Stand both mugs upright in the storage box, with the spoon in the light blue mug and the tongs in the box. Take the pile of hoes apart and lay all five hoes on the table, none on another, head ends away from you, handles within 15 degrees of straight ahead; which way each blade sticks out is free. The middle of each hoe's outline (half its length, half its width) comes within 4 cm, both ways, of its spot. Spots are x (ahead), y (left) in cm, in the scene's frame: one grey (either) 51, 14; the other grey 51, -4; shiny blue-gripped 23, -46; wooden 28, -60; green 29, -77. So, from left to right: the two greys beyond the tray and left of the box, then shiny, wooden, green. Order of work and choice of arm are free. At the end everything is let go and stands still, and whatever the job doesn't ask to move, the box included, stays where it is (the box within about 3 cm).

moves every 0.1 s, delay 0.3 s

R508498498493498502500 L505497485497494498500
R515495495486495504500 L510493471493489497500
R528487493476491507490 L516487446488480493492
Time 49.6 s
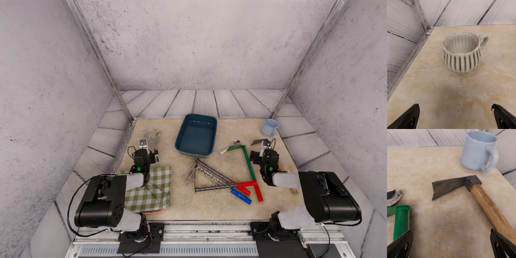C549 R605685364525548584597491476093 L429681365477545586597510520094

R532479491469486509490 L516486428484471491492
R532484484460482510476 L512493413479465488481
R526496473452478511481 L506498406476461488485
R520508464447476511474 L501500401475458488479
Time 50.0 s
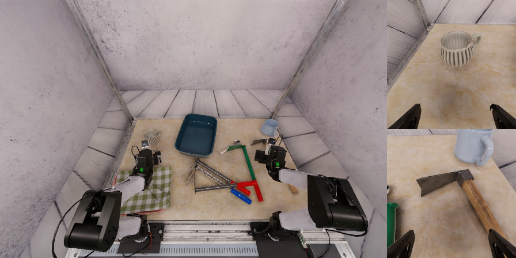C549 R613683364523560577597492478087 L436676357475549583596506526088

R518514458445476511483 L499498395475457489486
R509513456452479509490 L495495405479461492492
R502508458461482508500 L489492418484465495500
R493505463474487506500 L480495442489473500500
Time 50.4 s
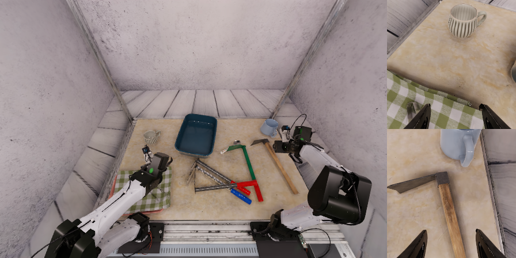C549 R630674365511584553599492493054 L448672337467568565588496548062

R492503471483492504500 L477498463492481503500
R493502479489495503500 L480499478495488504500
R497500487493497502500 L487497487497494504500
R499498492496498501500 L490497491497496504500
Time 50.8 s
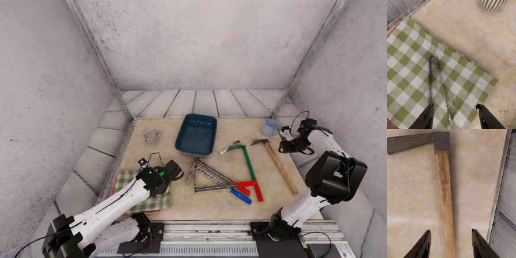C549 R633676358500597524600498509049 L451670318461580547572495569058

R500498495497499500500 L491497492497498504500
R501499496 L492497494498499503500
R501499498 L495497496499500503500
L497498498
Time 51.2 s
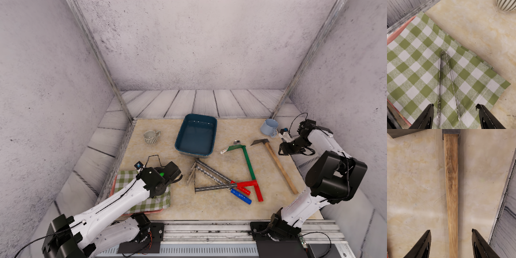C549 R632676355497598518599501512049 L448670315458580542567497574058

L498498500
L498498501
L499498502
L500498502
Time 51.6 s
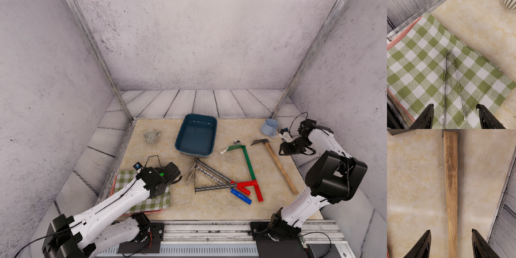C549 R632676354497599517599500513049 L447670313455580539566500575058

L500498502
hold
hold
hold
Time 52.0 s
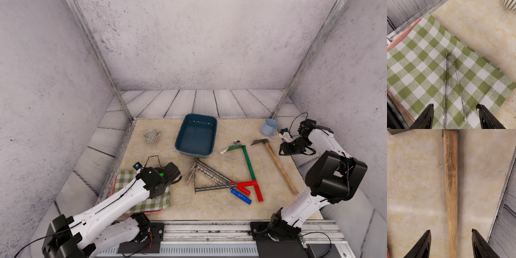C549 R632676354497599517599500513049 L446670313455580540566500575058

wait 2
R500517501500499500500 L497516500500497500500
R500534502500498500500 L494531500500494500500
R499555503 L491545501500494501500
R499567504500497501500 L489550504500494501500
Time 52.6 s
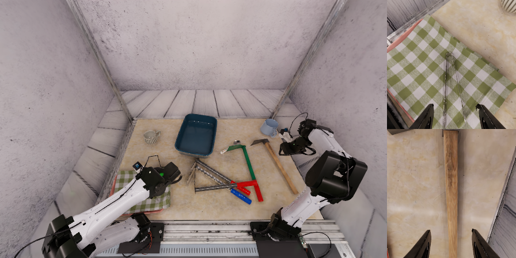C549 R632676354498599517599500513049 L446669314455580540566499575058

R501556508 L489548509502496499500
R502541511504498499500 L490546514503498498500
R502519512506499498500 L493539515503500498500
R501508509505499498500 L496533515502502498500
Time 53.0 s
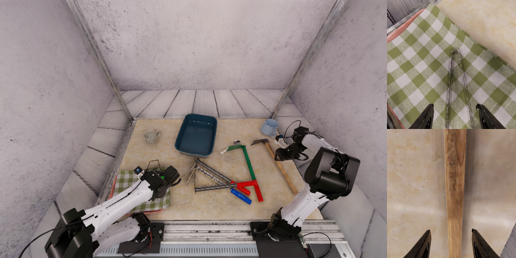C549 R631692353495599512599503514049 L443682313451579536562502579058

R499503505503499499500 L500521512502502498500
R498503502 L501513507
R497504499 L501508503
R496504499 L499507499
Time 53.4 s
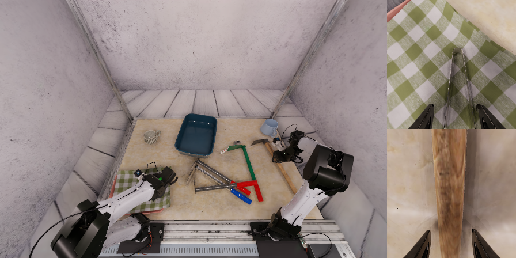C549 R633699356497599516599501514049 L439692316450579536559501580058

R496504498 L498508496
R497502499 L497508495
L498507495
L499504497
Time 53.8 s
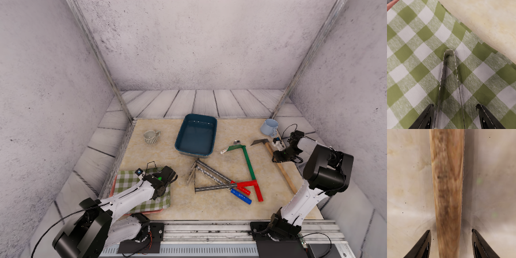C549 R633699356497599516599500514049 L440693319452579539560497580058

L500502499
hold
hold
hold
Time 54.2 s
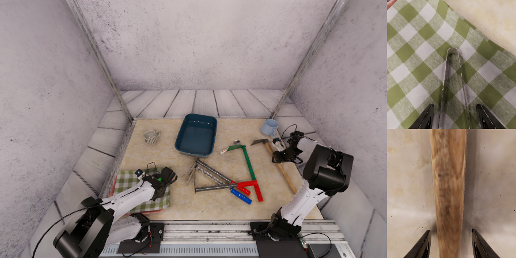C549 R633700356497599516599500514049 L439695318451579538561499579058

hold
hold
R499500500500500501460 L501501499500500500460
R499500500500500501460 L501501499500500500460
R499499500500500501472 L500500500500500500461
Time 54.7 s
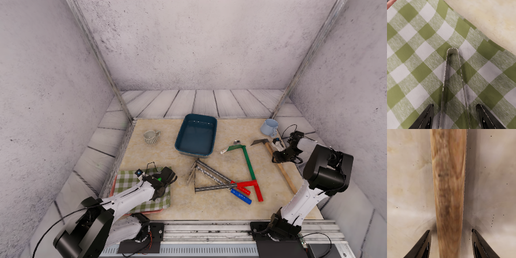C549 R633700356497599516599500514049 L439695318452579538561499579058

R500499500500500500477 L501500500500500500464
R500500500500500500477 L501500500500500500464
R500499500500500500477 L501500500500500500464
R500491500 L500489500
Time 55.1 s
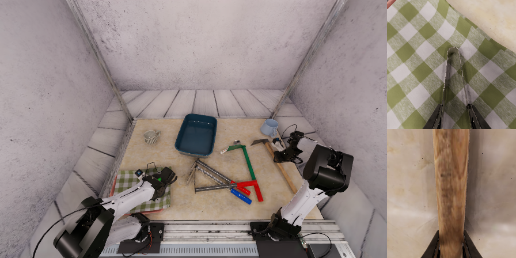C549 R632700356497599516599501515024 L439695317451579537561500579036

R500482500 L500479500
R501468501 L500463501
R502454502 L501450503
R503450504503500499490 L500453501
R503451505505500498490 L497462496
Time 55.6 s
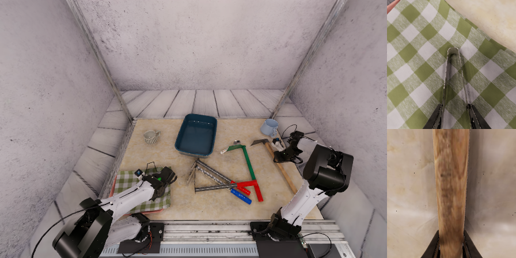C549 R632699355496599515599502515024 L439693317451579536561501579036

R503460504505500498490 L495478493497500502490
R502470503504500498490 L496487494
R503476504504500498490 L498492497
R503478505505500498490 L500492500
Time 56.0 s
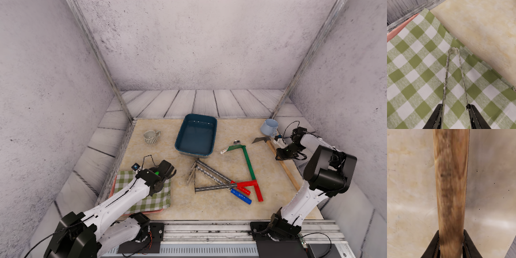C549 R632691355495599513599503515024 L440680319452579538561498579036

R504478507506500497490 L501492502
R505478509507500497490 L501492502
R505480509506500497490 L501493503
R504485507505500498490 L500495502
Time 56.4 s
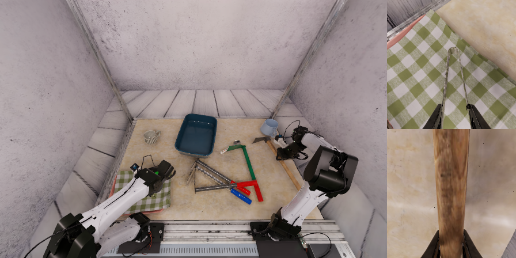C549 R631690354494599511599504515024 L439679317451580536561502579036

R502493503 L500498501
hold
R499503499
R499503499
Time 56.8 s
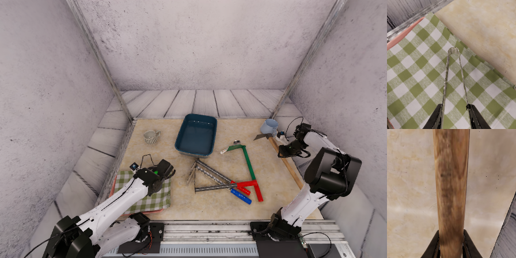C549 R633684356497599517599501515024 L439678317452580537561500579036

R499503499
R499503499
R499503499
R499503499
R499503499
R500503499
R500503499
R500502499
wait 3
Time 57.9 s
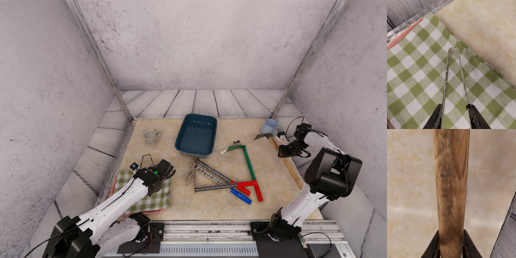C549 R632684356496599517599501515024 L439678317452580537561500579036

R486502507500502500490 L507496512501504501490
R471503514500504500490 L514492523501508501490
R449504525499508500490 L526486543501515501490
R433504534499512499490 L535483557501521501490
R435510535499515498490 L541482566501525501490
R444516535499517498490 L545482568501527501490
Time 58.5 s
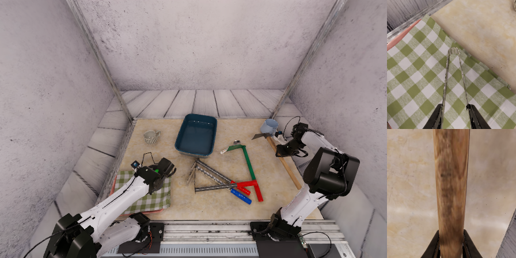C549 R627685358496598517599502515024 L441676321453579538563500577036

R473526525500516497490 L546484568500528501490
R494532516500514497490 L546486569500529500490
R509531509501511496490 L546490570500529500490
R511531505500508496490 L547493571501529499490
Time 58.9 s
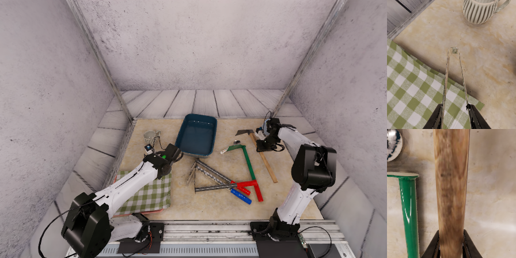C549 R602688367495599515599504511024 L453669340461578549579501561036

R510524504500506496490 L549497572501530499490
R509516505500505497490 L550500572502530499490
R509509505500504497490 L551503573502531498490
R509507504500504497490 L551506572502531498490
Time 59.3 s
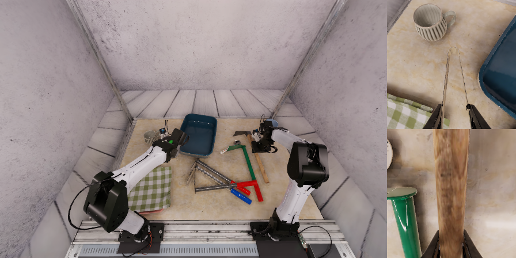C549 R600695369496599516600503504024 L466666361473577557592502540036

R508508502499504497490 L552510572503530498490
R508507502499503497490 L552514571503530497490
R507507501499503497490 L552517570503530497490
R505504501499502498490 L551518570503530497490
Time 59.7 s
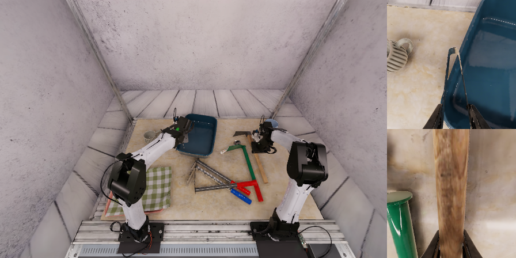C549 R601697370497598517600503503024 L480667382489578562599503514036

R503501502 L548520566502529497490
R501499502 L546524561501529497490
R500498502 L534538539497523499490
R500498502 L522552519493517501490
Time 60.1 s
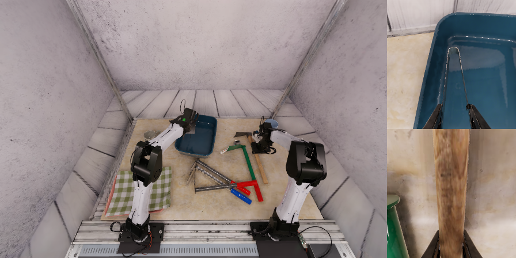C549 R602699370499599516600501501024 L494672405506576564599502489036

R500498502 L511555502490511502490
R500498502 L508547499493507500490
R500498502 L506536500496505499490
L505529503499504497490
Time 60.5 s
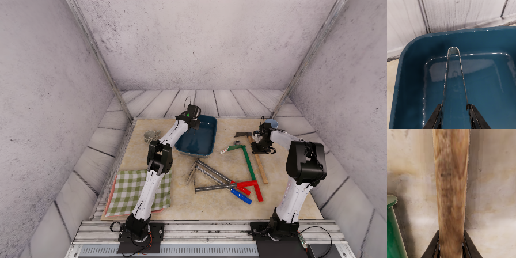C549 R603699370499599515600500500024 L503681419517577561596502471036

L506522505501504497490
L505520505501503497490
L505515506501503496490
L506511507502503496490
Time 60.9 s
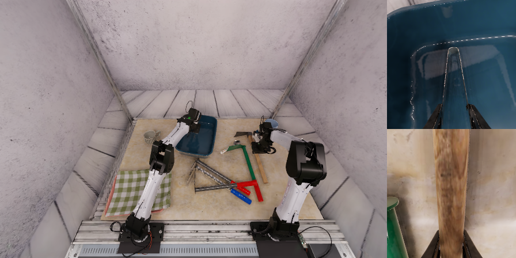C549 R603699370500599516600500500024 L503690417516581556595503469036

L505511506502503496490
L505511505501503497490
L504510504500502497490
L503506504
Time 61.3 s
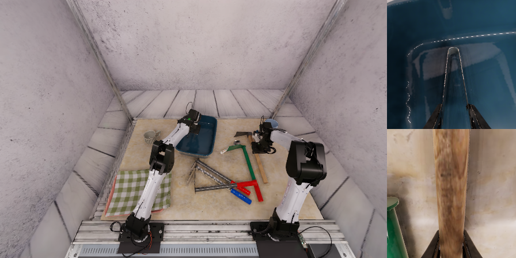C549 R603699370500599516600500500024 L503692417517581557595503468036

L503501503
L502498502
L502498501
L501497501
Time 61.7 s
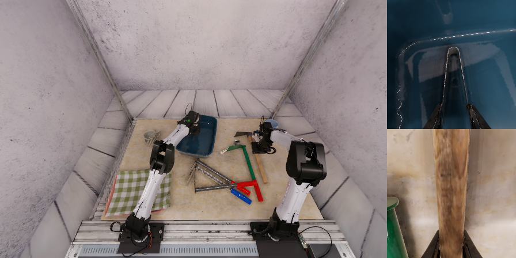C549 R603699370500599516600500500024 L504695418520581556594500466036

L500497501
hold
hold
hold
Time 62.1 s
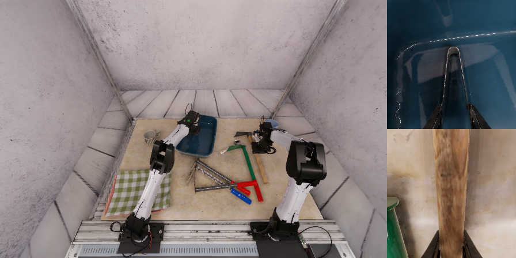C549 R603699370500599516600500500024 L505695418521580556594500466036

hold
R500500500500500500515 L499501499500500501535
R500500500500500500515 L500501499500500501535
R500500500500500500513 L500501499500500501530
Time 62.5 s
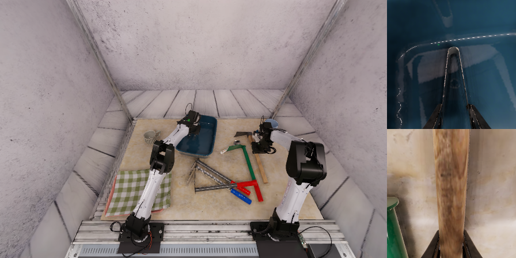C549 R603699370500599516600500500024 L505694419521580557594500466036

R500502497
R499503496
R499503496
R499503496
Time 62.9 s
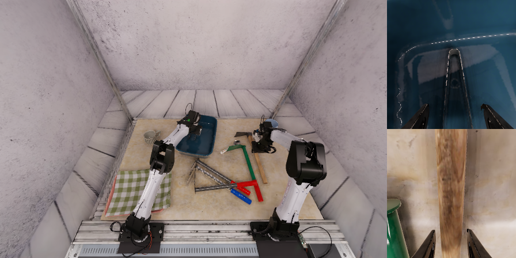C549 R603698371500599517600500500037 L505694419521580557594500466069

R499491495 L499488497
R499480494 L498475495
R504463501502500500500 L492453491503499499500
R509445512506501500500 L487429489507499498500
R520440534514502500500 L464426485506496501500
R527445547518502500500 L444429487504494504500
R531457553519502500500 L424449486500491507495
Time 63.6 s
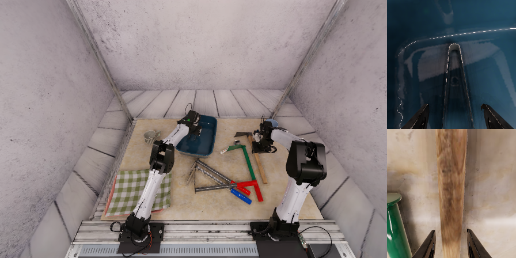C549 R603695370500599515600501500037 L503693416520582554594500466069

R530468556519501501500 L412472483495490510495
R528478560518501501492 L411487476490490512486
R527480563519500501492 L416487473489491512489
R527476564520500500492 L420482471489492512484
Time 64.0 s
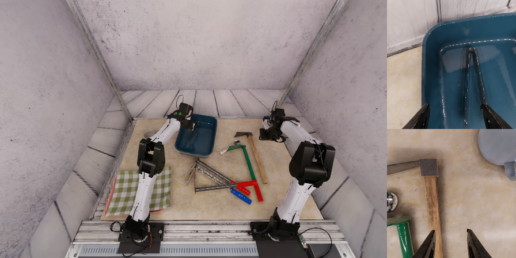C549 R614677386503594535600499494037 L488674413515580558596504471067

R527472564521500500500 L421477470490492511489
R521475553518500500500 L420475469490491511483
R515482542515499500500 L419476469490490511489
R505491524509499501500 L420476470489490511487
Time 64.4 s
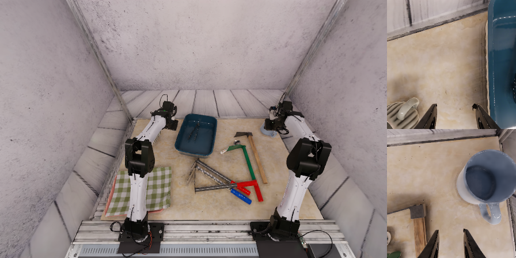C549 R624671404504586551600500491028 L461674408499587549597511481047

R500496515505498501500 L422473471490491511492
R498498510504498501500 L438475475492493509495
R498498509503498501500 L452485477491495507500
R498499507 L475494481492497504500
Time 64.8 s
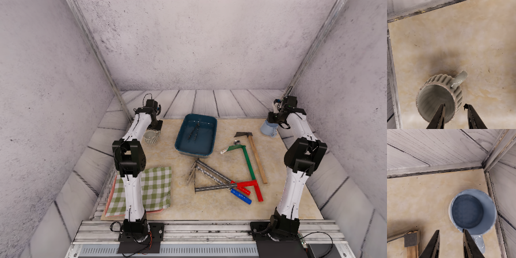C549 R630665415506579561599501489027 L435670401486591539598519490028

R498499507 L490499487494499503500
R499500506 L499505490494500502500
R499500504 L500506492495500501500
R500499503 L500505494496500501500
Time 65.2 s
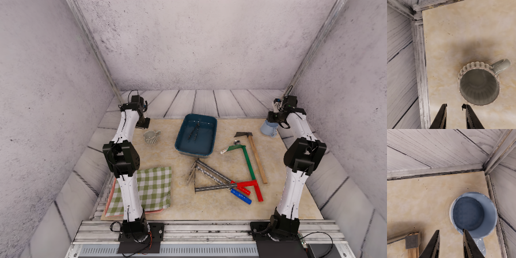C549 R629665416505578562600502490027 L419663397478591535597525496026

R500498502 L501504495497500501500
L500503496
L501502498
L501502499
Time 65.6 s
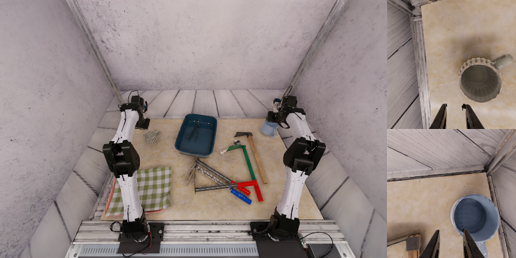C549 R629665417504578563600503491027 L419664396477592532597526495026

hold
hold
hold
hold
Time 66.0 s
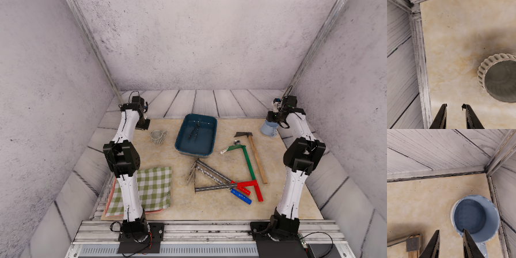C549 R629665417504577563600503491027 L419664395476592531596526495026

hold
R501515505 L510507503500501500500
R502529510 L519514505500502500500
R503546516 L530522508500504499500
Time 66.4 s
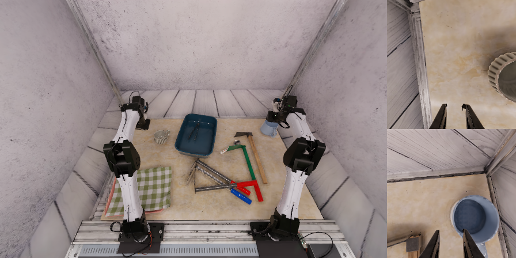C549 R629665417504577563600502491027 L419665395476592531596526495026

R502560518 L536527510501504499500
R501555515 L533529513502503499500
R500543512 L529530514503501499500
R500520507 L514532514
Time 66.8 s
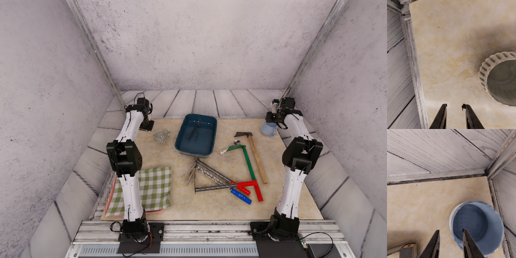C549 R630671421504576565600502491027 L426669396478593530596527490026

R499508503 L503533512503498499500
R499505500 L496528511503497499500
R499505499 L493523510503497500500
R499505499 L493513509503497500500
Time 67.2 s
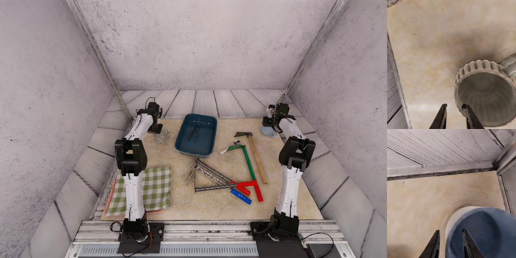C549 R631683424504577564600502491027 L436678398480593531595526485026

R499505499 L493507506503497500500
R499505499 L494503503502497499500
R499505499 L494502502502497499500
R499504498 L494503500
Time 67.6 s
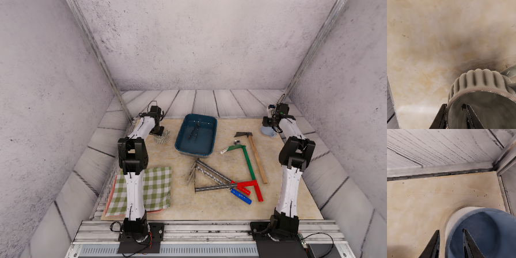C549 R631683425504577564600502491027 L436685400479593532595526485026

R499504498 L494503500
R499504498 L495501500
R499504498 L497498501
R499504498 L500498501
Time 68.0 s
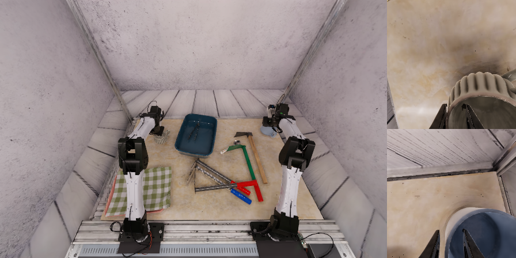C549 R631684425504576564600502491027 L436686401479592532595526486026

R499504498 L501498500
R499504498 L501498500
R499504498 L501498500
R499504498 L501497500
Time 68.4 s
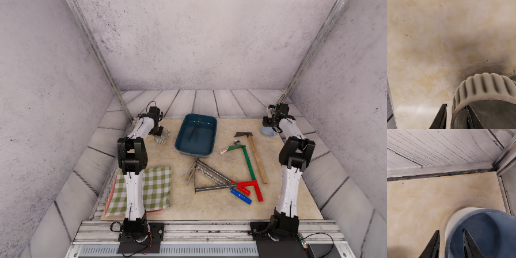C549 R631684425504576564600502491027 L434686401479592533596526488026

R498504498 L501497500
R498504498 L501498500
R498504498 L501498500
R498503498 L501498500
R498503498 L501498500
R498503498 L501498500
R498503498 L501498500
R499503498 L501498500
R499503498 L501498500
R499503498 L501498500
R499503498 L501498500
R499503498
R497501498 L500498500
R495499499 L500498500
R495499499499500500473 L500498500500500500474
R495499500499500500473 L500498500500500500474
R495500500499500501486 L500498500500500500491
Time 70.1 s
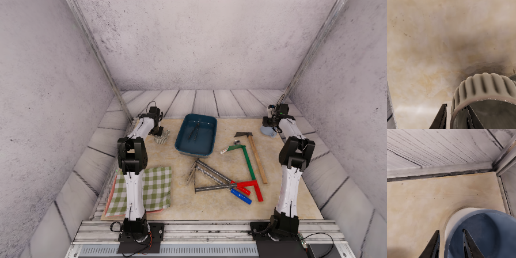C549 R632684425505576565600502491027 L434686401479592533596526488026

R495499500500499501486 L500498500500500500491
R495499500500499501486 L500498500500500500491
R495499500
R495499500
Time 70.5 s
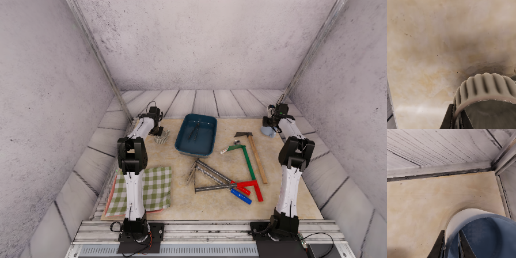C549 R632684425506577564599501489015 L434686401479592532596526488010

R495487497 L500488500
R494476494 L500478500
R493457487 L500461502503500500491
R492438481 L500449507506500500491
R493429480 L500441506510500501491
R496421484506499498490 L500435505514500501491
R501422496512499497490 L499443503513500501491
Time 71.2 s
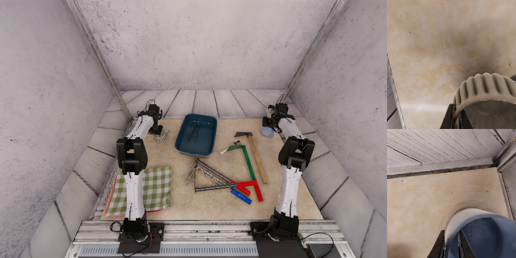C549 R630684422505580560599502489015 L434681400479593531596526488010

R505423506516500496490 L498447504513500501491
R508423514519500495490 L499461507511500501491
R509423517521500494490 L499473508509500501491
R509423518521500494490 L499480508508500501491
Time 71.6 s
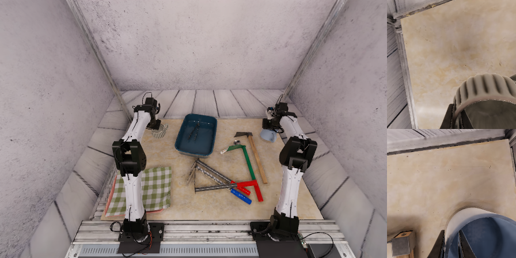C549 R626683413501587549599505489015 L434667400479591537596526489010

R509423518521500494490 L499482508507500501491
R509425518521499494490 L499482509508500501491
R509431517519499494490 L499482509508500501491
R508444514516500495490 L499483509507500501491
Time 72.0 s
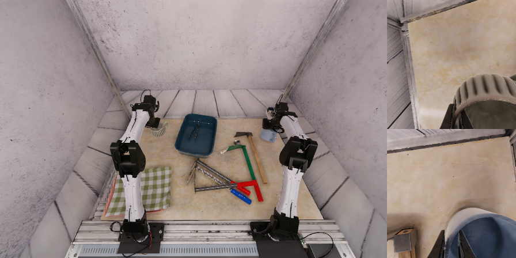C549 R626682413501587549599505489015 L434663399479590539596526490010

R506464512512499496490 L499488507505500501491
R504486507506499498490 L499495505
R502503504 L499500502
R501510501 L500502500
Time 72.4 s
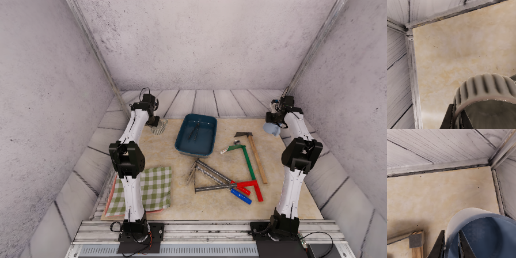C549 R627665416504580560599503490015 L434659401479588543596527491010

R501511501 L500502500
R501510501 L500502500
R501510501 L501502500
R501510501 L500502500
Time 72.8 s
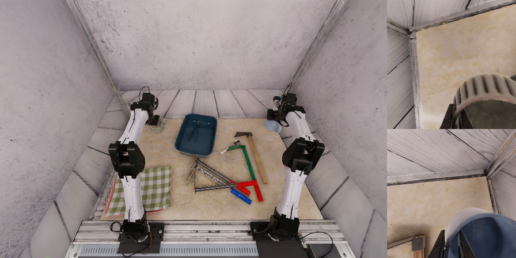C549 R627661418504577564600502491015 L434658401478587545596528492010

R502510501 L501502500
R502510501 L501502500
R501509501 L500502500
R500507500 L500502500
R499503500 L500502500
L500502500
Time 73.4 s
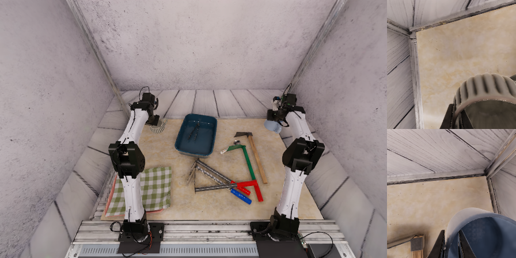C549 R628663418504577564600502491015 L434658402478587545596528492009

hold
hold
hold
hold
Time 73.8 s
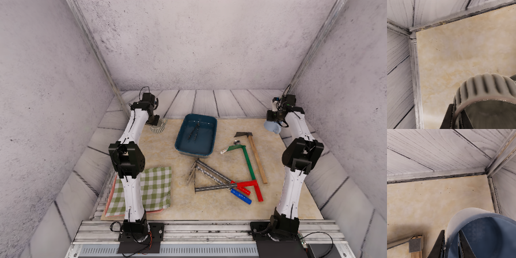C549 R628664418504577563600502491015 L434658402478587545596528492010

R486498497501500500490
R472496494
R451489488503500502490
R431469488507499502490
R421450490513499502490
R421441494516501501490
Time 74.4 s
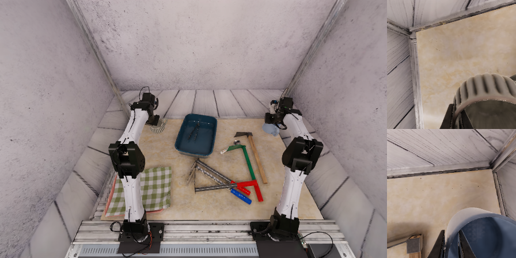C549 R625671416503580560600503491015 L434658402478587545596528492010

R427446493515503502490
R433457491513505502490
R436467488510505502490
R436472486508506503490
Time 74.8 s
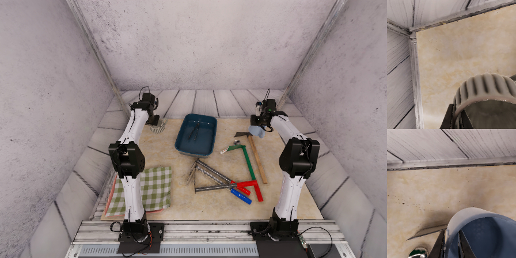C549 R597666412496578563600506499015 L434658402478587545596528492009

R435470486509506503490
R434466486510506503490
R435463486510506503490
R436462486511506504490
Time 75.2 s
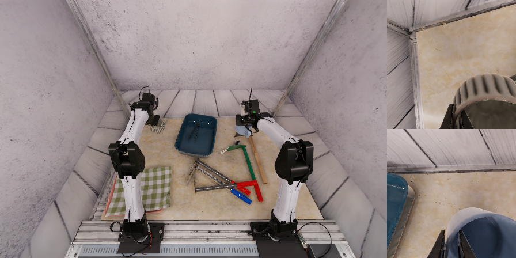C549 R572662408493574567600508501015 L434658402478587545596528492009

R437460488511507504490
R438458490512508505490
R437461492511508504490
R437474492508508503490
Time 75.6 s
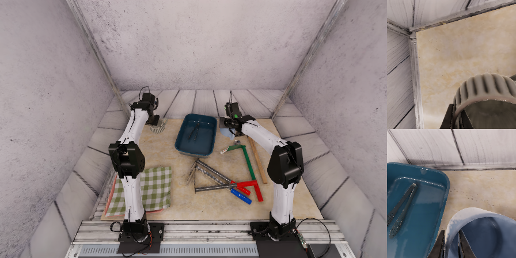C549 R546659402490571570599510505015 L434658402478587545596528492009

R439493491503507501490
R442506488500507499490
R464525490496508495490
R484540493492508492490
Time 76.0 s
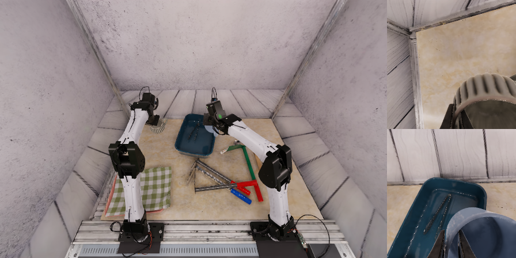C549 R520646399484560578598516507015 L434658402478587545596528492009

R505552497489508489490
R516557501488508487490
R519557501488508487490
R517555501489507487490
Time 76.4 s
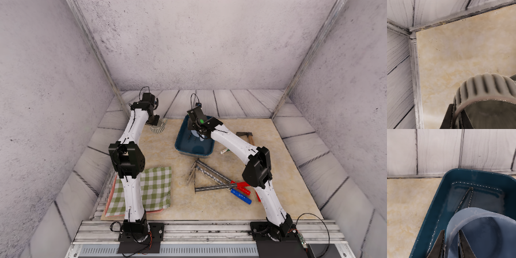C549 R502653395483564575598516509015 L434658402478587545596528492009

R515544501492507490490
R514535500494506491490
R515527499496506493490
R515533498496505493490
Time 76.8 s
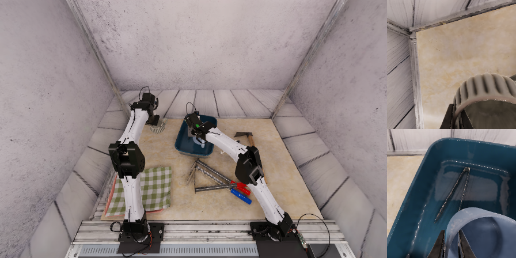C549 R503672395491574567600507505015 L434658402478587545596528492009

R516533498496505493490
R516533496495505492490
R518533492493505491490
R519533491492504491490
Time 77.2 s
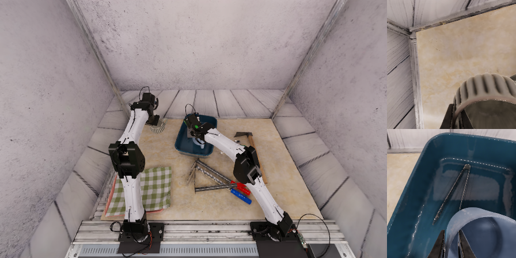C549 R502674397492573568600508504015 L434658402478587545596528492009

R519532491492504491490
R519533490491504490490
R519533490491504490490
R519532490491504490490
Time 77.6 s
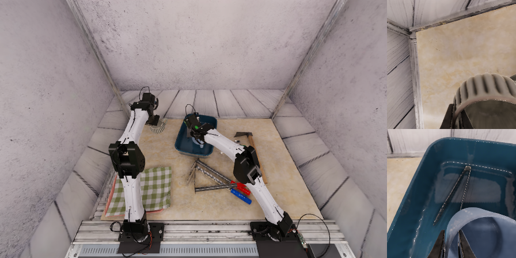C549 R502674398491571569600509504015 L434658402478587545596528492009

R518531489491503490490
R517531489491503490490
R516530490492502490490
R515530490491501491490
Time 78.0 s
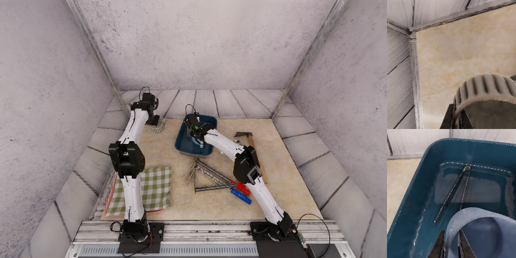C549 R502674398492571570600509502015 L434658402478587545596528492009

R515530490491501491490
R514530490491501491490
R514530490491500491490
R508516494495500495490
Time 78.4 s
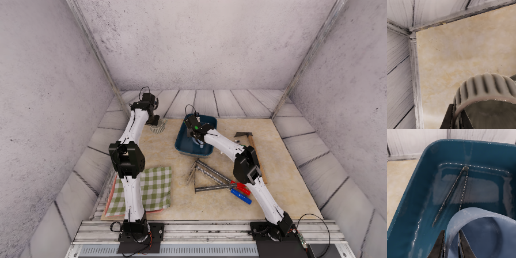C549 R503674398493571570600509501015 L434658402478587545596528492009

R501503498498499499490
R505500495497499498490
R508495493496499497490
R513503491493500494490
R517510488490500490490
R516509489491500491490
R510506492494500494490
R500491497
R493476502504498503490
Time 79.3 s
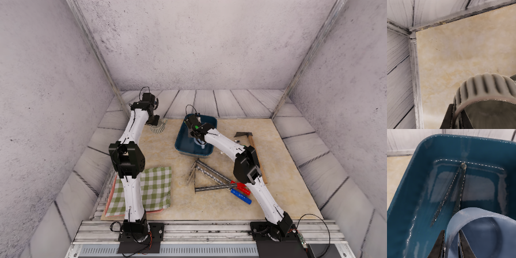C549 R506677397498575566600504499015 L434658402478587545596528492009

R493475502504498503490
R493475502504498503490
R493475502504498503490
R493476503504498503490
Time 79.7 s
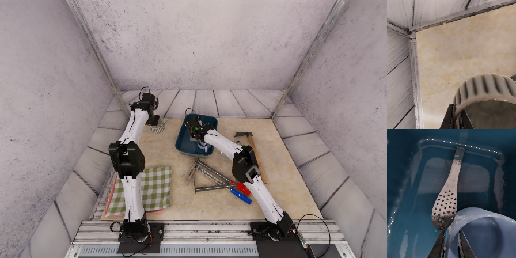C549 R509683395503579561600498498015 L434658402478587545596528492009

R494478504505499503490
R495482504504499503490
R497487503503499502490
R497488502503500502490
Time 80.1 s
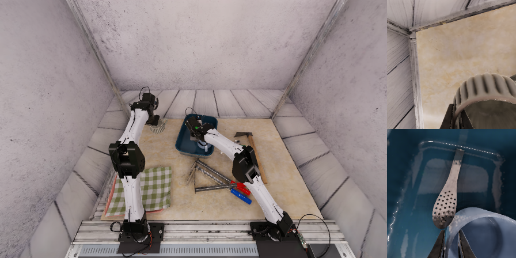C549 R509681395503579561600498499015 L434658402478587545596528492009

R497488502503500503490
R497489502503500503490
R497489502503500502490
R498491501
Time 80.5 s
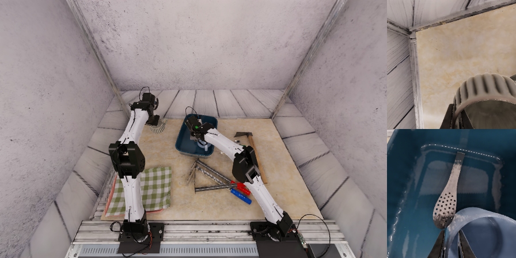C549 R509680395502579562600498499015 L434658402478587545596528492009

R499495500
R500498500
hold
R500502499
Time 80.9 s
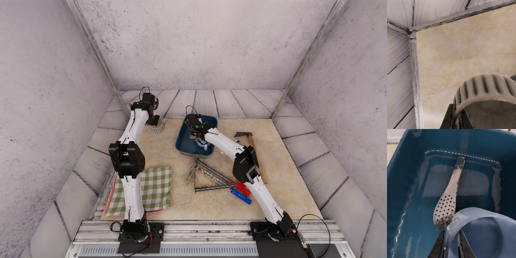C549 R508677396501577564600500499015 L434658402478587545596528492009

R500503499
R501503499
R500503499
R500503499
R500502499
R504506497497500500490
R507510495496500500490
R507514495495500500490
R505514498495500501490
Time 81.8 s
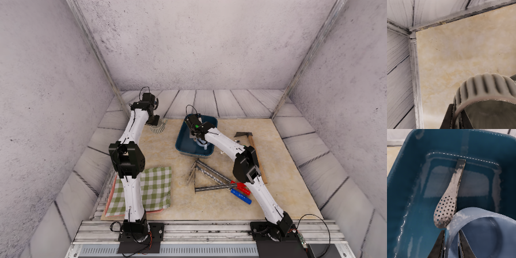C549 R508676396500577564600500499015 L434658402478587545596528492009

R502512502496500502490
R501514503495500502490
R501514503496500501490
R502513503496501501490
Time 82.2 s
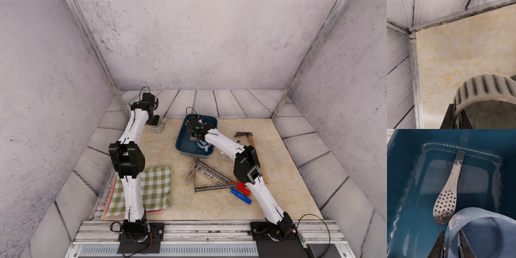C549 R509680394501579562600499500015 L434658402478587545596528492009

R503517503496501500490
R504518502496501500490
R504518502495501500490
R504518502495501500490
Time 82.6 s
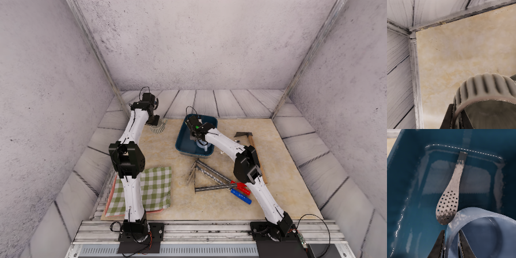C549 R508679394499579562600500501015 L434658402478587545596528492009

R504518502496501499490
R503518501496501499490
R502516498497501499490
R500510498
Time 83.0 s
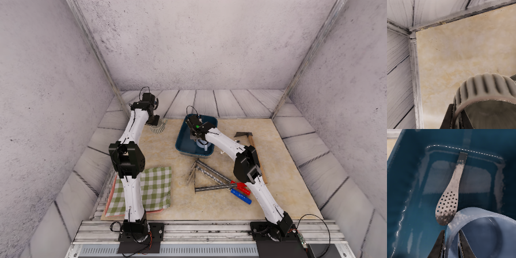C549 R508679395499579561600501501015 L434658402478587545596528492009

R499502498
R500500499
hold
R500500499500500500516
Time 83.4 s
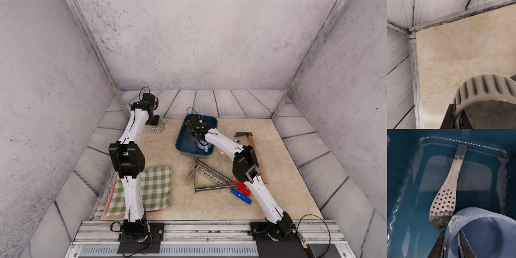C549 R509683395500581559600500500015 L434658402478587545596528492009

R500500499500500500516
R500500499500500500514
R501501497
R502502497
R502501497
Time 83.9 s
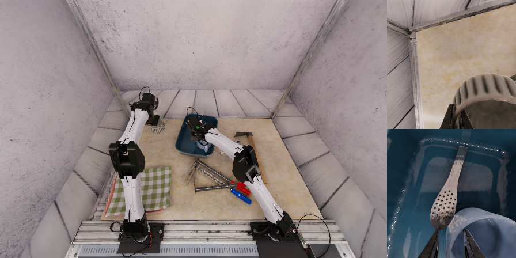C549 R509682395499580559600501500029 L434658402478587545596528492009

R502487497
R501475495
R502453489505498504500
R502436485510496508500
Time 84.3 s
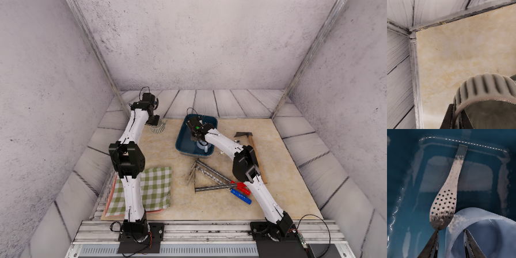C549 R509683395500581559600501500029 L434658402478587545596528492009

R506449464501484506500 L514499498500508501491
R501459454493471505500 L529498496500517502491
R499483443484460500500 L553497492499531503491
R500504436478454495500 L572490489501542503491
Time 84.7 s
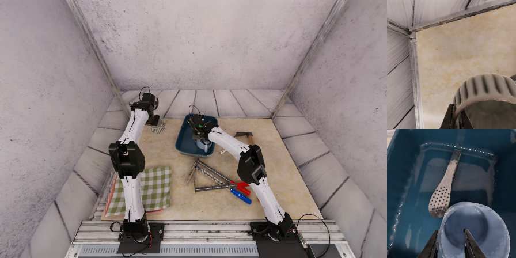C549 R513673390498580560600502501029 L434658402478587545596528492009

R506518430475452489505 L584476489504549502491
R510521425473451485505 L586468490507552501491
R512517421475450483507 L584468490508553501491
R514513418476450481505 L581474488507553501491
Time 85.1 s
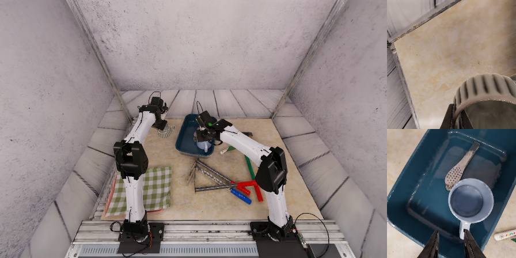C549 R514663375480586547595505532030 L449665399488590542588529464009

R517510417478450479507 L576484487505551502491
R517509414479450477505 L573490488504549501491
R518509414482451475506 L552514491499536501491
R523508415484452474500 L531543492493524502491
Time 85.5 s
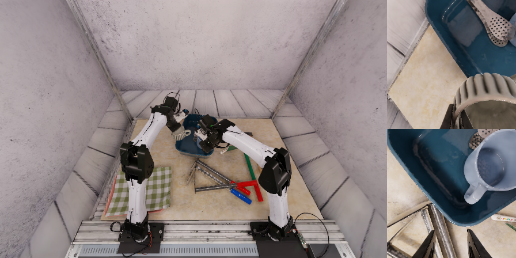C549 R519668356482596519573500568039 L476660396509588546559532426009

R526507420488454473505 L512563492489513503491
R528504426491456472500 L502568494488507504491
R525502443494464476500 L501557496491504502491
R523501457496472480500 L502543499495503500491
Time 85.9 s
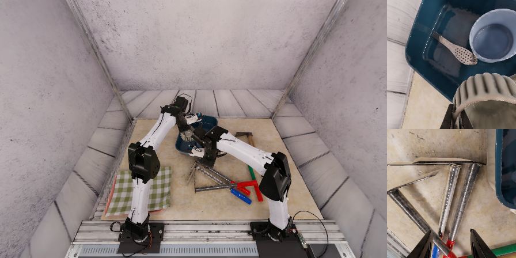C549 R521671332500600501534499594046 L492662393523588541530534411009

R520500475497483486500 L501531499498503499491
R517498486497491490500 L502524500499503498491
R514497492496495493500 L501517499499502498491
R512497493496497494500 L501512498499502498491
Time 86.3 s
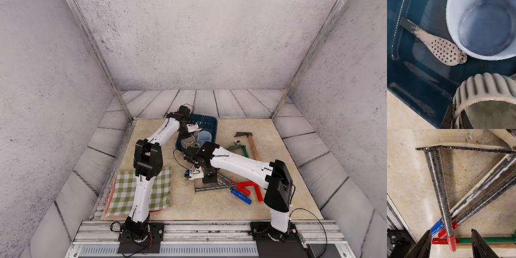C549 R524673315520598502499498600048 L492679392520592532526527407009

R511497492495497495500 L500510497498502498491
R511497491495497495500 L500509496497502498491
R509498492496498496500 L500508495497502499491
R506498494497499497500 L500508495497502499491
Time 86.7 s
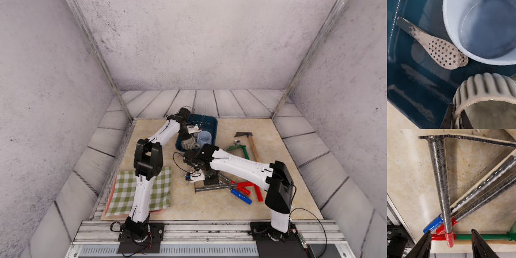C549 R526673314523597504494497600048 L492682393521592534526528408009

R504499496 L499508495497502499491
R502499497 L499507495497501499491
R500500499 L500505497
L501503498
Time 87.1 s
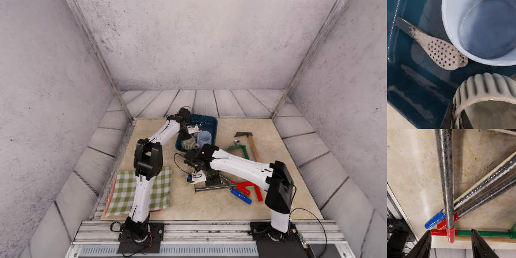C549 R528672313527596502492500600048 L493683393521592533525528407009

hold
hold
hold
L500500499500500500519
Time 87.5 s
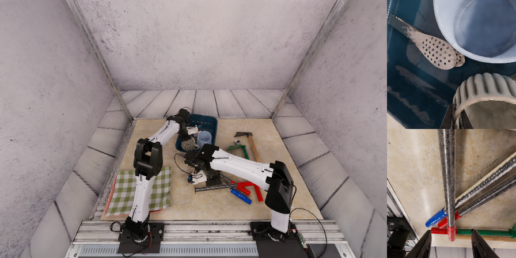C549 R529672312527596502492501600048 L492685392522592531525526407009

L500499499500500500519
L500499500500500500515
hold
L498500498
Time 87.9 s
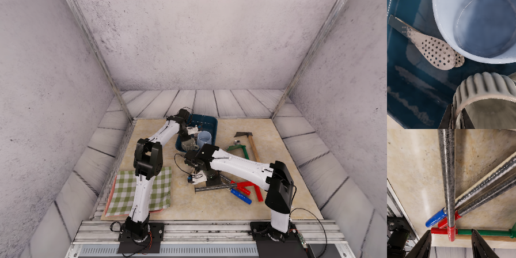C549 R529672312527596502492501600048 L493684392523592531525525407019

L498500498
R500512499500499502500 L497486497
R502525498 L497472496
R504538497499498503500 L488459480
R501545500500497505500 L480451464
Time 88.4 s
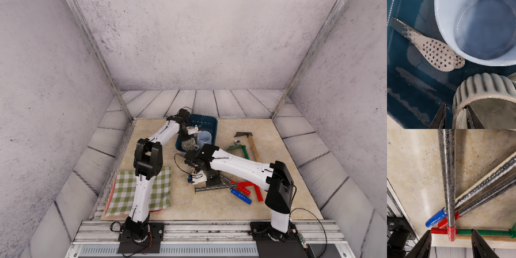C549 R529672312527596502492500600048 L493684392523592531525525407027

R497544503501498506500 L468459440
R494540506502499506500 L462464431
R491531509503499506500 L467475443
R492526508502500505500 L476483461504500499500
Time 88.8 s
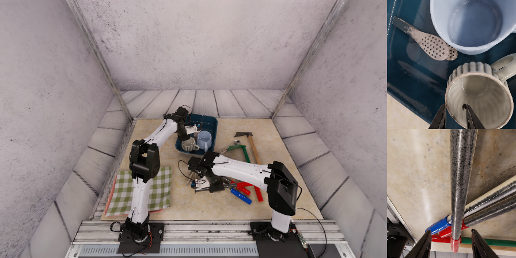C549 R533683309529596500490503599048 L490677385523593529525524406027

R494519507501500503500 L489491484504501499500
R496513505 L496497494
R497510503 L500497501
R499509501 L500497502
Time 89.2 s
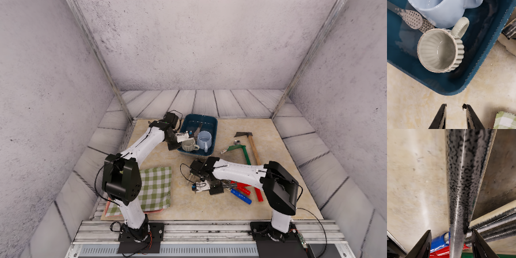C549 R533692310525597502490501599048 L479668365522593530526524406027

R500509501 L499497501
R501509500 L499497500
R501509500 L499497500
R502507500 L499497500
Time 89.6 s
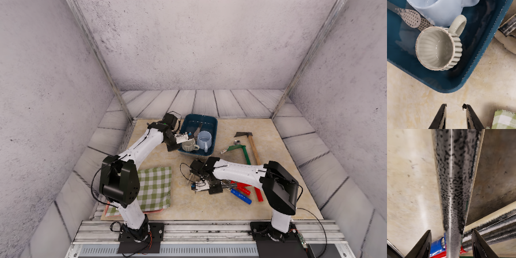C549 R531692311522597503490499599048 L479668365522593531525525406027

R501505500 L499497500
L499497500
hold
hold
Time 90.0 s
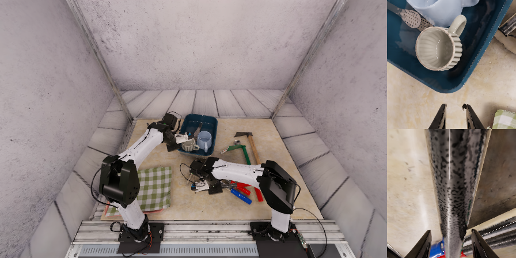C549 R532694311523597502490501599048 L479668365522592531525525406027

hold
hold
R500500500500500500460
R500499500500500500460
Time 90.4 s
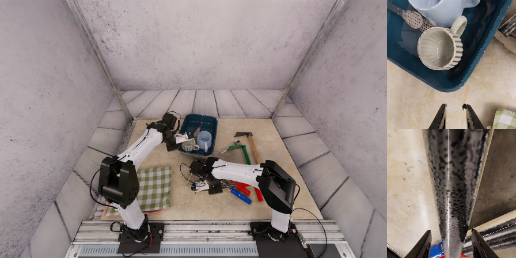C549 R532695311524597502490501599048 L478668365523592532525526407027

R500499500500500500472
R500499499500500500479
R500500499500500500479
R500499499500500500479
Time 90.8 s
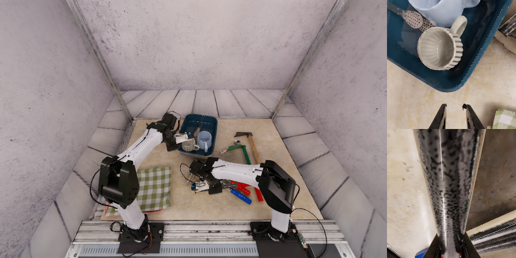C549 R532695311524597502490501599022 L478668365523592532525526407027

R504484497
R508468495
R509448494
R510429495
R508416499
R511414498
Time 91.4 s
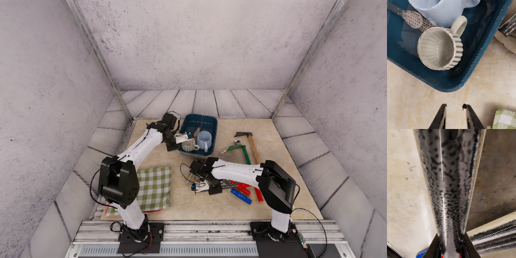C549 R532694310524597500490503599022 L478668365523592532525526407027

R518432496501513497490
R523449495499526495490
R526468496499541495490
R525479498499550496490
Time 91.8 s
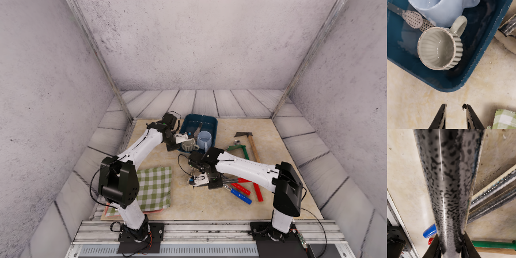C549 R529674312519598501491501600022 L478668365523592532525526407027

R521487498500555496490
R517490498500557497490
R515491498500558497490
R514492498500558497490
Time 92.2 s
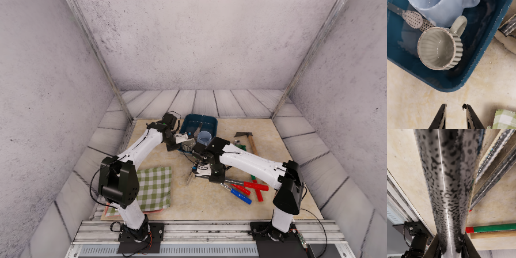C549 R533667313518598493526502596022 L478668365523592532525526407027

R514493497500559497490
R513494497500559498490
R510492498501559499490
R508488499503559501490
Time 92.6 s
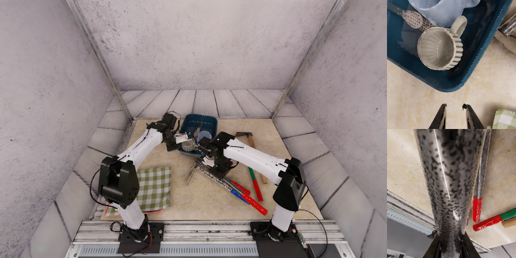C549 R536668315514598484573501568022 L478668365523592532525526407027

R506486500504559502490 L507492489499500497500
R506486500504560502490 L514483477498500495500
R505487501503560502490 L526469457496500491500
R503488502503560502490 L535457442495499487500
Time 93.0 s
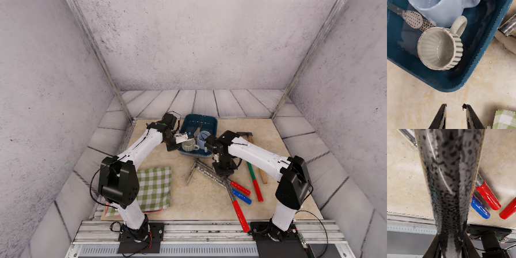C549 R539670317507597478598497519022 L479668365523592531525526407027

R502489503503560502490 L542458430494499484500
R502488504503560502490 L542466425491497483500
R501488505503559503490 L542481423489496483505
R501488506504559503490 L543491423489495482505
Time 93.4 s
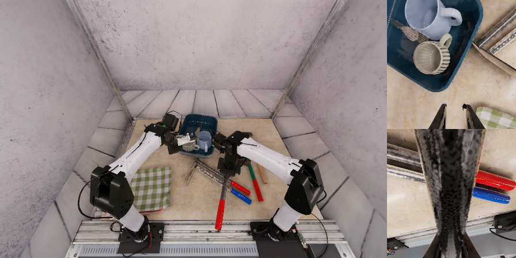C549 R542671318498598481593495464022 L486658354531590531525524406027

R499491506504550504490 L543502426489494482516
R498494506504541504490 L544505431492492481514
R496493506504527505490 L539504450494491483510
R495490506504517505490 L532502467496491486500
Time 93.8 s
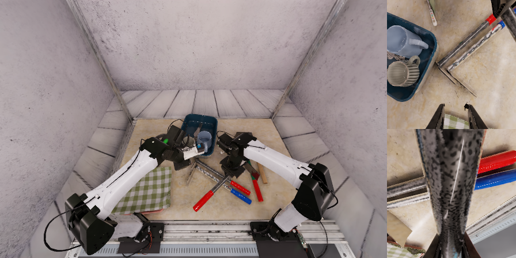C549 R545672319492599486560494420022 L499651327546586524526512404035

R494487505505510505490 L521497491499490490500
R495485504505506505490 L512496504501491493500
R496485504505504505490 L507495508502493496500
R496485503505503505490 L505495507503495497500
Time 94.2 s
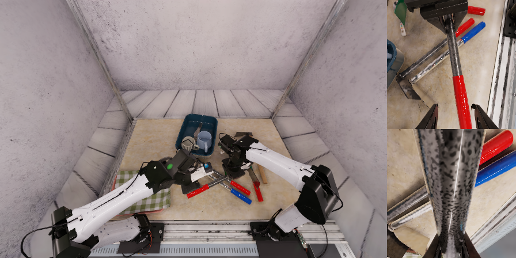C549 R545674319490599488538493408022 L509654307557580517528500404047

R496487503504502505490 L504496506503496498500
R496491502503501504490 L503497506503497499500
R497496502 L502498504
R497498502 L501499502
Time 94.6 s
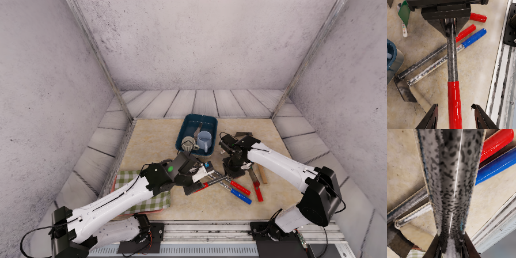C549 R545672320488599491535496406022 L511654307559578519533499406047

R498499502
R498499501
R499499501
hold
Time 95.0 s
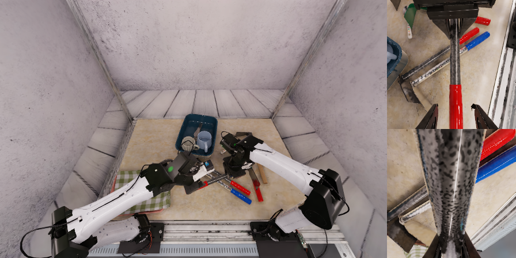C549 R544670320485599493534498406022 L511653309559577522535500406047

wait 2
L508512501500500499500
L516524503
L525536508500500498500
L532541513
L530532515
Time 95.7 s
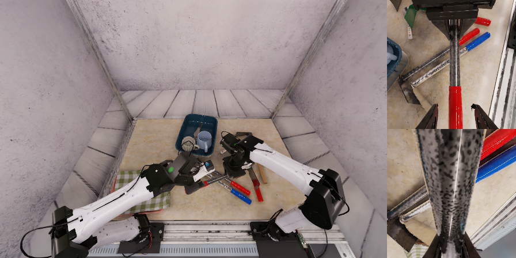C549 R544670320485599493534499406022 L512655309560577522535501406047

L527521513502499496500
L519506511502499496500
L512500508502499497500
L506500505
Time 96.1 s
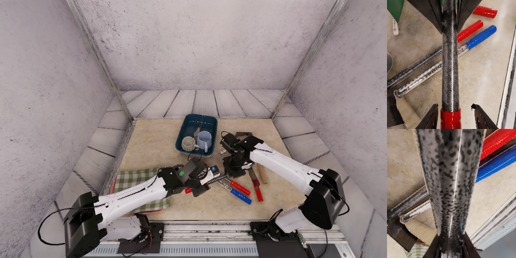C549 R544670320485599493534499406022 L519668310558579520534499406047

L504500503
L503501502
L502502502
L502502502
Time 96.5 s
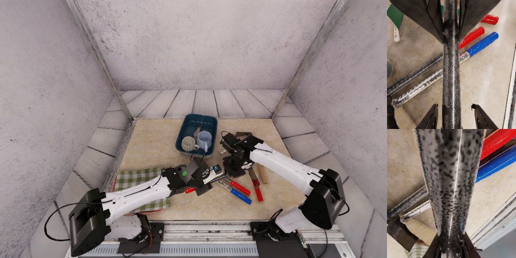C549 R544670320485599493534499406022 L522669312561576522534500406047

L501501502
hold
L501498501
L501498501
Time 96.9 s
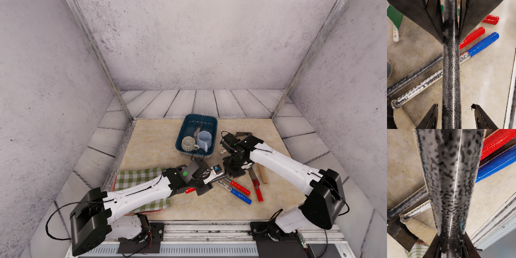C549 R544670320485599493534499406022 L523670312560577522534500406047

L501498501
L501498501
L501498501
L501498501
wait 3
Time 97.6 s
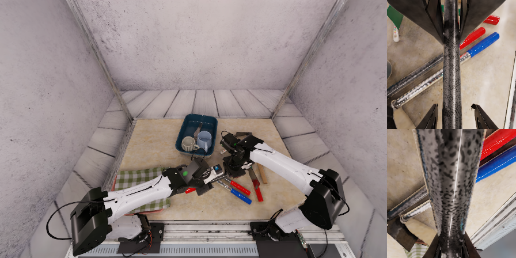C549 R544670320485599493534499406022 L523669312560577522534500406047

hold
L499500500500500500460
L499500500500500500460
L500500499500500500472
L500500498499501500477
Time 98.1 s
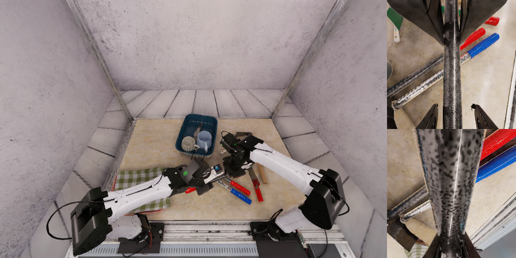C549 R544670320485599493534499406022 L523669312560576522535500406038

L500501498499501500477
L500500498500501500477
L500500498
hold
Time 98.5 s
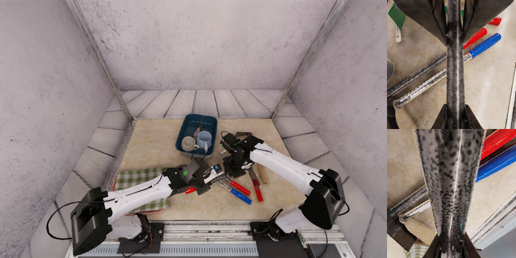C549 R544670320485599493535499406022 L523669313560576523535500406023

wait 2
R499500501500501500529
R499500501500501500529
R500500501500501499524
R504505498499500497500 L504496501501501497490
R506508497498500496500 L506493503502501495490
R505508496498500496500 L507493503502500495490
R507496497498500496500 L506493503502500496490
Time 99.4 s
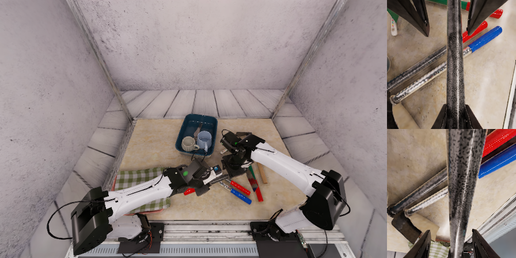C549 R543668321481598495534502406049 L521671311557579521535499406023

R509483498498500496500 L506493503502500496490
R515461502499498495500 L504494503502500497490
R520444507500496494500 L503495502
R539456516503484485500 L501497501
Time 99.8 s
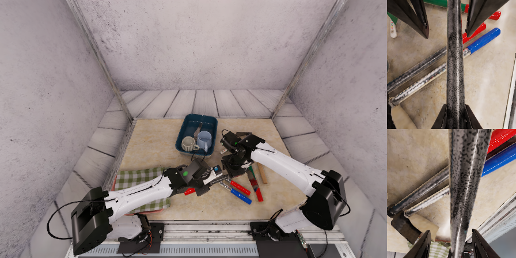C549 R543667321482598494534501406049 L522671312559578521534499406023

R556477522505474474500 L500498500
R569497527508465466500
R572502532512460464500
R570499537517458467500
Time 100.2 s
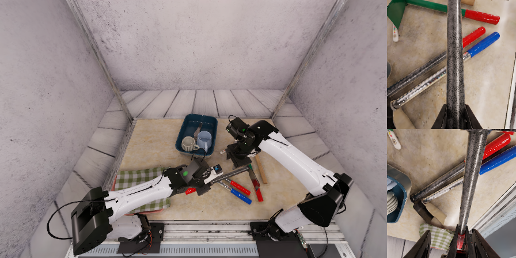C549 R547649327483599502537508408049 L523670312560577522534500406023

R567497541521458469500
R554493537521463476500 L489486510500495500490
R541489535520469481500 L479473519500491500490
R523490528514478487500 L462472535500484500490
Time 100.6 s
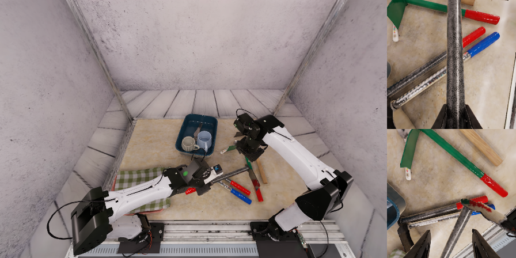C549 R567650336510599512566502425049 L523670312560577522534500406023

R511494521509486491500 L451475548501478500490
R504497514505492494500 L443483552500475501490
R503499509504495495500 L441491550499475502490
R503500507503497496500 L441493549498475502490
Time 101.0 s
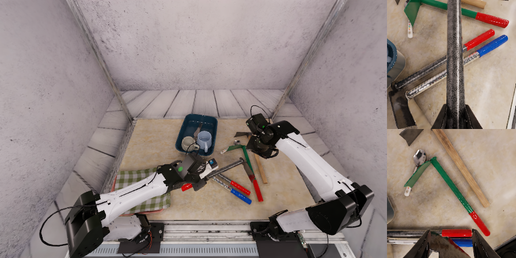C549 R579648342519594530583501445049 L516665319559576528544499410023

R503500506502498496500 L442490550499475501490
R503499504502498497500 L443487552500475501490
R502499503 L444487554500476501490
L444491554499475501490
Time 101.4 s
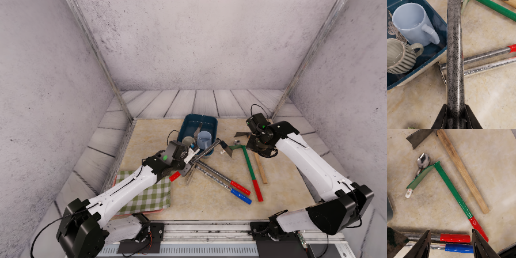C549 R579648344520592533586500449049 L496663336548576543568499426023

L442495554498475502490
L441496552497474502490
L441494554498473501490
L440493554498473501490
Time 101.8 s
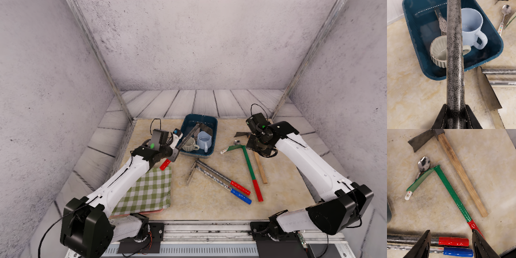C549 R580648345522591535587498450049 L478658354536575556585500447023

L439493554498472501490
L440497551498472501490
L441502549498472501490
L456522533497479501490
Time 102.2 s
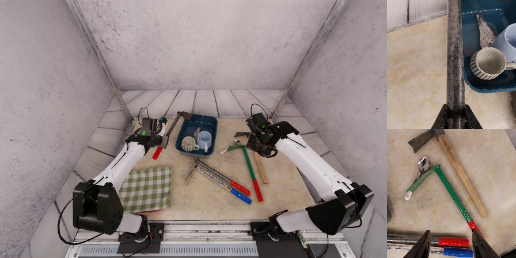C549 R580648345522591535587498450049 L460656371520575563595500470023

L470540520497485501490
L484554508497491501490
L491561505498494501490
L494562505500495501490
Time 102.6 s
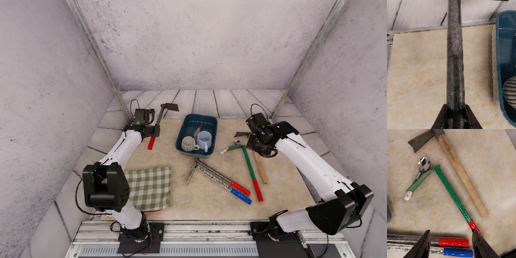C549 R580648345522591535587498450049 L444657386505575566600500493023

L495558507502496501490
L495545509503496501490
L495534512504496501490
L494537512505496501490
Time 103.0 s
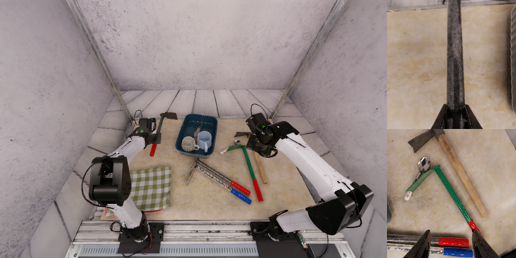C549 R580648345522591535587498450049 L443676384503579562600499496023

L494547510504496501490
L494540506502496501490
L494527503500496501490
L494509504501496501490
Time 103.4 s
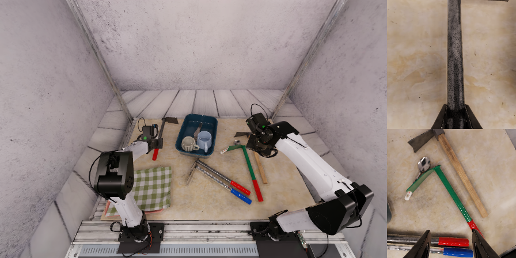C549 R580648345522591535587498450049 L443689386503577563600499496023

L493506502500496501490
L494507501500496501490
L494508500499496501490
L494508499499497501490
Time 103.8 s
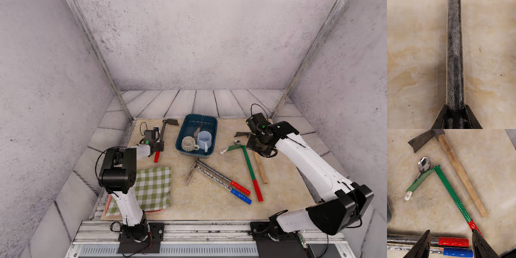C549 R580648345522591535587498450049 L443695387503576565600499496023

L495508498498498501490
L497506497
L497503498
L498503498
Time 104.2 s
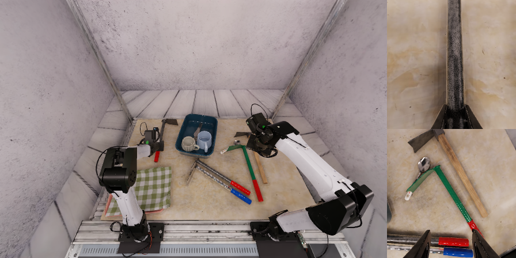C549 R580648345522591535587498450049 L442696387502576565600499498023

L498503498
L499503498
L500502498
L500503498
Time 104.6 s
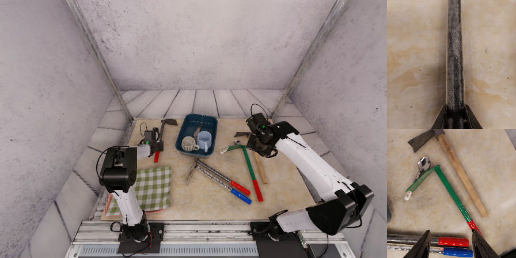C549 R580648345522591535587498450049 L442697387501576565600500499023

L500502498
L500502498
L500502498
L500502498
L500502498
L500502498
L500502498
L500502498
L500502498
L500502498
L500502498499500500515
L500502498499500500515
L500502498499500500514
L501502498
L501502498
L501502498
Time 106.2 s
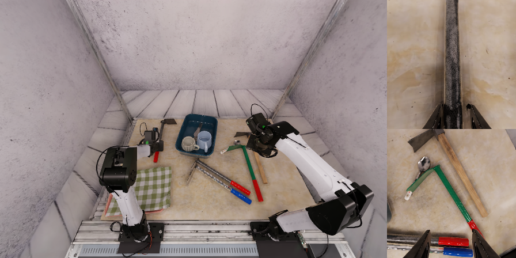C549 R580648345522591535587498450049 L441697387501576565600500499037

R491505498498492502500 L501489492
R483510496495484503500 L501476486
R469518494490471504500 L512455476
R458523495487461505500 L524437469
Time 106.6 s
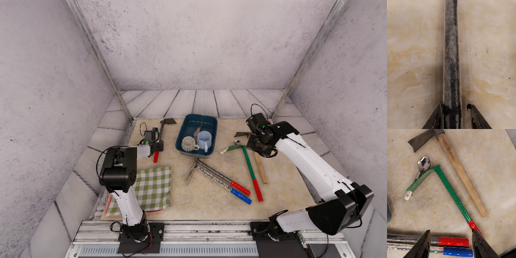C549 R580648345521591534587498451049 L441697387501576565600500499037

R449527494484453504500 L540433465
R447533494482450503500 L553442460
R446536493481448500493 L545463463495499500500
R446534492481447499493 L531474469494497500500
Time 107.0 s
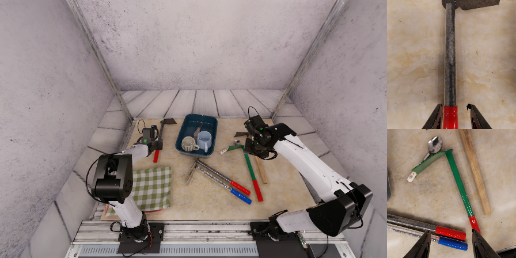C549 R573652342510595529596498474049 L444682382500575567600500499037

R447529492482447497492 L513484481496495500500
R448527491483448496500 L501489489497495500500
R452527490483449493495 L498491494499496500500
R455528487483450490500 L499490497
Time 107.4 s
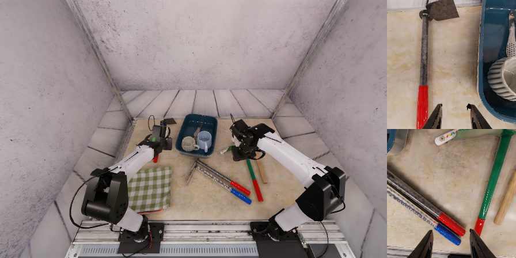C549 R557663339500599511597497523043 L461670373503575566600500495037

R465523488486458491500 L500489499
R476519489489466491500 L500488499
R491510492492479494500 L501489500
R498505496495488496500 L501491500
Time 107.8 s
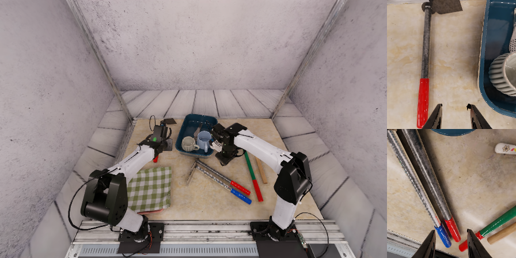C549 R541672337505600497574498567038 L460670371501578563600501499037

R501504497496493497500 L501496500
R501504498497496497500
R501504499497497497500
R500504499498497497500
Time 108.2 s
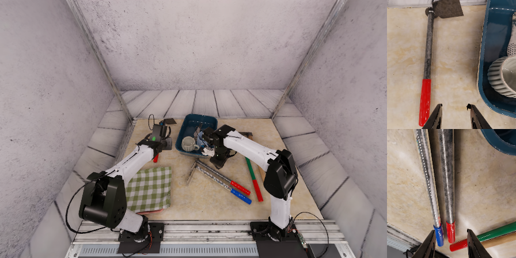C549 R537674335510599493559500581038 L460667371500576565600500500037

R500505499498498497500
R501504499499498498500
R500502499
hold
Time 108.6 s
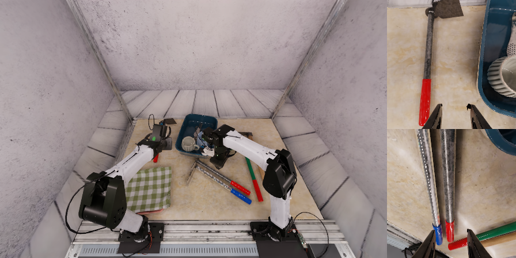C549 R537675335511599492557500582038 L460667371500576565600500500037

hold
R500512498500501500494
R501524497500502500494
R501539495500502500492
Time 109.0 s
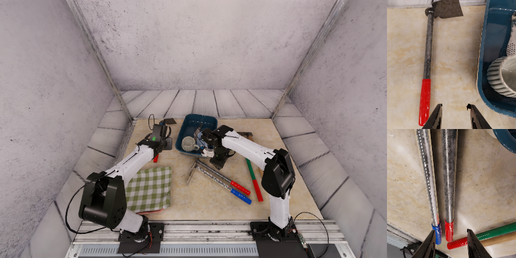C549 R537676334513599491556500583038 L460667371500576565600500500037

R500546497501503501494
R497545501503503502500
R496542504504503503500
R495536505504503503500
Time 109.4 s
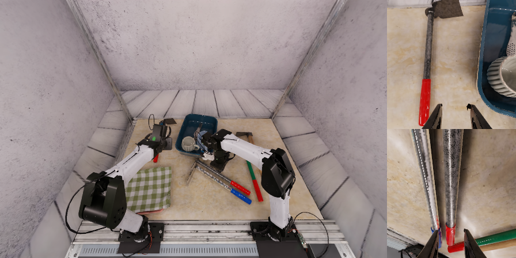C549 R539683332515598488555501583029 L460667371500576565600500500037

R496530505503502503500
R496519505503502503500
R497511504502502502500
R498507503502502502500
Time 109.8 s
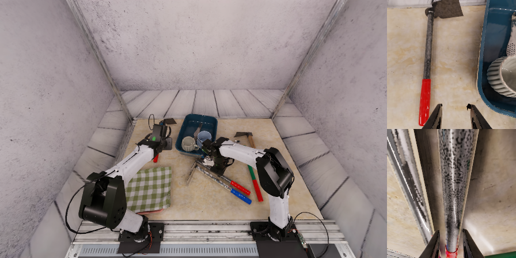C549 R539695331515598489555501583027 L460667371500576565600500500037

R499506501
R500506500
R501505499
R501504499
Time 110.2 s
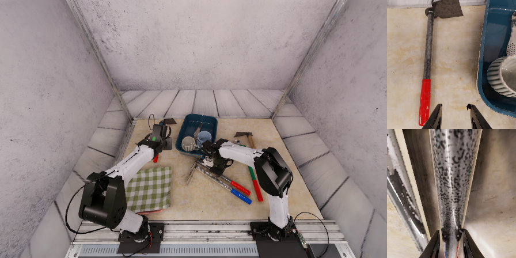C549 R538697332513599491556500583027 L460667371500576565600500500037

hold
hold
hold
hold
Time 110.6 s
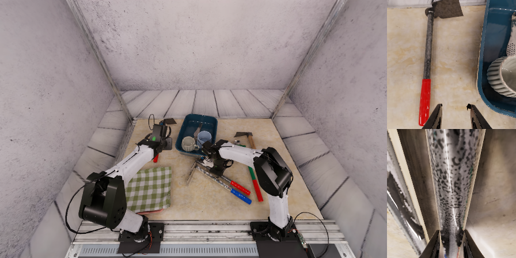C549 R538698332513599491556500583027 L460667371500576565600500500037

hold
R500499500499501500473
R500499500499500500473
R500499500499500500479
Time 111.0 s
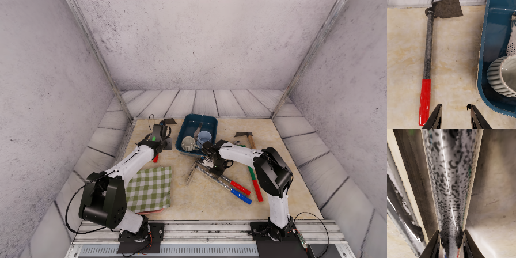C549 R538699332513599491557500582027 L460667371500576565600500500037

R500499500500500500479
R500499500500500500479
R493485496
R487472493
R484454491
R484441489
R492433489
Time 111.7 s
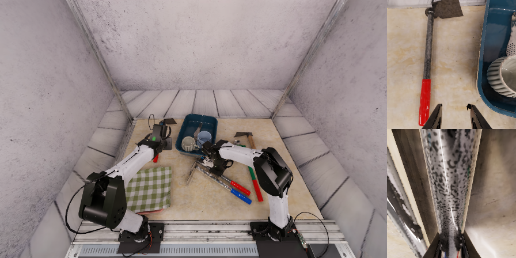C549 R538698332513599491557500582022 L460667371500576565600500500037

R502428489498501498490
R508433487497510498490
R511440484497519498490
R513460480496533497490
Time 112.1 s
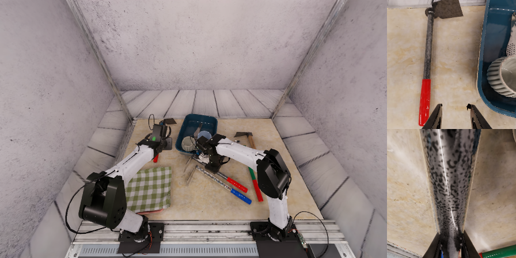C549 R531684332511599493557499582022 L460667371500576565600500500037

R513473478496543498490
R510481478497550499490
R509483481499554500490
R508483482500556501490 L500487500
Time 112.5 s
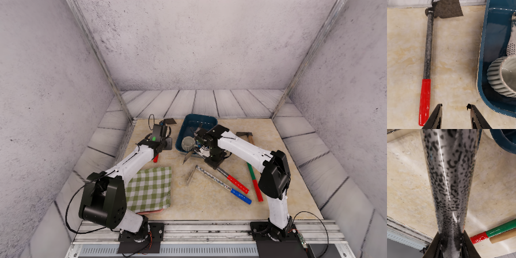C549 R531672331511599490571499570022 L460667371500576565600500500037

R506483484501557502490 L501474499500501500500
R503484486502558502490 L512462483500510500500
R500485488503558503490 L523453468501518500500
R499486490503558504490 L534463447500528500500
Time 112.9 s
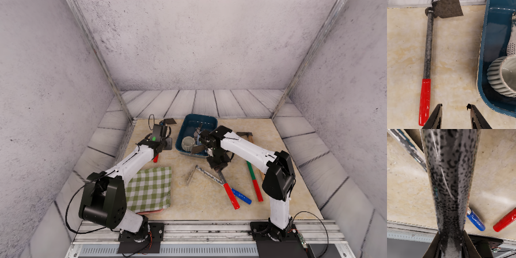C549 R533672326509598482596496527022 L460667371500577564600500500037

R499486490503558504490 L541475437499534500500
R498486491503558504490 L543493431497538501500
R497486492503558505490 L544505428495539502500
R497487493503557505490 L544505428495540502506
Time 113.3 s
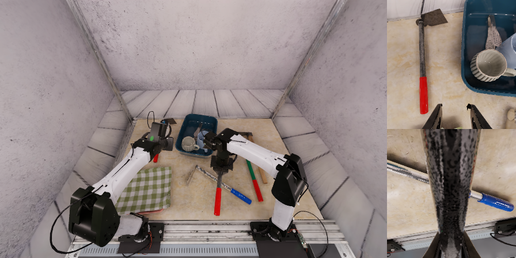C549 R535671322502598481596493473022 L467654362511574566599500483037

R496487494503556505490 L544502429497540501506
R495491496504547506490 L543499429498539501506
R494495498504539506490 L542500428497539501500
R493495500504525506490 L540500430497538501500
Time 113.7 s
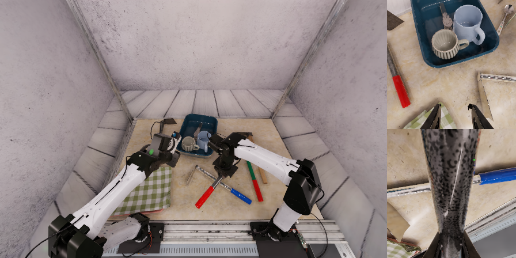C549 R537671319494599485568493427022 L481654341534576556585501447041

R491491502504515506490 L538501432497537501500
R490488504505507506490 L528501444497530501500
R492487503505503506490 L520501456498523501500
R493487502504501506490 L509500474498513501500
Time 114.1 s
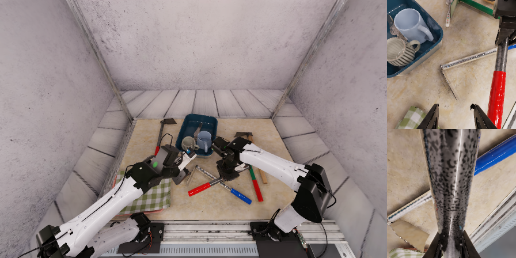C549 R538673317491599489537493407022 L496653319553576538557501418045

R494487501504500506490 L503499486499507500500
R494489501504500505490 L499499492499504500500
R495492500503499504490 L498498494499503499500
R497497500 L498498494498503499500
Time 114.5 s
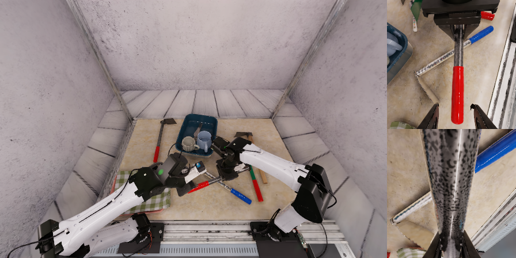C549 R537672318489599490533495406022 L503654307558577525538501407045

L499498494
L499499495
L499499497
L499498499
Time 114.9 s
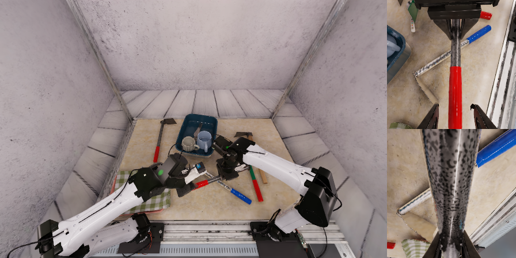C549 R536670318485599494533499406022 L504653306559577523536501407045

hold
hold
L500499502
L501499501
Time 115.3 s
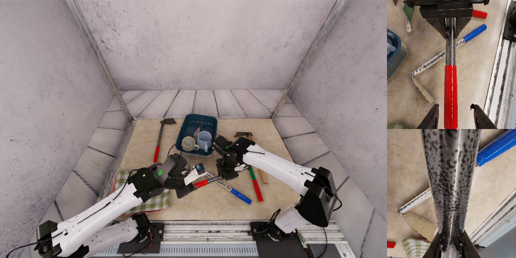C549 R536670318485599494533499406022 L503653305560577521534499406045

L501498501
L501499501
L501499501
hold
L501499501
L501498501
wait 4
L500499501
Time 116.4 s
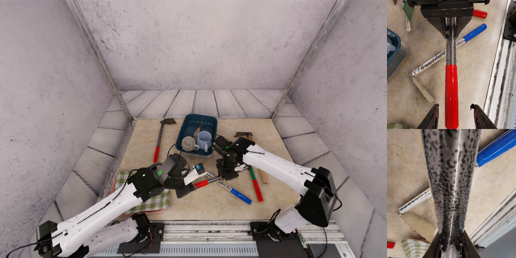C549 R536670318485599494534499406022 L503653305560577521534499406045

L500499501
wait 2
L508512505501499500500
L516524509502499499500
L525539513
L530550514
L528540513
L524527512501499497500
L515513508502499496500
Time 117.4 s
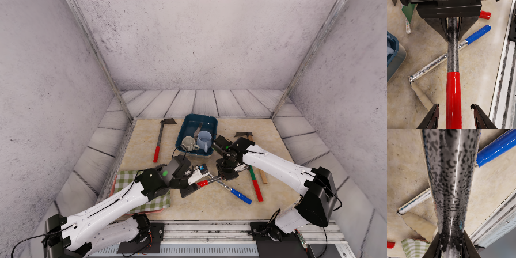C549 R536670318485599494534499406022 L508660308560577522534500406045

L508507504501499497500
L502507500
L500509498
L498511497
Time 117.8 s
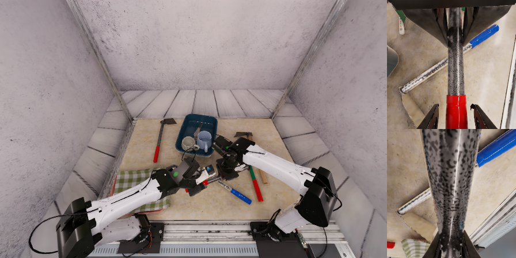C549 R536670318485599494534499406022 L515667311561576523534501406045

L498511496
L497511497
L498507498
L499504499
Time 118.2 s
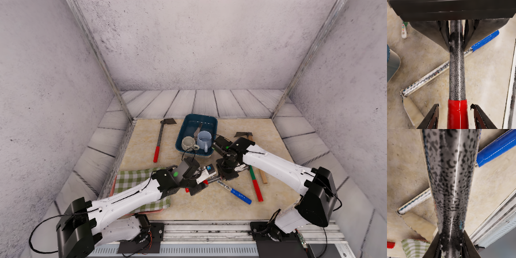C549 R536670318485599494534499406022 L515667312562575524535501406045

hold
hold
hold
L500500500500500500460
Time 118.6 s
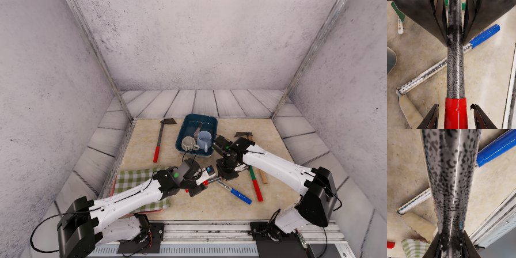C549 R536670318485599494534499406022 L515669311561576522535500406045

L500500500500500500460
L500500500500500500474
L500500500500500500475
L500500500500500500475
hold
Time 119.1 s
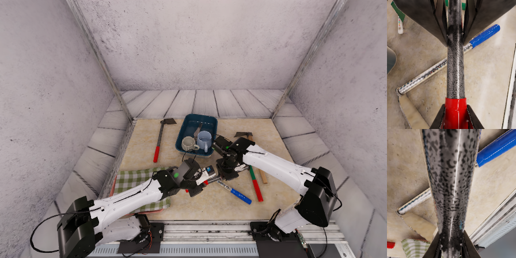C549 R536670318485599494534499406022 L515669311561576522535500406026

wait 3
R500500500500500500529
R500500500500500500529
R500500500500500500524
L505490503503501497490
L510482506505501494490
L511482507505501493490
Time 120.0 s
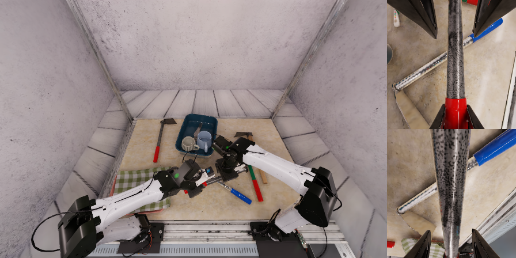C549 R536670318484599493534499406049 L513673310557580520535499406026

R503488501 L511482507505501493490
R505477502 L509483506504501494490
R517465497 L508485505503501495490
R531460490 L505488503502501496490
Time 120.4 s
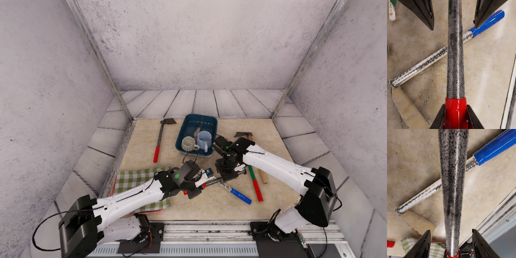C549 R536670318484598493534499406049 L512674309556580520535499406026

R551473476498500498500 L503493501
R562485466497499497500 L501498499
R556497466496499497500 L488486506500496500490
R545504471495498496500 L476472515500492500490
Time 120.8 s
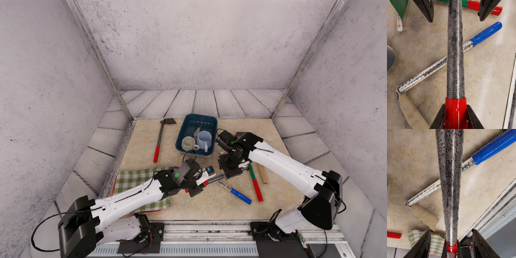C549 R540660318482598496533502406049 L515670311560577523535500406026

R531509489497489496500 L456470528500485500490
R525514502497481495500 L441477538499479501490
R529519516499468494500 L431493539497477504490
R534524524500457492500 L428504535494477505490
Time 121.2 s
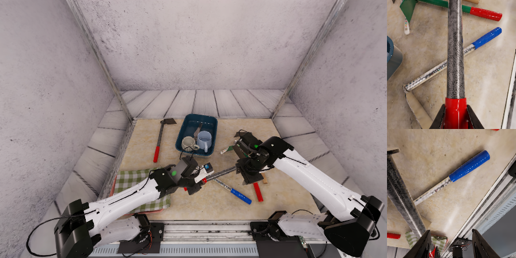C549 R556656310483598496532502405049 L512664314561575526539500408026

R539527530502450491500 L430508533493478505490
R541528533505445491500 L433506533494479503490
R541528535507442492500 L436506534496480501490
R542528536507441493500 L438509536497481500490
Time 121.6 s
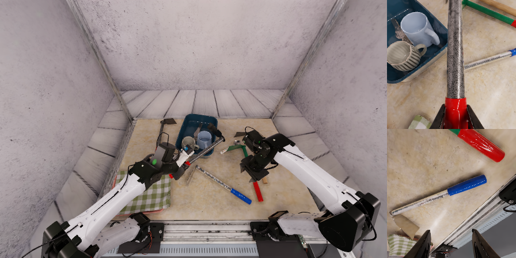C549 R565661315487599492555501416049 L490657331551573545564502423026

R541528537507442494500 L439517538496481500490
R540528538508443495500 L441521540496481500490
R532524532507451496500 L442523542498481499490
R524519526506460496500 L442523544500481499490
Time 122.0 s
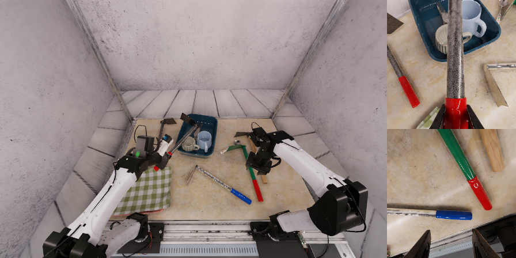C549 R577668325495600494588502453049 L467657343537574556583501444026

R513513517503473497500 L441524545501480499490
R508510510501483497500 L441526546501480499490
R505509505499491498500 L440526547502478499490
R504508502499495498500 L437527547502477500490
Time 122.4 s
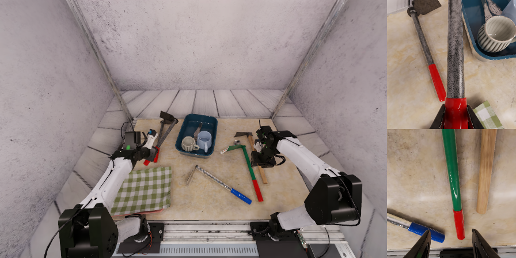C549 R586673334498600501600502494049 L446664356523576561594500465026

R504508501498498498500 L449535537501481500490
R504508501 L462544527501485500490
R503507500 L480545513500491500490
R502505500 L490544505500494500490
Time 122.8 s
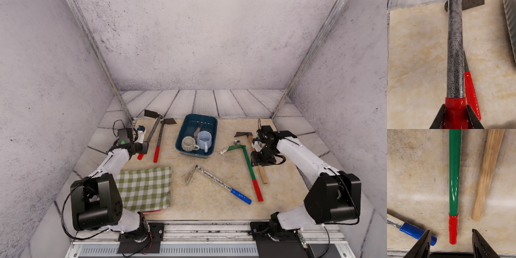C549 R586673335498600502600501505049 L428672370510576565599500485026

L495554498499496500490
L495565496498496500490
L496554495497496500490
L496537494497496500490
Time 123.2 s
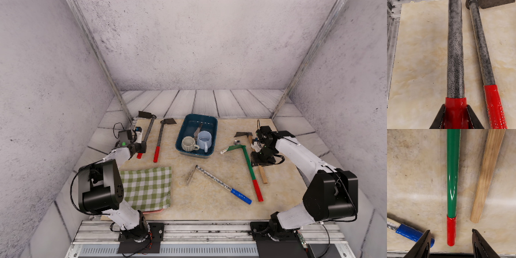C549 R587675336500600501600500506049 L422682376505574567600500492026

L495516496499497500490
L495507499501497500490
L496510496499497500490
L497513493497497499490
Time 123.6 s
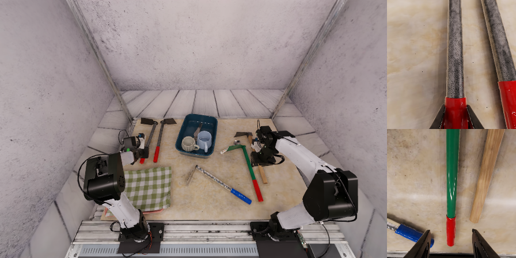C549 R587675336500600501600500506049 L422695376505575566600500493026

L497514491496497499490
L498514491496498499490
L499511493496498499490
L500507496
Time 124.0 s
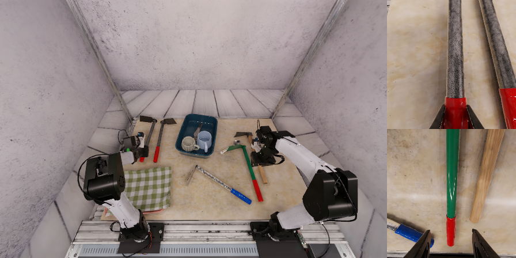C549 R587675336500600500600500506049 L421694377504573568600501494026

L500502499
hold
hold
hold
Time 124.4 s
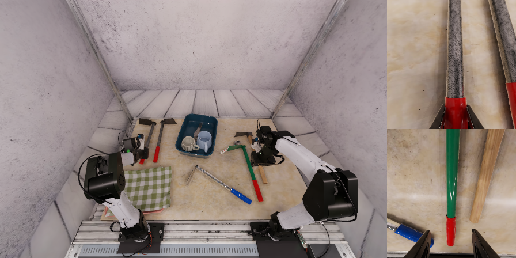C549 R587675336500600500600500506049 L421697375503575566600500496026

L501500499500501500514
L501500499500501500513
L501500499500501500512
L502505495497501499500
L503507492496501499500
L503507492495501499500
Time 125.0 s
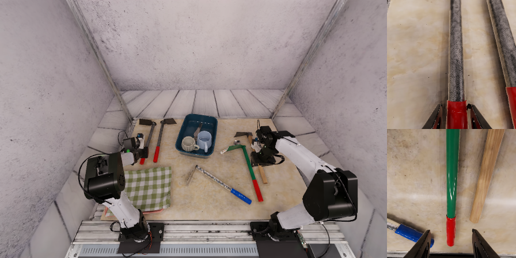C549 R587675336500600500600500506049 L420696377502573569600501496037

R500510500 L502497488496500499500
R500521501 L502485484496500499500
R500538503501501500500 L502464482
R500547508 L503448480
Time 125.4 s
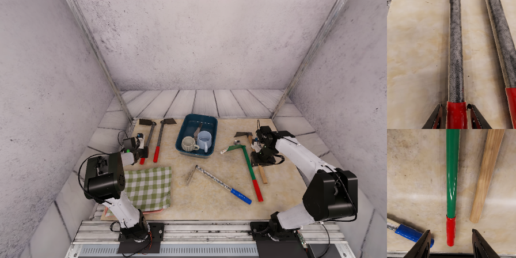C549 R587676335500600500600500506049 L420696376502573568600500496037

R499546511504502501500 L507441485
R499541515506502501500 L510440492
R499529517507501501500 L511456494496501499500
R498521516507501501500 L512473491494500499500
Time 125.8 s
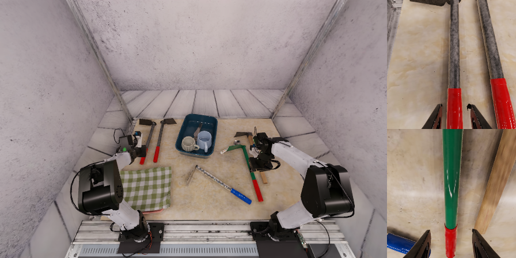C549 R588688332501600495600500505049 L421683373502573569600500497038

R498510514506500501500 L510494488492500499500
R498504511505500501500 L506503490493499499500
R499500508504500501500 L502503493495498500500
R499499506 L501501496497498500500
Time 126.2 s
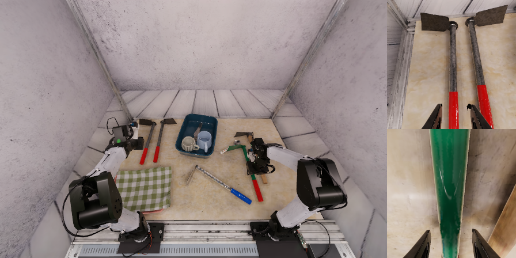C549 R588699334500600497600500504049 L422666373503571570600501495038

R499500503
R499499503 L500498500
R499499502 L500498500
R499499502
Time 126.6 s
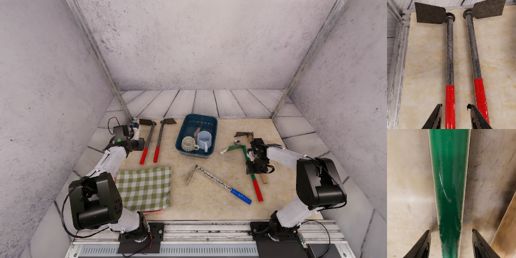C549 R588699336500600500600500504049 L423667371504575566600500495038

hold
hold
hold
R500499500500500500460
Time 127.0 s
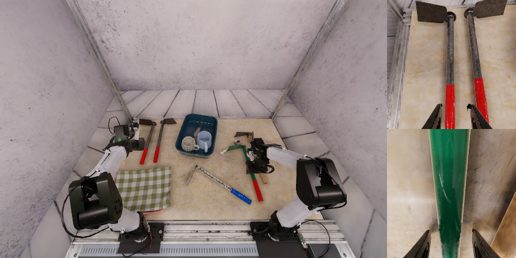C549 R588699336500600501600500504049 L423667371502575566600500496038

R500499500500500500460
R500499500500500500470
R500499500500500500480
R500499500500500500479
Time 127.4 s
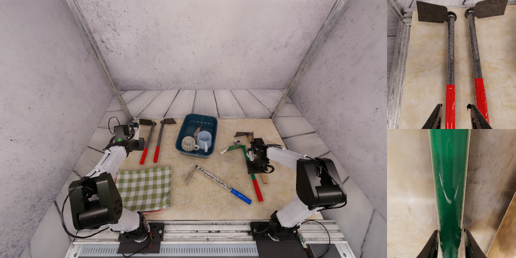C549 R587699336500600501600500504026 L423667371502575566600500497038

R500499500500500500479
R500490500
R500480500
R500465500
R500452501
R500450504
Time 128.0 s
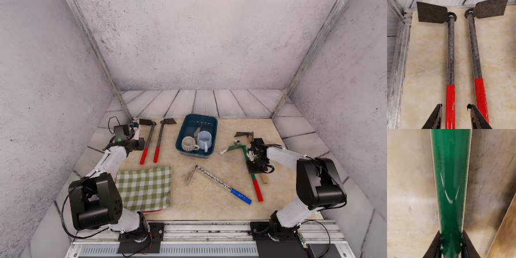C549 R587699336500600500600500504022 L423667371502575566600500497038

R500455502
R500471498
R500482495
R500487497
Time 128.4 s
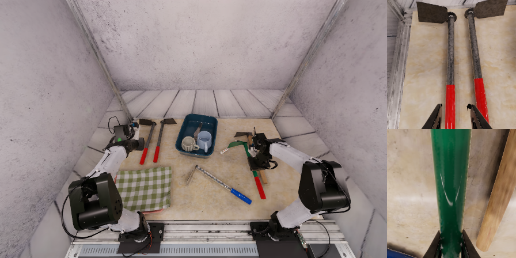C549 R587689337500600501600500504022 L423667371502575566600500497038

R500488501
R499488504503500500490
R499488505504500500490
R499489505504500500490
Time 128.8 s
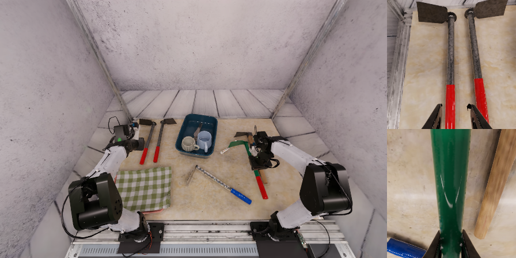C549 R588686335500600498600500504022 L423667371502575566600500497038

R499491503
R500495502
hold
hold
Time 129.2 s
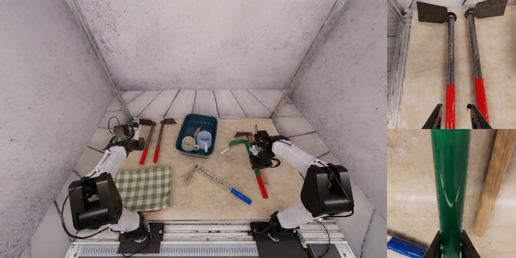C549 R588684336500600500600500504022 L423667371502575566600500497038

hold
R513501500
R526502500
R549502500500501500490
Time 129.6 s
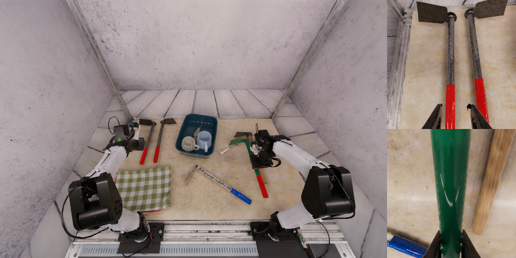C549 R588683336500600501600500504022 L423667371502575566600500497038

R563502499
R571502498500498500490
R572502499500495500490
R571504500499493500490
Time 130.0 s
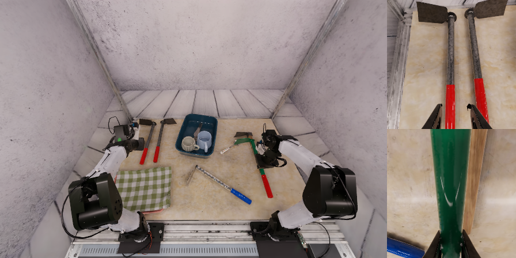C549 R598683336500600501600500498022 L423667371502575566600500497038

R571508499497492500490
R569510498497492501490
R569510497497493501490
R550524497497493502490
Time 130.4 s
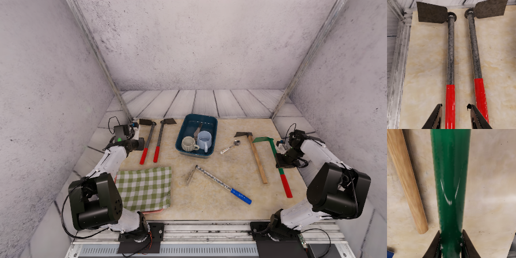C549 R623681336501600504600499493022 L423667371502575566600500497038

R531539497497492502490
R510545497497492503490
R500545500498493502490
R499539499498495502490
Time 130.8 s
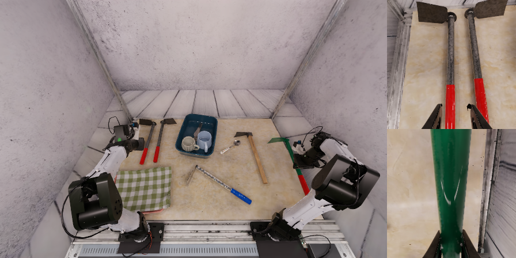C549 R646683335502600503600498492022 L423667371502575566600500497038

R499535500499497501490
R499527500
R498521499
R498516498499498502490
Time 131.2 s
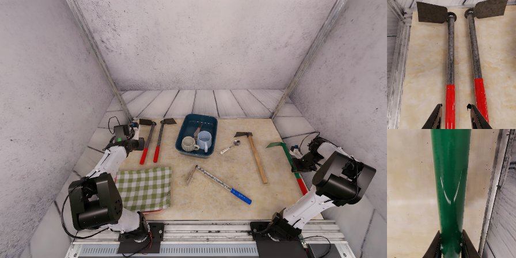C549 R647693335501600501600499496022 L423667371502575566600500497038

R497515497498498502490
R496515496498498503490
R495515496497497503490
R495514495497498503490
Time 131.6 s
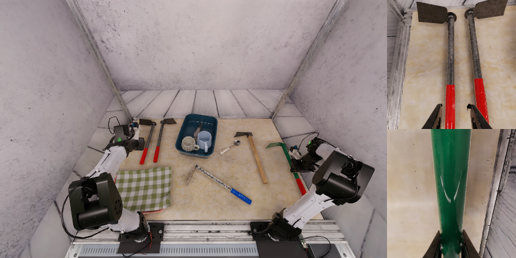C549 R648695336502600503600498496022 L423667371502575566600500497038

R496509497498498502490
R498503498
hold
hold
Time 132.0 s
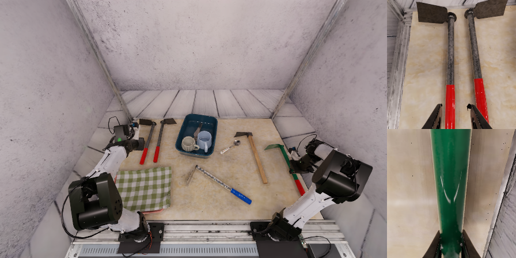C549 R647698335500600501600500498022 L423667371502575566600500497038

hold
hold
R499499500500501500517
R499499500500501500517
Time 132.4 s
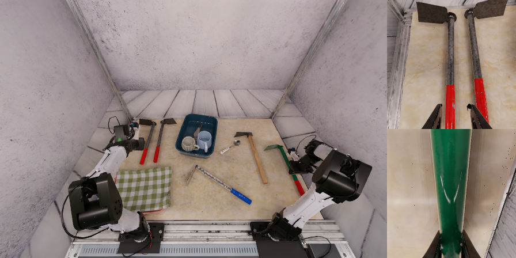C549 R647699335500600500600500499022 L423667371502575566600500497038

R500499500500501500515
hold
hold
hold
R500487500
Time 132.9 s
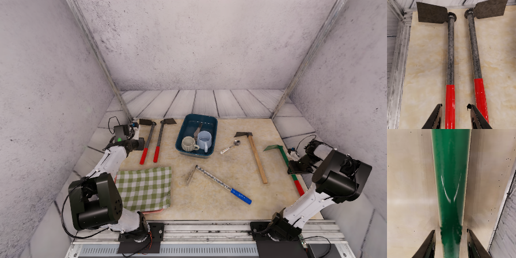C549 R647699335500600500600500499037 L423667371502575566600500497038

R500474499
R487461506502504500500
R476451512504508499500
R453460521506515499500
R436473526506520500500
R428486528506525501500
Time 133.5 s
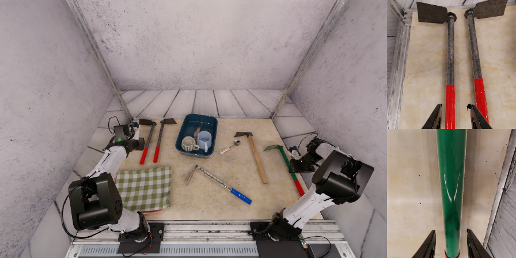C549 R646693336500600501600500497037 L423667371502575566600500497038

R427493526506528501500
R431494528507531499500
R435492531508533497500
R437490533510534495500
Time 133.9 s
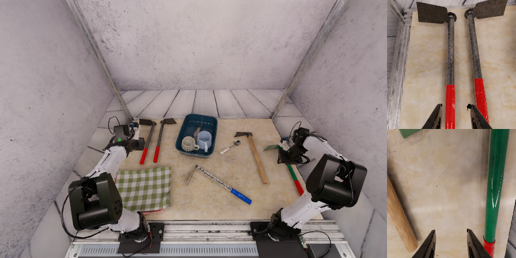C549 R625684345501600507599500485037 L423667371502575566600500497038

R440488535510535494500
R442487540511535493500
R443490541510535492500
R443496535507535492500
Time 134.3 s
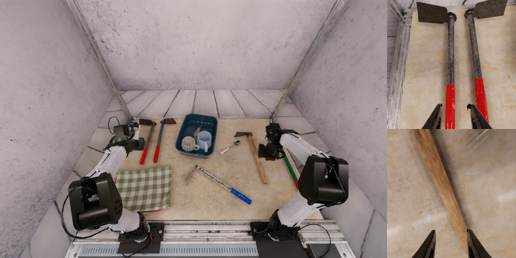C549 R599682352504599511593501463037 L423667371502575566600500497038

R444497531505535491500
R446496529505535490500
R449496528505534489500
R463498519503529489500
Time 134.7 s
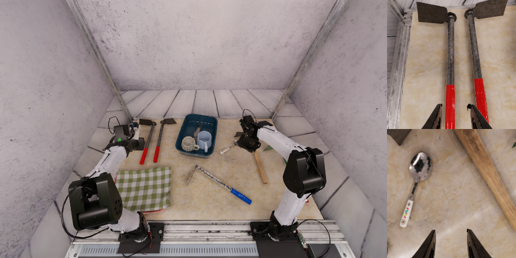C549 R576678366511598519580502441037 L423667371502575566600500497038

R477501510501524489500
R498503499499517489500
R509504496498511490500
R515505494498507491500
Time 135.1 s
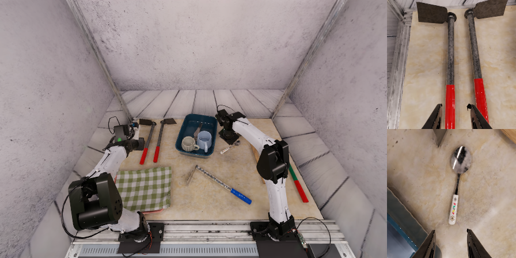C549 R554675377519596521563505422037 L423667371502575566600500497038

R512505499499504492500
R510506502500502493500
R509505503500502493500
R507505503500501494500
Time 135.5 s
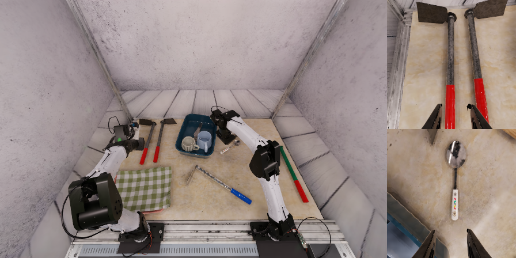C549 R552675376524596517555502416037 L423667371502575566600500497038

R505504502500501496500
R503502501
hold
hold
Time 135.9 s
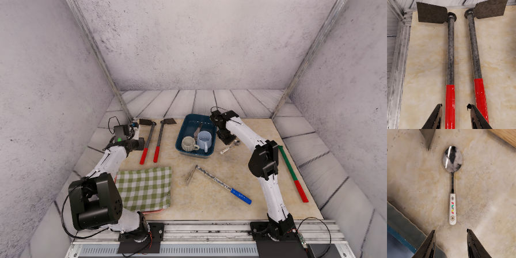C549 R554676376529594517553499415037 L423667371502575566600500497038

hold
hold
R501511501
R503522502
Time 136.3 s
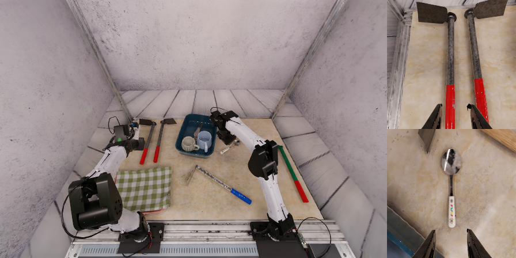C549 R555676376530594517553498415037 L423667371502575566600500497038

R506540504
R508549508
R507546512504499503500
R505540516506498503500
R501529516506497504500
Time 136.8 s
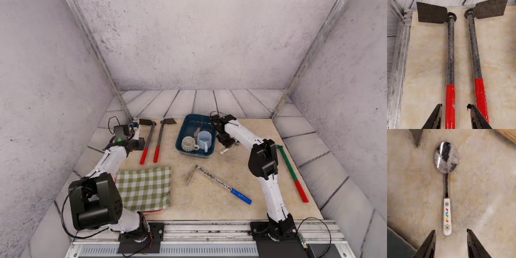C549 R556686375532594513552494415037 L423667371502575566600500497038

R499522514505497503500
R499515510504498502500
R499511506502498502500
R500507503
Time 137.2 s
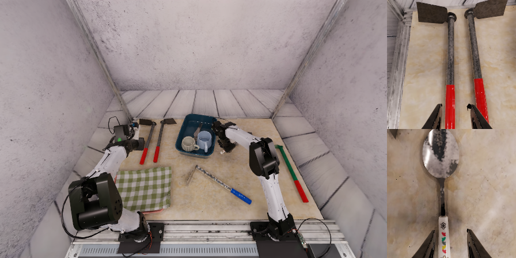C549 R559698376532594514552496415037 L423667371502575566600500497038

R501505502
R501505501
R501505500
R501505500
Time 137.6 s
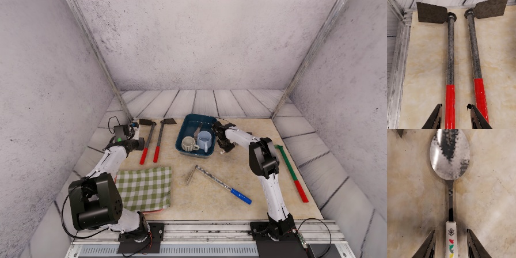C549 R559699378530594517552499415037 L423667371502575566600500497038

R500503499
R499503499
R499503499
R500503499499500500463
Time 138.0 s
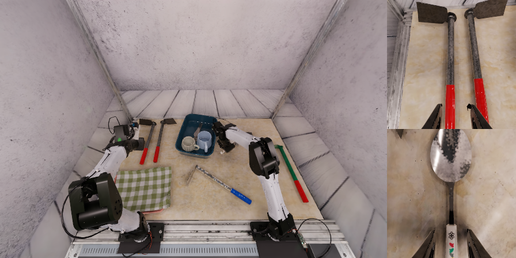C549 R559700379530594518553499415037 L423667371502575566600500497038

R500503499499500500463
R500502497499500500485
R500503497499500500489
R500502497499500500489
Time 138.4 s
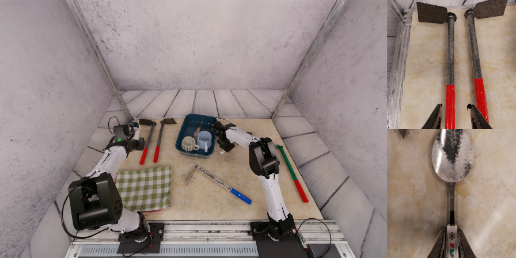C549 R559700379530594518554500416014 L423667371502575566600500497038

R500502497499500500489
R500491497
R500479498
R500460498
R499441499502500501490
R498427501505500502490
R500419498506500503490
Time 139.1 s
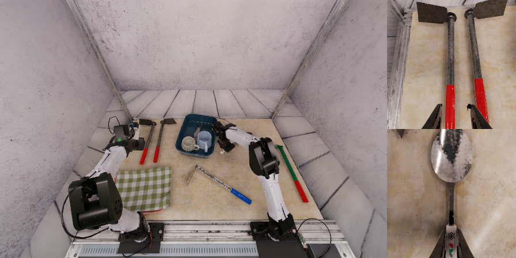C549 R559699378530594517554498416013 L423667371502575566600500497038

R500421497507500503490
R500426496507500503490
R501446494505500502490
R502464494503500501490
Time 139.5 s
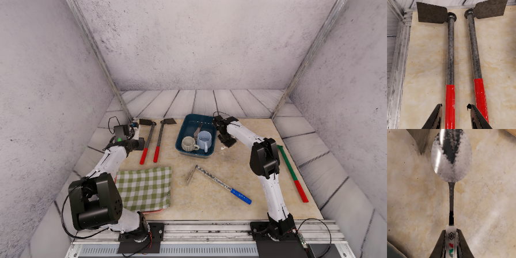C549 R559686380530594518554499416013 L423667371502575566600500497038

R501474494
R500475497504500501490
R499474499505500502490
R499474500505500502490
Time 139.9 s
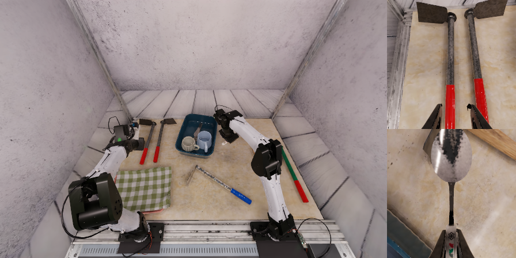C549 R559676380529594520554501416013 L423667371502575566600500497038

R499475500505500502490
R498479501505500502490
R499488500503500501490
hold
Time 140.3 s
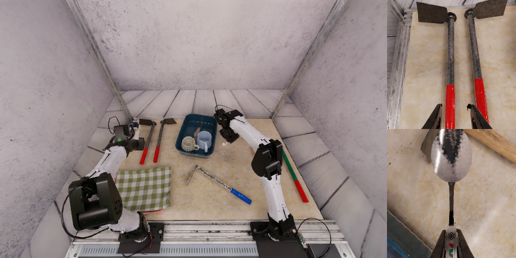C549 R559674379529594520554501416013 L423667371502575566600500497038

R500504501
R500505501
R500505501
R500505501
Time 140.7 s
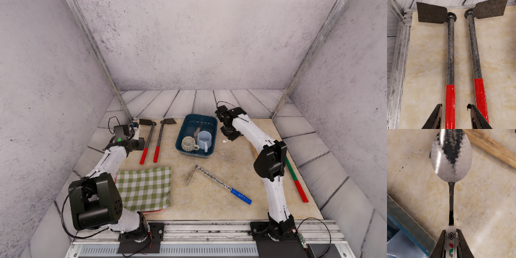C549 R559668379527593524553506416013 L423667371502575566600500497038

R500505501
R500505501
R500505501
R500505501
R500505501
R500505501
R500505501
R501505501
R501504500
R501503500
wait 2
R487496499500501508490
R475490498501502516490
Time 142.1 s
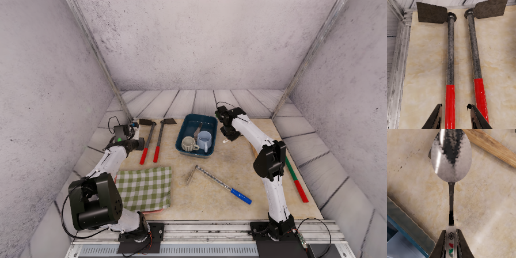C549 R559669379528593523553505416013 L423667371502575566600500497038

R452479497502504530490
R433469496503504542490
R419460495502503550490
R411453493501501555490
R408441493500498557490
R407433493500496558490
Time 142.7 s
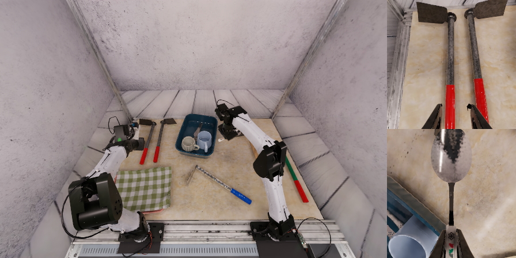C549 R549668379508597522547516413013 L423667371502575566600500497038

R411436493498493556490
R415443493497490553490
R440468498497491540490
R464496502497493526490
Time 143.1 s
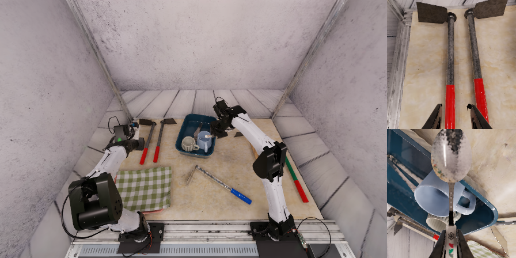C549 R527663379464591519533531411013 L423667371502575566600500497038

R484519505497495515490
R494529508497496510490
R497526511499496508490
R499520512500497508490
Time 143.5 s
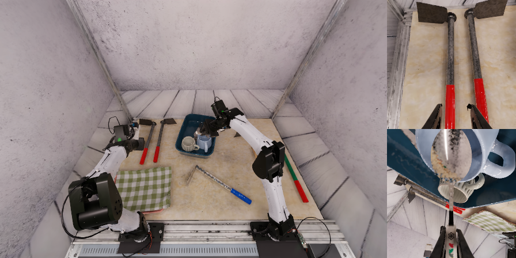C549 R512660379437577513526537411013 L423667371502575566600500497038

R497512509502496508490
R495507506503496508490
R493500504504495507490
R492495502503495507490
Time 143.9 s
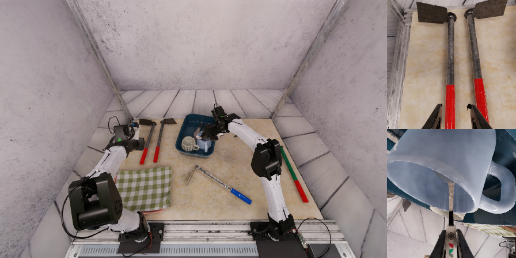C549 R514672381437577510525532409013 L423667371502575566600500497038

R492492502503496507490
R493491501502496507490
R493491500502496507490
R494491499501496506490
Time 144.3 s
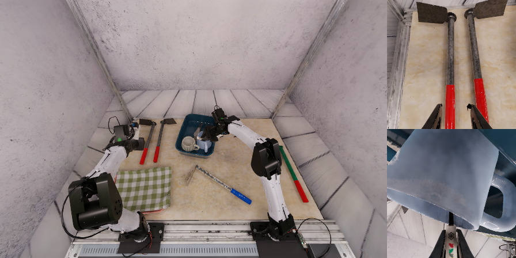C549 R514676382436576511525533409013 L423667371502575566600500497038

R495492499501496505490
R496494499501497504490
R497495500501498503490
R499497501
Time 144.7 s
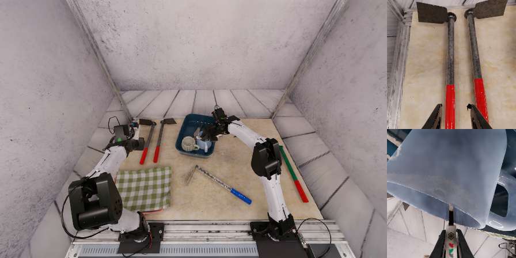C549 R513675382434574510525535410013 L423667371502575566600500497038

hold
hold
hold
hold
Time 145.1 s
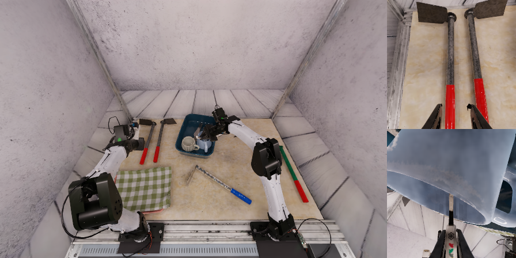C549 R512674382431572509526536411013 L423667371502575566600500497038

hold
R500499500500501499516
R500500500500501499516
R500499500500501499514
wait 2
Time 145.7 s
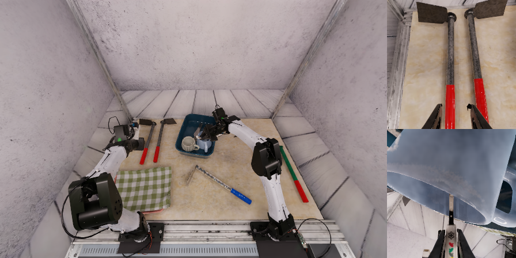C549 R512674382431572509526536411020 L423667371502575566600500497038

hold
R509491499
R517482498
R528475487504495496500
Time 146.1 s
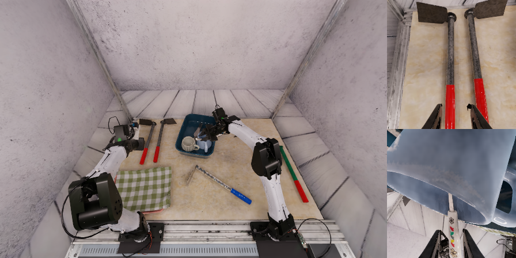C549 R512674382431572509526536411027 L423667371502575566600500497038

R537467478509489493500
R535470463517478488500
R529480451522469484500
R525495444524461480500
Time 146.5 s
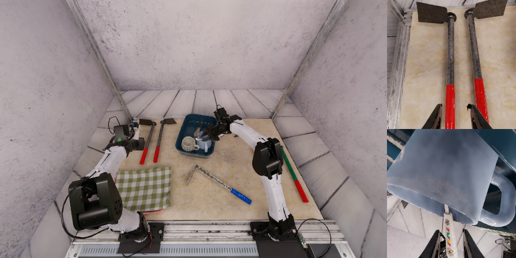C549 R516673381433574508528535410027 L423667371502575566600500497038

R522506442524457478500
R521509442523454478507
R522507443523452478507
R524503445522450479508
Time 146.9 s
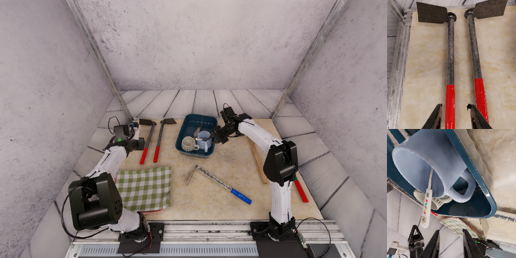C549 R526668369442581506555545429027 L423667371502575566600500497038

R525502446521449480505
R525504445519447480506
R526506445517446479500
R526506445515445479507
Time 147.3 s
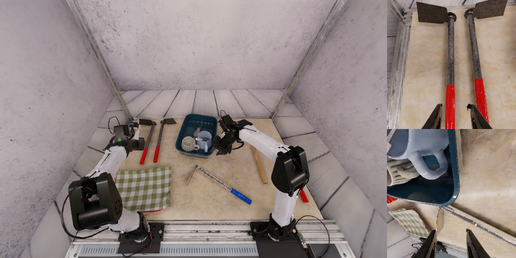C549 R531672350460592499589539477038 L423667371502575566600500497038

R527506446514444479505
R528505448511444480505
R529505449509445480500
R526503460506454483500
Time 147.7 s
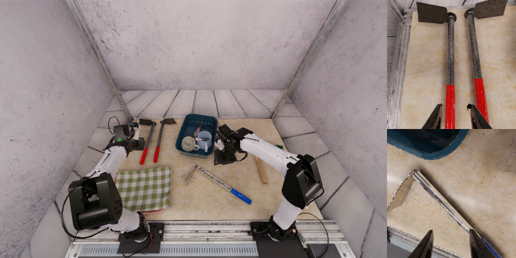C549 R535674335476597497594524525044 L423667371502575566600500497038

R523502468504463486500
R517500481502477490500
R514499487501487494500
R511498491500493496500
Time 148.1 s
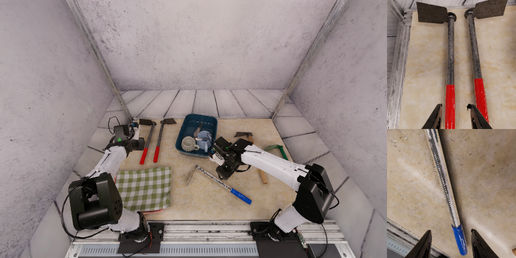C549 R541676321493600499572506569047 L423667371502575566600500497038

R510498491500495497500
R508497492500497498500
R508497491499497498500
R506497493
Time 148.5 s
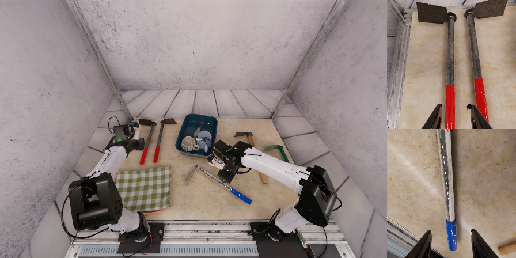C549 R543677319498600500562501578047 L423667371502575566600500497038

R504499494
R502501496
R501501498
hold
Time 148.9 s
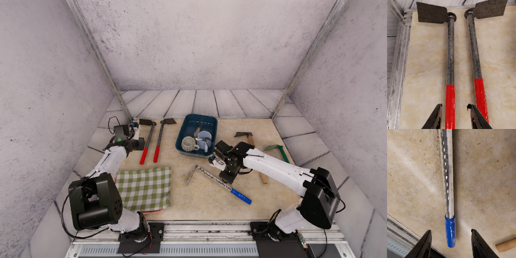C549 R544676318499600500560500580047 L423667371502575566600500497038

hold
hold
R499517500
R498533500
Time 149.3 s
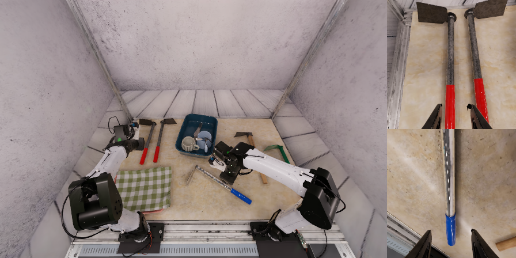C549 R545676317500600499560500580047 L423667371502575566600500497038

R496552500501499500500
R492561504
R489555508503499503500
R489545511503500503500
R487524513504500504500
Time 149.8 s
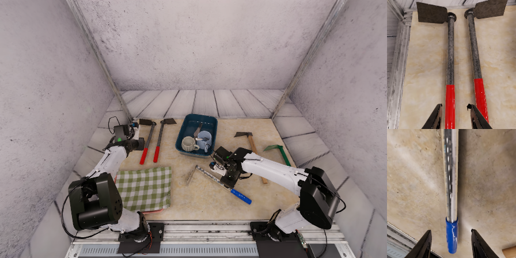C549 R547686314503600497559501581047 L423667371502575566600500497038

R489513512504500504500
R492508508502500503500
R496507505
R498507503
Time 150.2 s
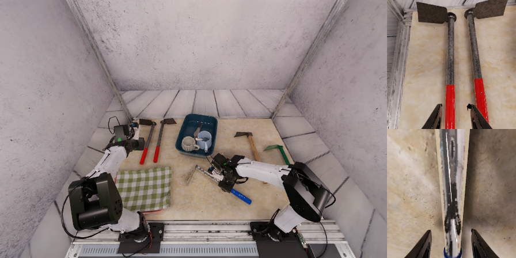C549 R545698315502600498559500581047 L423667371502575566600500497038

R498507502
R499506501
R500504500
R500502500
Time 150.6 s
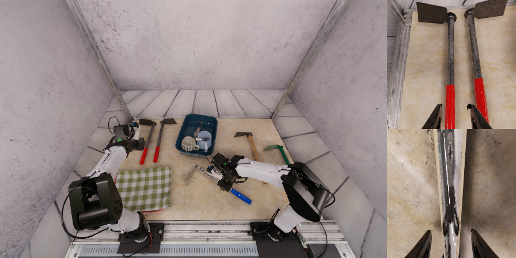C549 R544698316500600500558500581047 L423667371502575566600500497038

hold
hold
hold
hold
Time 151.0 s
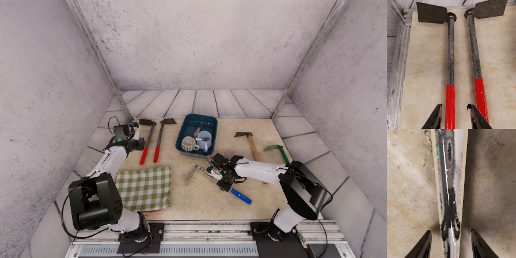C549 R544699317500600500558500581047 L423667371502575566600500497038

hold
R500500500500501500460
R500500499500500500460
R500500499500500500473
R500500500500501499481
R501500500500501499481
R501500500500501500481
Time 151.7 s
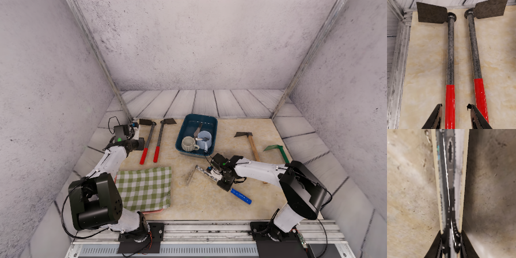C549 R544700317500600500558500581020 L423667371502575566600500497038

R501489500
R500479500
R500461500
R500445500
R498431502
R499424501503500502490
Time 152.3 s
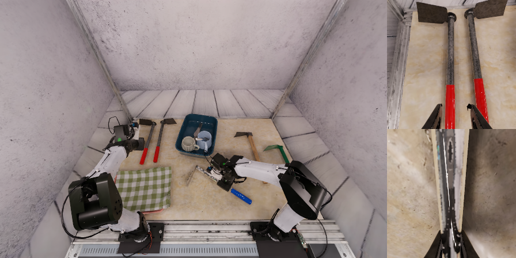C549 R544699316501600499558500581020 L423667371502575566600500497038

R502435498
R505448494
R507467492
R506478493
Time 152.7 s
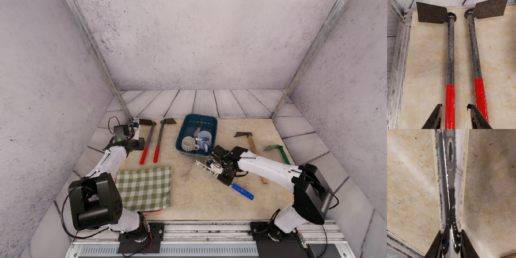C549 R542682318500600500558500581020 L423667371502575566600500497038

R503482496
R500483499502501502490
R499483501503501503490
R498483502504501503490
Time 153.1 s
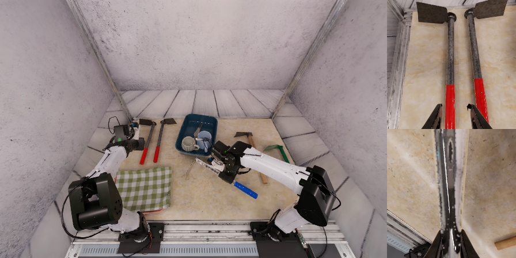C549 R544676317502600497558501581020 L423667371502575566600500496038

R498485502504501503490
R498489501503500503490
R499495500
hold
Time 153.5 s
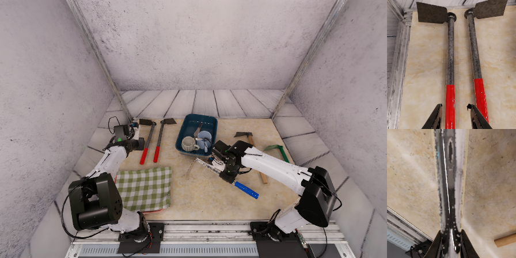C549 R544674317502600498558501581020 L423667371502575566600500496038

hold
hold
R508499502500508500490
R516496504500516500490
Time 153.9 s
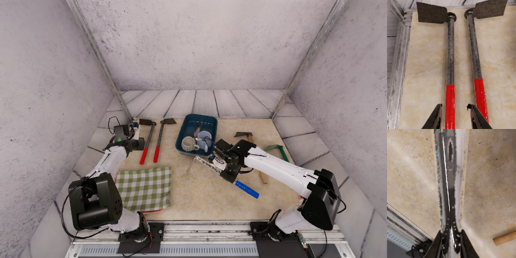C549 R544671317500600500559500581020 L423667371502575566600500496038

R531492506500530500490
R543489508500540500490
R551489506499547499490
R553491504497549498490
R551497503496549498490
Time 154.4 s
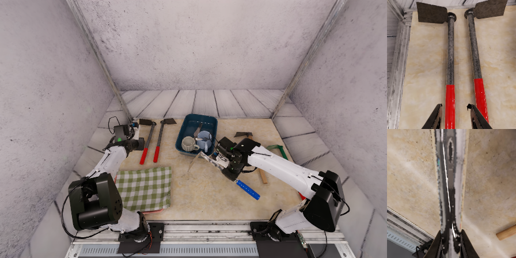C549 R548669319499600501571500570020 L423667371502575566600500496038

R550502503496549498490
R536522500497536498490
R523541498498524498490
R510555498498512499490
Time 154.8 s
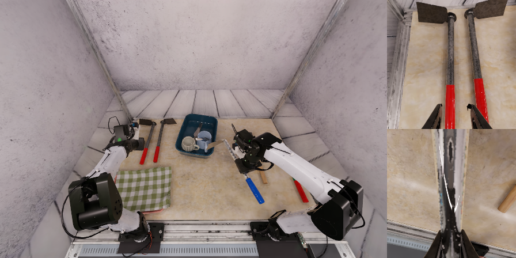C549 R564664323499600502596501527020 L423667371502575566600500496038

R503558504501507500490
R500557510503504501490
R499559512504503501490
R499552511503502501490
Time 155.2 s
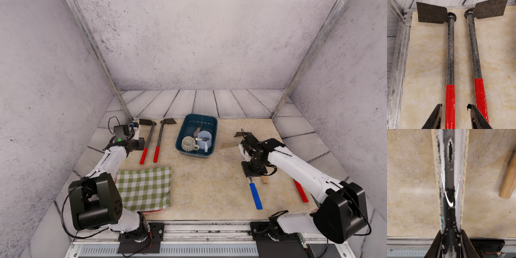C549 R572675320502600497600499503020 L423667371502575566600500496038

R499544510503502501490
R500533510503502501490
R500529509503502501490
R502522505
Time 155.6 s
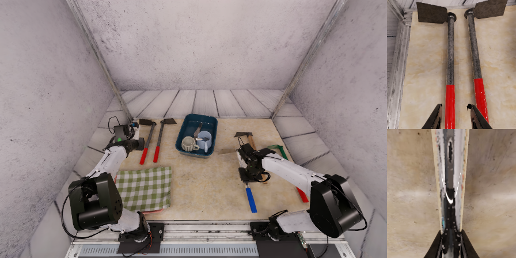C549 R572691320501600498600499502020 L423667371502575566600500496038

R503517502
R503512501
R504511499
R505511497497501499490
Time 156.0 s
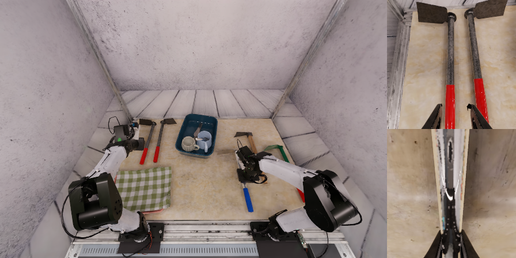C549 R571696322500600501600500501020 L423667371502575566600500496038

R505511497497501499490
R504510496497501499490
R502506497
R501502499
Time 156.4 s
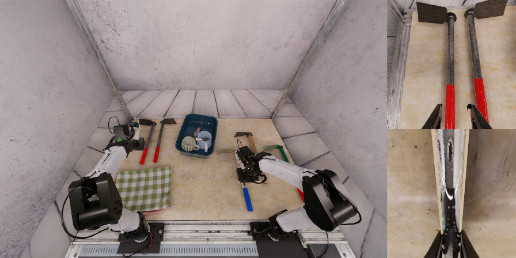C549 R571697323500600502600500501020 L423667371502575566600500496038

hold
hold
hold
hold
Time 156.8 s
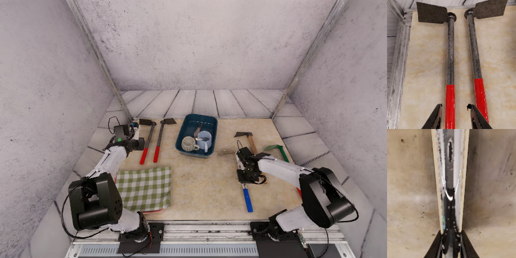C549 R572699322500600500600500500020 L423667371502575566600500496038

R500500500500500500519
R500500500500500500519
R500500500500500500517
hold
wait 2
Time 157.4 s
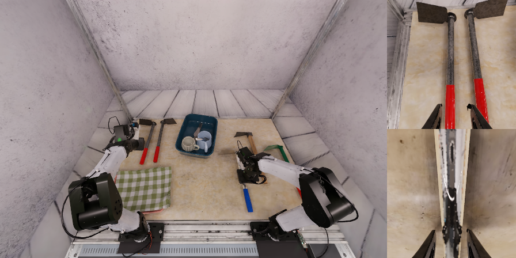C549 R572699322500600500600500500037 L423667371502575566600500496038

R500487500
R500474499
R509459512502500500500
R518449523504499500500
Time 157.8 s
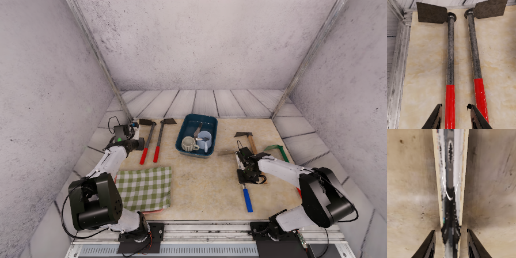C549 R572699322500600500600500500038 L423667371502575566600500496038

R533456539505499500500
R543468545505496499500
R548479550504495498507
R548486552504493498507
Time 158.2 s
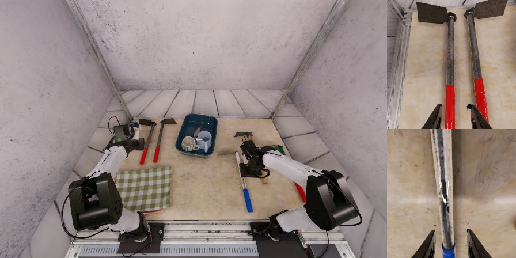C549 R575688329499600504600501497038 L423667371502575566600500496038

R545486555505492498507
R543484556506491499500
R533486546505492499500
R524490534504492499500
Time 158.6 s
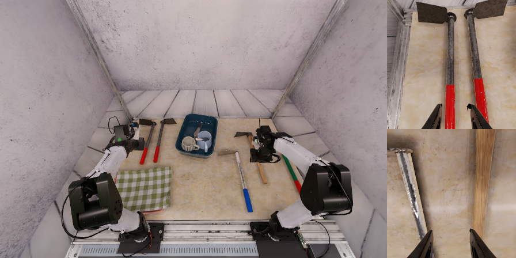C549 R591680347500599511600501494045 L423667371502575566600500496038

R509495516501493500500
R501498506500495501500
R496500501499496502500
R496500501500497502500
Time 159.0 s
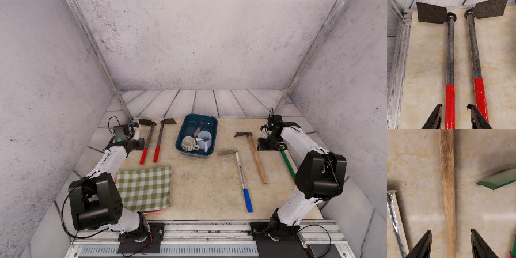C549 R604676362502598517600498497047 L423667371502575566600500496038

R496500501
R496500502
R497500502
R498500502
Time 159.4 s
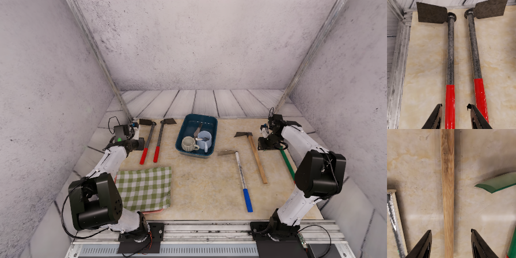C549 R604676362501599517600499500047 L423667371502575566600500496038

hold
hold
hold
hold
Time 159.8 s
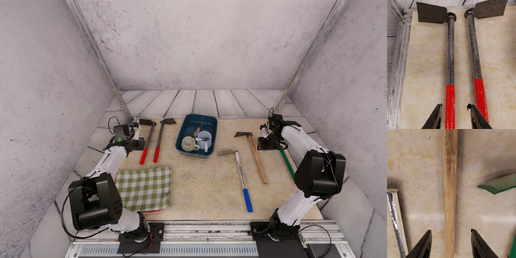C549 R604676363500599517600500502047 L423667371502575566600500496038

hold
R499517501
R498534503499501499500
R498555504
R499567505
R499557507
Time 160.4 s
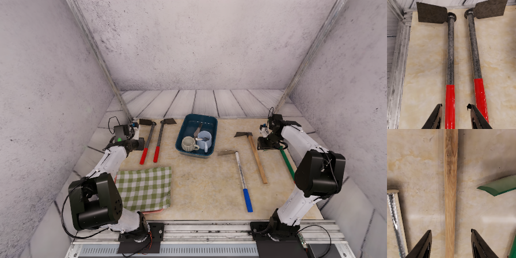C549 R604677363500598518600500502047 L423667371502575566600500496038

R499540511504502499500
R500519512506502499500
R500507509505502499500
R499504504503502499500
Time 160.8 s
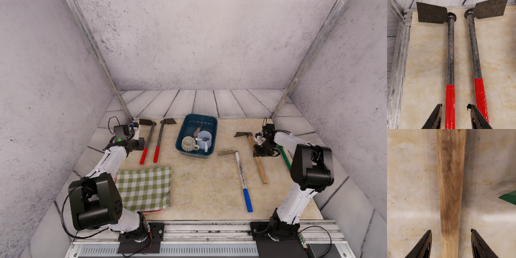C549 R603696362499599512600501502047 L423667371502575566600500496038

R499504499
R498505497
R498505496
R498504497
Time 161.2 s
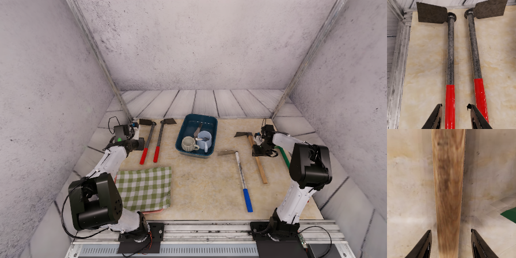C549 R604698366500599517600500502047 L423667371502575566600500496038

hold
hold
hold
hold
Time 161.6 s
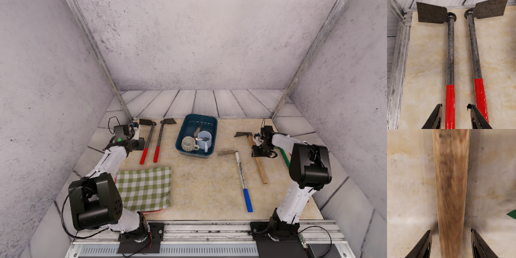C549 R603700365499599517600501500047 L423667371502575566600500496038

hold
hold
R501499499500499499460
R501499499500499500460
R501499500500499500474
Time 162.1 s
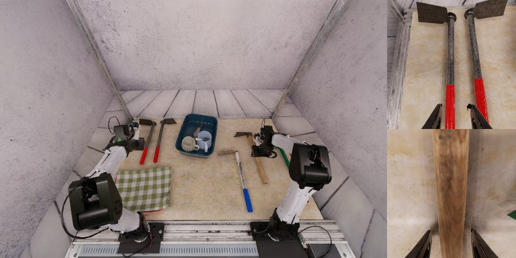C549 R603700365500599517600500500047 L423667371502575566600500496038

R501499499500500500477
R501499499500500500477
R501499500500500500477
R501486500
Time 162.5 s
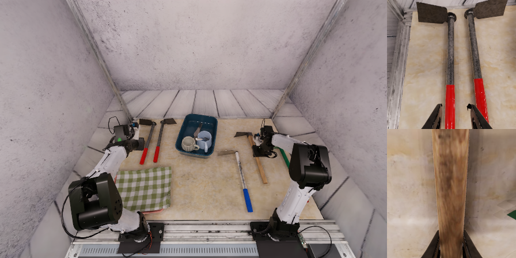C549 R603700365500599517600500500024 L423667371502575566600500496038

R500472499
R501461500
R501451502
R501456505504500500490
R501464509506500499490
R500474508506500500490
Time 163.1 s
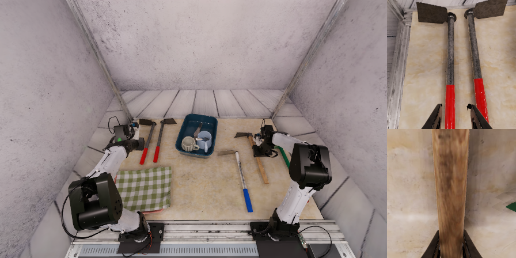C549 R603697363499599512600501500024 L423667371502575566600500496038

R500479509505500500490
R500479511506500500490
R501479512507500500490
R501480512507500500490
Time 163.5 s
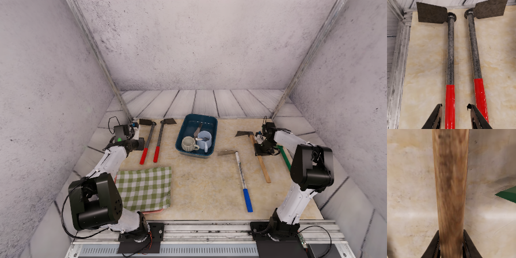C549 R603693362500599511600500500024 L423667371502575566600500496038

R500485509506500500490
R500491506504500500490
R500498502
R500502501
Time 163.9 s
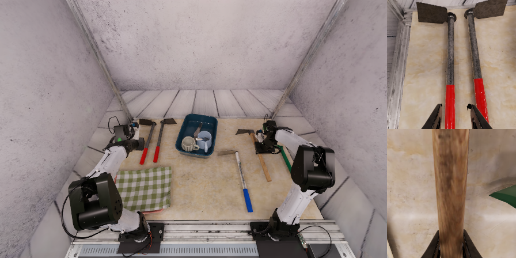C549 R603689364500599515600500500024 L423667371502575566600500496038

R500502501
R500502501
R500502501
R500502501
R500502500
R500502499
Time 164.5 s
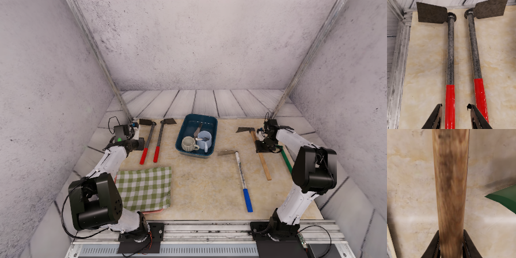C549 R603687365500599517600500500024 L423667371502575566600500496038

R500502499
R500502498
R500503498
R500502498
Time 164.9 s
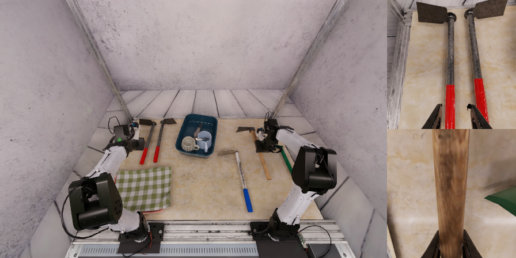C549 R603687365500598518600500500024 L423667371502575566600500496038

R500502498
R500502498
R500502498
R500502499
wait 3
R500501485
R501502471499501500490
R501500447498503500490
R502494436500504500490
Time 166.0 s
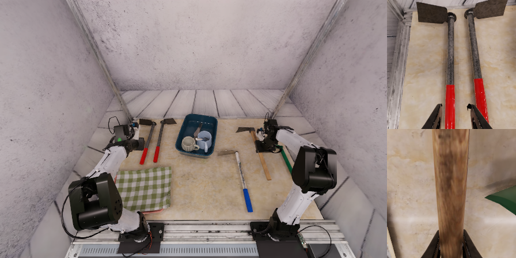C549 R603688365500598517600500500024 L423667371502575566600500496038

R503500440502505499490
R505509450502505500490
R504520474502504500490
R504526492502503500490
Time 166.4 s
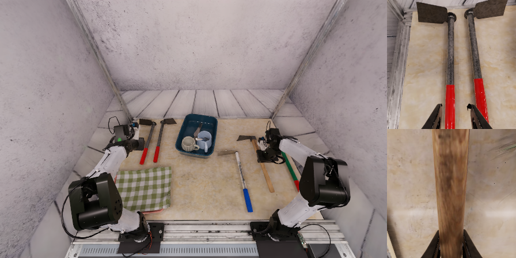C549 R602689346500599513600500499024 L423667371502575566600500496038

R503524505503502499490
R503521510503502499490
R503516508
R502511504
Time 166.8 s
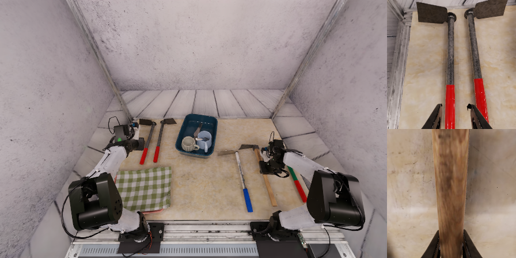C549 R602695335500599513600500496024 L423667371502575566600500496038

R502507502
R502506500
R501506499
R501506498
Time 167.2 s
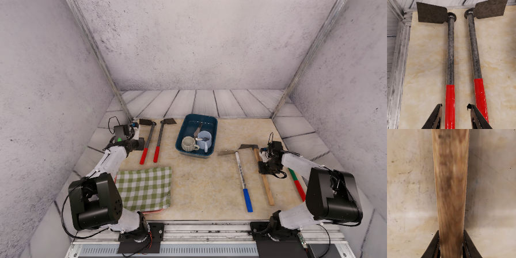C549 R603698337501599516600500496024 L423667371502575566600500496038

R501506498
R501504498
hold
hold
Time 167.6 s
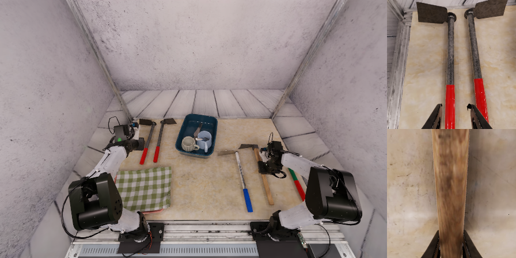C549 R603699337501599516600500495024 L423667371502575566600500496038

hold
R500501499500500500515
R500501499500500500515
R500500499500500500514
R500501497
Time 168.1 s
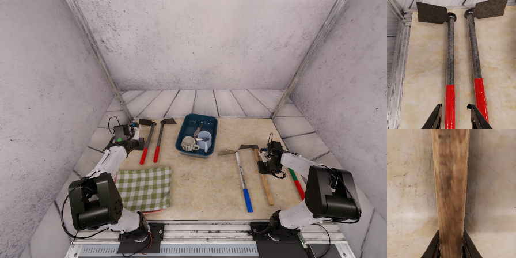C549 R603699337501599516600500494024 L423667371502575566600500496038

R500501496
R500501496
R500490495
R499478494
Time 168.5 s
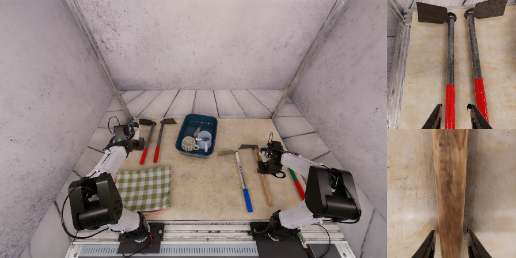C549 R603699338501599517600500494038 L423667371502575566600500496038

R500457493
R502438495
R504427493
R505428484
R504444479496499501500
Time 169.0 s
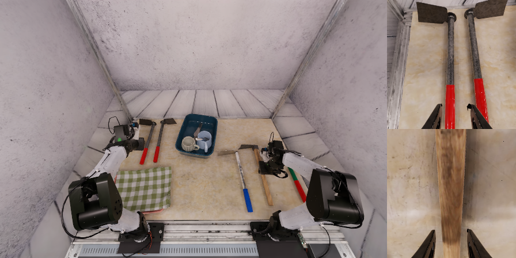C549 R603694336501599515600500494038 L423667371502575566600500496038

R502459478494498501500
R499478482494497501500
R497488487496497501500
R497492492498497501500
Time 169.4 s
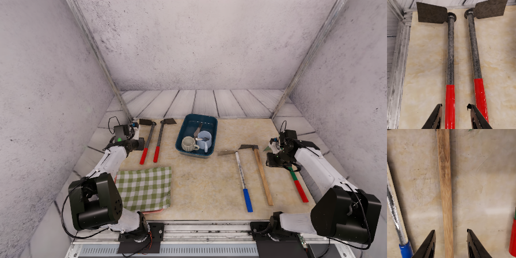C549 R606672336502598520600499491038 L423667371502575566600500496038

R498491496
R498491499
R499491500502497500500
R499491502502498500500
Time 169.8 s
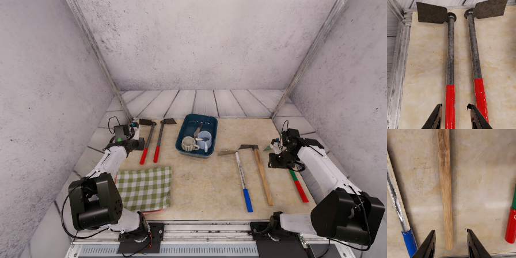C549 R605670332501599514600500492038 L423667371502575566600500496038

R499494502
R500497501
hold
hold
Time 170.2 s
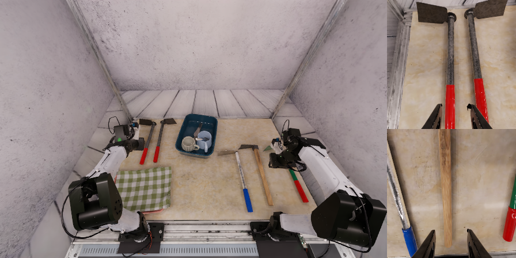C549 R605668332502599515600499494038 L423667371502575566600500496038

hold
hold
hold
hold
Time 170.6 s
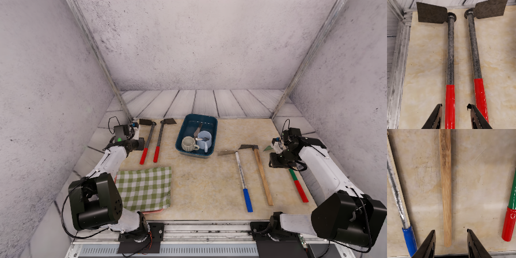C549 R605668332502599515600499494038 L423667371502575566600500496038

hold
hold
hold
hold
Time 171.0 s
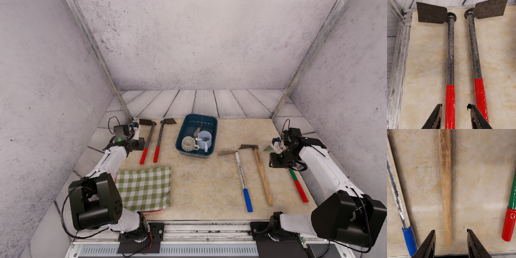C549 R605668332502599515600499494038 L423667371502575566600500496038

hold
hold
hold
hold
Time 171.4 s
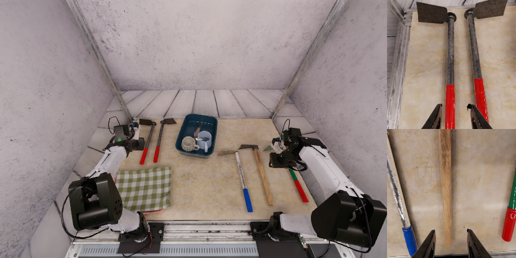C549 R605668332502599515600499494038 L423667371502575566600500496038

done
